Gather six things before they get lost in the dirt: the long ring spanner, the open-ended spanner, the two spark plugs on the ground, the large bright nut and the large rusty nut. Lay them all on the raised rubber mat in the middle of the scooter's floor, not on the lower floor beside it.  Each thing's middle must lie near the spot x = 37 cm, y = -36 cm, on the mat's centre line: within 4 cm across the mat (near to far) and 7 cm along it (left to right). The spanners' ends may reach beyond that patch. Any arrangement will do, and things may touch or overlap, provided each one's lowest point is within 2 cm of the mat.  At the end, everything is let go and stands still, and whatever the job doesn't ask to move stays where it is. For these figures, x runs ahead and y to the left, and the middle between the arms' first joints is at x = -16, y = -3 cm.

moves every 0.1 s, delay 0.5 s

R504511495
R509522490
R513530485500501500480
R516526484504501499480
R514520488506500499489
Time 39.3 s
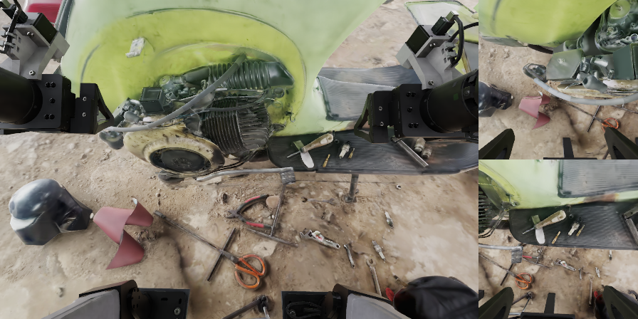C560 R561573304499590545600500502092 L432566305498589546600501503092

R514521490507500499469
R516523491506500500469
R517527489505501500484
R512516494506500499500
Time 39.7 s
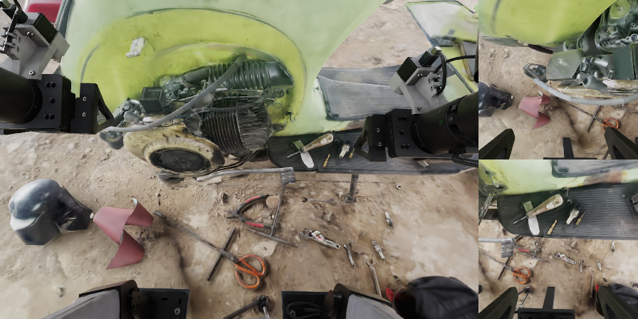C560 R564583299499592538600501500078 L432566305498589546600501503092

R512516495506499499500
R514517494506500499500
R518525489504502499500
R512518492504500499500
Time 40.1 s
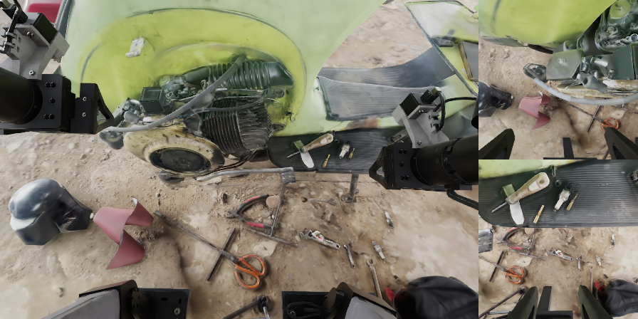C560 R569594292501593538600501496042 L432566305498589546600501503092

R512517493505500499500
R515519493506500499500
R518526488504502499500
R513518493504500499500
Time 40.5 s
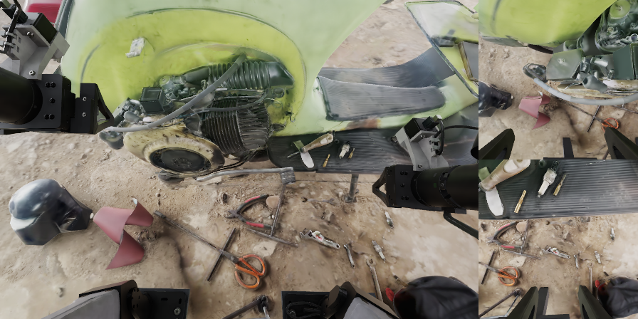C560 R574603288502593537600501492042 L432566305498589546600501503092

R513517494505500498500
R515520494505500498500
R518528488504502498500
R514519493504500498500
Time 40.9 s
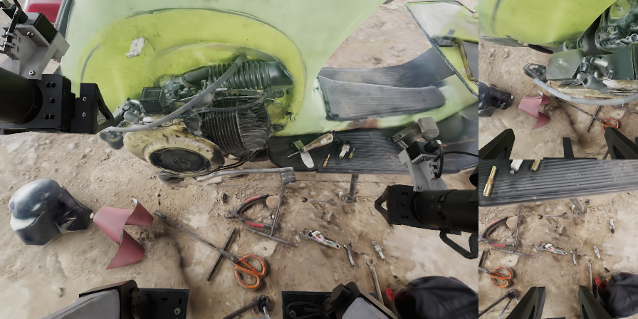C560 R579612282504593536599501487042 L432566305498589546600501503092

R515520494504500498500
R517522494504500499500
R518531488502502500500
R513523493
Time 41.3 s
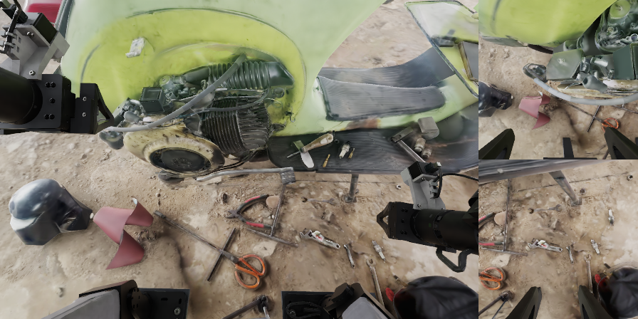C560 R583621277505594535598501483042 L432566305498589546600501503092

R514523494503500498500
R516524493504501498500
R518532487503503499500
R514524492503502499500
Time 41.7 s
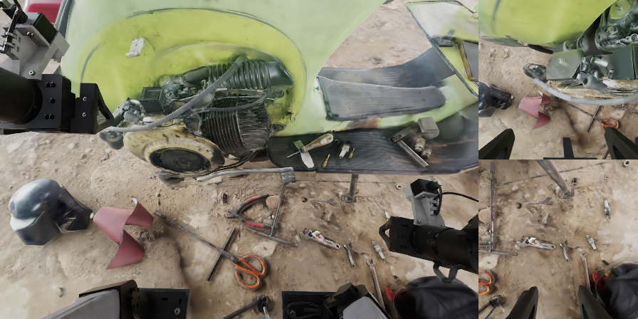C560 R589632271507594533597501477042 L432566305498589546600501503092

R515523493503501498500
R516525492504501497500
R516533487503503498500
R512525491503502498500
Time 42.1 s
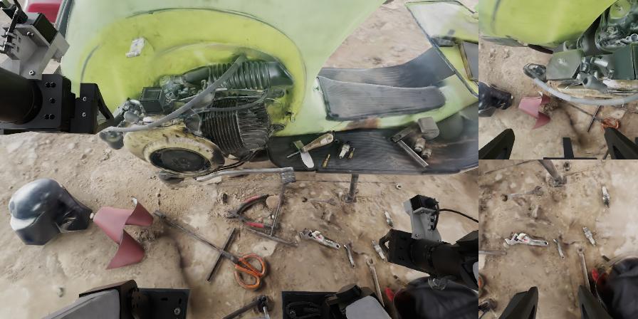C560 R592640266508594532597501474042 L432566305498589546600501503092

R512524493503502497500
R513526492504502496500
R511535487503504498500
R508526491503503498500
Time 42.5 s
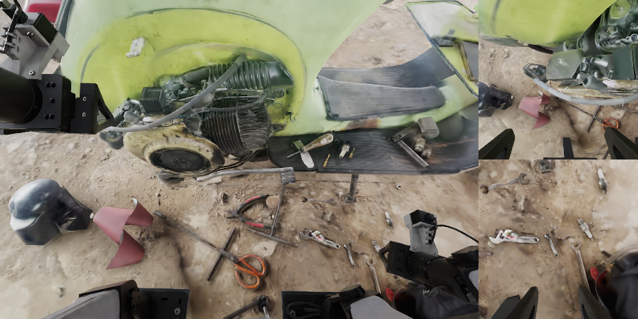C560 R595649261509595530595501469042 L432566305498589546600501503092

R510525493504502496500
R510527493504502495500
R506532492503503497500
R505530496503502497500
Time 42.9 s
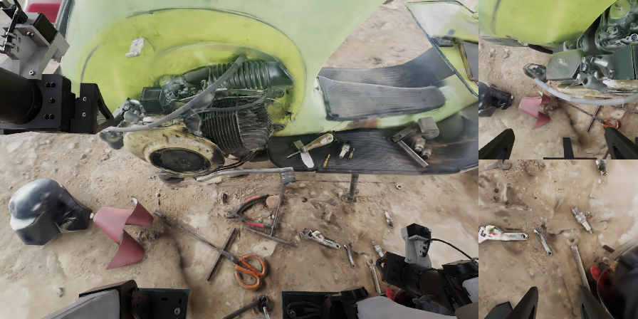C560 R597659256510595529593501465042 L432566305498589546600501503092

R510523501504501495500
R512518502504501495500
R509515503504501496500
R507510503504501497500
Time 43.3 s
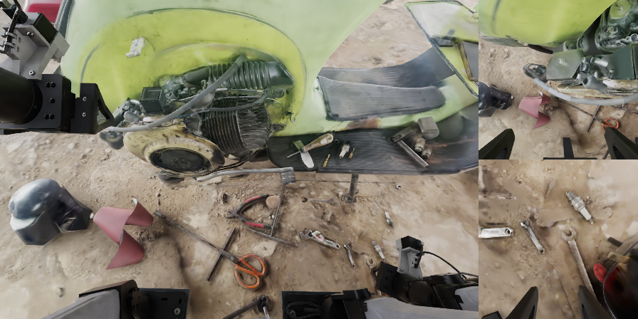C560 R598670251510595528592502460042 L432566305498589546600501503092

R506508504504501498500
R505507505504500499500
R504508506504500499500
R504508506503500500500
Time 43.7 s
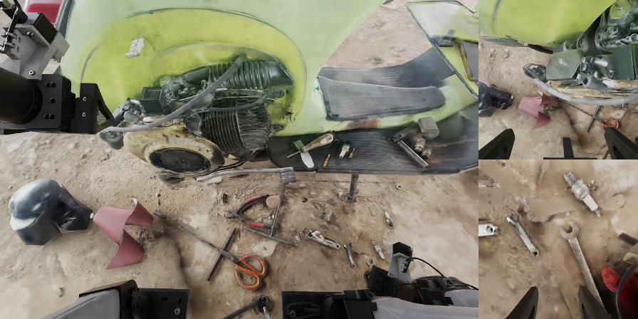C560 R598678250512595528591501458042 L432566305498589546600501503092

R505508507504500500500
R506507507504500500500
R504504506503501500500
R502502506503501500500
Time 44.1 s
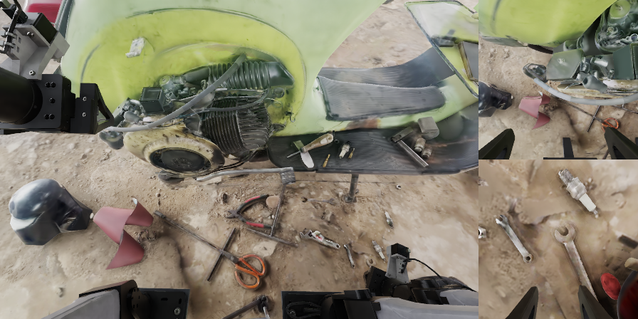C560 R599682250514595528591499458042 L432566305498589546600501503092

R501500506503501500500
R500501506503501501500
R498501506503500502500
R496501506503500503500
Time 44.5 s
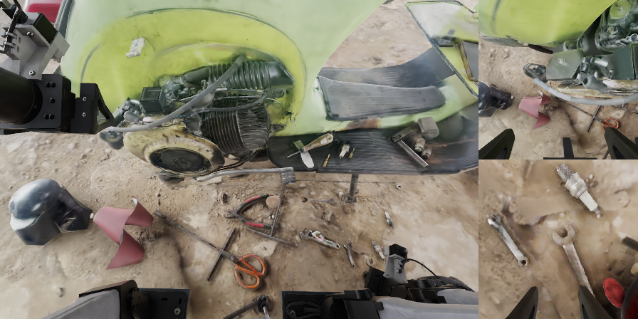C560 R600684250515595528591498458042 L432566305498589546600501503092

R497501505503500502500
R498501504503500502500
R498501503
hold
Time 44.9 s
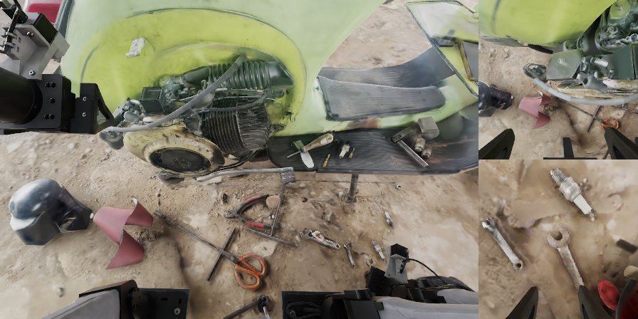C560 R602684250516595528590497457042 L432566305498589546600501503092

hold
hold
hold
hold
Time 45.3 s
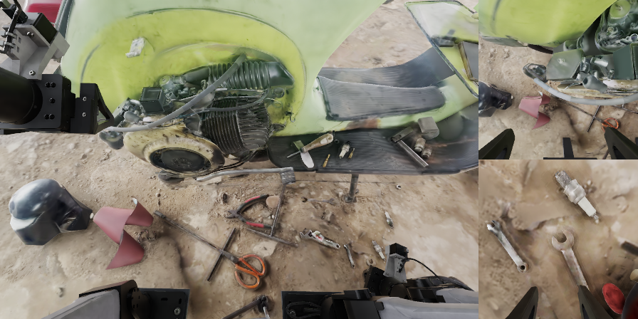C560 R601684251515594530590499457042 L432566305498589546600501503092

R507502503504501498500
R513505507508502496500
R513504507508502496500
R515505505506502495500
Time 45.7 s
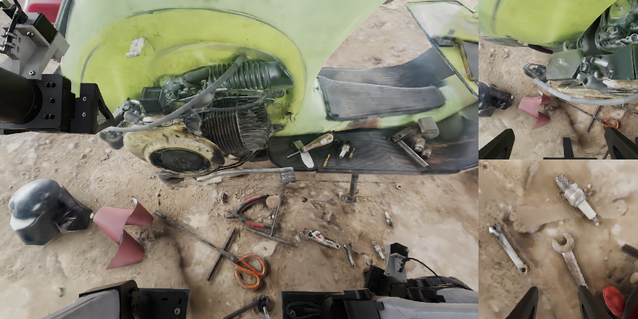C560 R601684252515594531590499457042 L432566305498589546600501503092

R515505504504502495500
R514508503503502495500
R511506502502502496500
R509505501502501496500
R509505501501501497500
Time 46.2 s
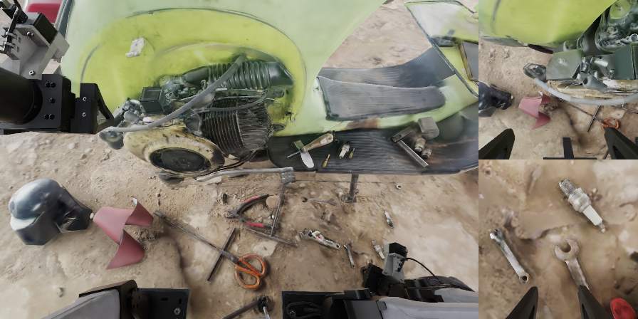C560 R601687254514592536590502457042 L432566305498589546600501503092

R507507501
R504508500
R503505500
R503504499
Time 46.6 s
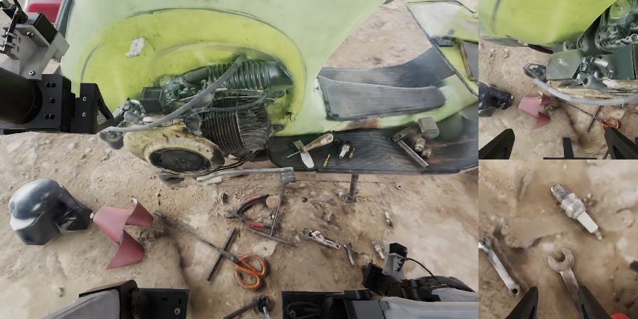C560 R604689255517591538590502456042 L432566305498589546600501503092

R502504498
R501504498
R501504497
R500504497
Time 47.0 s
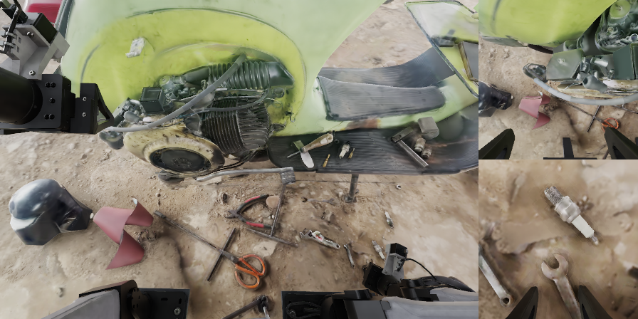C560 R605691255518590539590501456042 L432566305498589546600501503092

R500504497
R500504497
R500504497
R500504497499501500460
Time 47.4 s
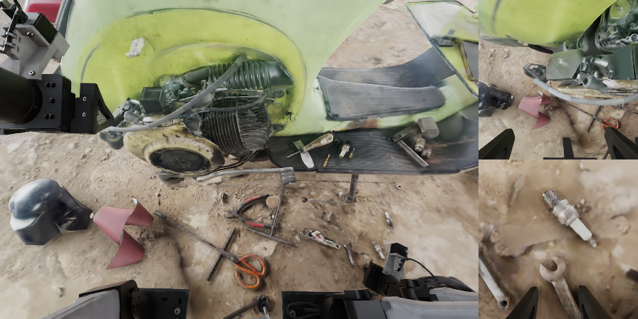C560 R606691256519590540590501456042 L432566305498589546600501503092

R500504497499501500460
R498504497499500501480
R496505496498500502488
R496505496497500502488
R496504496498500501488
R496493496
R496481496
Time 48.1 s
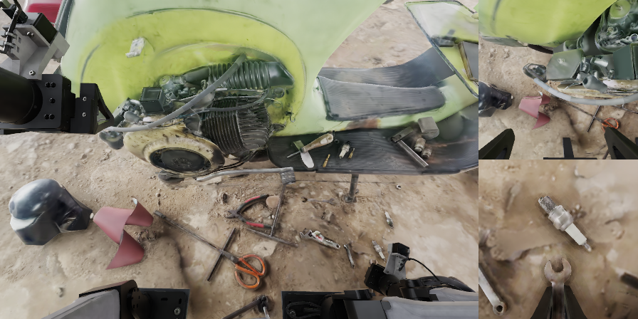C560 R607691256521589541590499456012 L432566305498589546600501503092

R496482496
R499484496
R496494496
R492498496497500503490
R495497496497500502490
R496497496
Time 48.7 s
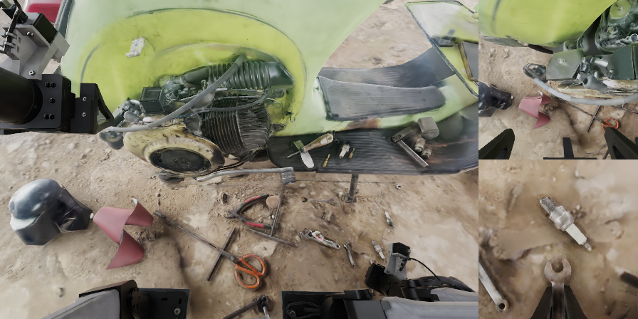C560 R608689256521589541590499456012 L432566305498589546600501503092

R498497495
R499498496
R500499497
hold
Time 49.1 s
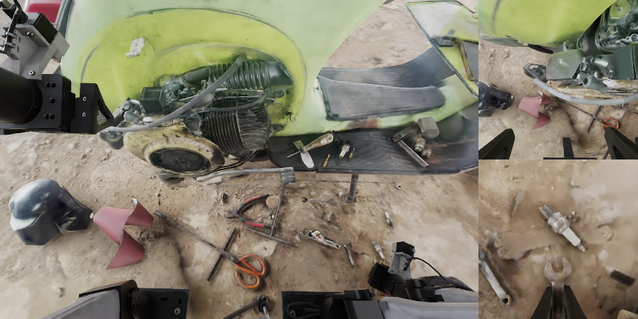C560 R608687257521589541590500456012 L432566305498589546600501503092

hold
hold
hold
hold
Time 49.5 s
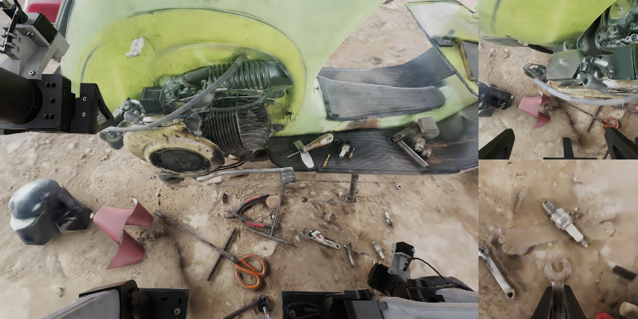C560 R607686256520590540590500456012 L432566305498589546600501503092

R500487501
R499475501
R500458506502499499490
R500450510502498500490
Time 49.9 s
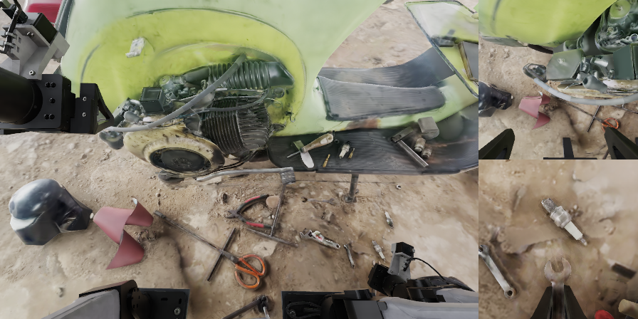C560 R607686255520590539590500455012 L432566305498589546600501503092

R498446516503496502490
R496444523504495505490
R495444527505495507490
R497441530506496507490
R492440533507496507490
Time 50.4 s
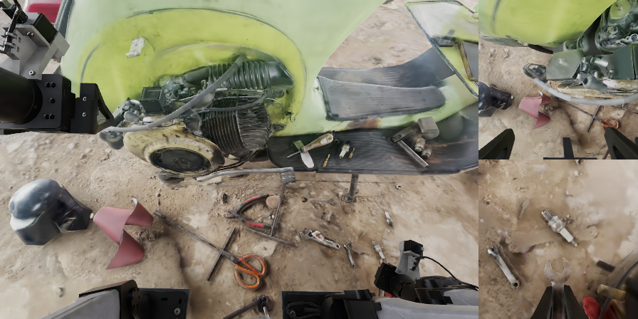C560 R610674256525588539590494456012 L432566305498589546600501503092

R489439535508496507490
R484439537510496506490
R482439537511496506490
R479439540512496505490
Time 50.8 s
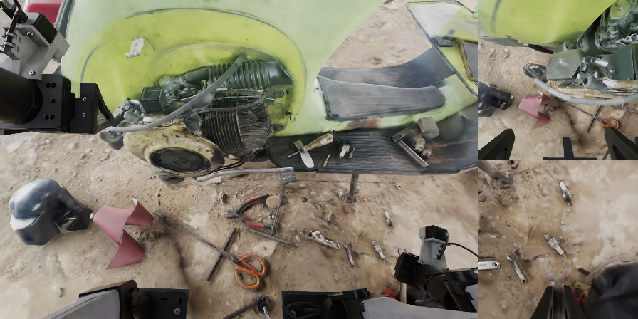C560 R612656262526587542592491462012 L432566305498589546600501503092

R478437542513496503490
R476438545514496502490
R476439546515497502490
R477440550516497501490
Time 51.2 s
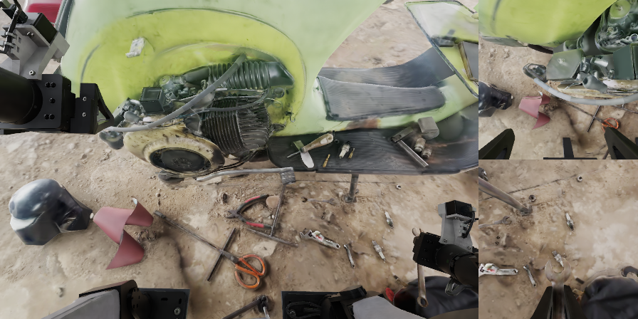C560 R611637272524584548594492467012 L432566305498589546600501503092

R478441553517497501490
R479443557518497500490
R482444560519498498490
R490450558519500497490
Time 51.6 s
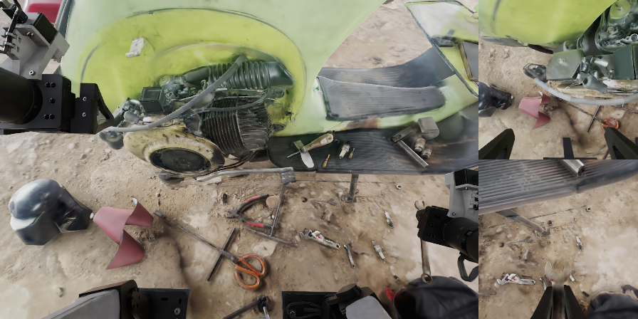C560 R603617286521579558596494474012 L432566305498589546600501503092

R499452557519501495490
R506454557519502494490
R510461547516503494490
R511464549516502495490
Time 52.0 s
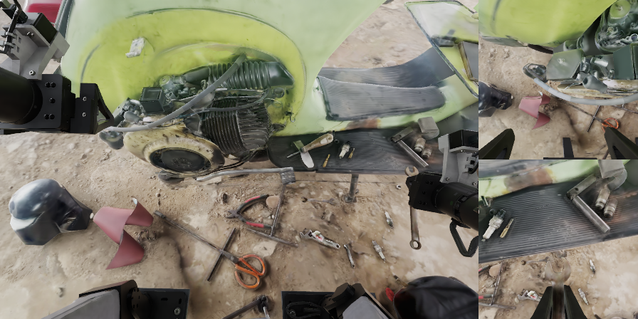C560 R592605301513572568598499482012 L432566305498589546600501503092

R510464553516502495490
R509463561516500494490
R509464551515501494490
R511465552515501495490
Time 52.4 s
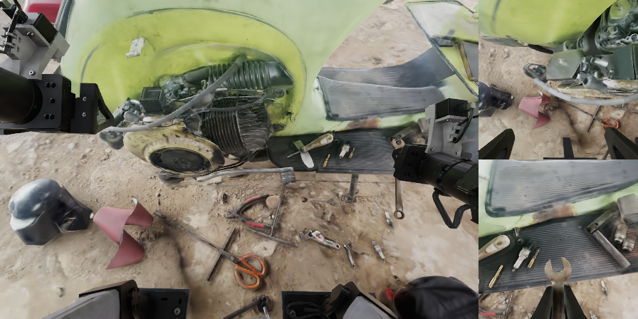C560 R587599312511566574599500485012 L432566305498589546600501503092

R511466555514502495490
R509468564513501496490
R508470553512501496490
R509471552511502496490
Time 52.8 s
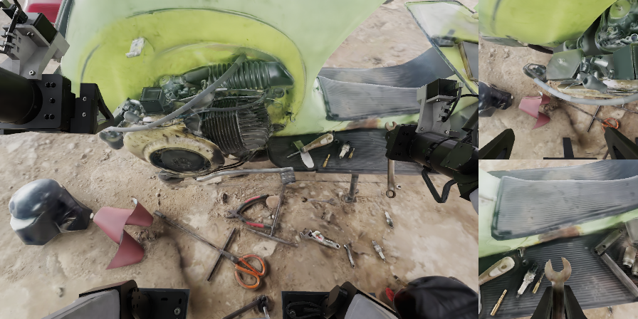C560 R586597323510563577599500487012 L432566305498589546600501503092

R510472554509502497490
R509474562507502497490
R507479550506502498490
R506486546503503499490
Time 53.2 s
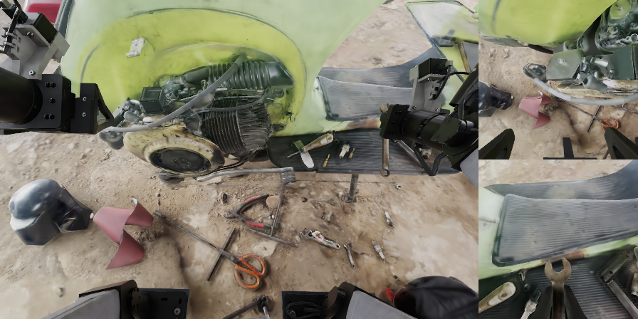C560 R585595335509561579599500489012 L432566305498589546600501503092

R505491546499503500490
R506492555498503501490
R504495543
R504502540496503501490
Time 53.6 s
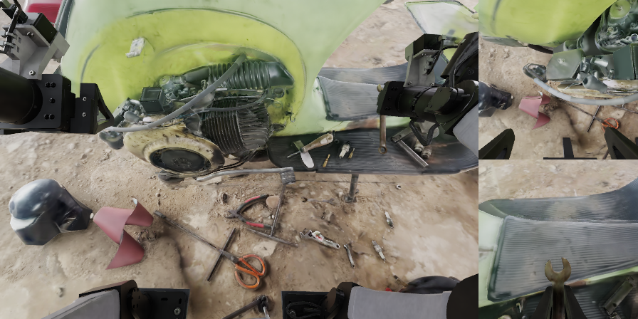C560 R586591349509559580599499490012 L432566305498589546600501503092

R504506540494503501490
R504505546495503501490
R503513539495503501490
R502518528495503502490
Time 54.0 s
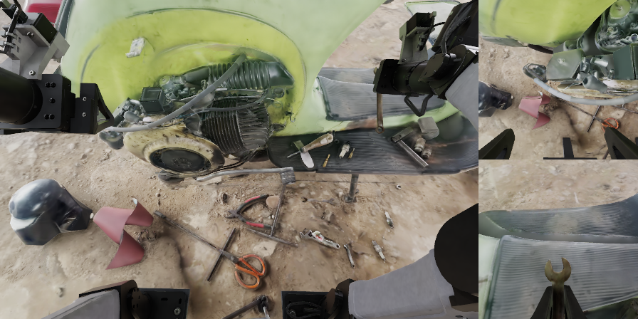C560 R587589363509562578599498490012 L432566305498589546600501503092

R503517523496503501490
R503514522498503501490
R502508520
R501507518
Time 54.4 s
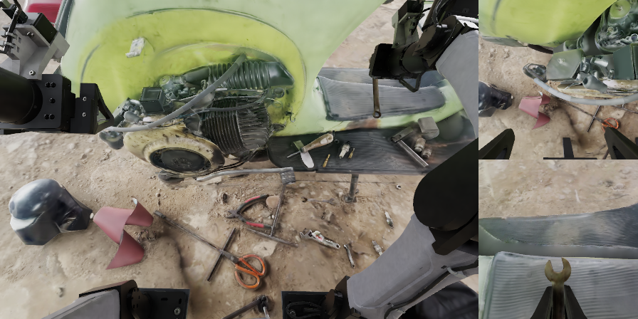C560 R588591373509568573599498490012 L432566305498589546600501503092

R501508516502502500490
R502509516502502499490
R503511517502502499490
R503512517503502499490
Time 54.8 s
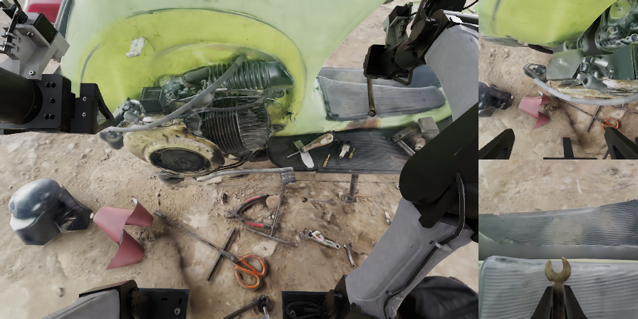C560 R589596376508572569599499489012 L432566305498589546600501503092

R502510517503502499490
R502508517504502499490
R502507517504502499490
R502507517504502500490
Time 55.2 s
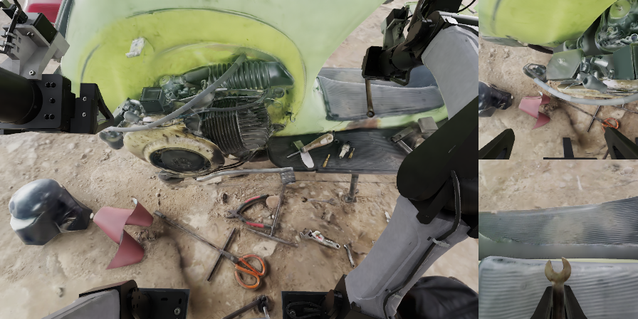C560 R589598376508573567599499488012 L432566305498589546600501503092

R501507517504502500490
R501507517504502500490
R502505516504501499490
R502497513505501499490
R503490510506501498490
R503487508505500498490
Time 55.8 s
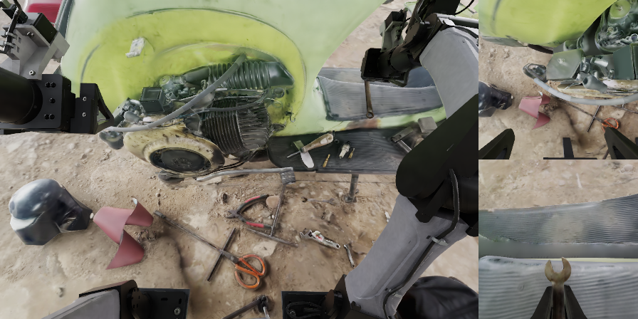C560 R589599376509574567599499488012 L432566305498589546600501503092

R502491505503500499490
R501494502
R500498500
hold
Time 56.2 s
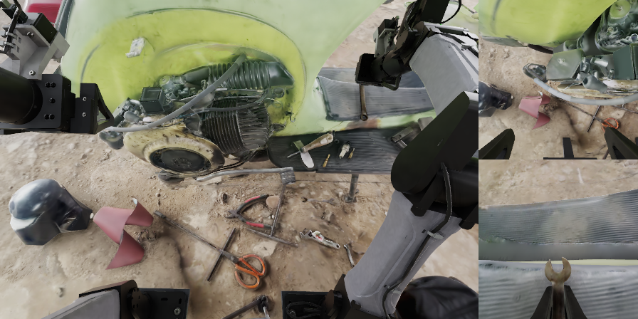C560 R589603379509574567599500487012 L432566305498589546600501503092

R500502499
R500502499
R500502499
R499502498
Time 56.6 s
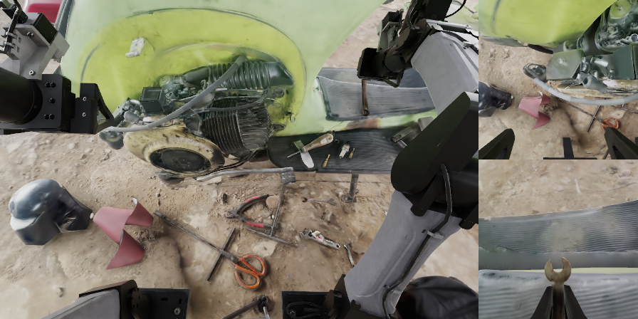C560 R589600380510571569599499486012 L432566305498589546600501503092

R499502498
R499502498
R499502497
R499503497
R499503497
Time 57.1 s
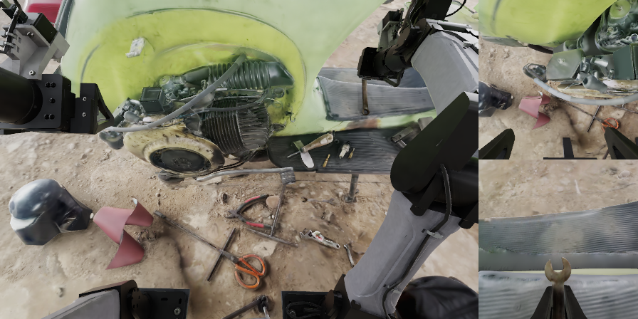C560 R590600381510571569599499486012 L432566305498589546600501503092

R499503497
R499503498
R500502498
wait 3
R500506499498500500490
R500510499496500500490
R500513499494500501490
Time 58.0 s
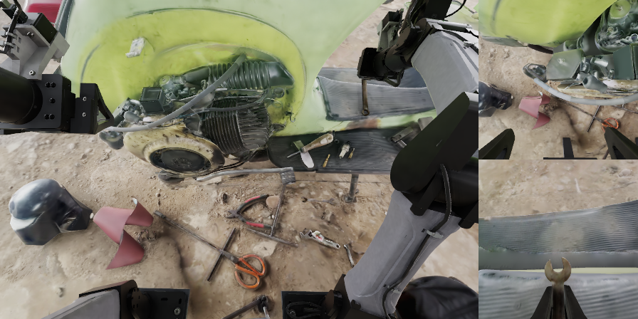C560 R589600380510572569599499486012 L432566305498589546600501503092

R500512500494500500490
R500509500495500500490
R500509500495500500490
R500511499495500500490
R500512499495500500490
R500511499496500499490
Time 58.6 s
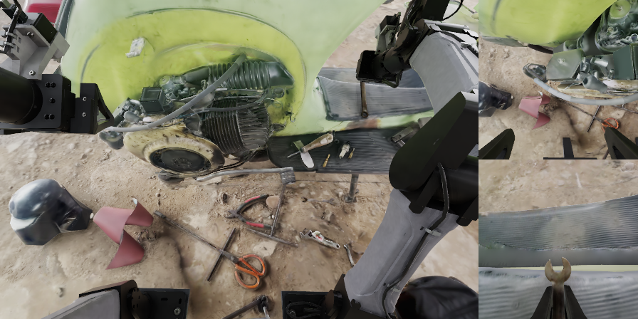C560 R589603380509574566599500486012 L432566305498589546600501503092

R500511499496500499490
R500510499496500499490
R500510499496500499490
R500510499497500499490
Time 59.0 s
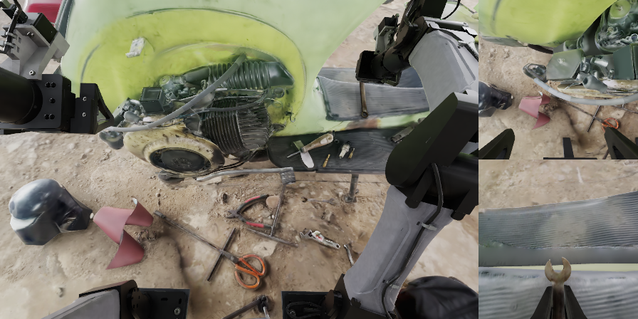C560 R589604380509576564599500486012 L432566305498589546600501503092

R500510499497500499490
R500509499
R499509499
R499509499
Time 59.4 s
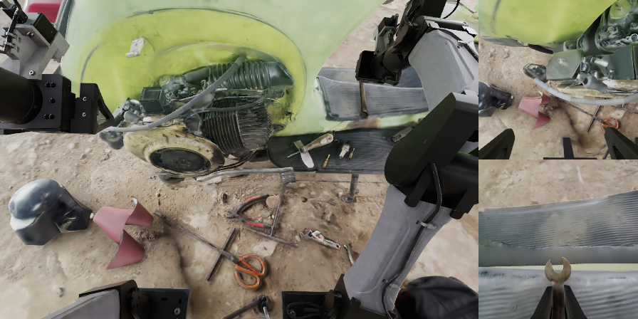C560 R589604380509577563599500486012 L432566305498589546600501503092

R500509499
R500508499
R500508499
R500507498
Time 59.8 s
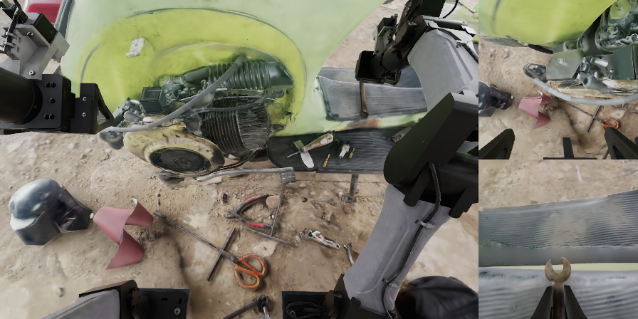C560 R589605380509577563599499486012 L432566305498589546600501503092

R500506498
R500507498
R500506498498500501514
R500506498498500501512
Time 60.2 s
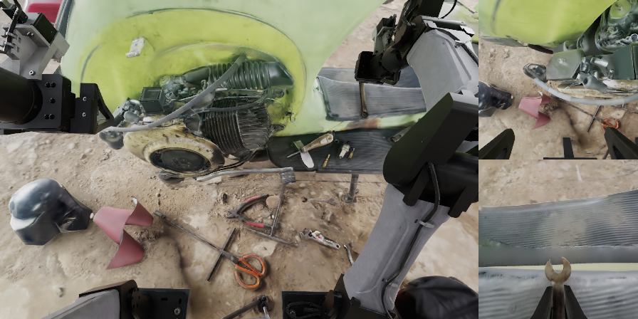C560 R589605380510577563599499486012 L432566305498589546600501503092

R500505498499500501510
R500492499
R500500500500500500500
R500500500
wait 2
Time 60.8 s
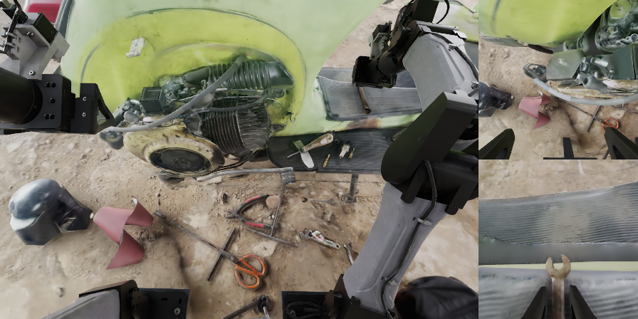C560 R589609380509579560599499486024 L432566305498589546600501503092

R500494500501500500500
R500487500502500500500
R500479500503500500500
R500472500504500500500
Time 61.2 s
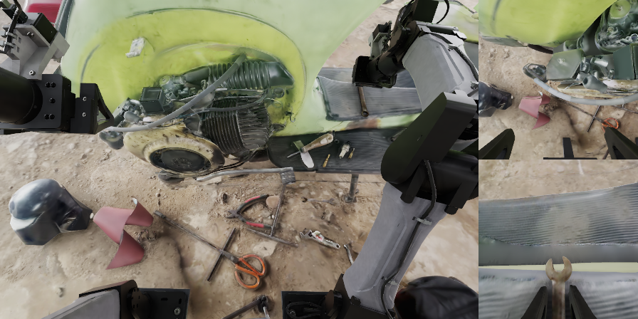C560 R589609380509579560599499486024 L432566305498589546600501503092

R500472500504500500500
R500473500505500499500
R500474501505500499500
R500476502506500499500
R501475502506500499500
R501475503506500499500
R501476503506500499500
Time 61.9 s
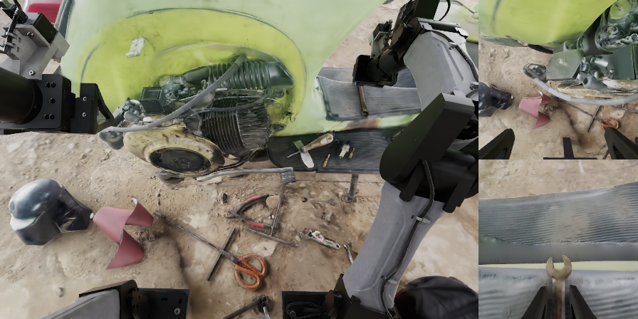C560 R589608380509580559599499486024 L432566305498589546600501503092

R500477503506500499500
R500481501505500499500
R500482501504500499500
R500483501504500499500
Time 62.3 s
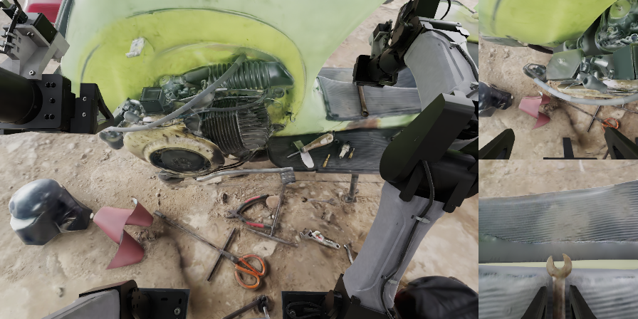C560 R589608379509580559599499486024 L432566305498589546600501503092

R500484501504500499500
R500487501503500500500
R500491501
R501498501
R501503500
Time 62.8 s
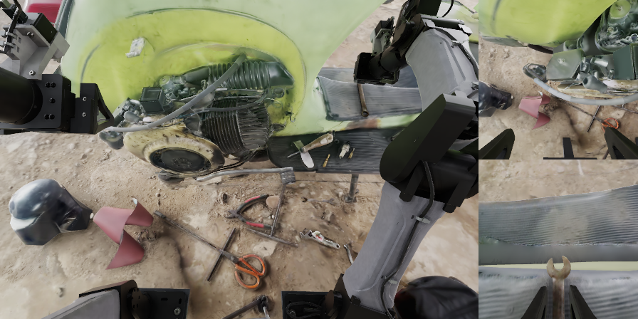C560 R589606380509579560599499486024 L432566305498589546600501503092

R501503500
R501503500
R500503500
R500503500
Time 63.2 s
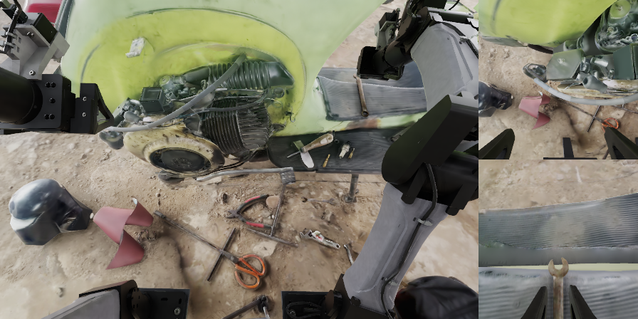C560 R589602380510577563599499486024 L432566305498589546600501503092

R500503500
R500503500
R499503500
R499503500
R500503500
R498495492502499500500
R495487485505498501500
R491480473510496502516
R491468469518495502516
R496467476519495502509
R499469479522494502527
R498476479522492503527
R494488471519491504514
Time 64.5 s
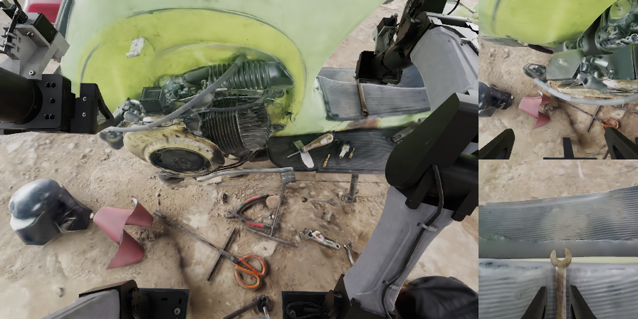C560 R587603376508578561599500487027 L432566305498589546600501503092

R492487469518490504515
R492484468518489503514
R490485466517488503508
R492487476513490502500
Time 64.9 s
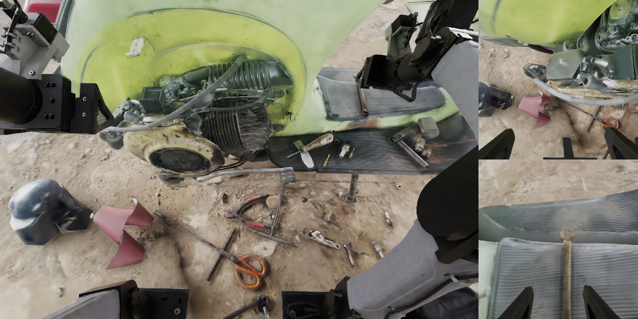C560 R585596365503569572599505491058 L432566305498589546600501503092

R492493475511490501500
R491499471509489501500
R490506461506488501500
R492503470505490500500
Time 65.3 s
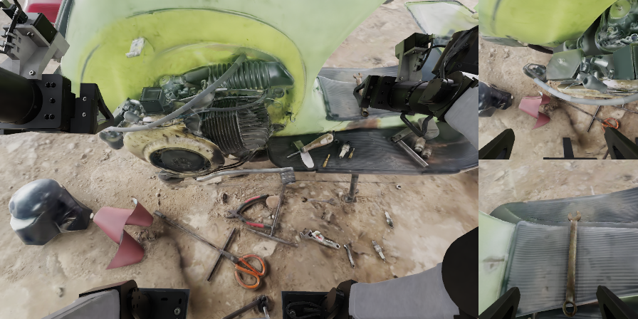C560 R582595352494559581599512498079 L432566305498589546600501503092

R491505471505489500500
R489513467503488500500
R490520459501487500500
R490516468501489500500
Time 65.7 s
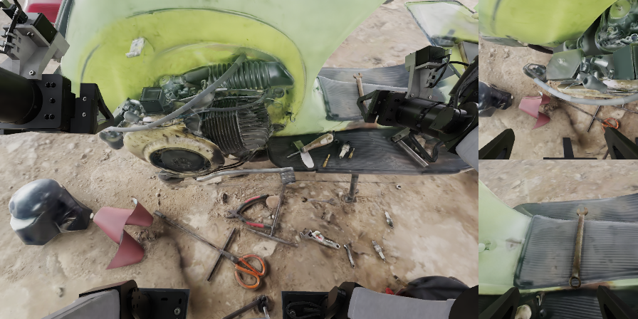C560 R580594343487552585599515506080 L432566305498589546600501503092

R487519467499488501500
R485525463497487501500
R486532456496486502500
R486527464496488502500
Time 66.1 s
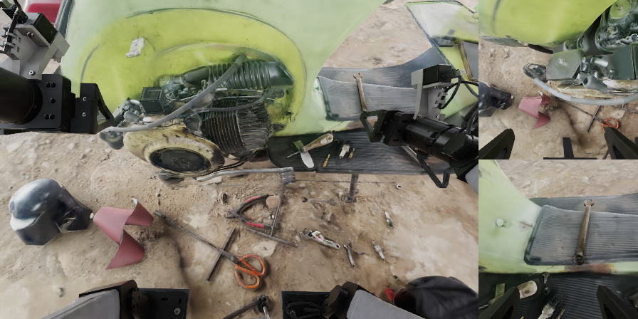C560 R579594333481548586598513514080 L432566305498589546600501503092

R483529465496487502500
R482532464496486502500
R483537458495486502500
R483531466495488503500
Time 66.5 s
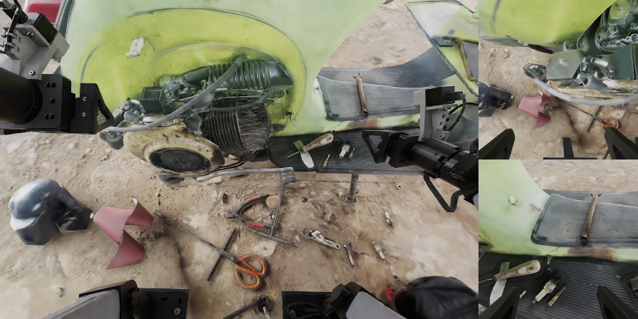C560 R579598324476547585597510522080 L432566305498589546600501503092

R480534468495487504500
R480539468495486504500
R481547464493485505500
R481539470494488506500
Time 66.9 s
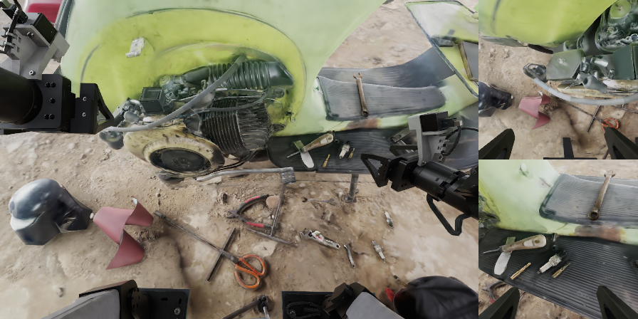C560 R578606313470551581595506531080 L432566305498589546600501503092

R479538472495487505500
R479540472495486504500
R480547470493486504500
R481539474493489506500
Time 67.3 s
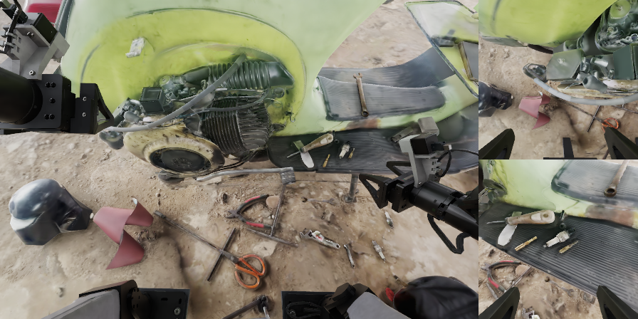C560 R578613307466554577592501540080 L432566305498589546600501503092

R480539476493488504500
R481542478493488503500
R480550477491487503500
R483541480492490503500
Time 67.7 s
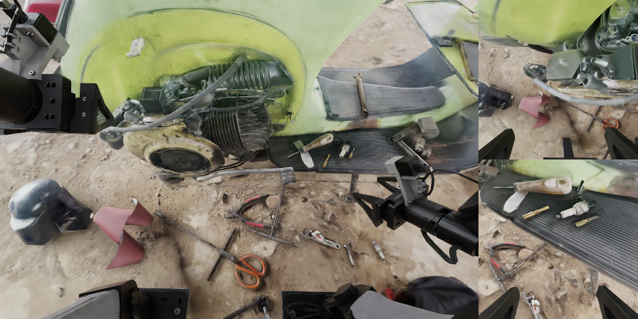C560 R576625301459558570586499551080 L432566305498589546600501503092

R487541486494489500500
R488543490494488499500
R486551492493487499500
R485541492493489500500
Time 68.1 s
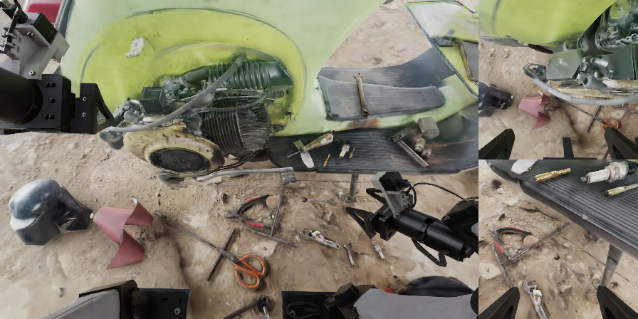C560 R574634297453561564580499560080 L432566305498589546600501503092

R487539498494489499500
R489540502494489498500
R488547505493487498500
R490537503493490499500
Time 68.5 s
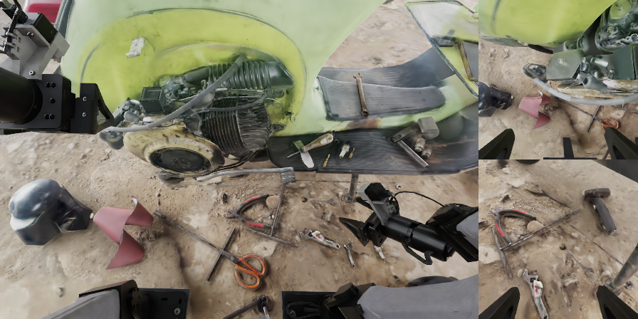C560 R573647295450565557574498567080 L432566305498589546600501503092

R492535506494491498500
R492536508494492499500
R490539509493492500500
R488538506492494501500
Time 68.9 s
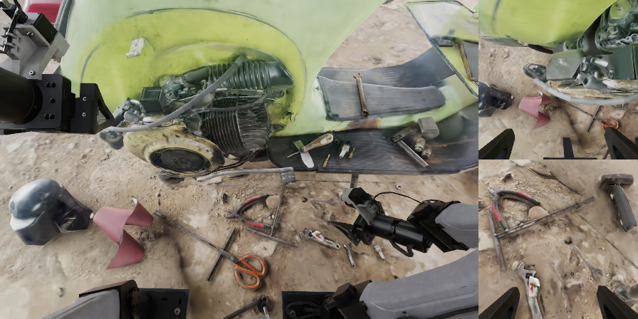C560 R571660297447571547565497576080 L432566305498589546600501503092

R489532503492496502500
R489527500492498503500
R489524498492499504500
R487519493491500505500
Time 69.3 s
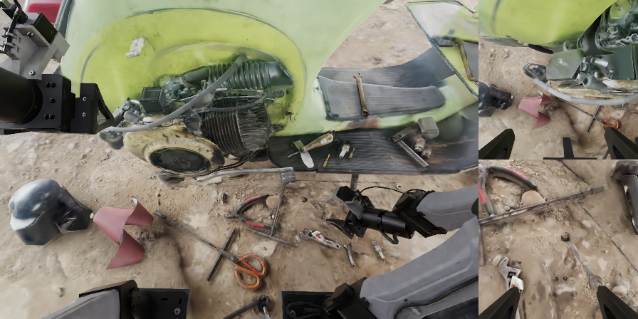C560 R572670303448575542557493582080 L432566305498589546600501503092

R486518492491500506500
R486517490491500506500
R485518491491500506500
R484518490491500506500
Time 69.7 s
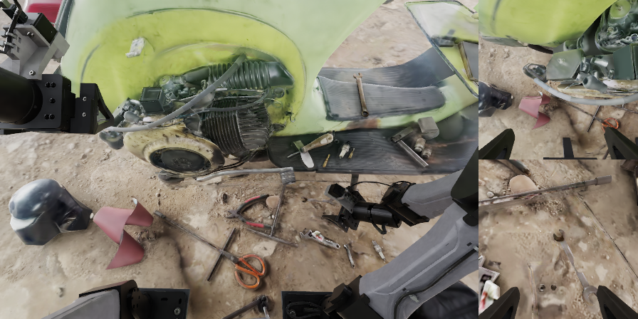C560 R573676307449577540553491585080 L432566305498589546600501503092

R484518490491500507500
R485517489492501507500
R485514487492501507500
R485512486492501507500
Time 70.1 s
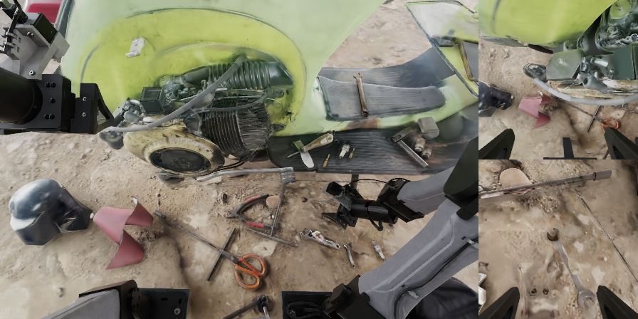C560 R574679310450577539552491585080 L432566305498589546600501503092

R485510486492501507500
R484510485492501507500
R484510485492501507500
R484510485492500507500
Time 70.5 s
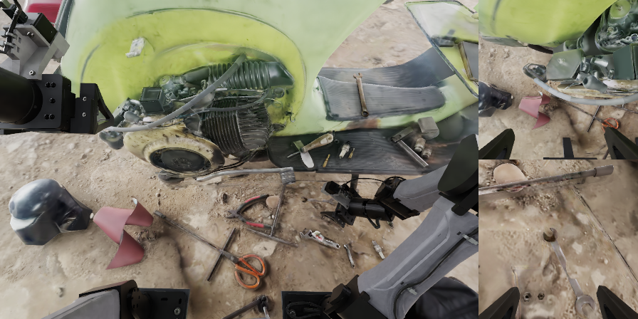C560 R574681311450578538551491585080 L432566305498589546600501503092

R486509487492500506500
R489505489494500505500
R492501492495500504500
R495500494497500503500
R496500495498500502500
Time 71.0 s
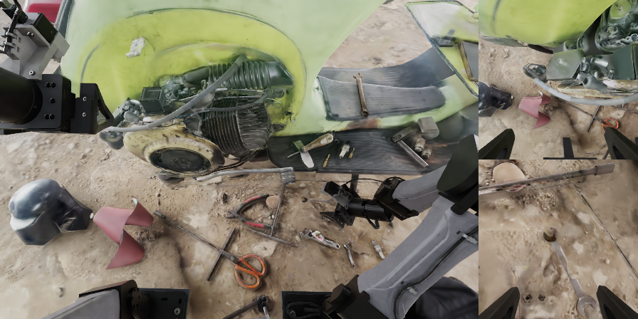C560 R573682311450578538552492585080 L432566305498589546600501503092

R498500497
R499500498
hold
hold
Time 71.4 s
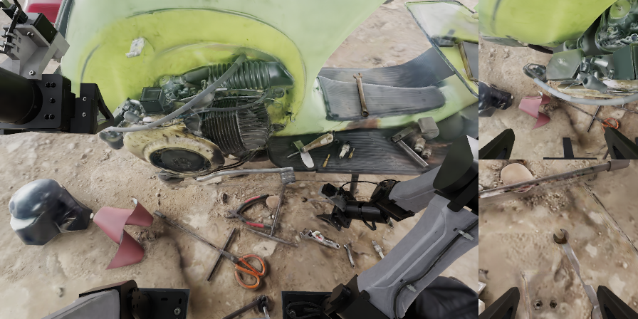C560 R571684309447578535552498585080 L432566305498589546600501503092

hold
hold
R498503508500500500496
R496506513
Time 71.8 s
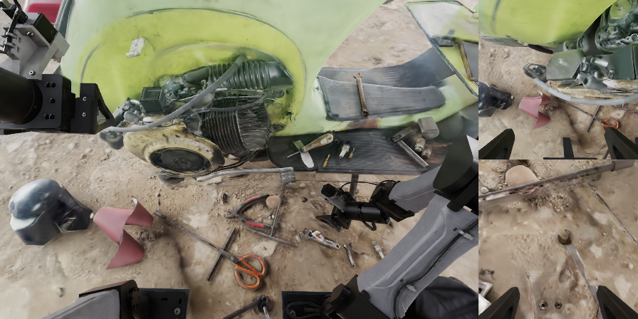C560 R570684308446577533552500585080 L432566305498589546600501503092

R496506515
R497508515
R501508514
R503509514503501499500
R503506513504501499500
R504505513504501498500
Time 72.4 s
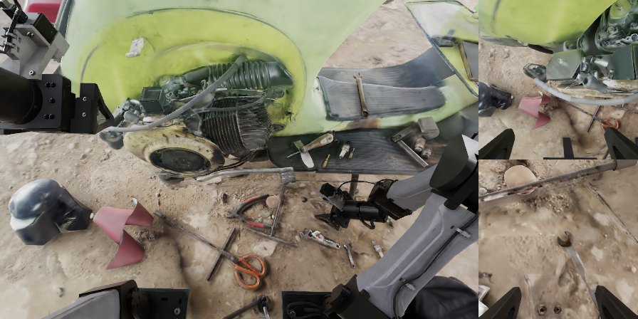C560 R569686309445577532552501586076 L432566305498589546600501503092

R504506513505501498500
R505508513505500498500
R504509512505500498500
R504506510504500498500
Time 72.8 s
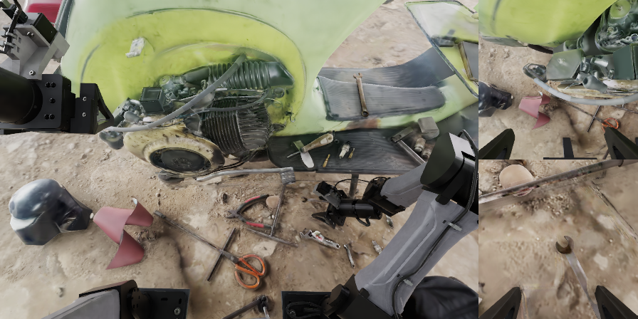C560 R567688310444577530552505585076 L432566305498589546600501503092

R503506507503500497500
R503506506503500497500
R504506506503500497500
R504506506503500497500
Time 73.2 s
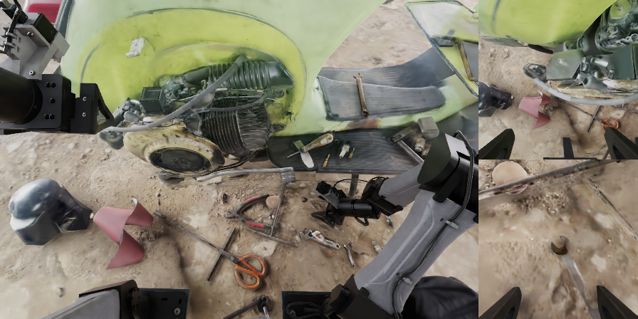C560 R567690312444576531552504585076 L432566305498589546600501503092

R504506506503500497500
R504506505502500496500
R504506504502500496500
R504506504501500496500
R504506504501500496460
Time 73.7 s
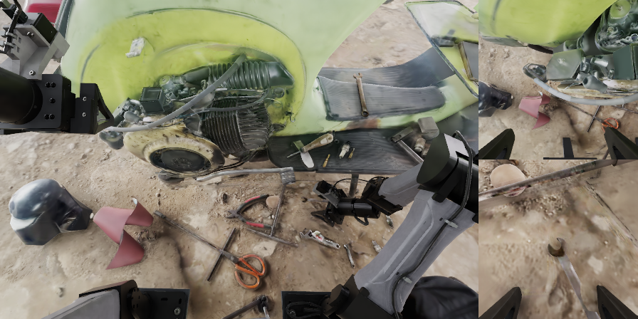C560 R567690312443576532552503585076 L432566305498589546600501503092

R504506504501500496460
R503505502500500497460
R501504499499500498463
R500504498499500498472
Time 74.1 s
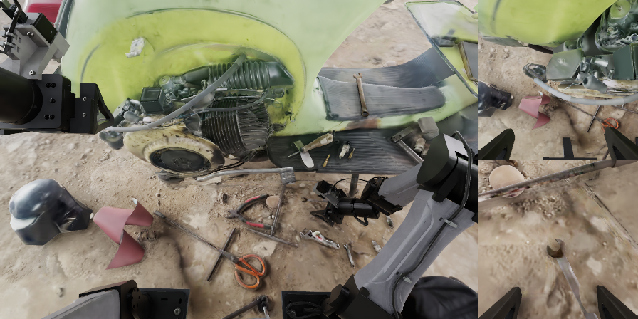C560 R567690313443575533552503585076 L432566305498589546600501503092

R502504499500500498490
R501504499500499498490
R502504499500499497490
R502492493
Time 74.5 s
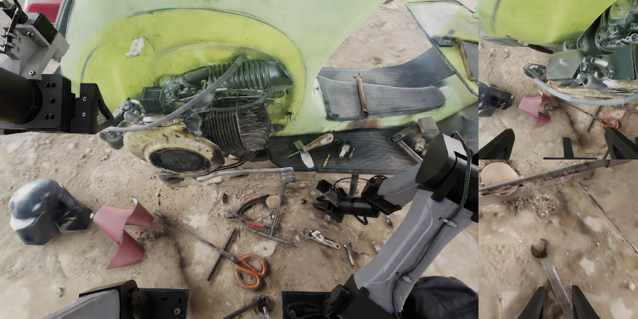C560 R568690314444576534553501585019 L432566305498589546600501503092

R501479487
R502480488
R504481494
R508483505504499498490
R509482508505500498490
R509482508505500499490
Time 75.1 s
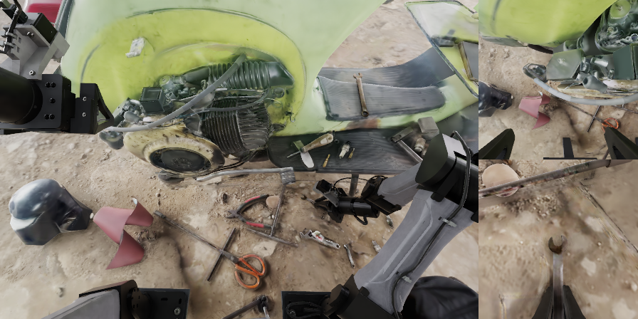C560 R568690313444576534553502585011 L432566305498589546600501503092

R509482508505500499490
R507484507505500499490
R504489504
R499494500
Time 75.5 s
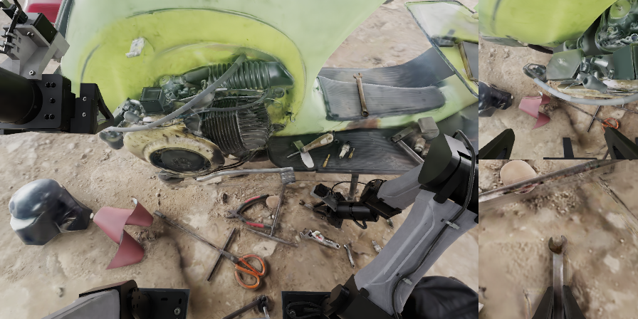C560 R566690308444578530552505585011 L432566305498589546600501503092

R496498497
R496499498
R498499500
R499499502
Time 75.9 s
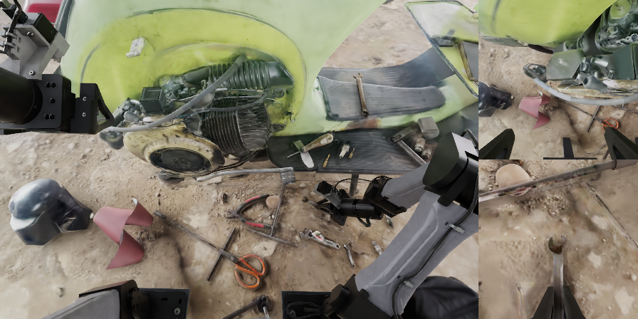C560 R569686311447578533552500585011 L432566305498589546600501503092

R499499502
hold
hold
hold
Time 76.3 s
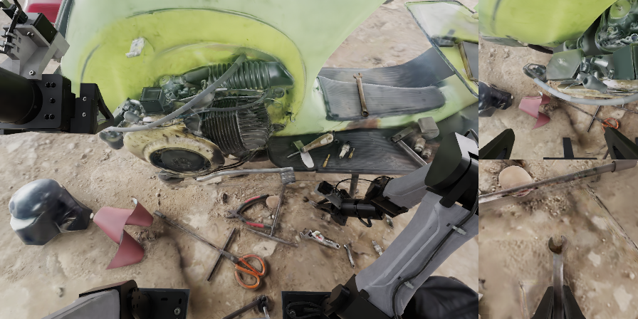C560 R568686310446578532552500585011 L432566305498589546600501503092

hold
R500492491
R501484481500501501490
R502469470501503502490
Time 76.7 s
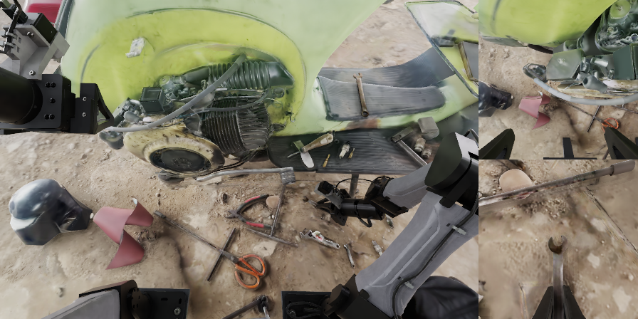C560 R568685311446577533552500585011 L432566305498589546600501503092

R504458466502504502490
R503447463504506504490
R501441463504506506490
R499437465504508507490
R496435467503508509490
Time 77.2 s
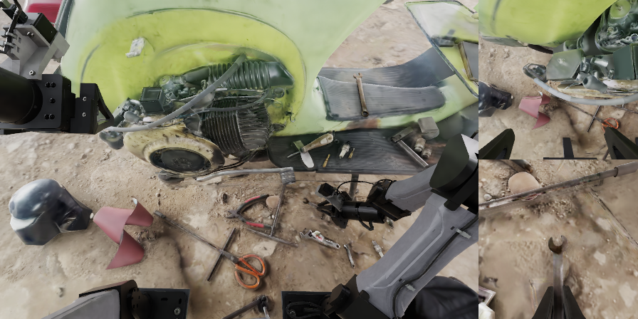C560 R568682306445576534554501584011 L432566305498589546600501503092

R493431473503509510490
R491429478502510512490
R489428488502512513490
R490427496501514514490
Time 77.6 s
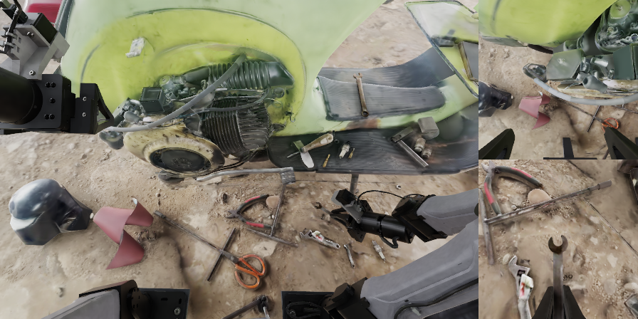C560 R573663296449573545563496578011 L432566305498589546600501503092

R495427511501516513490
R500427521501519513490
R501431533500521513490
R501436541500521513490
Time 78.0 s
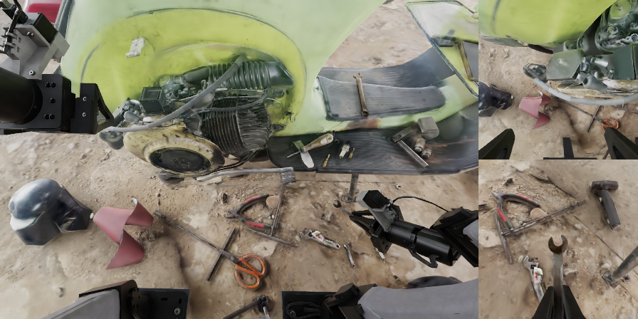C560 R575643290453569555571493570010 L432566305498589546600501503092

R503442551499522513490
R509446559500523510490
R515455560501522506490
R520463558502521502490
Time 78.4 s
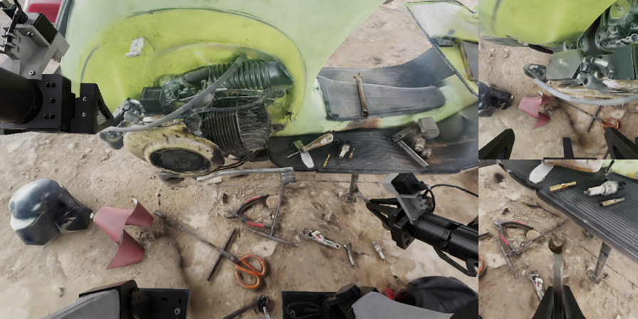C560 R576618294460563566583493556010 L432566305498589546600501503092

R524468555502521499490
R524475545503517497490
R524478548503516495490
R524481552503515494490
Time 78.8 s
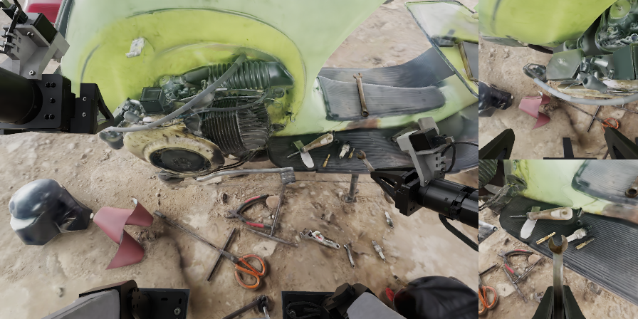C560 R573605306462560570589505544010 L432566305498589546600501503092

R523479560503515493490
R523479552505514493490
R523480553505514492490
R521481556505514492490
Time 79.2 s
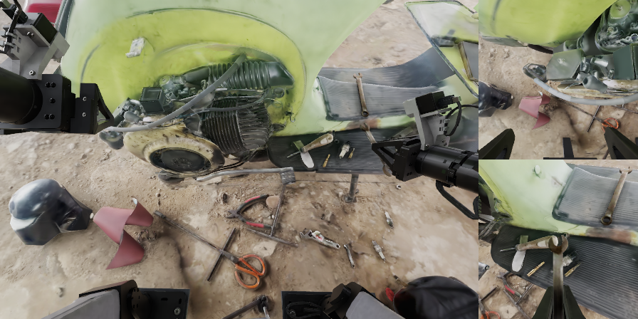C560 R574598317469560574594510532010 L432566305498589546600501503092

R519481564506514491490
R518482555507513491490
R517485554507513491490
R516485557507513491490
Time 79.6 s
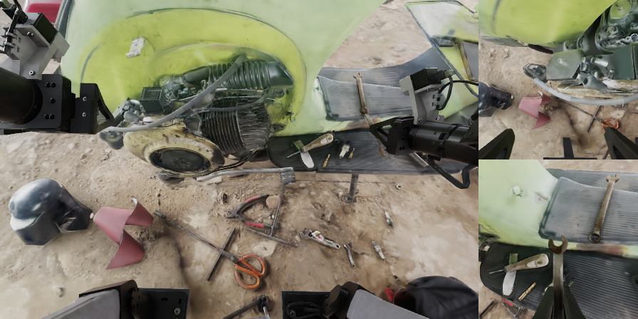C560 R575596327475563573597512523010 L432566305498589546600501503092

R514485566507513491490
R514486557507512491490
R513489555507512491490
R512493555507512491490
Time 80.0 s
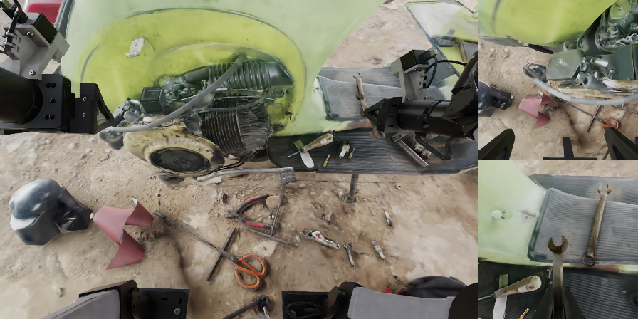C560 R575595338480566573598511516010 L432566305498589546600501503092

R509495559508512491490
R508500554508511492490
R509501546509510492490
R512497540510509492490
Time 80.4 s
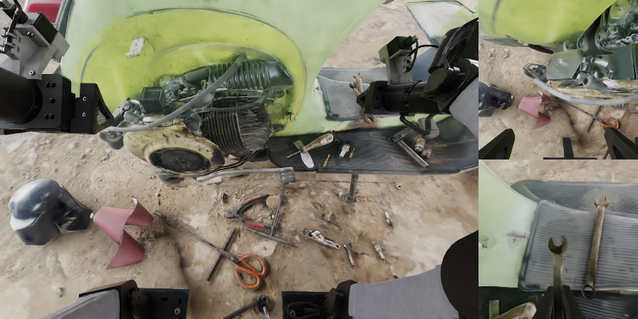C560 R575597350486569571599509511010 L432566305498589546600501503092

R512493538511509492490
R511489536512508492490
R510488534512507493490
R510489531512506493490
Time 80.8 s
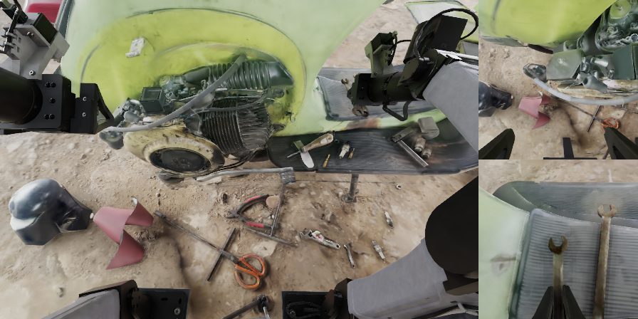C560 R573603360490572569600507506010 L432566305498589546600501503092

R510491530511506493490
R509494528511505493490
R508498527510505494490
R508499526510505494490
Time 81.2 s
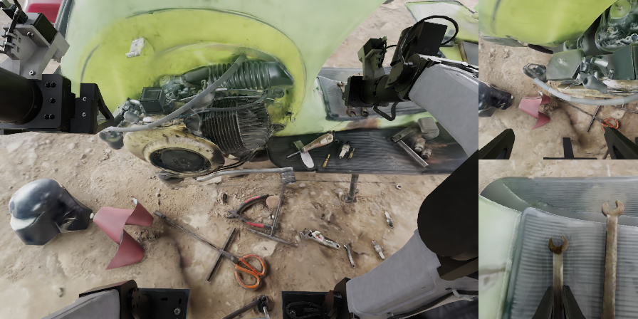C560 R573606362493573568600506503010 L432566305498589546600501503092

R508500524509505494490
R508500523508505494490
R508497523508505494490
R508496522508505495490
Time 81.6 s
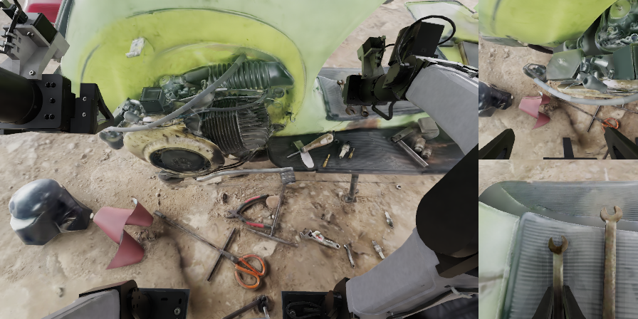C560 R573605363495571570600505503010 L432566305498589546600501503092

R508496522508505495490
R508496522508505495490
R507494520508504495490
R507491517508503495490
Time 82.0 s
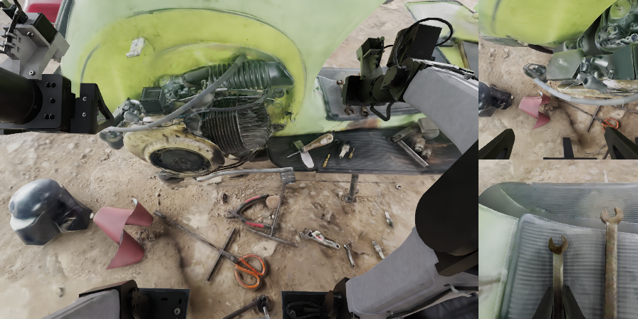C560 R574606364495571571600505503010 L432566305498589546600501503092

R506492516507503496490
R505492513507502497490
R504493510505502498490
R503493507504501499490
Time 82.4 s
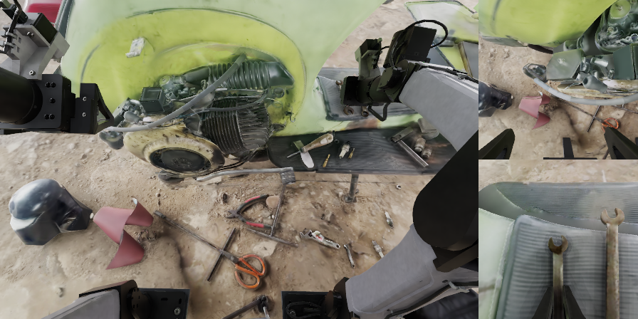C560 R574607366497570571600503501011 L432566305498589546600501503092

R501494504
R500495502
R500495501
R500496500
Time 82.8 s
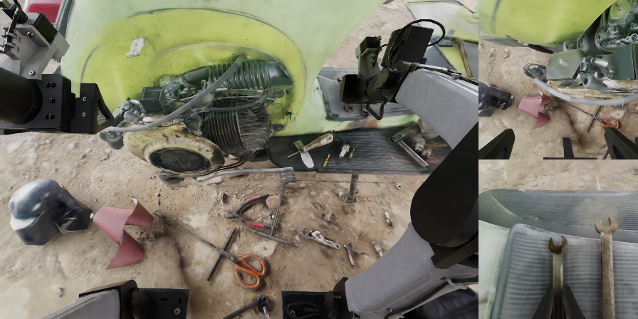C560 R575607369501567574600500499011 L432566305498589546600501503092

R500497500
R500497500
R500497500
R500497500
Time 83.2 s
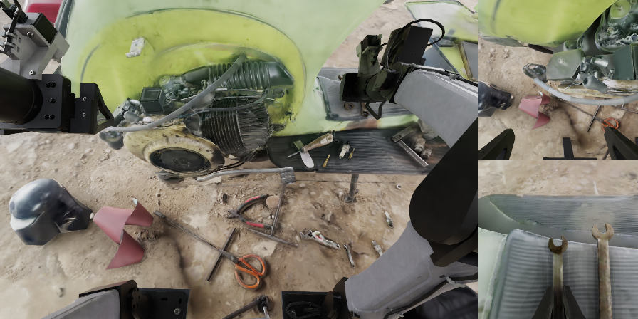C560 R576606370502566575600500498011 L432566305498589546600501503092

R500497500
R500497500
R500497500
R500497500
R500497500
R500497500500500499514
R500497500500500499512
R500498499500500500510
R499501498
R499502498
R499502498
R502490494
R504477490
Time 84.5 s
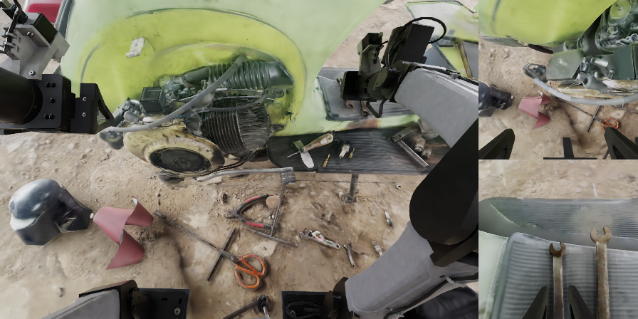C560 R576605370502565576600500498022 L432566305498589546600501503092

R508471477500500500509
R511467465501500501509
R513470458500500501505
R513485451498499502514
R509502448496498502514
R506513444494497503508
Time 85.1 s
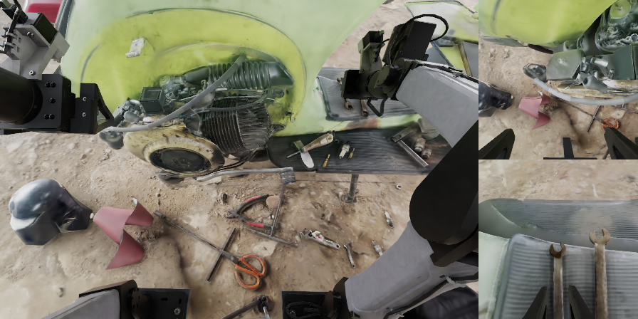C560 R576602370502565576600499498026 L432566305498589546600501503092

R503513456495496503500
R503510458496496502506
R502512456497495502506
R502516449496496502500
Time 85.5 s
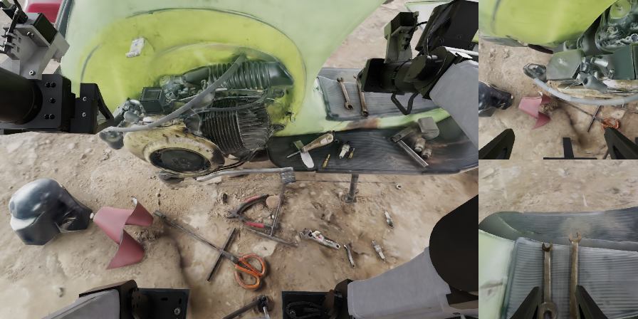C560 R581590361505560580600499495040 L432566305498589546600501503092

R501513458497496502500
R499515460497495501500
R499521459496494501500
R501528453495495501500
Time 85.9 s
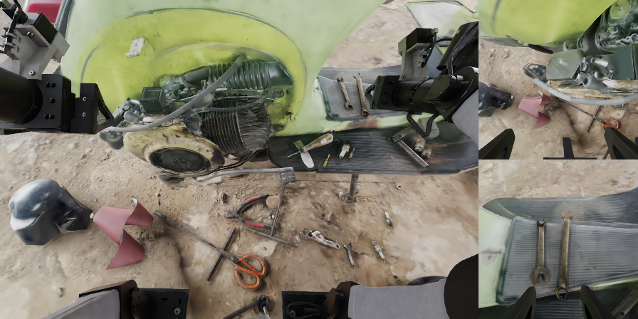C560 R584592348504562578600500495048 L432566305498589546600501503092

R500522462496495502500
R499524464496494502500
R499528463496494502500
R501535457495494502500
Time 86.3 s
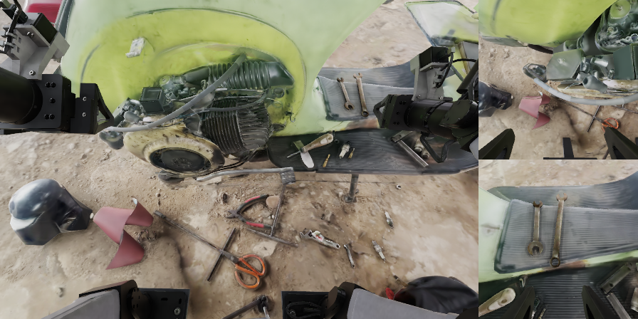C560 R587594335504563578600500495049 L432566305498589546600501503092

R498528465496494502500
R499527469496493501500
R500530470496493502500
R503537465495494502500
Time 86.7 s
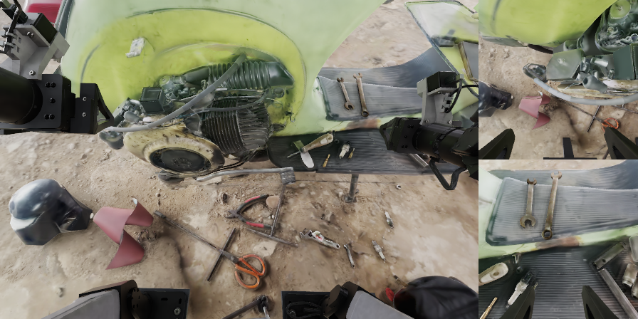C560 R589599326504564577600499496049 L432566305498589546600501503092

R500532470496494503500
R501533473496493503500
R503535475496493503500
R506544472495494504500
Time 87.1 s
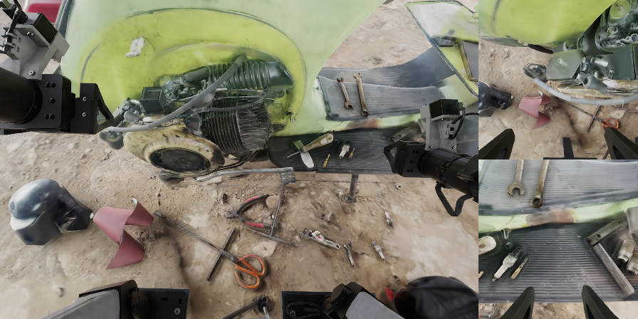C560 R593606316504566575600498497049 L432566305498589546600501503092

R501540477496494505500
R503538480497494504500
R507536483498493503500
R512541481498494503500
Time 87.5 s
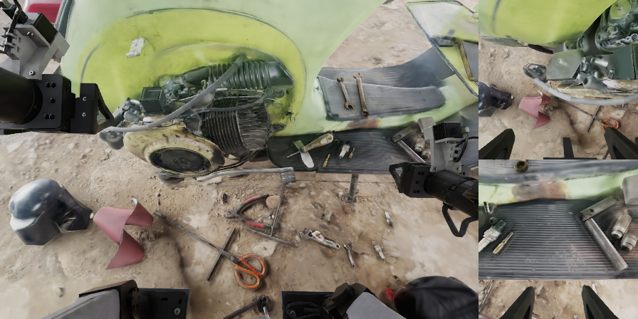C560 R598613308505569573600496498049 L432566305498589546600501503092

R506535484498494503500
R507533486499494503500
R509533487500494502500
R513540485499495503500
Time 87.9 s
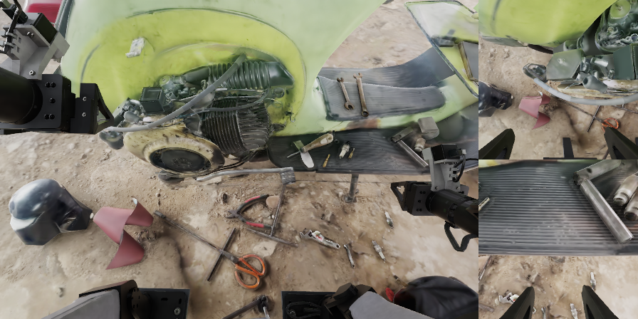C560 R603623301503573569600497499049 L432566305498589546600501503092

R510531488500496503500
R513527491500496501500
R517527493501496501500
R521534491500496501500
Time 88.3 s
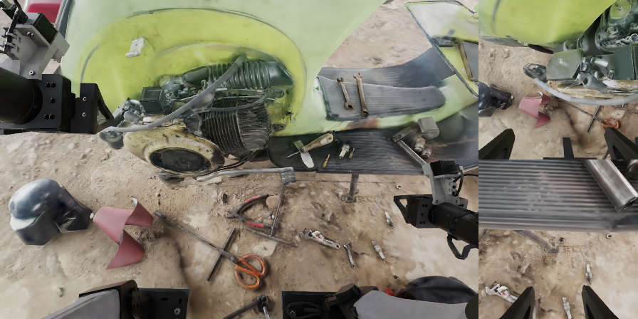C560 R608634297501575566600498501049 L432566305498589546600501503092

R513530491500496502500
R511530492500496502500
R513531492499496502500
R518538491498497503500
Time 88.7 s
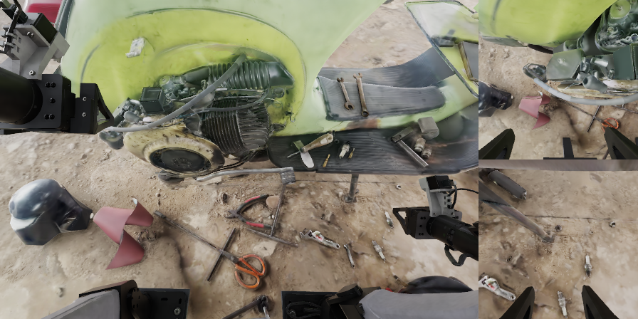C560 R614644293499578563600499503049 L432566305498589546600501503092

R511533490498498504500
R509535491498498504500
R509537492498498503500
R511541492497498503500
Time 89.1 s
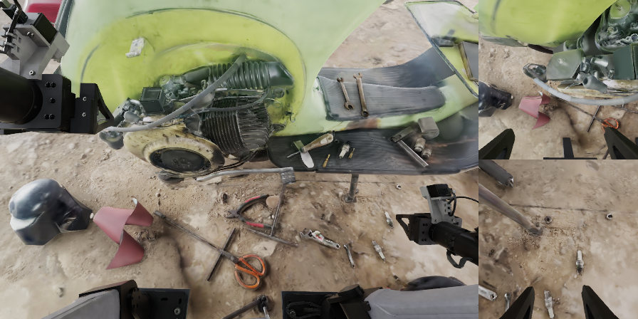C560 R621653291499579561600498505050 L432566305498589546600501503092

R506541493497498504500
R502535495497499504500
R499530496498499504500
R496526496498499504500
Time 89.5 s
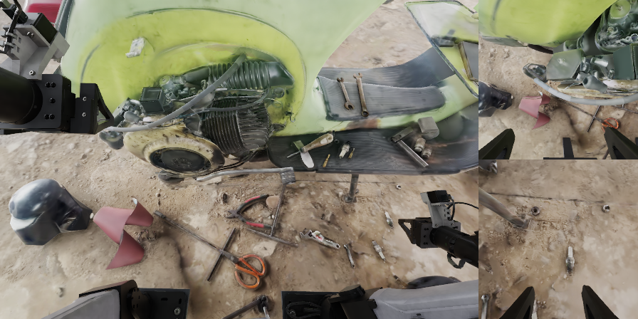C560 R629663290498580560600497506050 L432566305498589546600501503092

R493522496498499505500
R490520497498499505500
R488519498498499505500
R487519498499499506500
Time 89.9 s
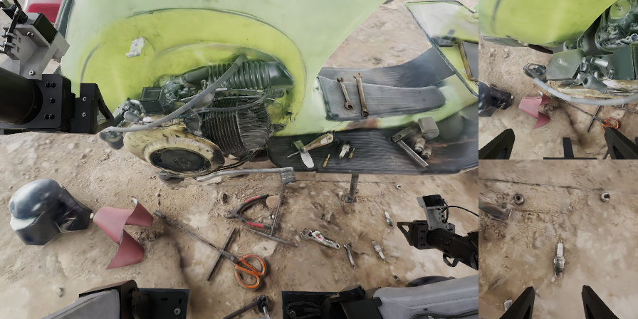C560 R634673291499581559600497507050 L432566305498589546600501503092

R486520499499499506500
R486520500499499506500
R485519501499499506500
R485516500499499507500
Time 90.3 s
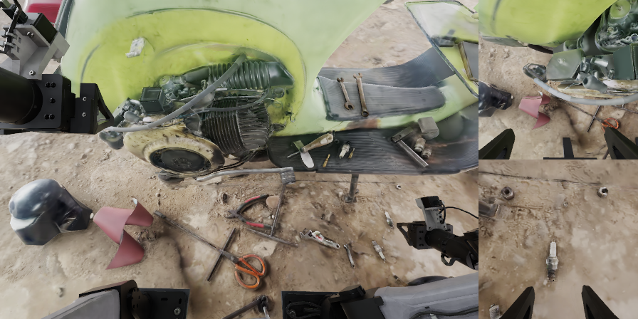C560 R636676291500581558600495507050 L432566305498589546600501503092

R485514499498499507500
R485513497498500507500
R483513496498500508500
R481513496498500508500
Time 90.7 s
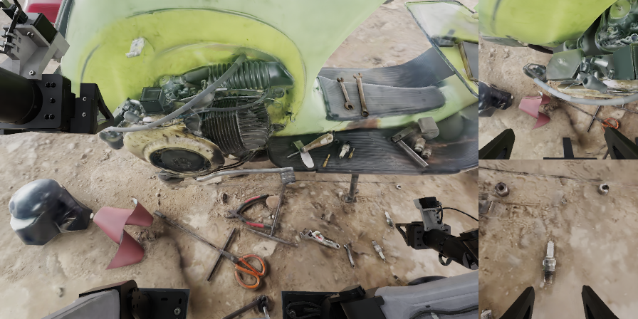C560 R636678291500581558600495507050 L432566305498589546600501503092

R482513496498500508500
R483512496499500507500
R486508497499500506500
R490504498500500504500
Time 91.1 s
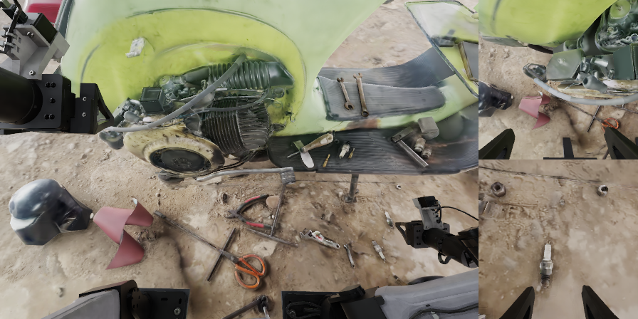C560 R637679292501581558600494507050 L432566305498589546600501503092

R491502498500500504500
R491501498500500503500
R492501499500500503500
R493501499
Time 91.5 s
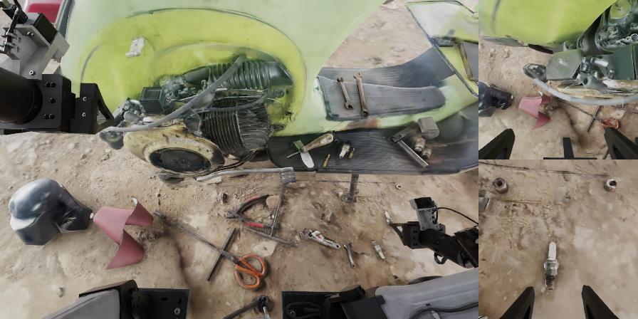C560 R635682292498582557600497507050 L432566305498589546600501503092

R498499501
R499499501
hold
hold
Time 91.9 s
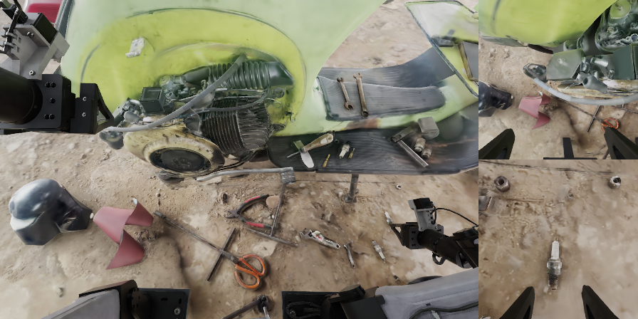C560 R634682291498582557600498507050 L432566305498589546600501503092

hold
R500505506500502500500
R500510510500504500500
R501513513500506500500
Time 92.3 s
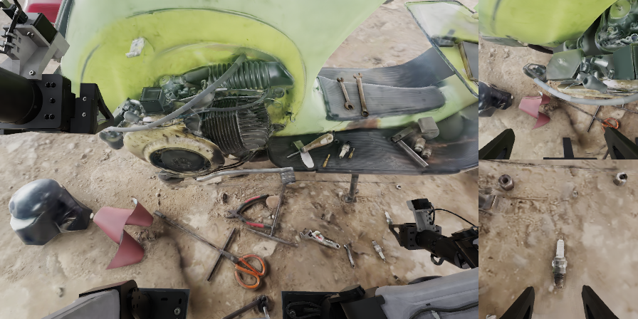C560 R633682291496582557600500507050 L432566305498589546600501503092

R505512511500506498500
R510510509501505496500
R514508507501504494500
R514508507500502494500
R513507507500502494500
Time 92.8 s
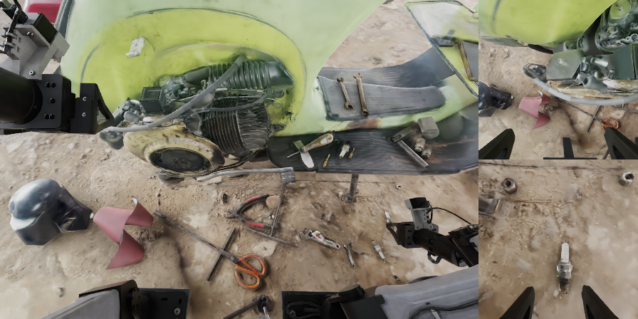C560 R631684292494582557600503506050 L432566305498589546600501503092

R514506508500501494500
R516506508500501493500
R516505506500501493500
R516503505500501493500
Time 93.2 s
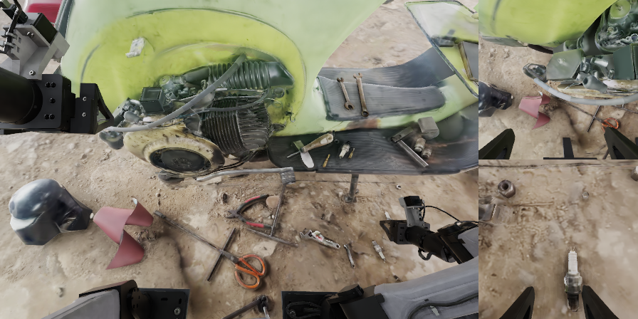C560 R629688295494582557600506502050 L432566305498589546600501503092

R518500504500501493500
R518499503500501493500
R518499503500501493500
R518499503500501493500
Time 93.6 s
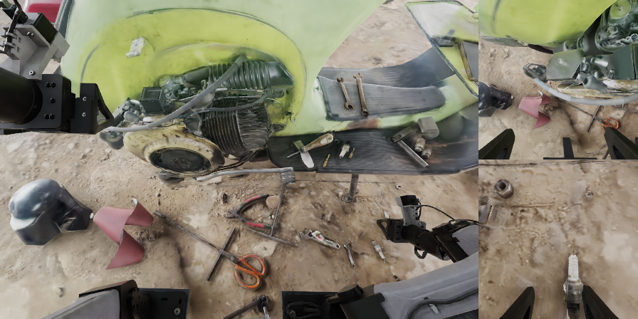C560 R628690296494582557600507502050 L432566305498589546600501503092

R516499503500501493500
R512500501500501495500
R507500500499500497500
R503500500
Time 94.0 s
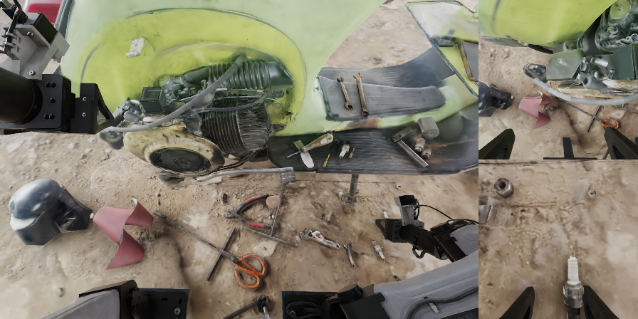C560 R628690296494582557600507502050 L432566305498589546600501503092

R501500499
hold
hold
hold
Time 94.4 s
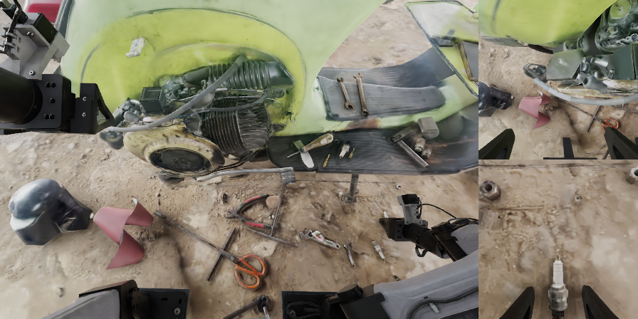C560 R632690297498582557600502501050 L432566305498589546600501503092

R499500500500500500460
R499500500500500500460
R499500500500500500469
R498500500500500500482
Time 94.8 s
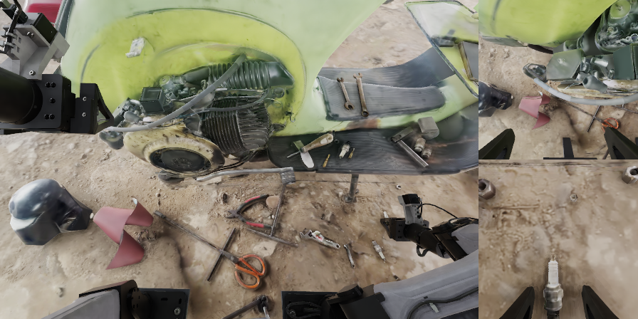C560 R633690297499582557600501501050 L432566305498589546600501503092

R498500500500500500482
R499500500500500500482
hold
hold
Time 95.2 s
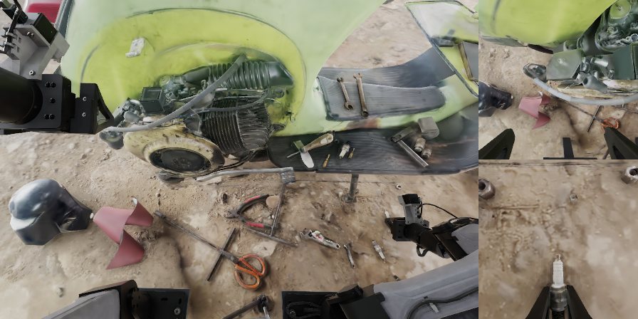C560 R633690297499582557600500501018 L432566305498589546600501503092

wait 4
R498488497
R497475494501500500490
R492457489503500501490
R493438486505501500490
R491423485509501498490
R487418483512501499490
R476421484514501501490
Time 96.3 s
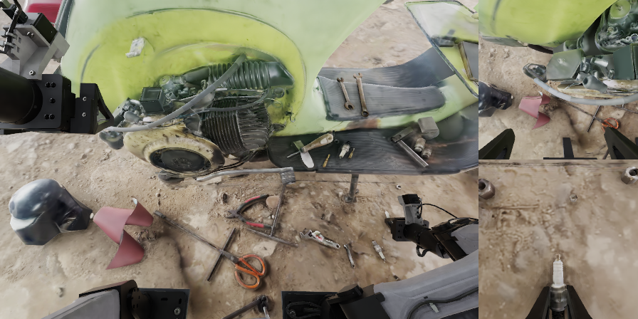C560 R632690297500582557600500501018 L432566305498589546600501503092

R468424487516500502490
R463425492517500503490
R462424496518500502490
R462424504518501502490
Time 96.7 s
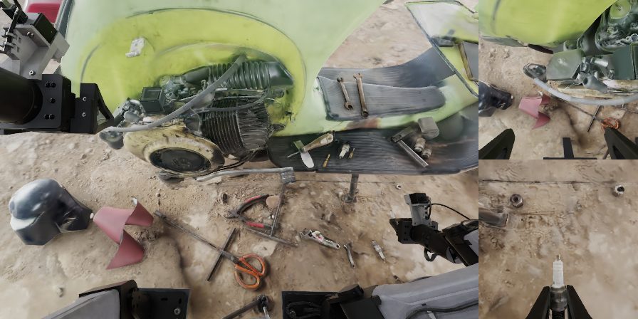C560 R628672292503580560600498499018 L432566305498589546600501503092

R460425509519502503490
R459428517519502505490
R458431523518502506490
R457433531517502507490
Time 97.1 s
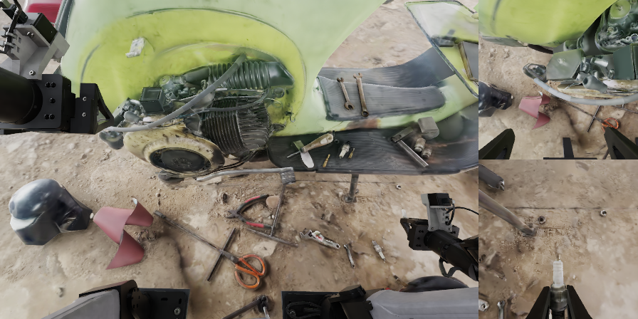C560 R619650289505572569600496497018 L432566305498589546600501503092

R458435533516503507490
R462438537515504507490
R468441539514506505490
R476443543512508503490
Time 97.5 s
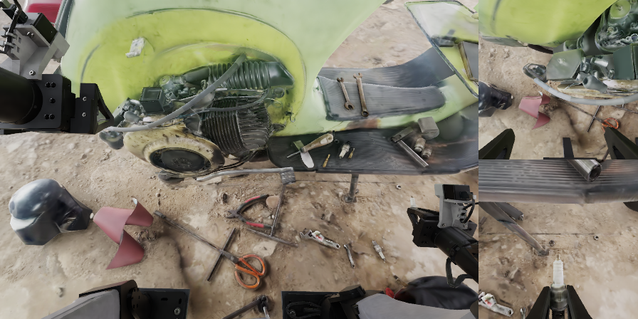C560 R609629293509560579600492494018 L432566305498589546600501503092

R482443546512510501490
R493445545510511499490
R503442544510512496490
R508444543510512495490
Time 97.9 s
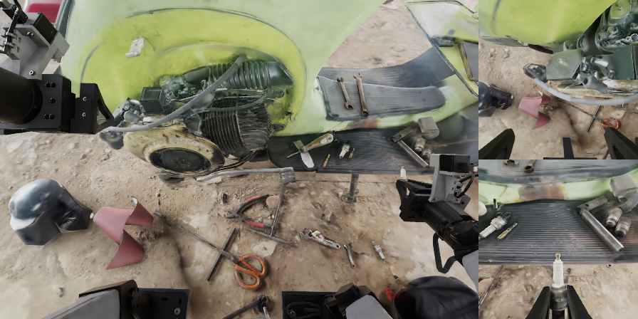C560 R595613304505551586600496496018 L432566305498589546600501503092

R511456532509511496490
R511462533506510497490
R511463537504509497490
R509460546502508497490
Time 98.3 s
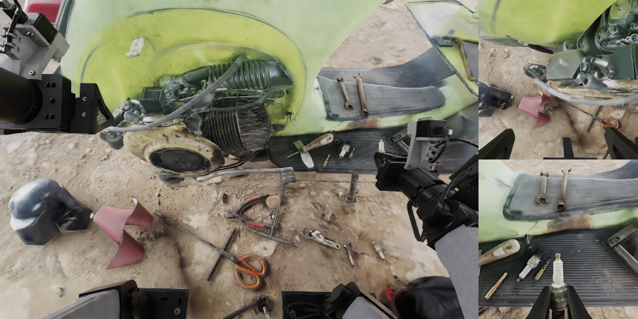C560 R583605317503548587600502496018 L432566305498589546600501503092

R509466534502507497490
R512474532497508499490
R514481533493507500490
R514482542490507500490
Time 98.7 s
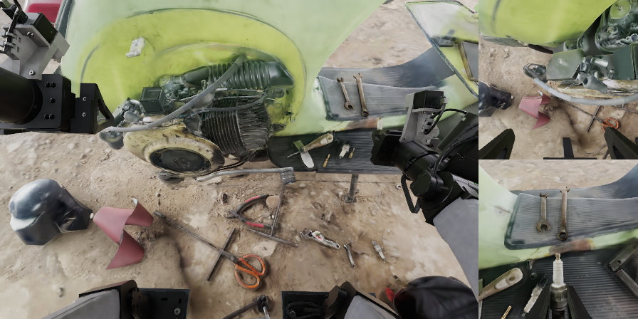C560 R582598329508548587600501491018 L432566305498589546600501503092

R511485529493506500490
R513491525490506501490
R516495526486505502490
R517493532486505501490
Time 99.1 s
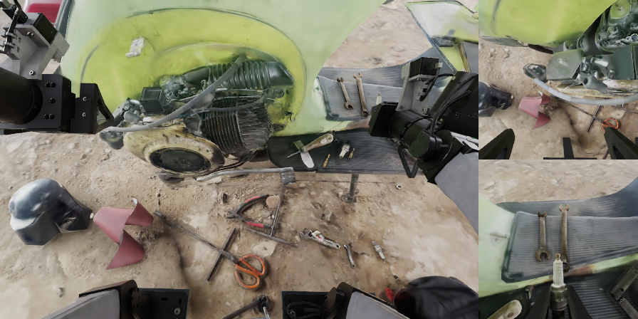C560 R582593340510551586599500489018 L432566305498589546600501503092

R516503531484504502490
R514511523483504502490
R514512517484504502490
R512515509487504501490
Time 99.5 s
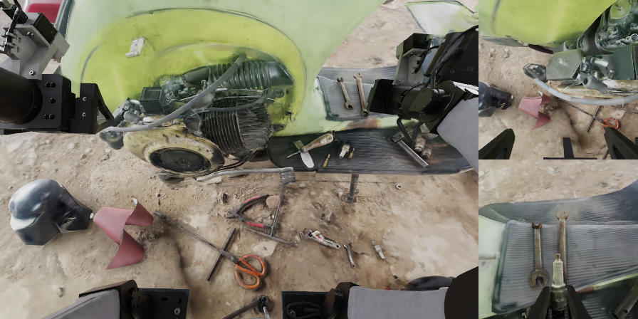C560 R584593351511560579599500486018 L432566305498589546600501503092

R510514502490503501490
R508511501493503500490
R509506504495503500490
R509500504498503499490
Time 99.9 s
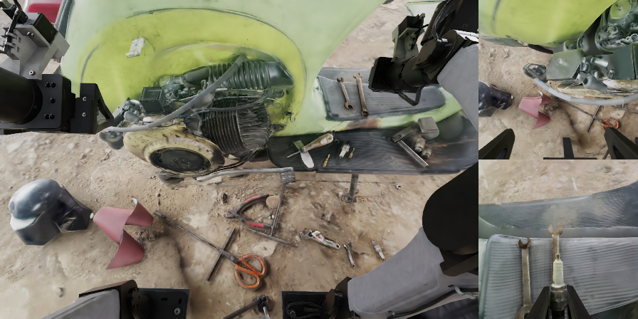C560 R589596365511573568599500485018 L432566305498589546600501503092

R508497503
R508497501
R508498501501502498490
R508501501
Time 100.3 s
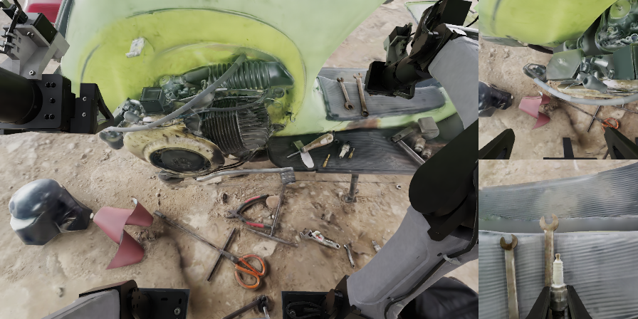C560 R590604365509579560599501484018 L432566305498589546600501503092

R509504501
R509505501501502498490
R510500504502502498490
R510499503501502498490
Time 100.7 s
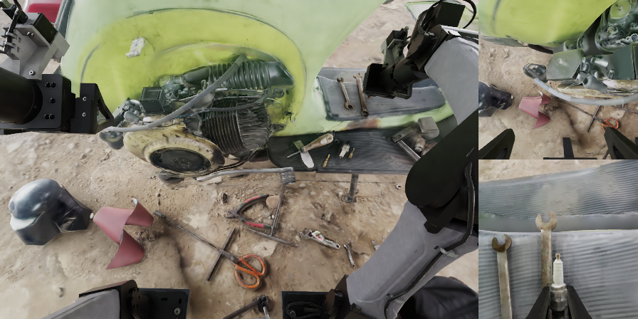C560 R591606366509581558599501484018 L432566305498589546600501503092

R509499502501502498490
R509499502501502498490
R509499502501502498490
R508499502
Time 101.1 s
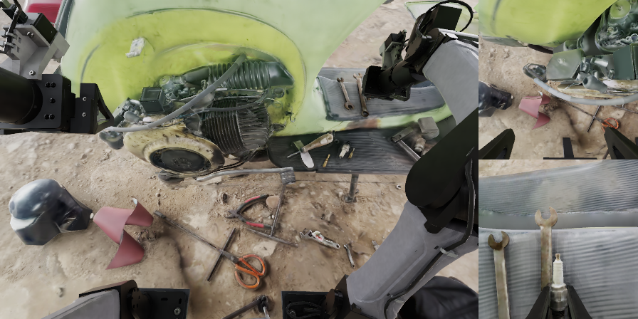C560 R591607366509581558599501484018 L432566305498589546600501503092

R507499503
R506499502
R505499502
R504499501
R503499501
R503499500
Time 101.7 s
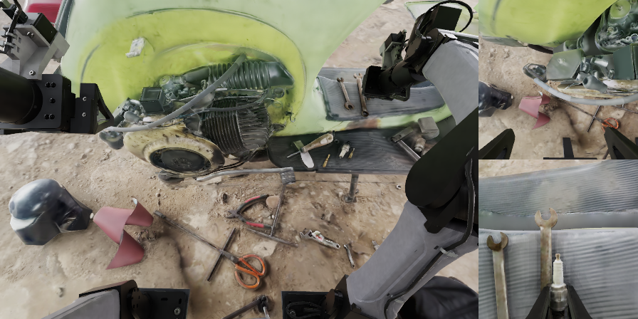C560 R591607366509581558599500483018 L432566305498589546600501503092

R502499500
hold
hold
R501500499500500500514
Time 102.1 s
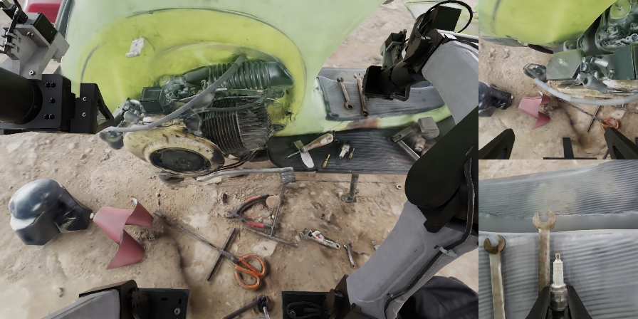C560 R592607366511580558599499483018 L432566305498589546600501503092

R501500499500500500512
R500500499500500500511
R497500500
R497500500
R497500500
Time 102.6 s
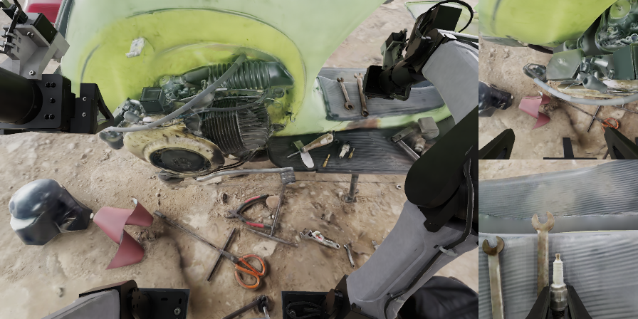C560 R592607367511580559598499483018 L432566305498589546600501503092

R494488497501500501500
R491475494503500500500
R485463480509501500506
R479451465515501499506
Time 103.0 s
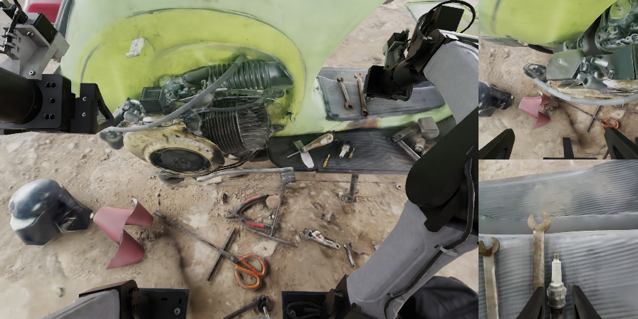C560 R593607366512580559598499482029 L432566305498589546600501503092

R479449454520502498512
R483447458525502497509
R488452465527502496505
R493463480522502498500
R498471478520502498500
R501476474520501499500
R499482462520500499500
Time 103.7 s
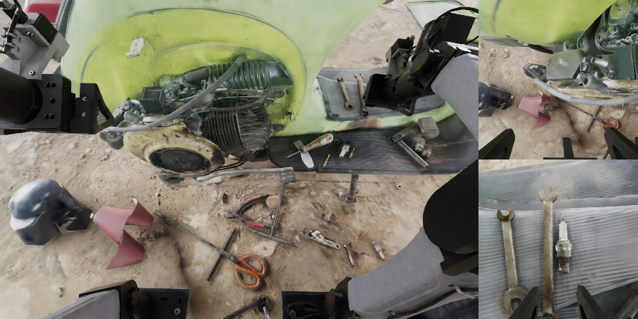C560 R588601352514575564598499480043 L432566305498589546600501503092

R498476473519499499500
R499476477519498498500
R501482476517497498500
R503493466515497498500
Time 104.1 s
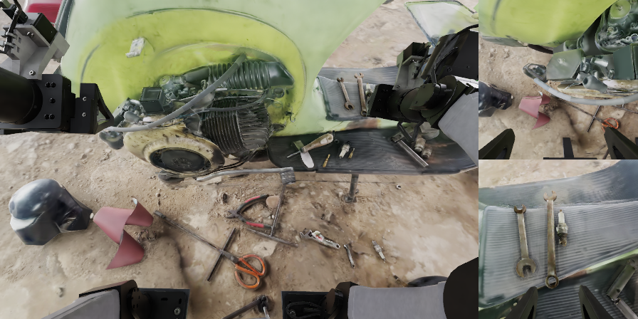C560 R587598344518567572597499477043 L432566305498589546600501503092

R501489474513496498500
R500490478513495496500
R502494478513494496500
R504503471512494496500
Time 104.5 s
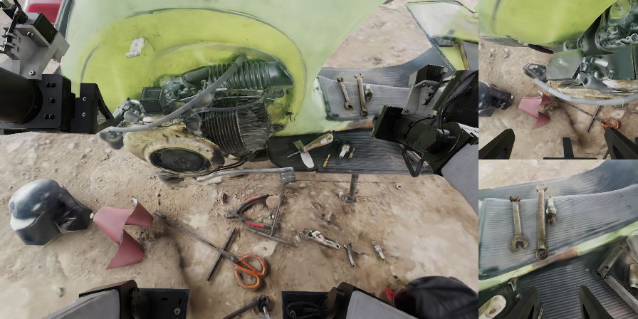C560 R588599333520559578597501474043 L432566305498589546600501503092

R501498478511494496500
R500498483511493495500
R502500483511492494500
R506508477510493495500
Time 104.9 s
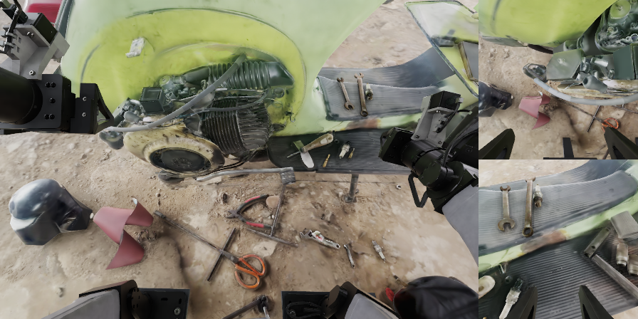C560 R592603322522555581596504472043 L432566305498589546600501503092

R502503483509493495500
R501503487509492494500
R503507488508492494500
R507517483507493495500
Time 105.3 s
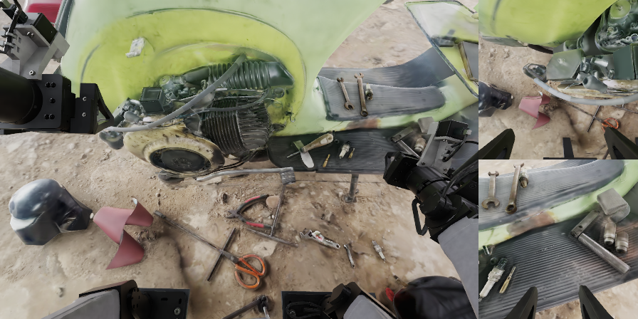C560 R596611312522552582595506471043 L432566305498589546600501503092

R503514488506493496500
R503514491506492495500
R506514493507492494500
R510521489506493494500
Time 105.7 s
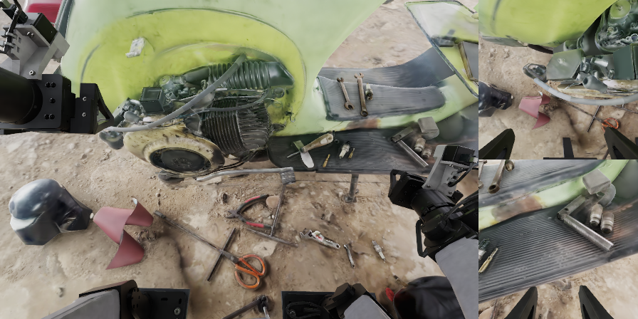C560 R600616306523550584595506471043 L432566305498589546600501503092

R505515492506493494500
R506512496506493493500
R509513498506493492500
R513522495505494494500
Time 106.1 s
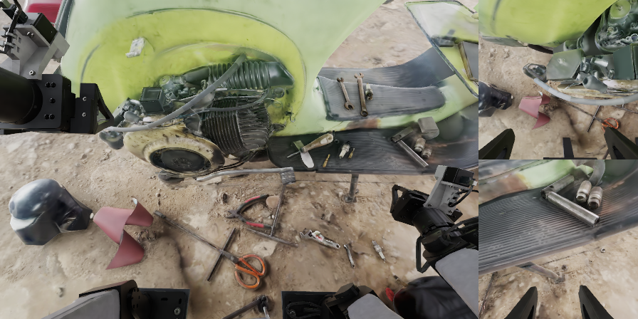C560 R604625300522550584595507470043 L432566305498589546600501503092

R510514497505494494500
R514510502505494492500
R519508507506494491500
R524517507505495492500
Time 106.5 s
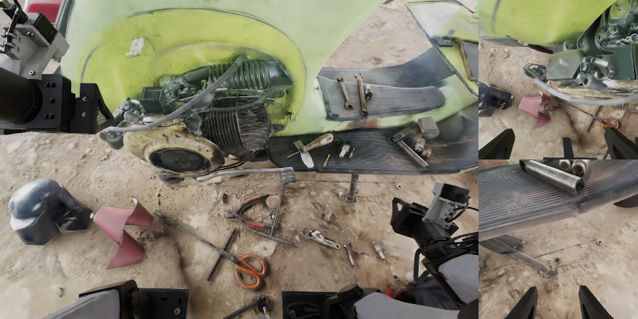C560 R609635295522550584595507471043 L432566305498589546600501503092

R517512505505496493500
R518511509504496493500
R521511513503496493500
R525518516502497494500
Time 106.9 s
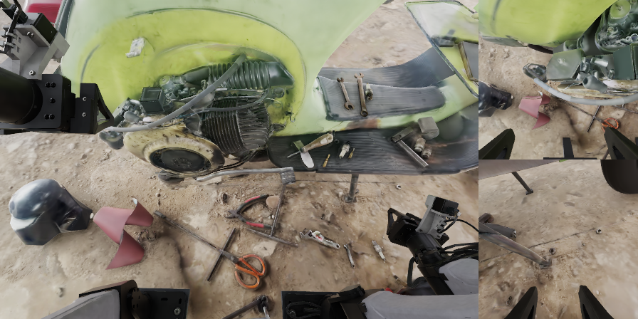C560 R612647292521552583595508471043 L432566305498589546600501503092

R517514513502497496500
R516514516500498496500
R518515522499498497500
R523520528498499497500
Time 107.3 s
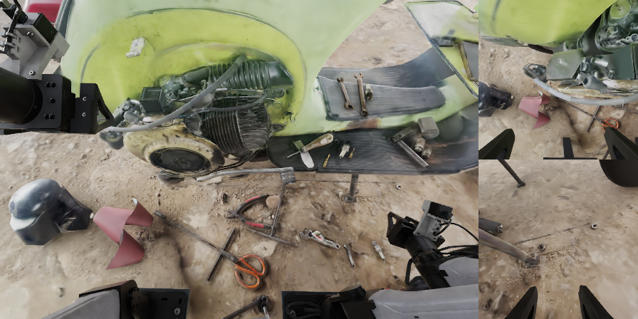C560 R619656293521552582595507471043 L432566305498589546600501503092

R516515522
R515513523497500500500
R517512527496501501500
R521515535495501502500
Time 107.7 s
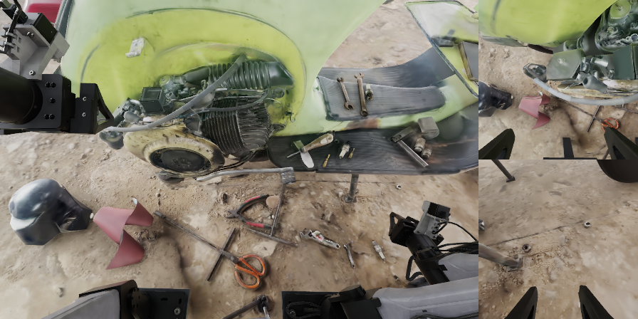C560 R627665296523553582596504471043 L432566305498589546600501503092

R511516527495501505500
R506518524494502507500
R507519525493502508500
R510518529493502508500
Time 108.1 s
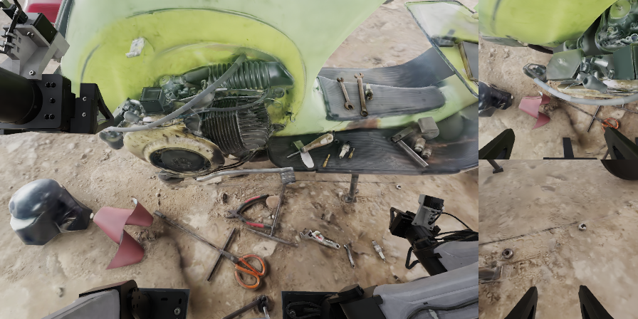C560 R633670302524555580596500471043 L432566305498589546600501503092

R507516529494501507500
R502515523494501508500
R499515517495501508500
R497513514496501508500
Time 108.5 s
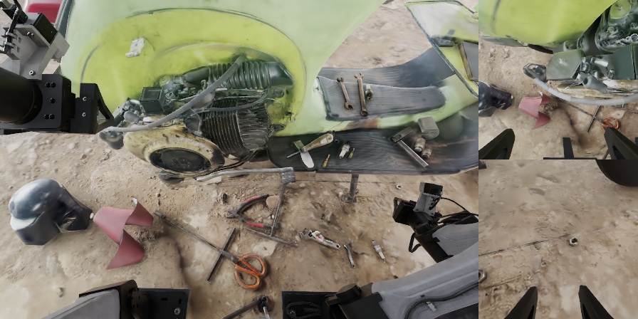C560 R641674311526557578595496471043 L432566305498589546600501503092

R495510510497501507500
R494508510497500506500
R494507510498500506500
R495506511498499505500
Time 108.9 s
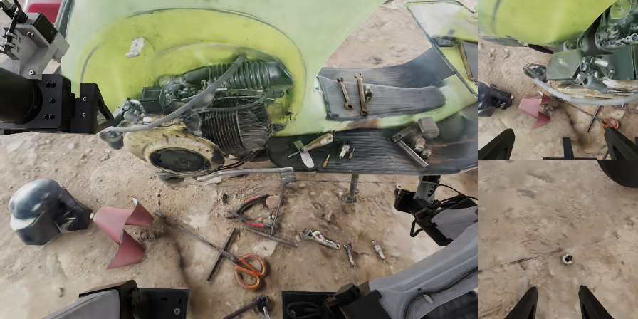C560 R648677320527561575595495470043 L432566305498589546600501503092

R495506511499499505500
R494506511499499505500
R494505511499499505500
R492504509499499505500
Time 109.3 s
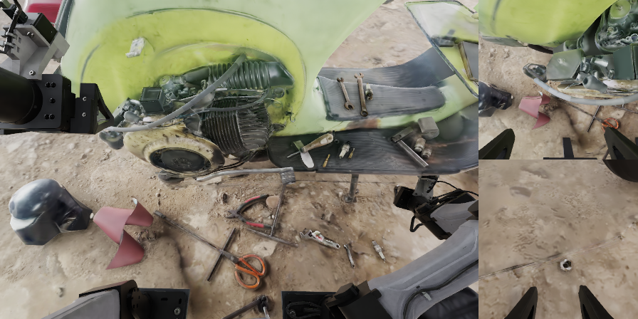C560 R650680323527563573595496469043 L432566305498589546600501503092

R491503507499499505500
R490503505499499505500
R491503505499500505500
R491502505499499504500
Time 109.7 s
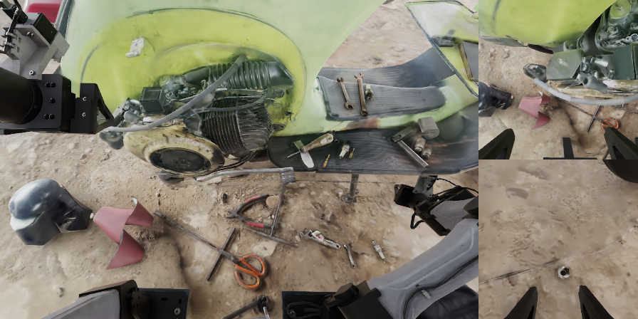C560 R651681325526563573595496469043 L432566305498589546600501503092

R491502505499499504500
R492501504500499503500
R495500503
R498499501
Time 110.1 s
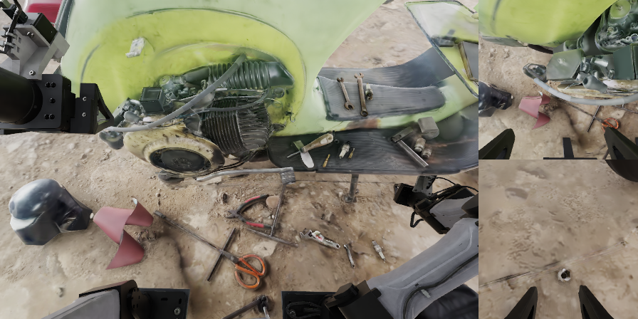C560 R651681326526564572595497469043 L432566305498589546600501503092

hold
hold
hold
R505505504
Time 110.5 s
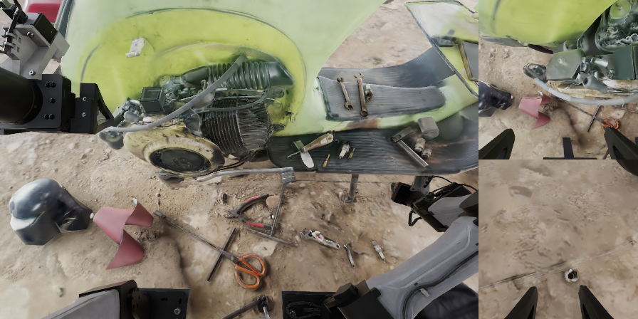C560 R649682327524565572595499469043 L432566305498589546600501503092

R509510507
R511514508
R506514505
R503513503
R504511503
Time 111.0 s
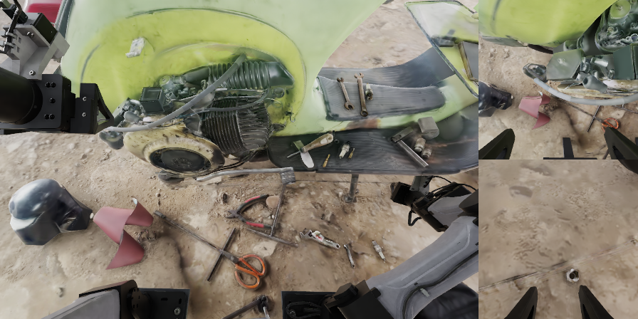C560 R649682327524565572595500469043 L432566305498589546600501503092

R505509504
R504509504
R503509503
R503510503
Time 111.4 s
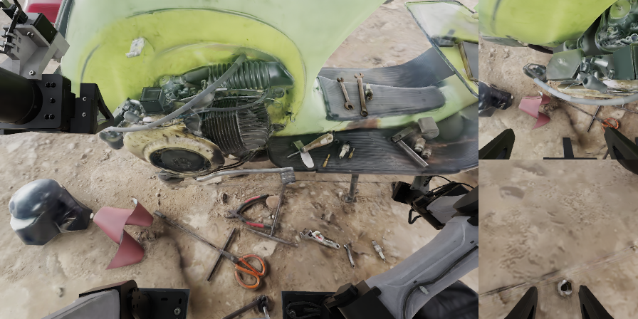C560 R652685329524565572595499469043 L432566305498589546600501503092

R502508502
R500506501
R498504500
R498503500
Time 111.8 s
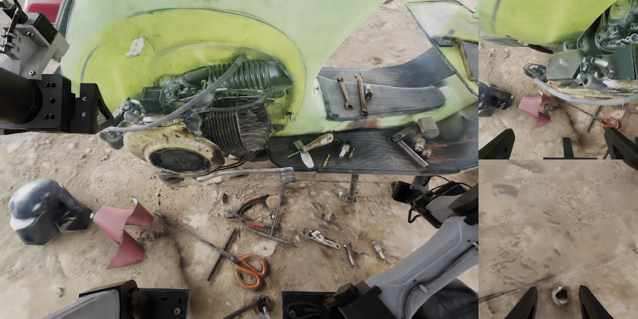C560 R654687330525565572595499469043 L432566305498589546600501503092

R499503501
R499503501
R499502501
R498501500
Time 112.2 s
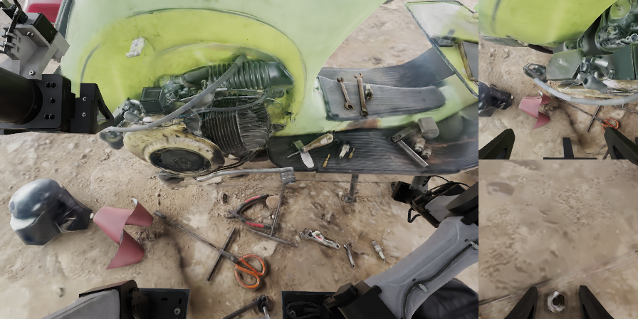C560 R655689331524565572595499469043 L432566305498589546600501503092

R498501500
R498501500
R498501500
hold
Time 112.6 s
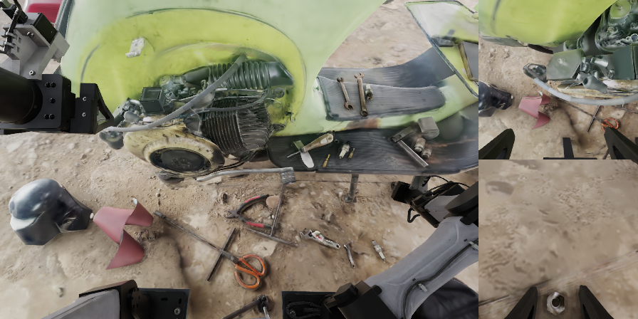C560 R656689331524565572595499469043 L432566305498589546600501503092

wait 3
R499501499500500501460
R499501499500500501460
R500501499499500500478
R500501499499500500485
R500501499499500500485
R500501499499500500485
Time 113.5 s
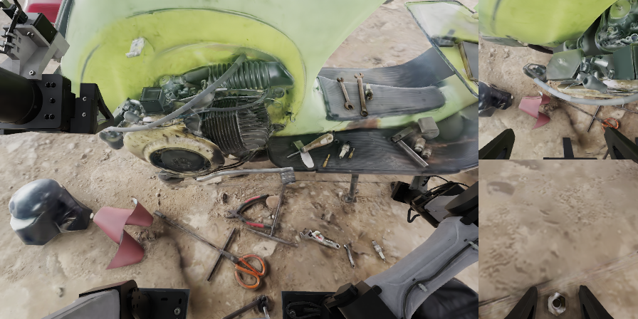C560 R655689331524565572595500469033 L432566305498589546600501503092

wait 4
R494492493500500500490
R487483487
R479476477503500500490
R478470471505500499490
R485464473508499496490
R493459473512499493490
R499453474514499490490
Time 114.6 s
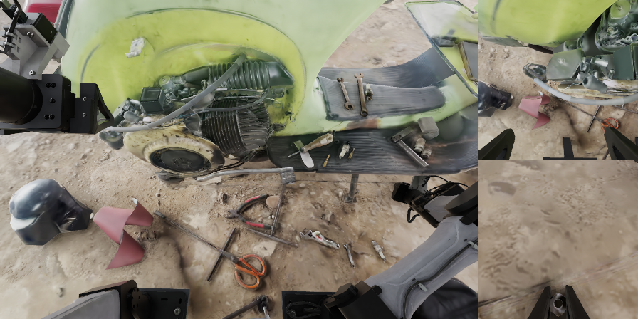C560 R654690331523565572595500469016 L432566305498589546600501503092

R500448475516498487490
R509447487516498485490
R510443489517497484490
R507442487517497484490
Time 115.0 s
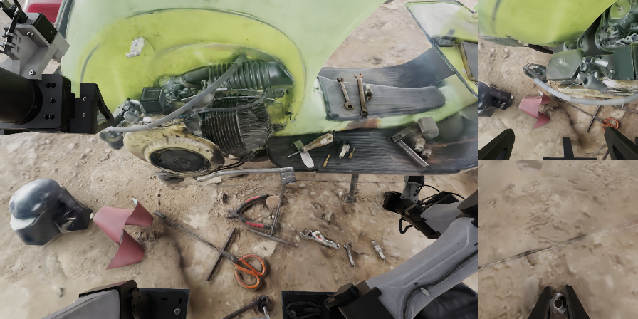C560 R640690320517568571595508470016 L432566305498589546600501503092

R500440480517496485490
R505447486515497485490
R499439484516496484490
R490430480518495484490
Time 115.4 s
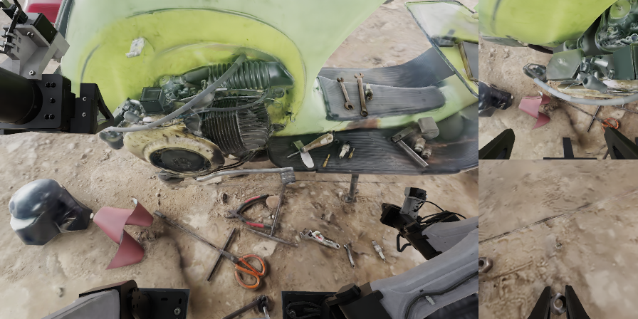C560 R633686310516565575594512469016 L432566305498589546600501503092

R482417477519495485490
R494430487516495485490
R493428491515495484490
R485427494514494486490
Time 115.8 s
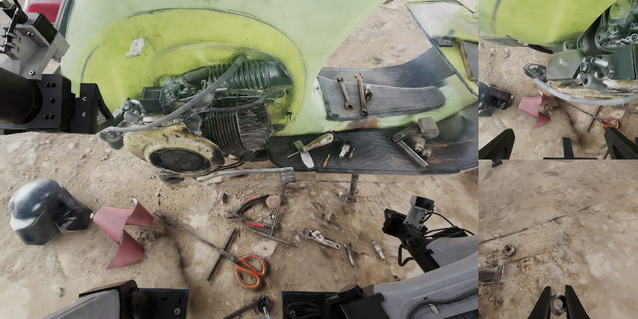C560 R629679302517557580595514470016 L432566305498589546600501503092

R474419492514494489490
R473414499514494490490
R471417505513494492490
R466424510511495497490
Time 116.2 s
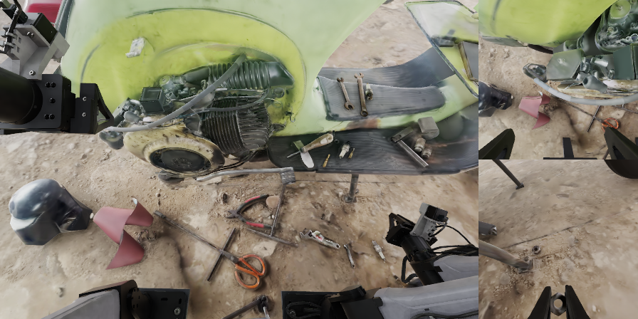C560 R622661296518546587596513474016 L432566305498589546600501503092

R463430516510495501490
R462434524508494504490
R464438527507495505490
R468443531504498506490
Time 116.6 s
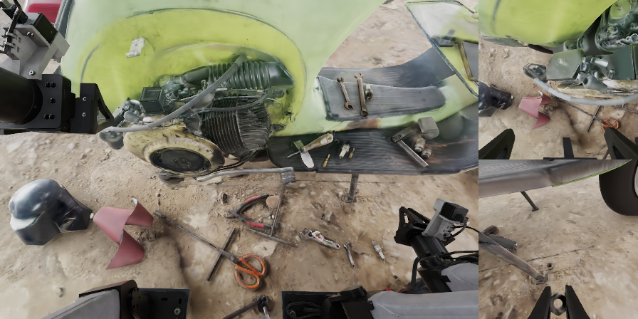C560 R615641295518536592597507478016 L432566305498589546600501503092

R476444535503500505490
R483444542502502503490
R488446545501503502490
R492455543500505501490
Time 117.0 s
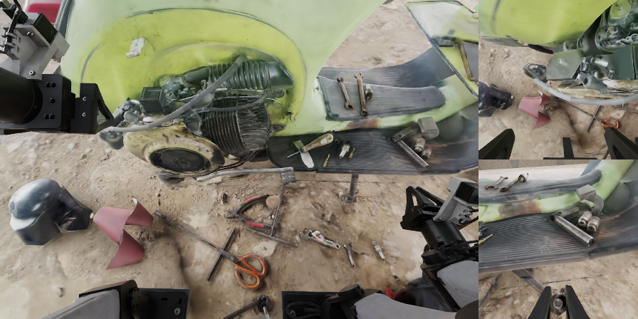C560 R602615303510524596599504489016 L432566305498589546600501503092

R496462538499506500490
R499469535499506500490
R504479525499506500490
R503480526499506498490
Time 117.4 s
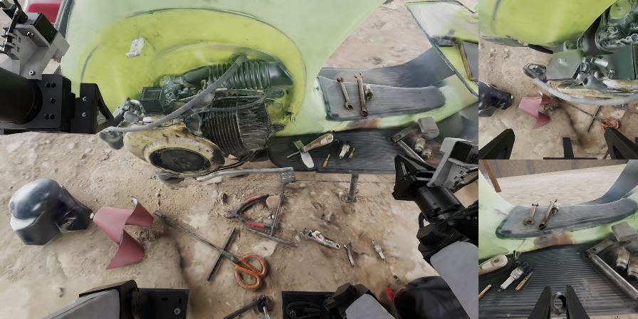C560 R592602316501524597600508497016 L432566305498589546600501503092

R500479531499505497490
R496474539499503496490
R500475530500503496490
R501478529499504496490
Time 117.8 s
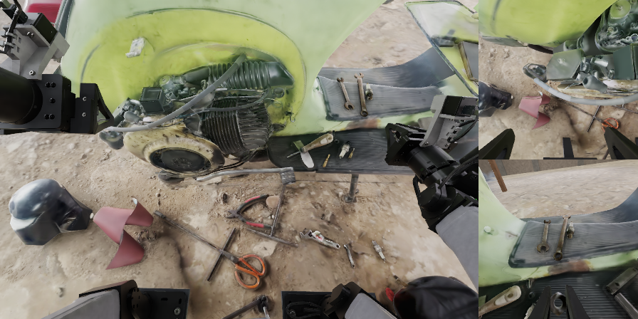C560 R586593330497528596599511500016 L432566305498589546600501503092

R499482532498504495490
R495483540497502495490
R498483531499503495490
R499485529498503494490
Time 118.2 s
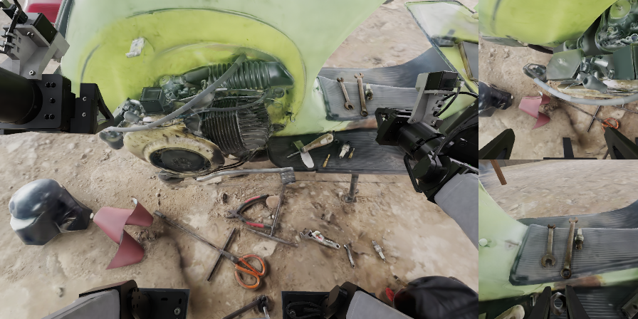C560 R582592340495533594599511501016 L432566305498589546600501503092

R497488531497503494490
R494488540497501493490
R497489531498501493490
R497495528498501493490
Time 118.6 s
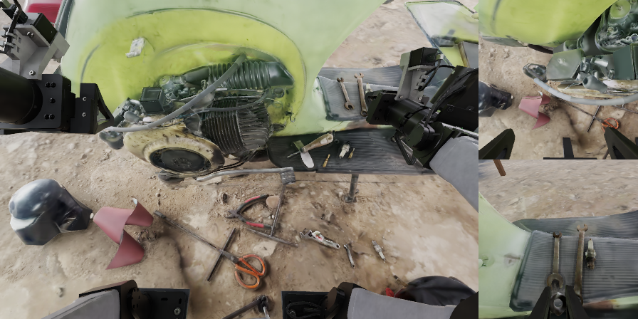C560 R578592352493541591599509503016 L432566305498589546600501503092

R497498528498501493490
R495499532498501492490
R495503527499501493490
R499502519500502493490
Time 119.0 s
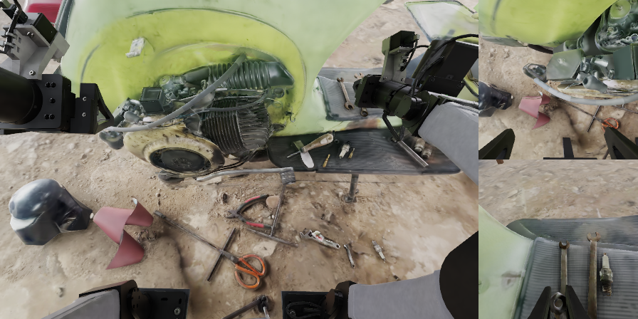C560 R574593361492547588600508504016 L432566305498589546600501503092

R503500514502502494490
R504495513504502494490
R505489512506502494490
R505487511507502495490
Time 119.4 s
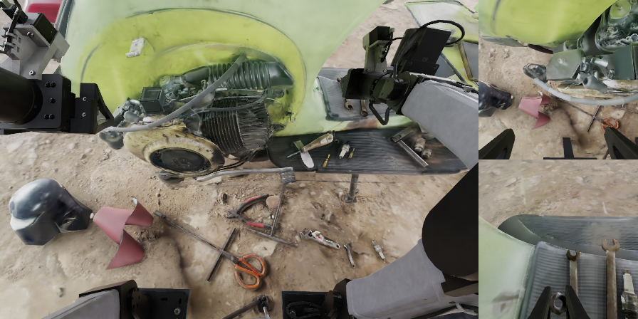C560 R570598370491554584600506506016 L432566305498589546600501503092

R506485511508502495490
R505487511508502495490
R505490511508502495490
R505493511507502495490
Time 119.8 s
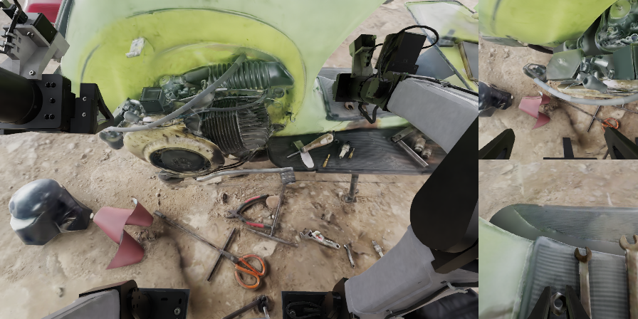C560 R569605372492559580600505507016 L432566305498589546600501503092

R504495510507502495490
R505495508506502496490
R505495507506501496490
R505495507506501496490
R505495506506501496490
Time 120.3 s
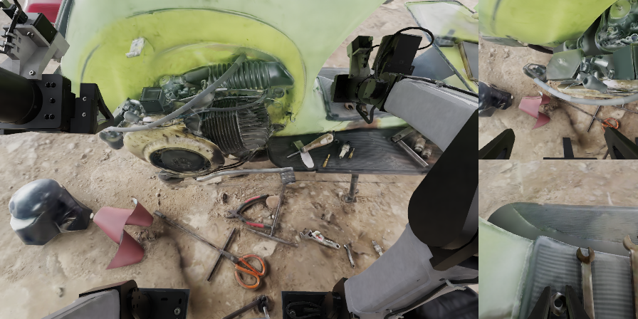C560 R568606372492559580600504507016 L432566305498589546600501503092

R505495506506501496490
R505495506505502496490
R504495505505502497490
R504495504504502497490
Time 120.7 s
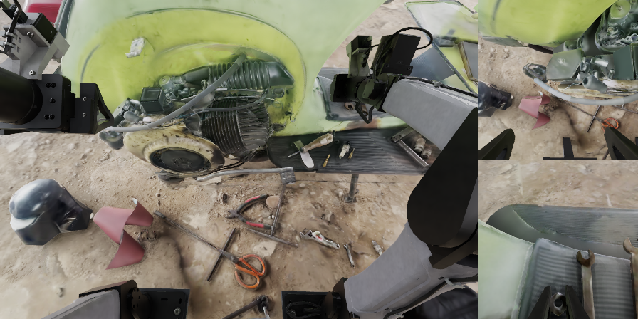C560 R568606373493559581600504507016 L432566305498589546600501503092

R503495503503501498490
R502495502
R501495502
R501496502
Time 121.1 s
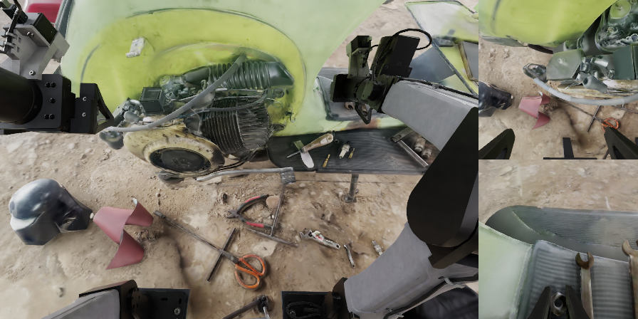C560 R569606374494557582600502506016 L432566305498589546600501503092

R500496502
R500496502
R499495501
R500496501
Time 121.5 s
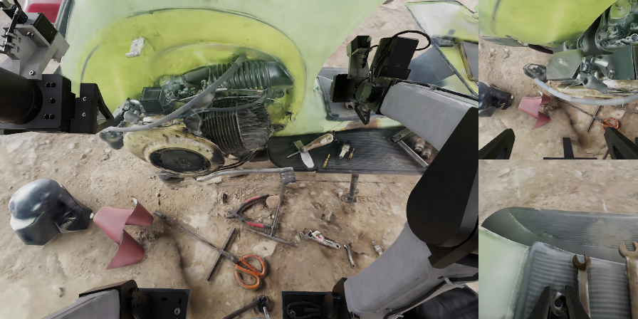C560 R569606374495556583600500505016 L432566305498589546600501503092

R500496501
R500496501
R500497501
R500497501
R500497501
R500497501
R499497501
R500497501
R500497501
R500497501501500500514
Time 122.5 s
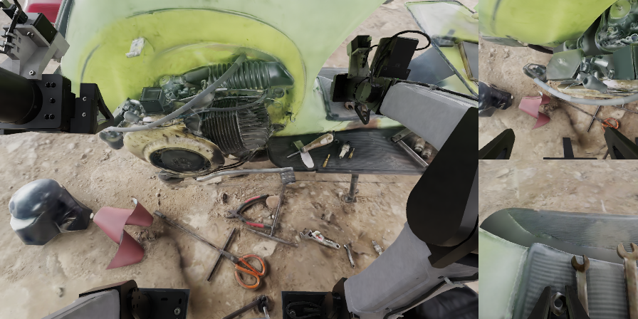C560 R570606374496556583600500505016 L432566305498589546600501503092

R500497501501500500512
R500497500501500500510
R500498500
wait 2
R503487495
R507475491
R511469479501499501500
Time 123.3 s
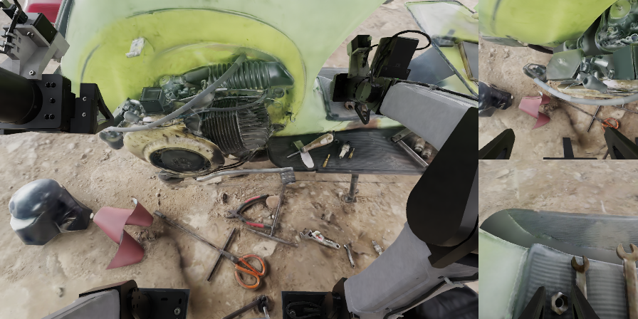C560 R570605375496555583600500505027 L432566305498589546600501503092

R514466466
R516467456502498502500
R515481448500497503509
R510497446498496503509
R508507445497495504505
R504508456497495504500
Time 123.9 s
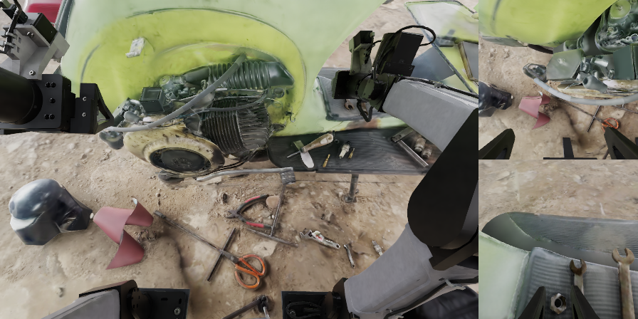C560 R571601374496554584600499505027 L432566305498589546600501503092

R504506456498494503500
R504505454499494503500
R505509447499494503500
R503506456499494503500
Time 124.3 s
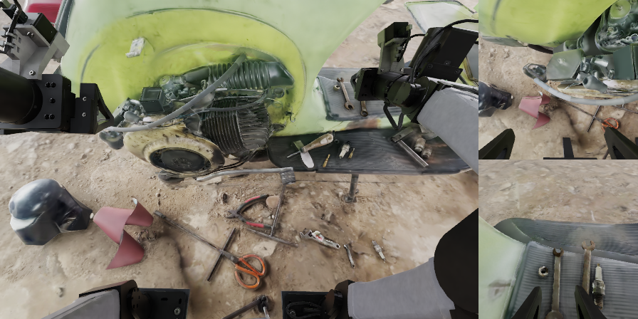C560 R578592360496549587600499505035 L432566305498589546600501503092

R500509458499493503500
R499514456498492503500
R501521449497492504500
R499517457497493504500
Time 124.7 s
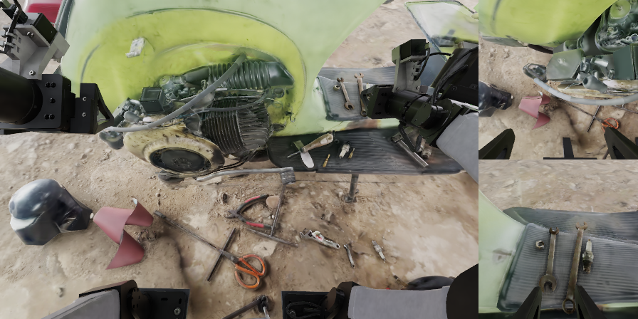C560 R581593350494549587600500507035 L432566305498589546600501503092

R496519459498492504500
R495523458498491504500
R497529452497492504500
R495524460497493505500
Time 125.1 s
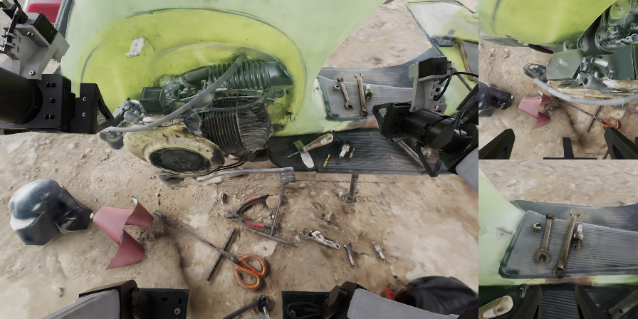C560 R586595337493547588600499509035 L432566305498589546600501503092

R493525463498491505500
R492528463499490504500
R495534458498491505500
R491531465497492506500
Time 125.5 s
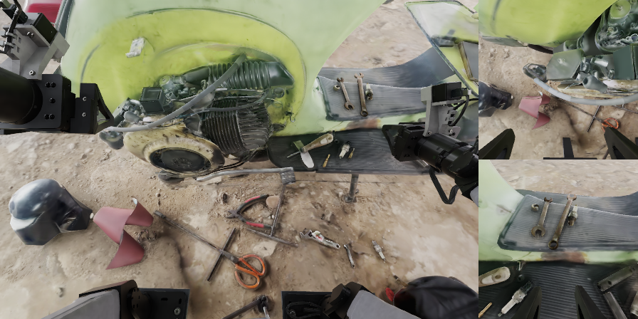C560 R590599328491547588599498512035 L432566305498589546600501503092

R490534469497491507500
R490540470497490508500
R493547466497491509500
R489540470497492510500
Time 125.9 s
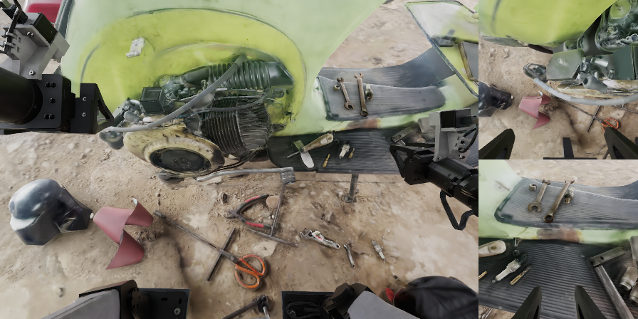C560 R594604319489547587599496515035 L432566305498589546600501503092

R487537473498491509500
R488537476499491508500
R492542475499492509500
R490533479499493509500
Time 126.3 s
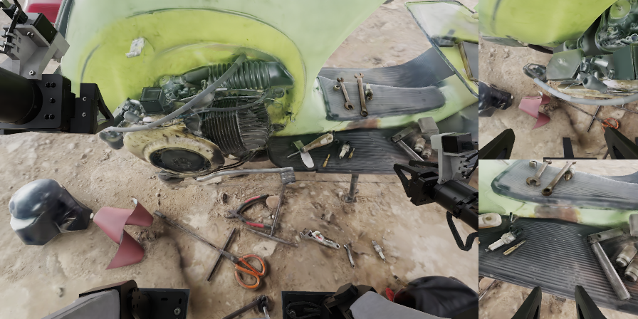C560 R599614310486549586598493520035 L432566305498589546600501503092

R491530483500493508500
R495528487501493507500
R499534486501493508500
R495528487501495509500
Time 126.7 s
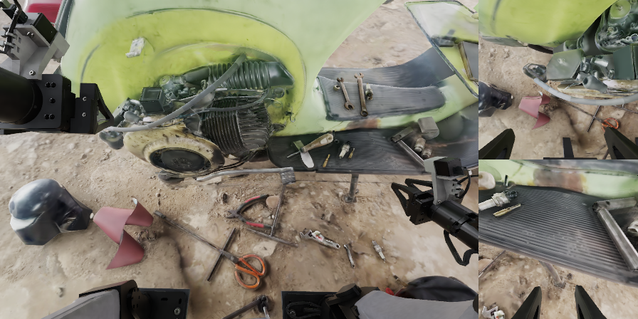C560 R601625305482552584597493525035 L432566305498589546600501503092

R493527490500495509500
R494528493500495508500
R498535494499495508500
R495530493499496509500
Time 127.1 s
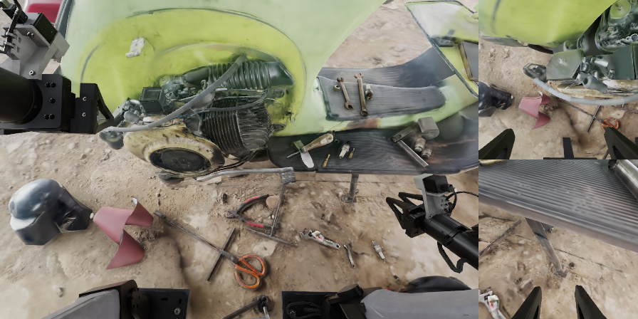C560 R604637301478554581595492531035 L432566305498589546600501503092

R498530496498496508500
R501532500497496506500
R503538503495496506500
R496532501495497507500
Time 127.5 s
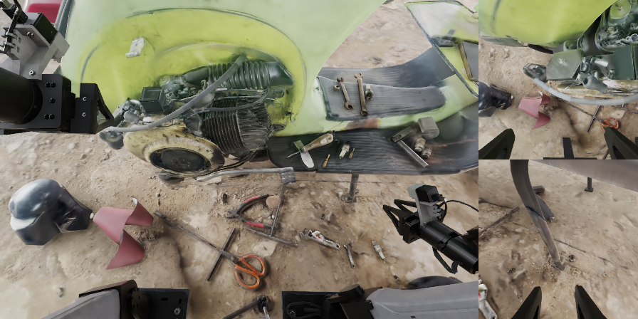C560 R607648300474555579593492537035 L432566305498589546600501503092

R495529507494496507500
R495528515493495506500
R499532521492495506500
R493528514493497508500
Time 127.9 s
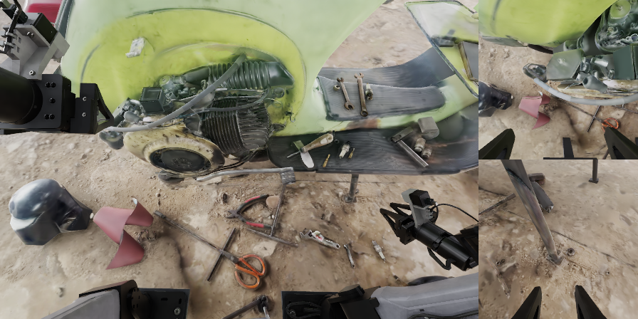C560 R612660301471557577591492541035 L432566305498589546600501503092

R491525515491498509500
R490523519490499509500
R491523525489499509500
R485521523489499510500
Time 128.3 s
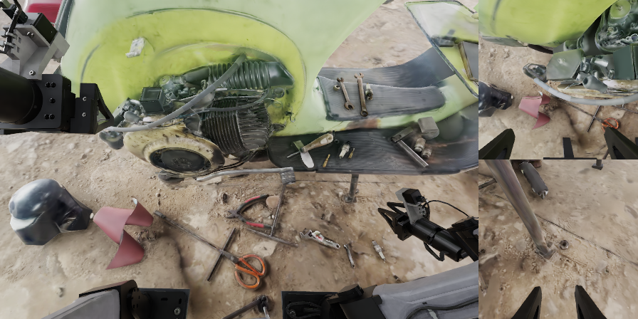C560 R616668306469560574588489546035 L432566305498589546600501503092

R481520515490501511500
R479518508490502511500
R480516504491503511500
R482514501492503511500
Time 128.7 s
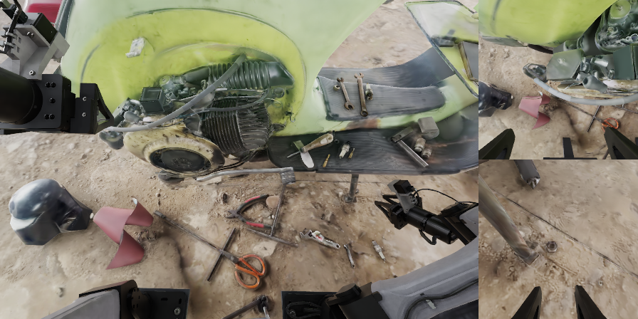C560 R620675315468565569585488551035 L432566305498589546600501503092

R482513499493503511500
R481512497494502510500
R480513497494502510500
R479513497494502510500
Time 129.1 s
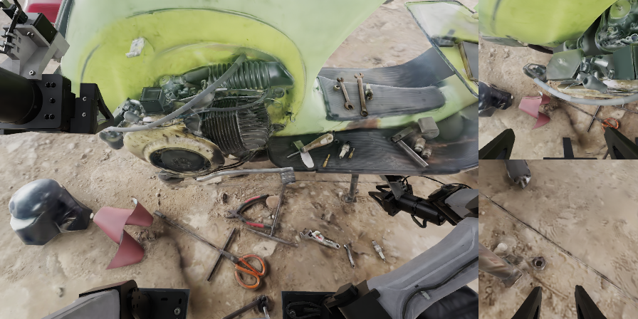C560 R619679324467568565584489553035 L432566305498589546600501503092

R479513497494502510500
R479513497494502510500
R480512494494502510500
R482511492495502510500
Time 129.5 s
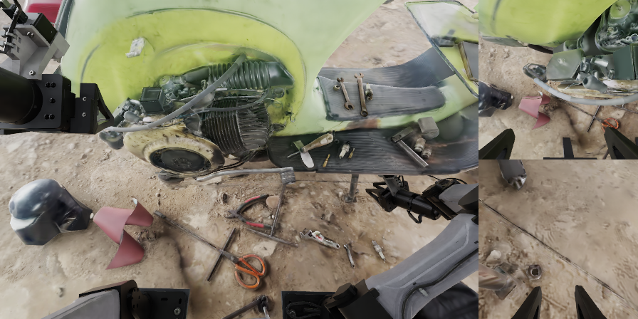C560 R618680327468569565584490553035 L432566305498589546600501503092

R483511489495502511500
R483511488494502511500
R482511488494501511500
R483510488494501511500
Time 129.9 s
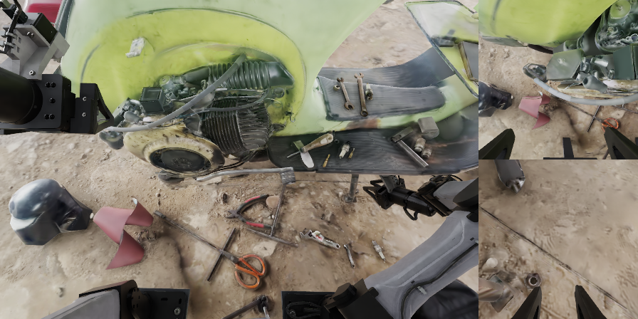C560 R617681329468570564584490553035 L432566305498589546600501503092

R485508490495501509500
R487504491496501508500
R490501494497501506500
R492499495498500505500
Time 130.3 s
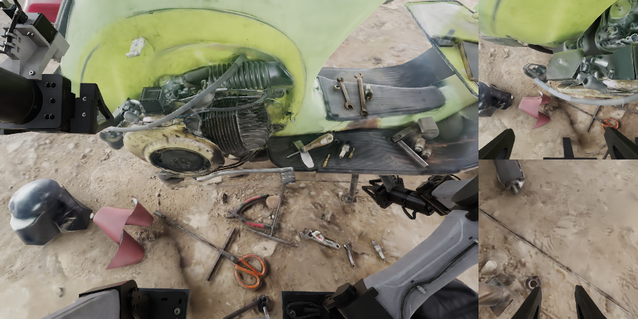C560 R616681329468570564584491553035 L432566305498589546600501503092

R494499497499500504500
R496499498
R498499500
hold
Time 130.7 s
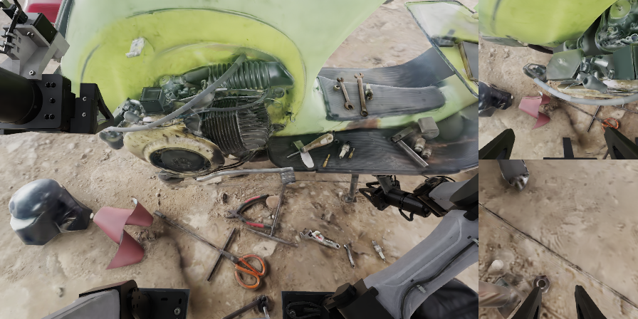C560 R614684328465570562585496552035 L432566305498589546600501503092

hold
hold
hold
R496504501
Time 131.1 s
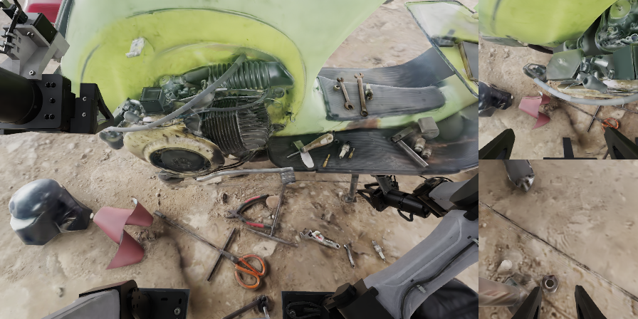C560 R612684326463570561586501552035 L432566305498589546600501503092

R493508501
R491511501
R492510502
R495509505502500497500
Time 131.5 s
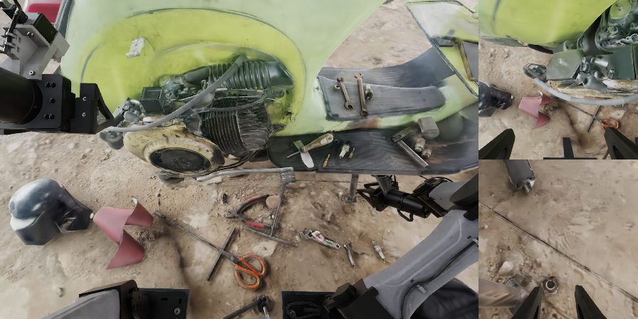C560 R612684327462569561585501552035 L432566305498589546600501503092

R498508507503500497500
R499508508503500496500
R500507508502500497500
R500507507502499497500
R501507507502499497500
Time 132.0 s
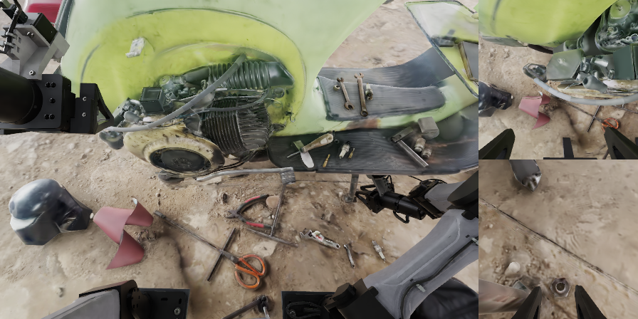C560 R609686325461570560586504552035 L432566305498589546600501503092

R503506507502500496500
R505505507502500496500
R505504506501500495500
R505504505501500495500
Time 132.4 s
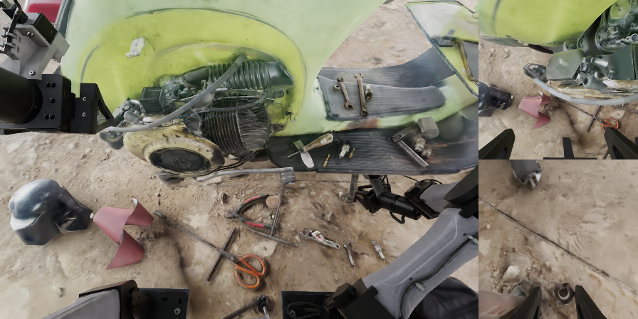C560 R608688326461569560586504551035 L432566305498589546600501503092

R506504505501500495500
R505504505501499495500
R505504504501499496500
R505503502500500496500
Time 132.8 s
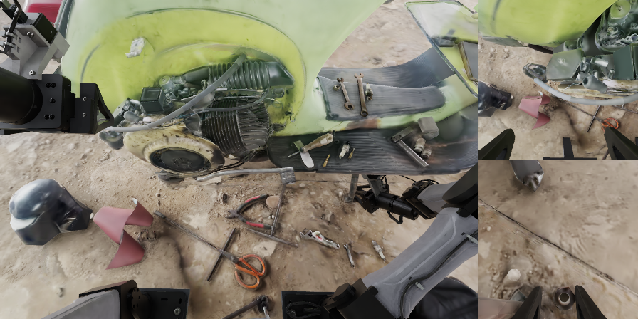C560 R607688327460568561586504551035 L432566305498589546600501503092

R505503501500500497500
R505503500499500497500
R504503500
R504503500
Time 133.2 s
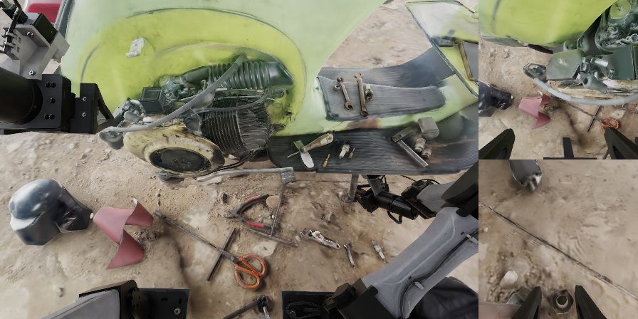C560 R607689327460568562586503552035 L432566305498589546600501503092

R503503499
R503503499
R502503498
R502502499
R502502499
R502500499500500499464
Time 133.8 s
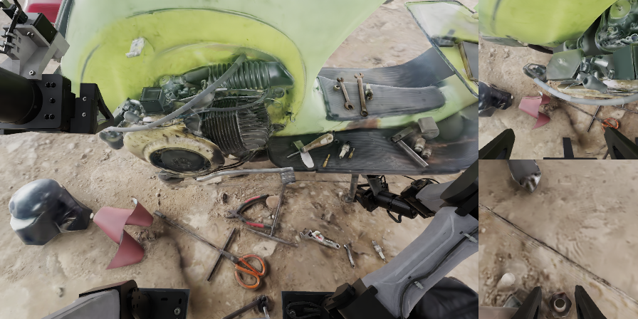C560 R607689328461568562585502552035 L432566305498589546600501503092

R502498499500500499464
R501498499500500499479
R501498499500500499479
R501489499500500499479
R501480499
R501481498
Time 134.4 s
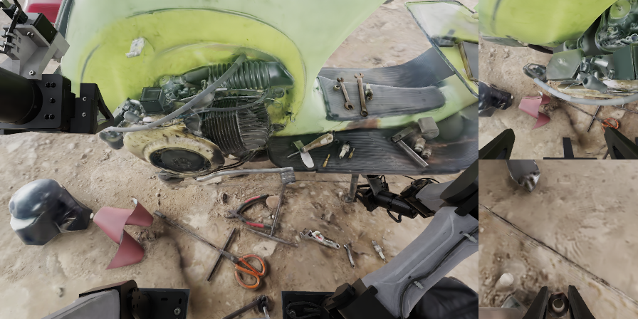C560 R608689328461568562585502552022 L432566305498589546600501503092

R501481499
R501482499
R500482500
R500482500
R500482500
R500483502
R500484504503500502490
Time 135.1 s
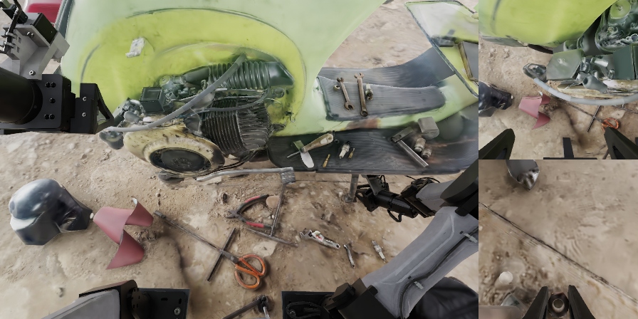C560 R608689328462570561585501552022 L432566305498589546600501503092

R499487504502499502490
R497492502502499503490
R495495501501499503490
R497497501502500503490
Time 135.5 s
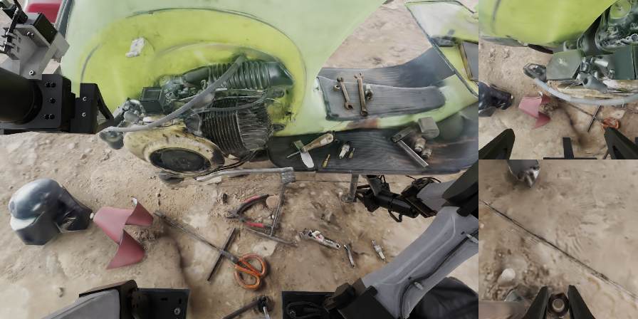C560 R608688327464571560586500552022 L432566305498589546600501503092

R498497502
R499498502
hold
hold
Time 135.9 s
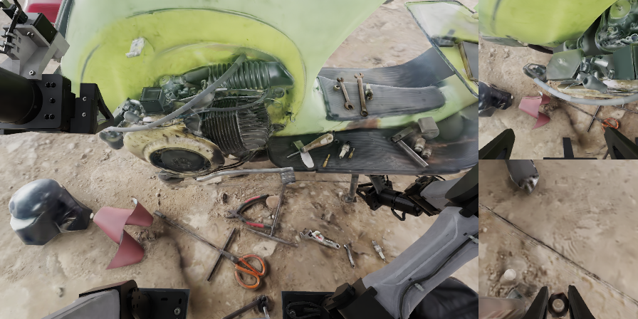C560 R609685328464571560586500552022 L432566305498589546600501503092

hold
hold
hold
R505494490
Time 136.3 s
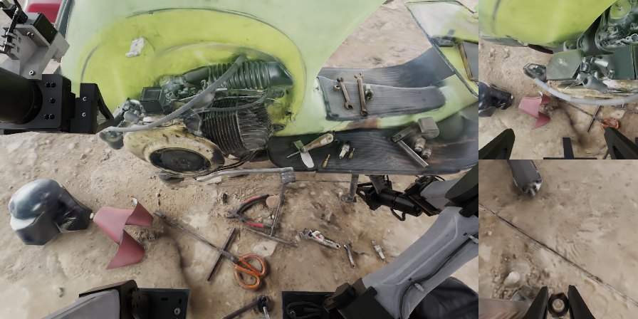C560 R608685328462569561585501552022 L432566305498589546600501503092

R509488479
R510483466502501501490
R509480458504502501490
R504481458505501502490
R497481460506501503490
R492479462507500503490
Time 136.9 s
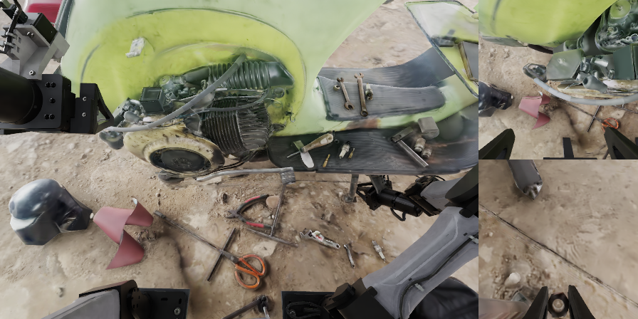C560 R608684327462569561585501552022 L432566305498589546600501503092

R489476461507501503490
R491481471506501502490
R487468472506502502490
R481456470507503503490
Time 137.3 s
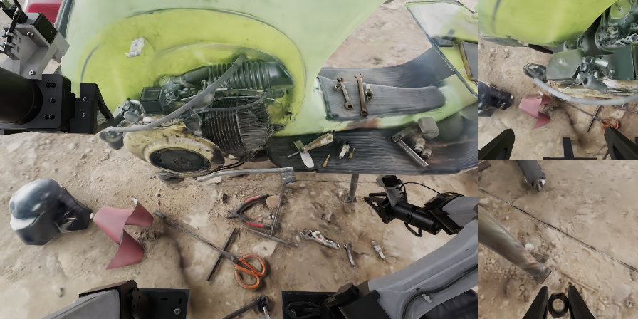C560 R612678315464566566588500548022 L432566305498589546600501503092

R474440473506505504490
R475432480506507504490
R473430494505507505490
R470432502503507507490
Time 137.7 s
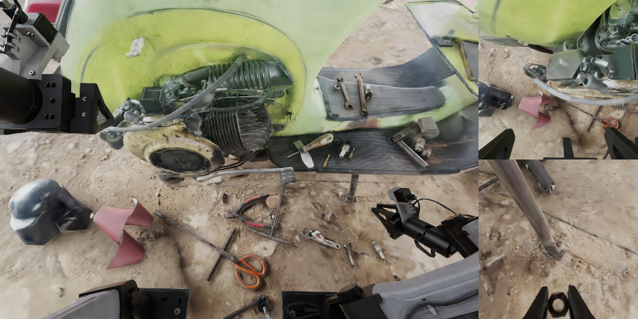C560 R611670304466561572589497545022 L432566305498589546600501503092

R470435510501508510490
R468438516500509511490
R467441525499509512490
R468445529498510513490
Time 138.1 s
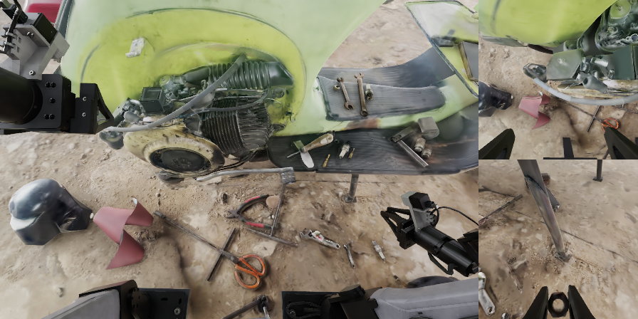C560 R606652297471557577591493540022 L432566305498589546600501503092

R473449535497511512490
R478453539496512511490
R485457545495514508490
R493454552496515504490
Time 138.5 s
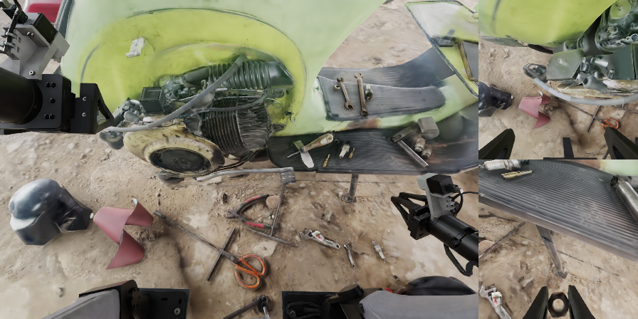C560 R600628301477553582594489533022 L432566305498589546600501503092

R499453559498516500490
R501454563499517498490
R504463560499517497490
R507474557499517497490
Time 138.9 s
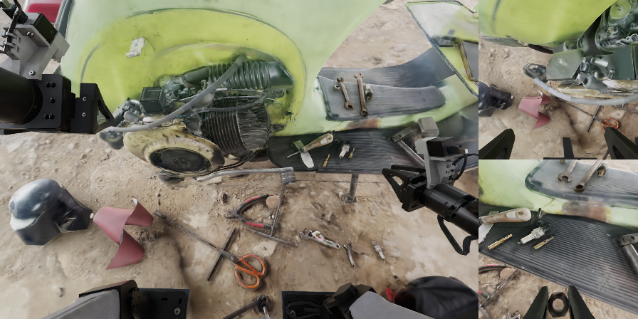C560 R586610311474551582595499531022 L432566305498589546600501503092

R510485554498516497490
R513491543499514497490
R512491545500513495490
R509492548501512495490
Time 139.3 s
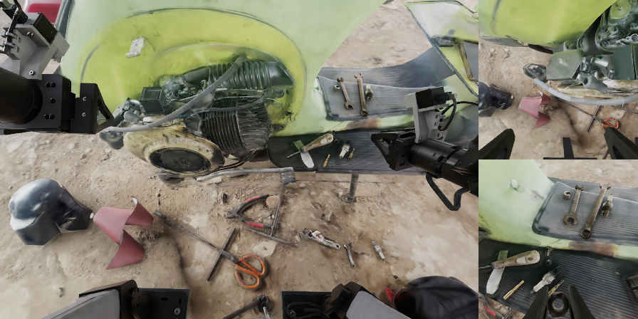C560 R577595328477553581597503525022 L432566305498589546600501503092

R505492556501512494490
R507494547501511495490
R507498546501511494490
R507502547501511494490
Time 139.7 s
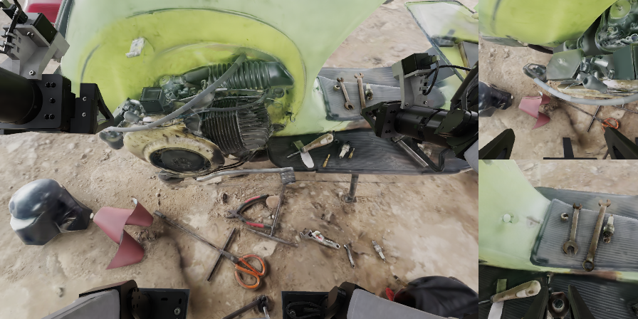C560 R575593339482558580598506518022 L432566305498589546600501503092

R503506549501510494490
R503512544501509495490
R506513536502509495490
R509510532504509495490
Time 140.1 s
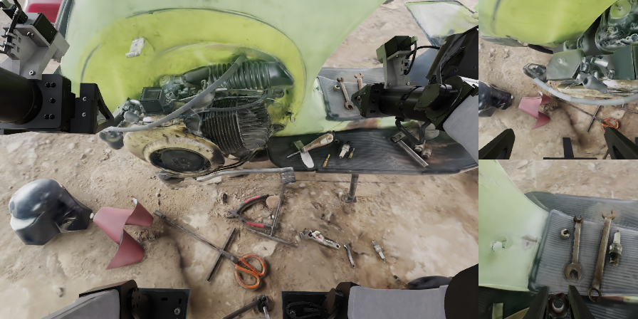C560 R571593349485560578599505516022 L432566305498589546600501503092

R509505530506509494490
R510499529507508494490
R510498526508507494490
R511499524508506495490
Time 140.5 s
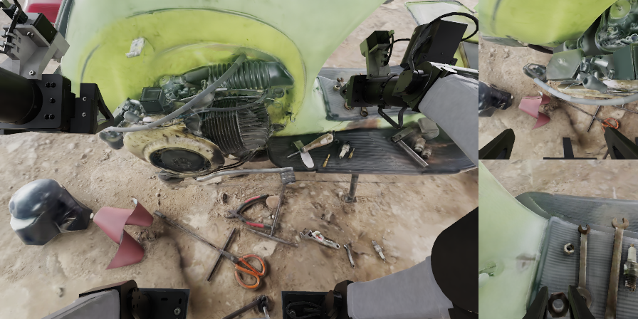C560 R568599359487565575599505513022 L432566305498589546600501503092

R510501523508506495490
R509505521507506495490
R508510520505506496490
R507513518504506496490
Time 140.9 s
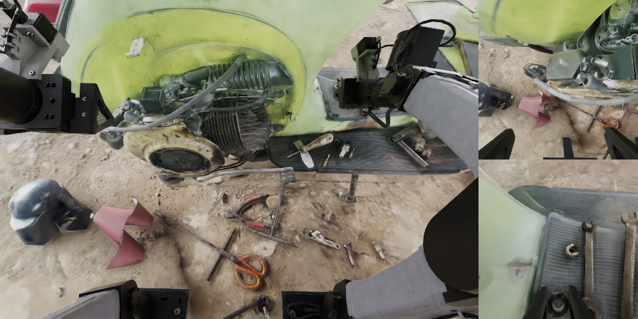C560 R567603360489567574599505511022 L432566305498589546600501503092

R508511517504506496490
R508508516504505496490
R509505516505505496490
R509505516505505496490
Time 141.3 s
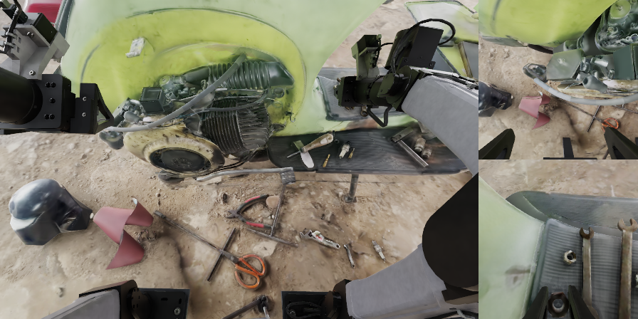C560 R567602362490564576599504510022 L432566305498589546600501503092

R509505516504505496490
R508504514504505496490
R506499511504504497490
R504498507503503498490
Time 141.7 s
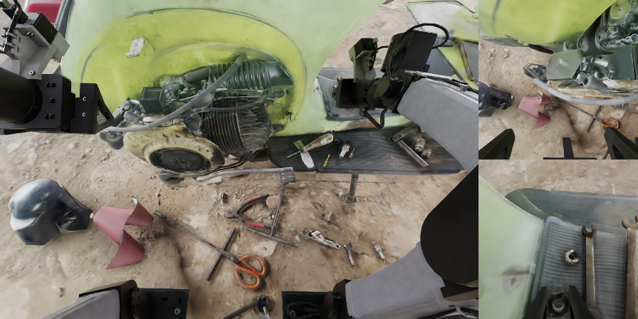C560 R567604363490565576599504510022 L432566305498589546600501503092

R503498504
R502498502
R500498501
hold
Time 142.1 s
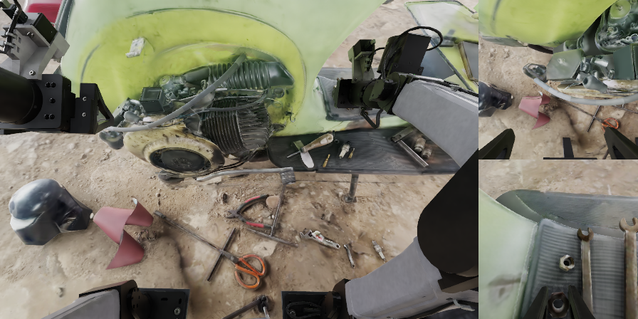C560 R568605366494563577600501507022 L432566305498589546600501503092

hold
hold
R499499500500499500514
R499499500500499500512
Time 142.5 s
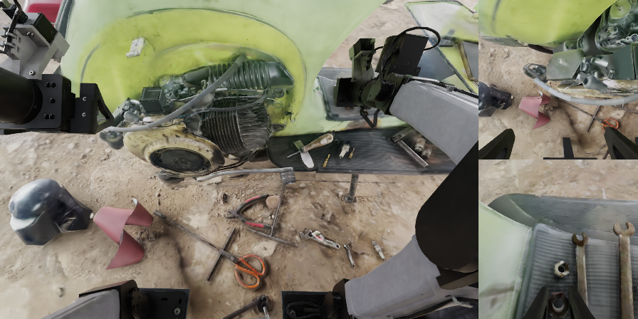C560 R569605367496562578600500505022 L432566305498589546600501503092

R499499500500499500511
hold
hold
hold
R504488496
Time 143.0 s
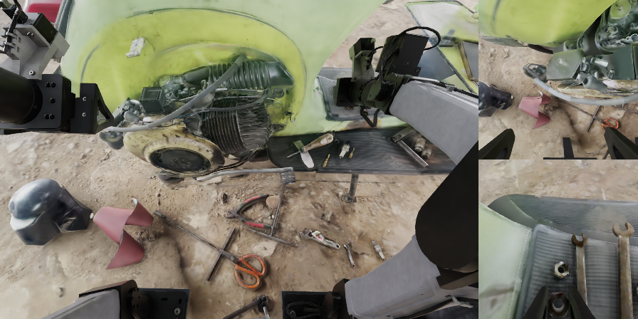C560 R569605367496562578600500505033 L432566305498589546600501503092

R507476492
R512470480500499500505
R515464469500499501505
R518462462
R517468455501498501509
R513482450499496502509
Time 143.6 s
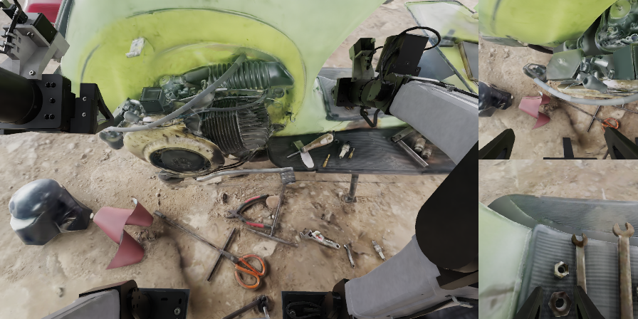C560 R569605367496563578600500505033 L432566305498589546600501503092

R510495445496495502505
R506499456496495502500
R504500457496495502500
R504501455497494502500
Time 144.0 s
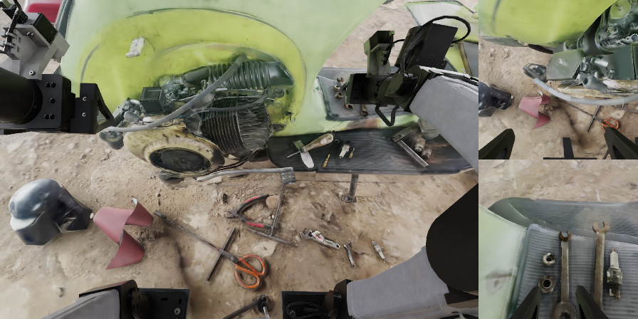C560 R575597361498561579600500503040 L432566305498589546600501503092

R507505448496495502500
R504501457497495502500
R502504459497494501500
R501509459496493501500
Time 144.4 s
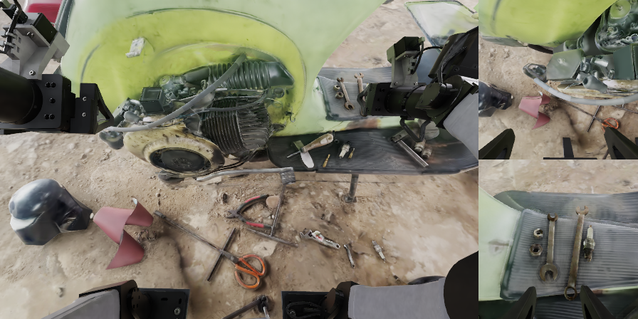C560 R580595348497562578600500504046 L432566305498589546600501503092

R503517451495494502500
R500512460496494502500
R498513462496493502500
R499515462496492501500
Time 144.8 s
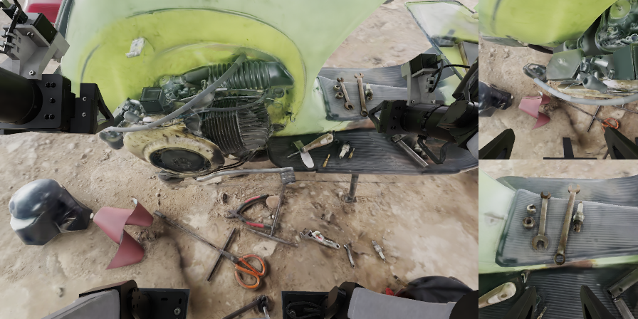C560 R585597338496564576600501504046 L432566305498589546600501503092

R502521456495493501500
R498516463496494502500
R496516466496493502500
R497518466497492501500
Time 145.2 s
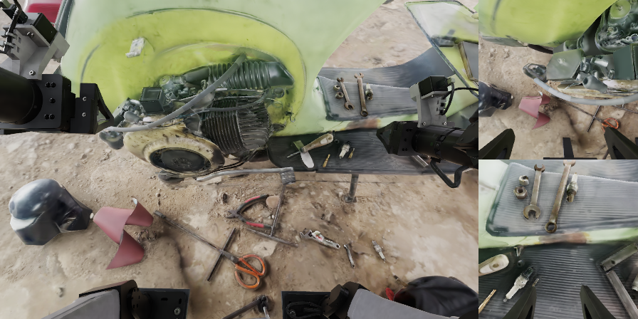C560 R589602327495568573600501506046 L432566305498589546600501503092

R500524461496493502500
R497519467496494502500
R496520469496493503500
R497524469496493503500
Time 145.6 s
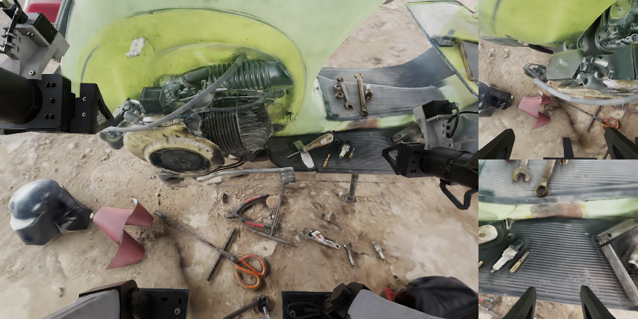C560 R593609318494571570600500508046 L432566305498589546600501503092

R500532464494493504500
R495529470495494505500
R494529472495493505500
R495529472495493505500
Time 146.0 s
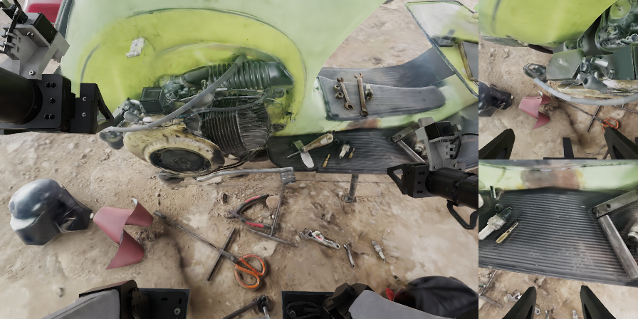C560 R597615309494574567599498511046 L432566305498589546600501503092

R500534468495494505500
R496528474496495506500
R496528475496495505500
R499528475496494503500
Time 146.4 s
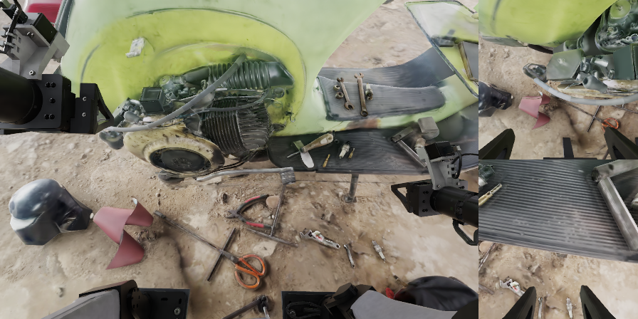C560 R601623301494577563599496513046 L432566305498589546600501503092

R503534471495495503500
R501528475496496502500
R502528476496496501500
R504529476496495501500
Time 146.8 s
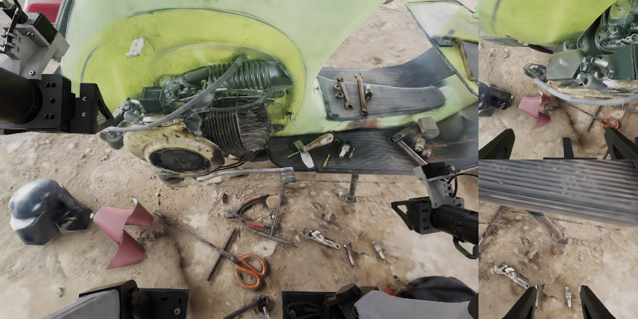C560 R604633293492581559599498516046 L432566305498589546600501503092

R506536472494496501500
R503529477495496502500
R504527478495496500500
R506529478496496500500
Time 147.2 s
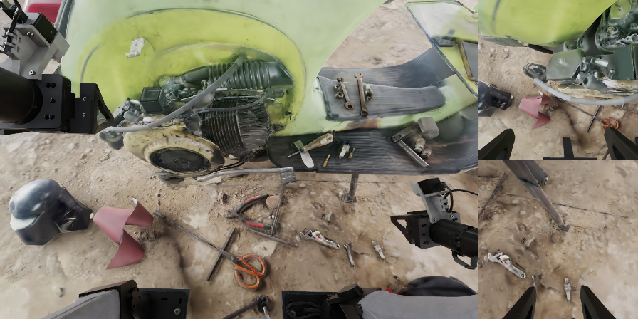C560 R607642287490583555598499519046 L432566305498589546600501503092

R508535474495496501500
R506527478496497501500
R508526482496496500500
R511527484496496499500
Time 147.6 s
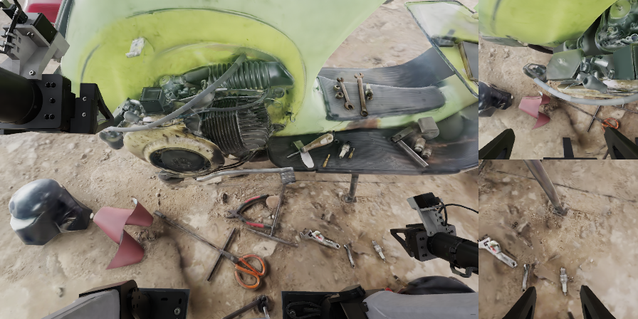C560 R610652281489585551598499522046 L432566305498589546600501503092

R510531483496497500500
R505531485496498501500
R502525489497498501500
R502520493
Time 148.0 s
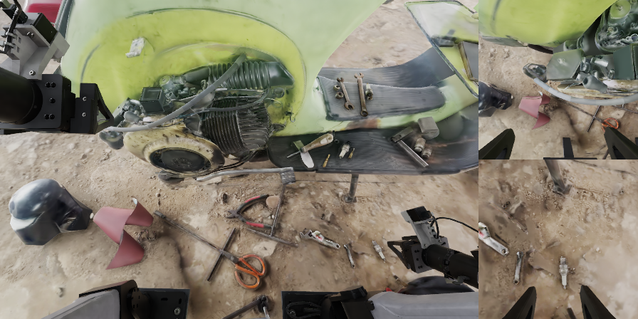C560 R613663275488588547597500524046 L432566305498589546600501503092

R501517494
R499511494
R497509495
R496508496499500503500
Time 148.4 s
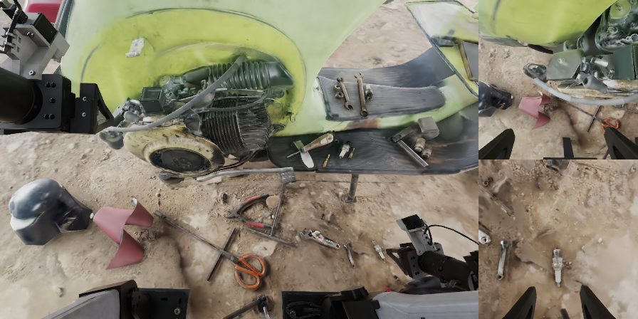C560 R616673271489590543596499527046 L432566305498589546600501503092

R495509497499500503500
R493509497499500504500
R492509498499500505500
R491508499499500505500
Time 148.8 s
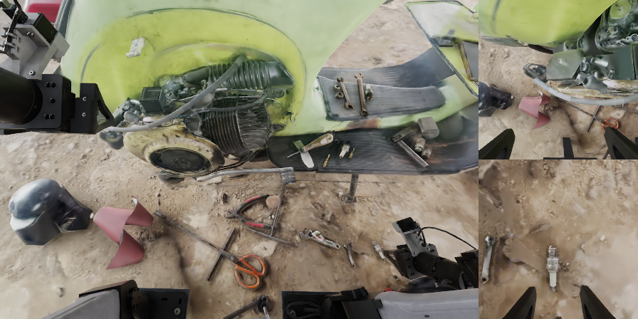C560 R618678271490590542596497528046 L432566305498589546600501503092

R491505498499500505500
R491502498499500505500
R490501498499500505500
R490501498499500506500
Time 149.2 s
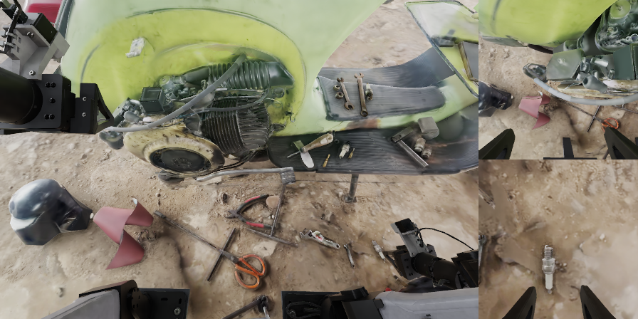C560 R619681271492590542596496528046 L432566305498589546600501503092

R489501498499500506500
R489501498499500506500
R488501498499500506500
R488501498499500506500
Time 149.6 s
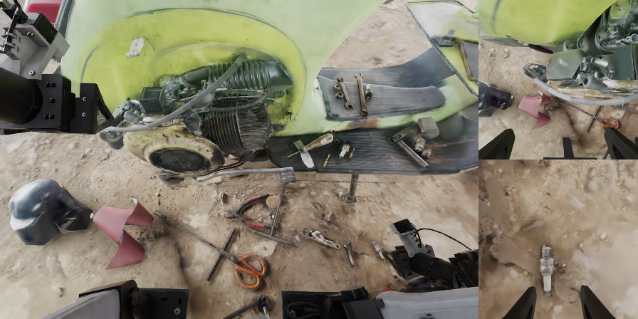C560 R619682271492591542596495528046 L432566305498589546600501503092

R489500498500500505500
R492500499500500504500
R494500499
R496500500
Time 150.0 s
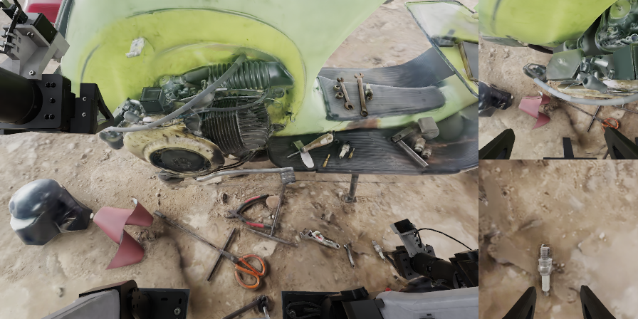C560 R620682271493591541596495528046 L432566305498589546600501503092

hold
hold
hold
R498505504501499500500
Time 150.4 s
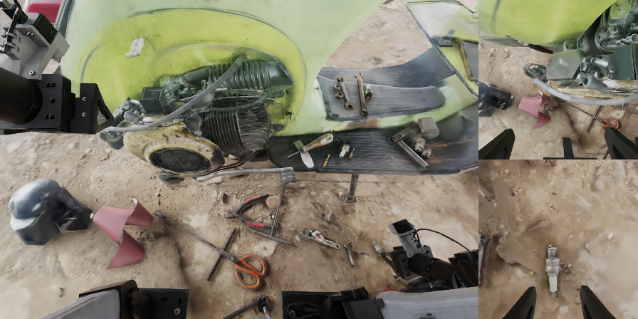C560 R617682270489591541596499528046 L432566305498589546600501503092

R496510507501498500500
R495513509
R499511510501497498500
R506508510502498496500
R509507509502500495500
R511507509502500495500
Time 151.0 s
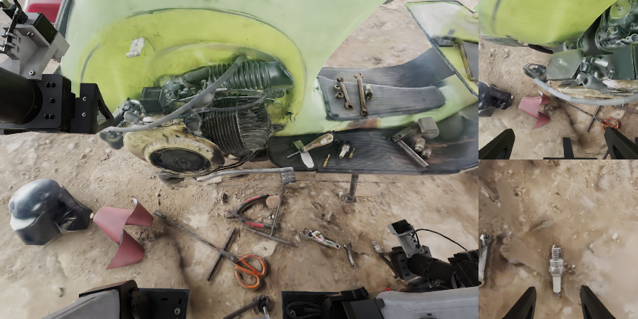C560 R616683270487591540596501528046 L432566305498589546600501503092

R511508510502501495500
R511508510502501495500
R511506509502501495500
R512503507502501495500
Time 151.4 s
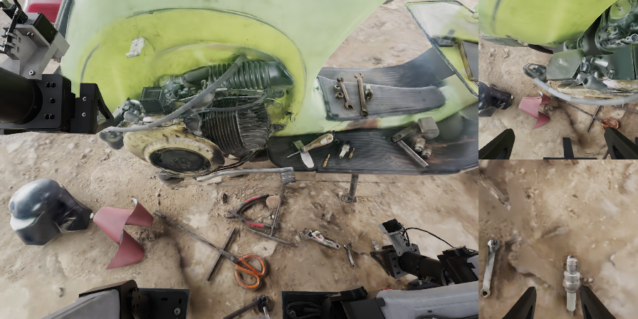C560 R612687271483590539595505531046 L432566305498589546600501503092

R513500507502501495500
R513499506502501495500
R511500506502501495500
R510500506502501495500
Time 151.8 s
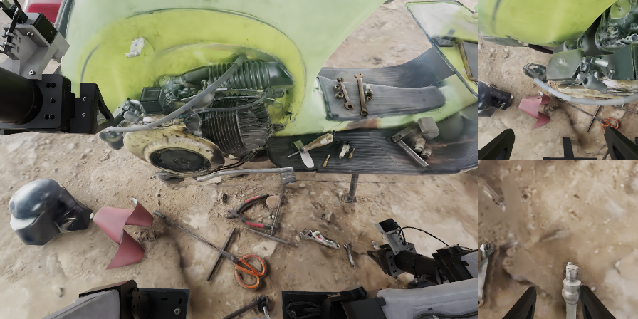C560 R611690273482591539595505531046 L432566305498589546600501503092

R509500505502501496500
R506499503502500497500
R503499502
hold
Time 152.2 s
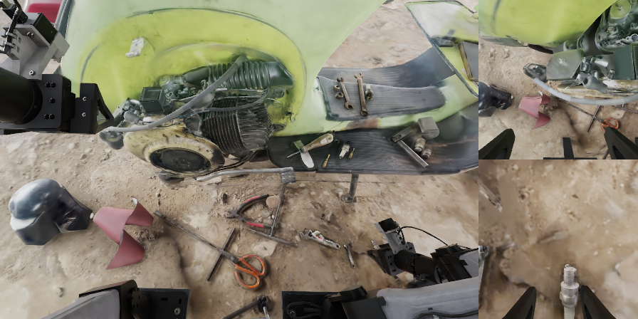C560 R612690273483591539595504531046 L432566305498589546600501503092

hold
hold
hold
hold
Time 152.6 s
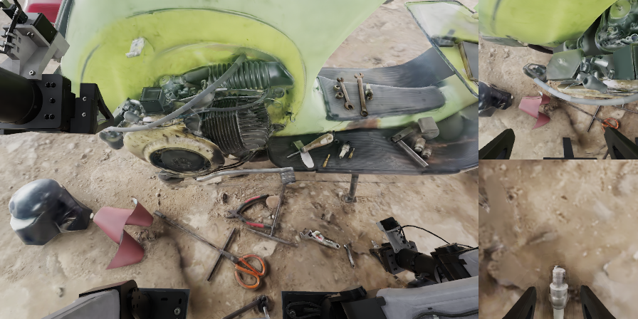C560 R614690274487591540595500531046 L432566305498589546600501503092

R499500499500500500460
R499500499500500500460
R499500499500500500474
R499500499499500501482
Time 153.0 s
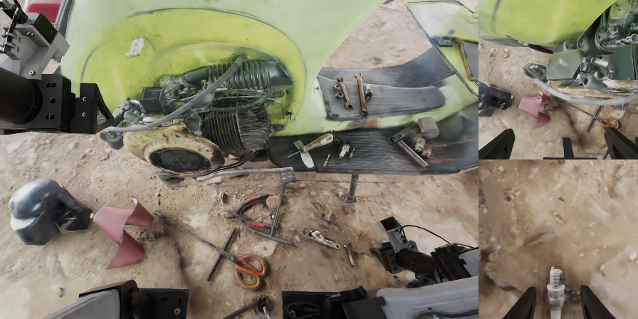C560 R615690275487590541595500531046 L432566305498589546600501503092

R499500499499500501482
R499500499500500501482
hold
hold
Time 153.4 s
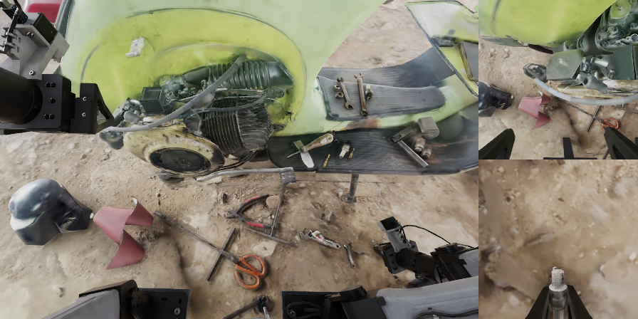C560 R615690275487590541595499531019 L432566305498589546600501503092

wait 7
R498488499
R498475498
R496456501502501500490
R496438504504502499490
R491427510507504500490
R484426515508505502490
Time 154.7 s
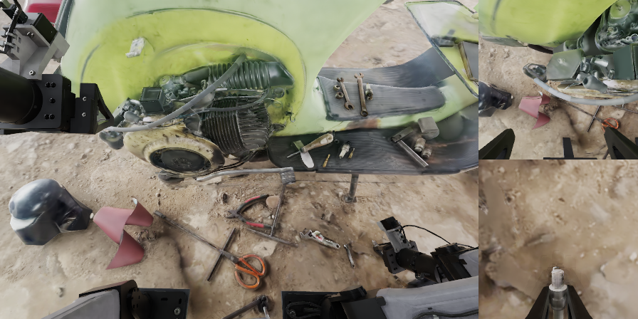C560 R615690275487590541595500531019 L432566305498589546600501503092

R474428519509507505490
R468430523510507507490
R466432527511508508490
R467433528512509508490
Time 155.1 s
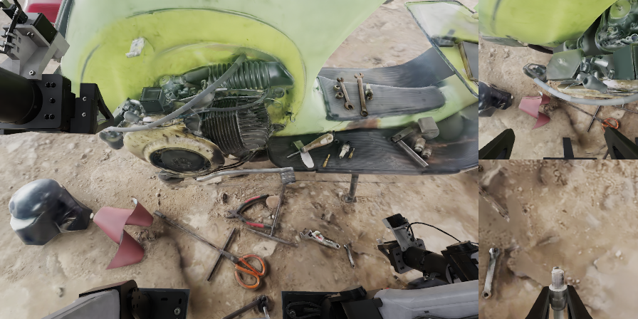C560 R614679275487590543595499531019 L432566305498589546600501503092

R467434530512509508490
R467435531512510507490
R468437534513510507490
R469438535513511507490
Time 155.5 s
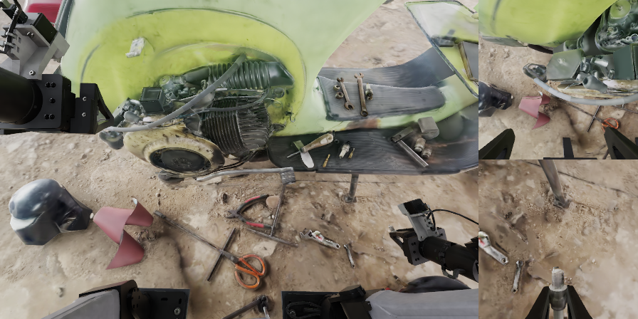C560 R610656281489585551596496526019 L432566305498589546600501503092

R471440538512511507490
R474441541512511506490
R480440546512512504490
R487436551514513502490
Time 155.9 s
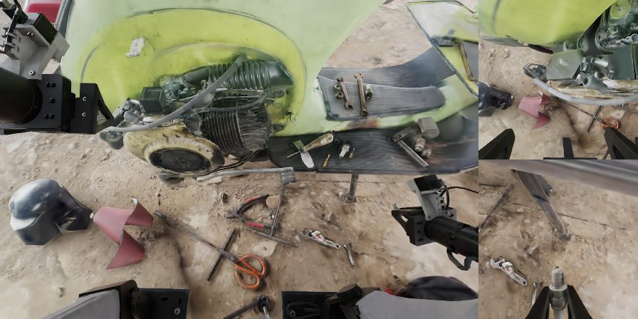C560 R602635292490578562598496521019 L432566305498589546600501503092

R495435556514514499490
R501435561514515496490
R509440560513515494490
R513448557512514493490
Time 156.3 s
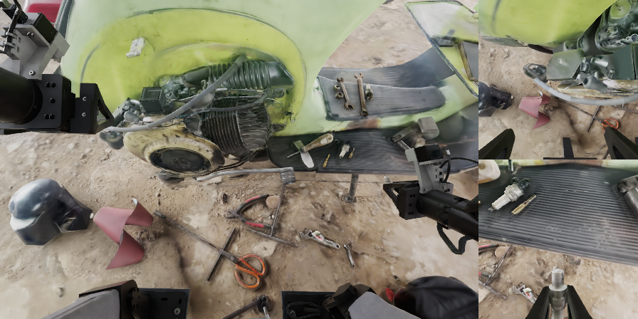C560 R588618305487571570599503515019 L432566305498589546600501503092

R517458553511514493490
R517467540510512493490
R517466543510512492490
R517464548509511492490
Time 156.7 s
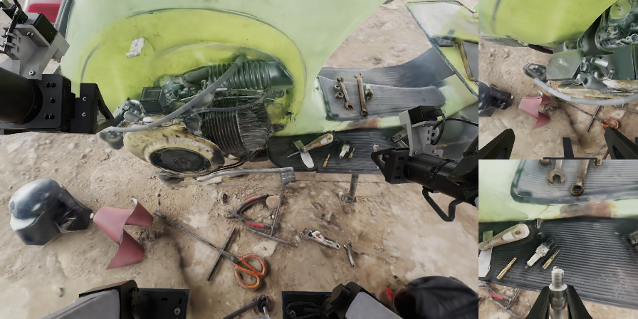C560 R580604320487566574599507511019 L432566305498589546600501503092

R515462557509510492490
R515467545509509492490
R514473542507509493490
R513478544505509493490
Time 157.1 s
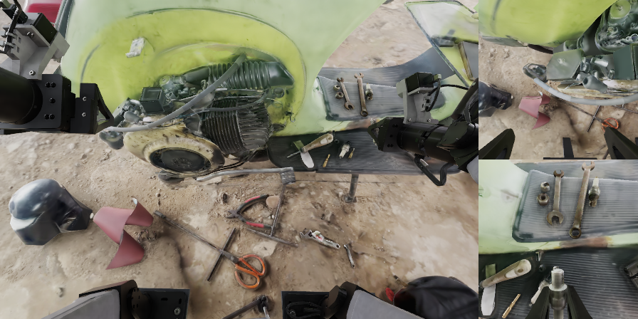C560 R580600330492567574600508504019 L432566305498589546600501503092

R511478553504509493490
R510481541504508494490
R510487538502509494490
R511492537500509495490
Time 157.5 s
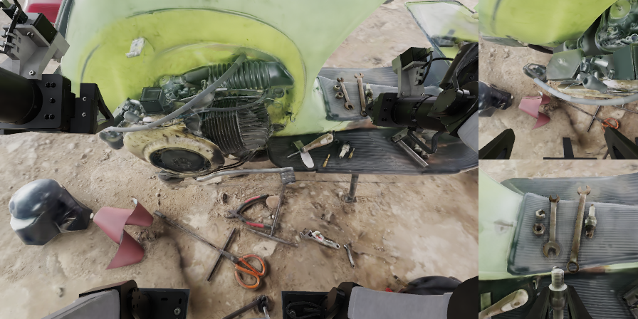C560 R580597342494567574600506502019 L432566305498589546600501503092

R511493542500509494490
R509500535501508495490
R509503525501507495490
R510501520503507495490
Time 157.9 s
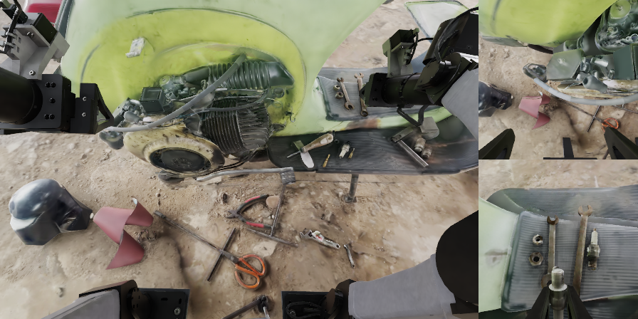C560 R579596355496569572600505501018 L432566305498589546600501503092

R511496520505507494490
R510489519506506494490
R510487518508506494490
R510486517508505494490
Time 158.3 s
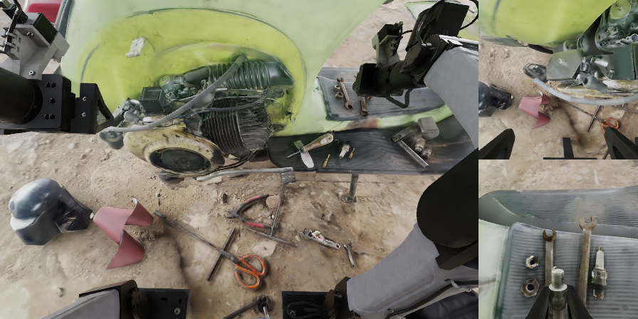C560 R579600364498573568600504498018 L432566305498589546600501503092

R510489515508505494490
R510492516508505494490
R510494516508505494490
R510495516508505494490
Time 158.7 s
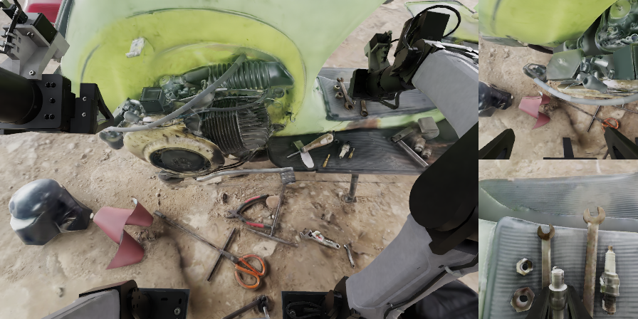C560 R579606365499577564600504496018 L432566305498589546600501503092

R510494516509505494490
R510494515508505494490
R509494515508505495490
R509494514507505495490
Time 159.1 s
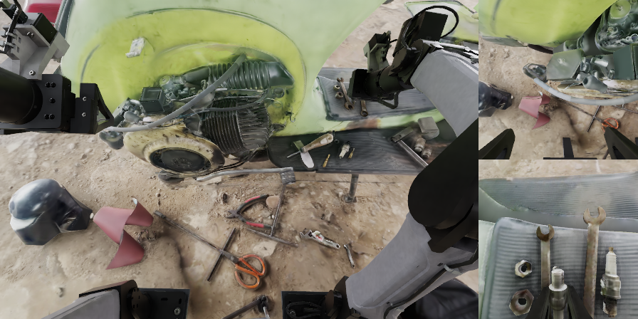C560 R579606366500577564600504496018 L432566305498589546600501503092

R509494514507505495490
R508493513507504495490
R507491512507503496490
R506491510507502497490
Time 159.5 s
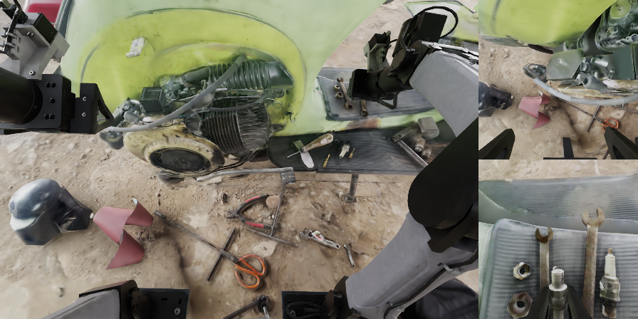C560 R580606366500576565600503496018 L432566305498589546600501503092

R505492508505501498490
R503493506504500499490
R501494504
R501495502
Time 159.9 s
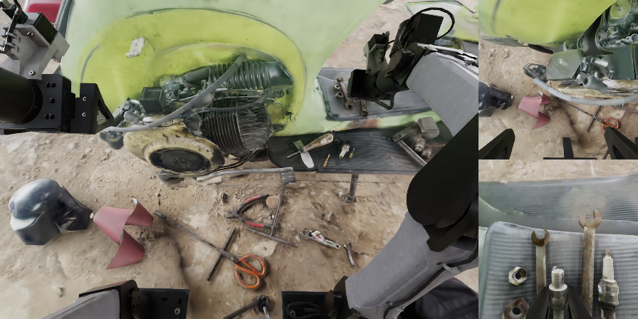C560 R581607368504575566600501493019 L432566305498589546600501503092

R500496501
R500497500
R500497500
R500497500
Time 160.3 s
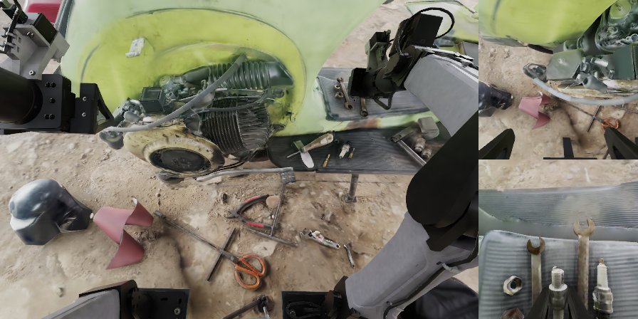C560 R582606369506573568600499492018 L432566305498589546600501503092

R500497500
R500497500
R500497500
R500497500
R500497500
R500498500
R500498500
R500498500
R500498500
R500498500500500500514
R500498500500500500512
R500498500500500500510
hold
R500502498
R500501498
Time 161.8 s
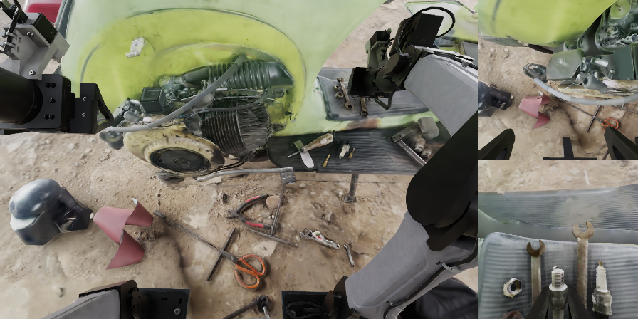C560 R582606370506572569600499492019 L432566305498589546600501503092

R500489497500500500500
R500477496
R503469487504499500504
R506468477507498500500
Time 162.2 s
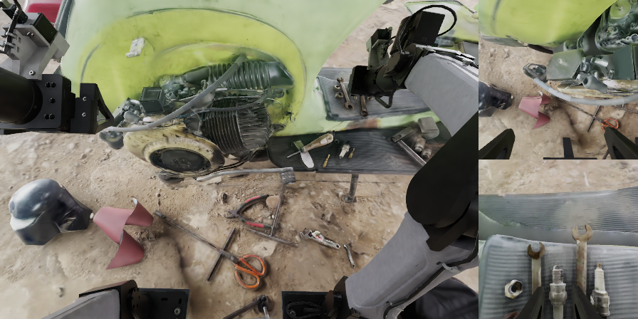C560 R582605370507572570600499492030 L432566305498589546600501503092

R505475462508498501514
R506476454510498500512
R504477461511498500506
R498476465509498499515
R493477466506499499515
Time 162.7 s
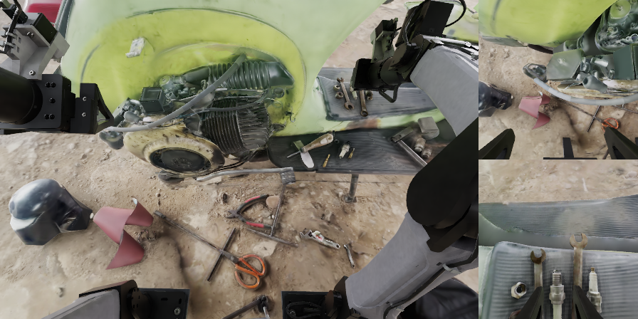C560 R582599370507570571600499492032 L432566305498589546600501503092

R490479461502500499508
R493485470
R492488466496502500500
R492496461492503501500
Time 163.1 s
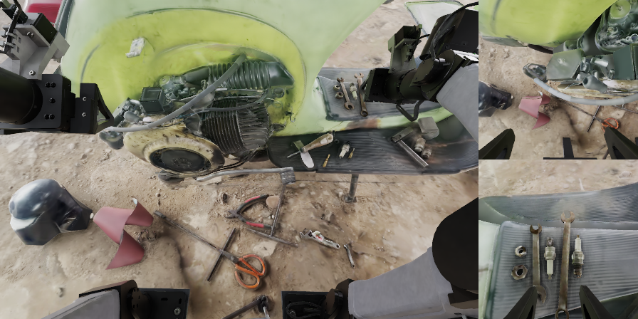C560 R584595356507567574600501491048 L432566305498589546600501503092

R491500457489504502500
R491498457490504501500
R493500462491504501500
R494502467491504501500
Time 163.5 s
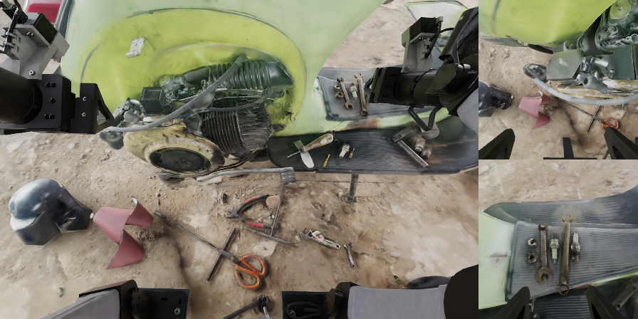C560 R582586349508562578600499491059 L432566305498589546600501503092

R496503471492504501500
R497503477493504501500
R499500480495504501500
R499498481497503501500
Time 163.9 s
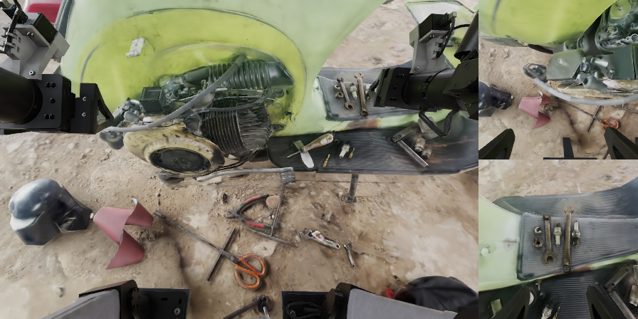C560 R580582340508565575599499490059 L432566305498589546600501503092

R499495482498503501500
R499493482
R499493482499503500500
R500495484499503500500
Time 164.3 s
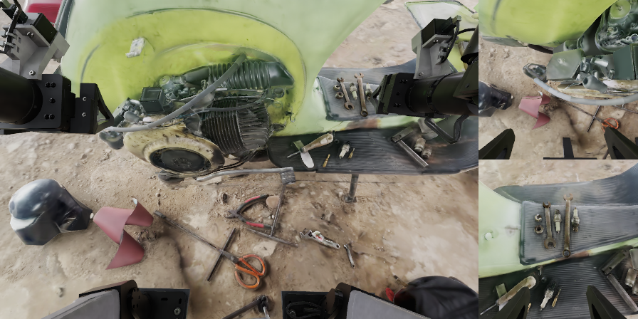C560 R579582334509570571599499488059 L432566305498589546600501503092

R501496486499503500500
R502499489498503500500
R502500490498503501500
R502500490498503500500
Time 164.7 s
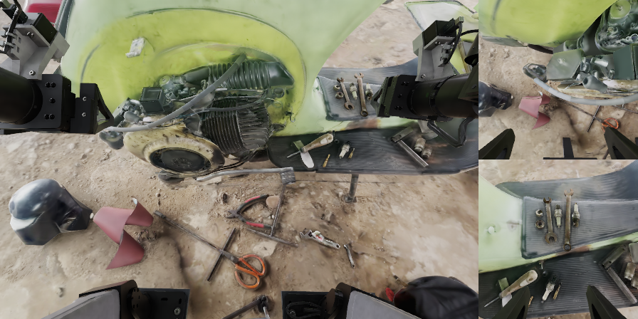C560 R578581331509571570599499488059 L432566305498589546600501503092

R503499491
R503498492
R502498494
R501499497
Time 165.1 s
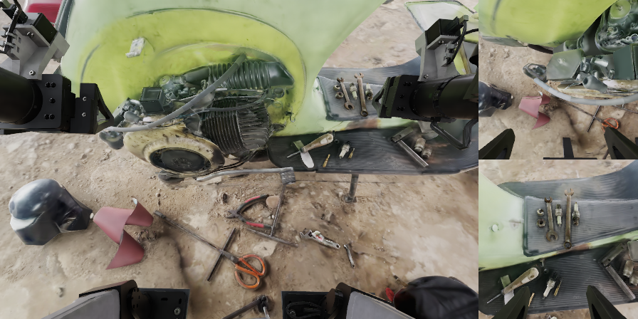C560 R577580329509571570599499488059 L432566305498589546600501503092

hold
hold
hold
hold
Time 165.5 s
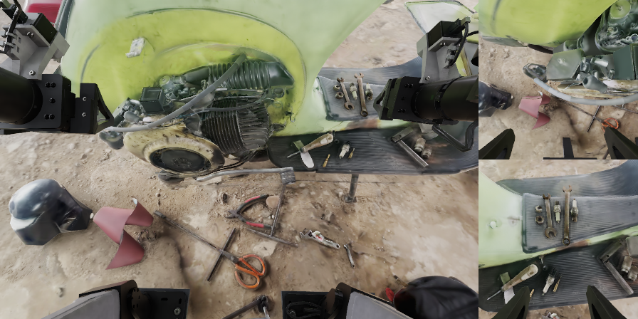C560 R578580327511572569599499486059 L432566305498589546600501503092

hold
hold
hold
hold
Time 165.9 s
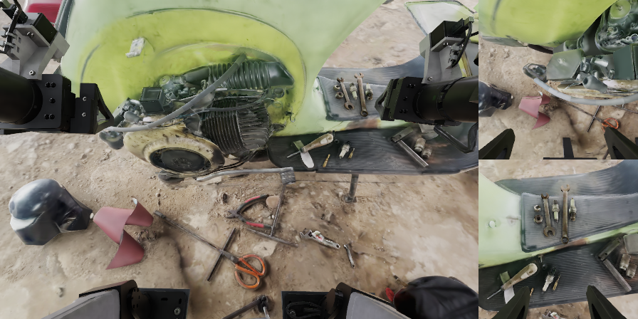C560 R578580327511572569599499485059 L432566305498589546600501503092

hold
hold
hold
hold
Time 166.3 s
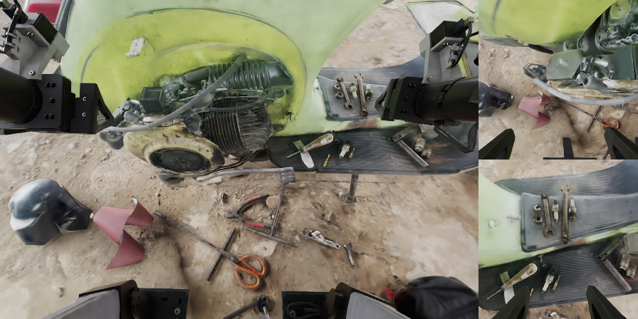C560 R578580327511572569599499485059 L432566305498589546600501503092

hold
hold
hold
hold
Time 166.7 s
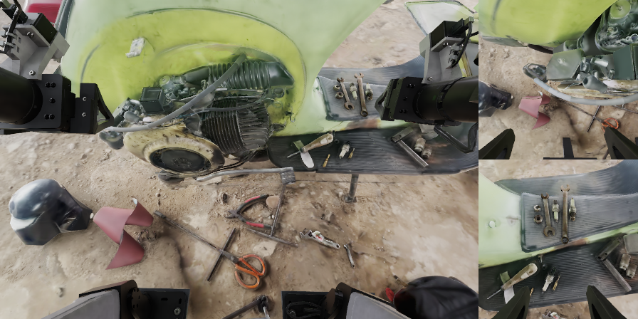C560 R578580327511572569599499485059 L432566305498589546600501503092

done
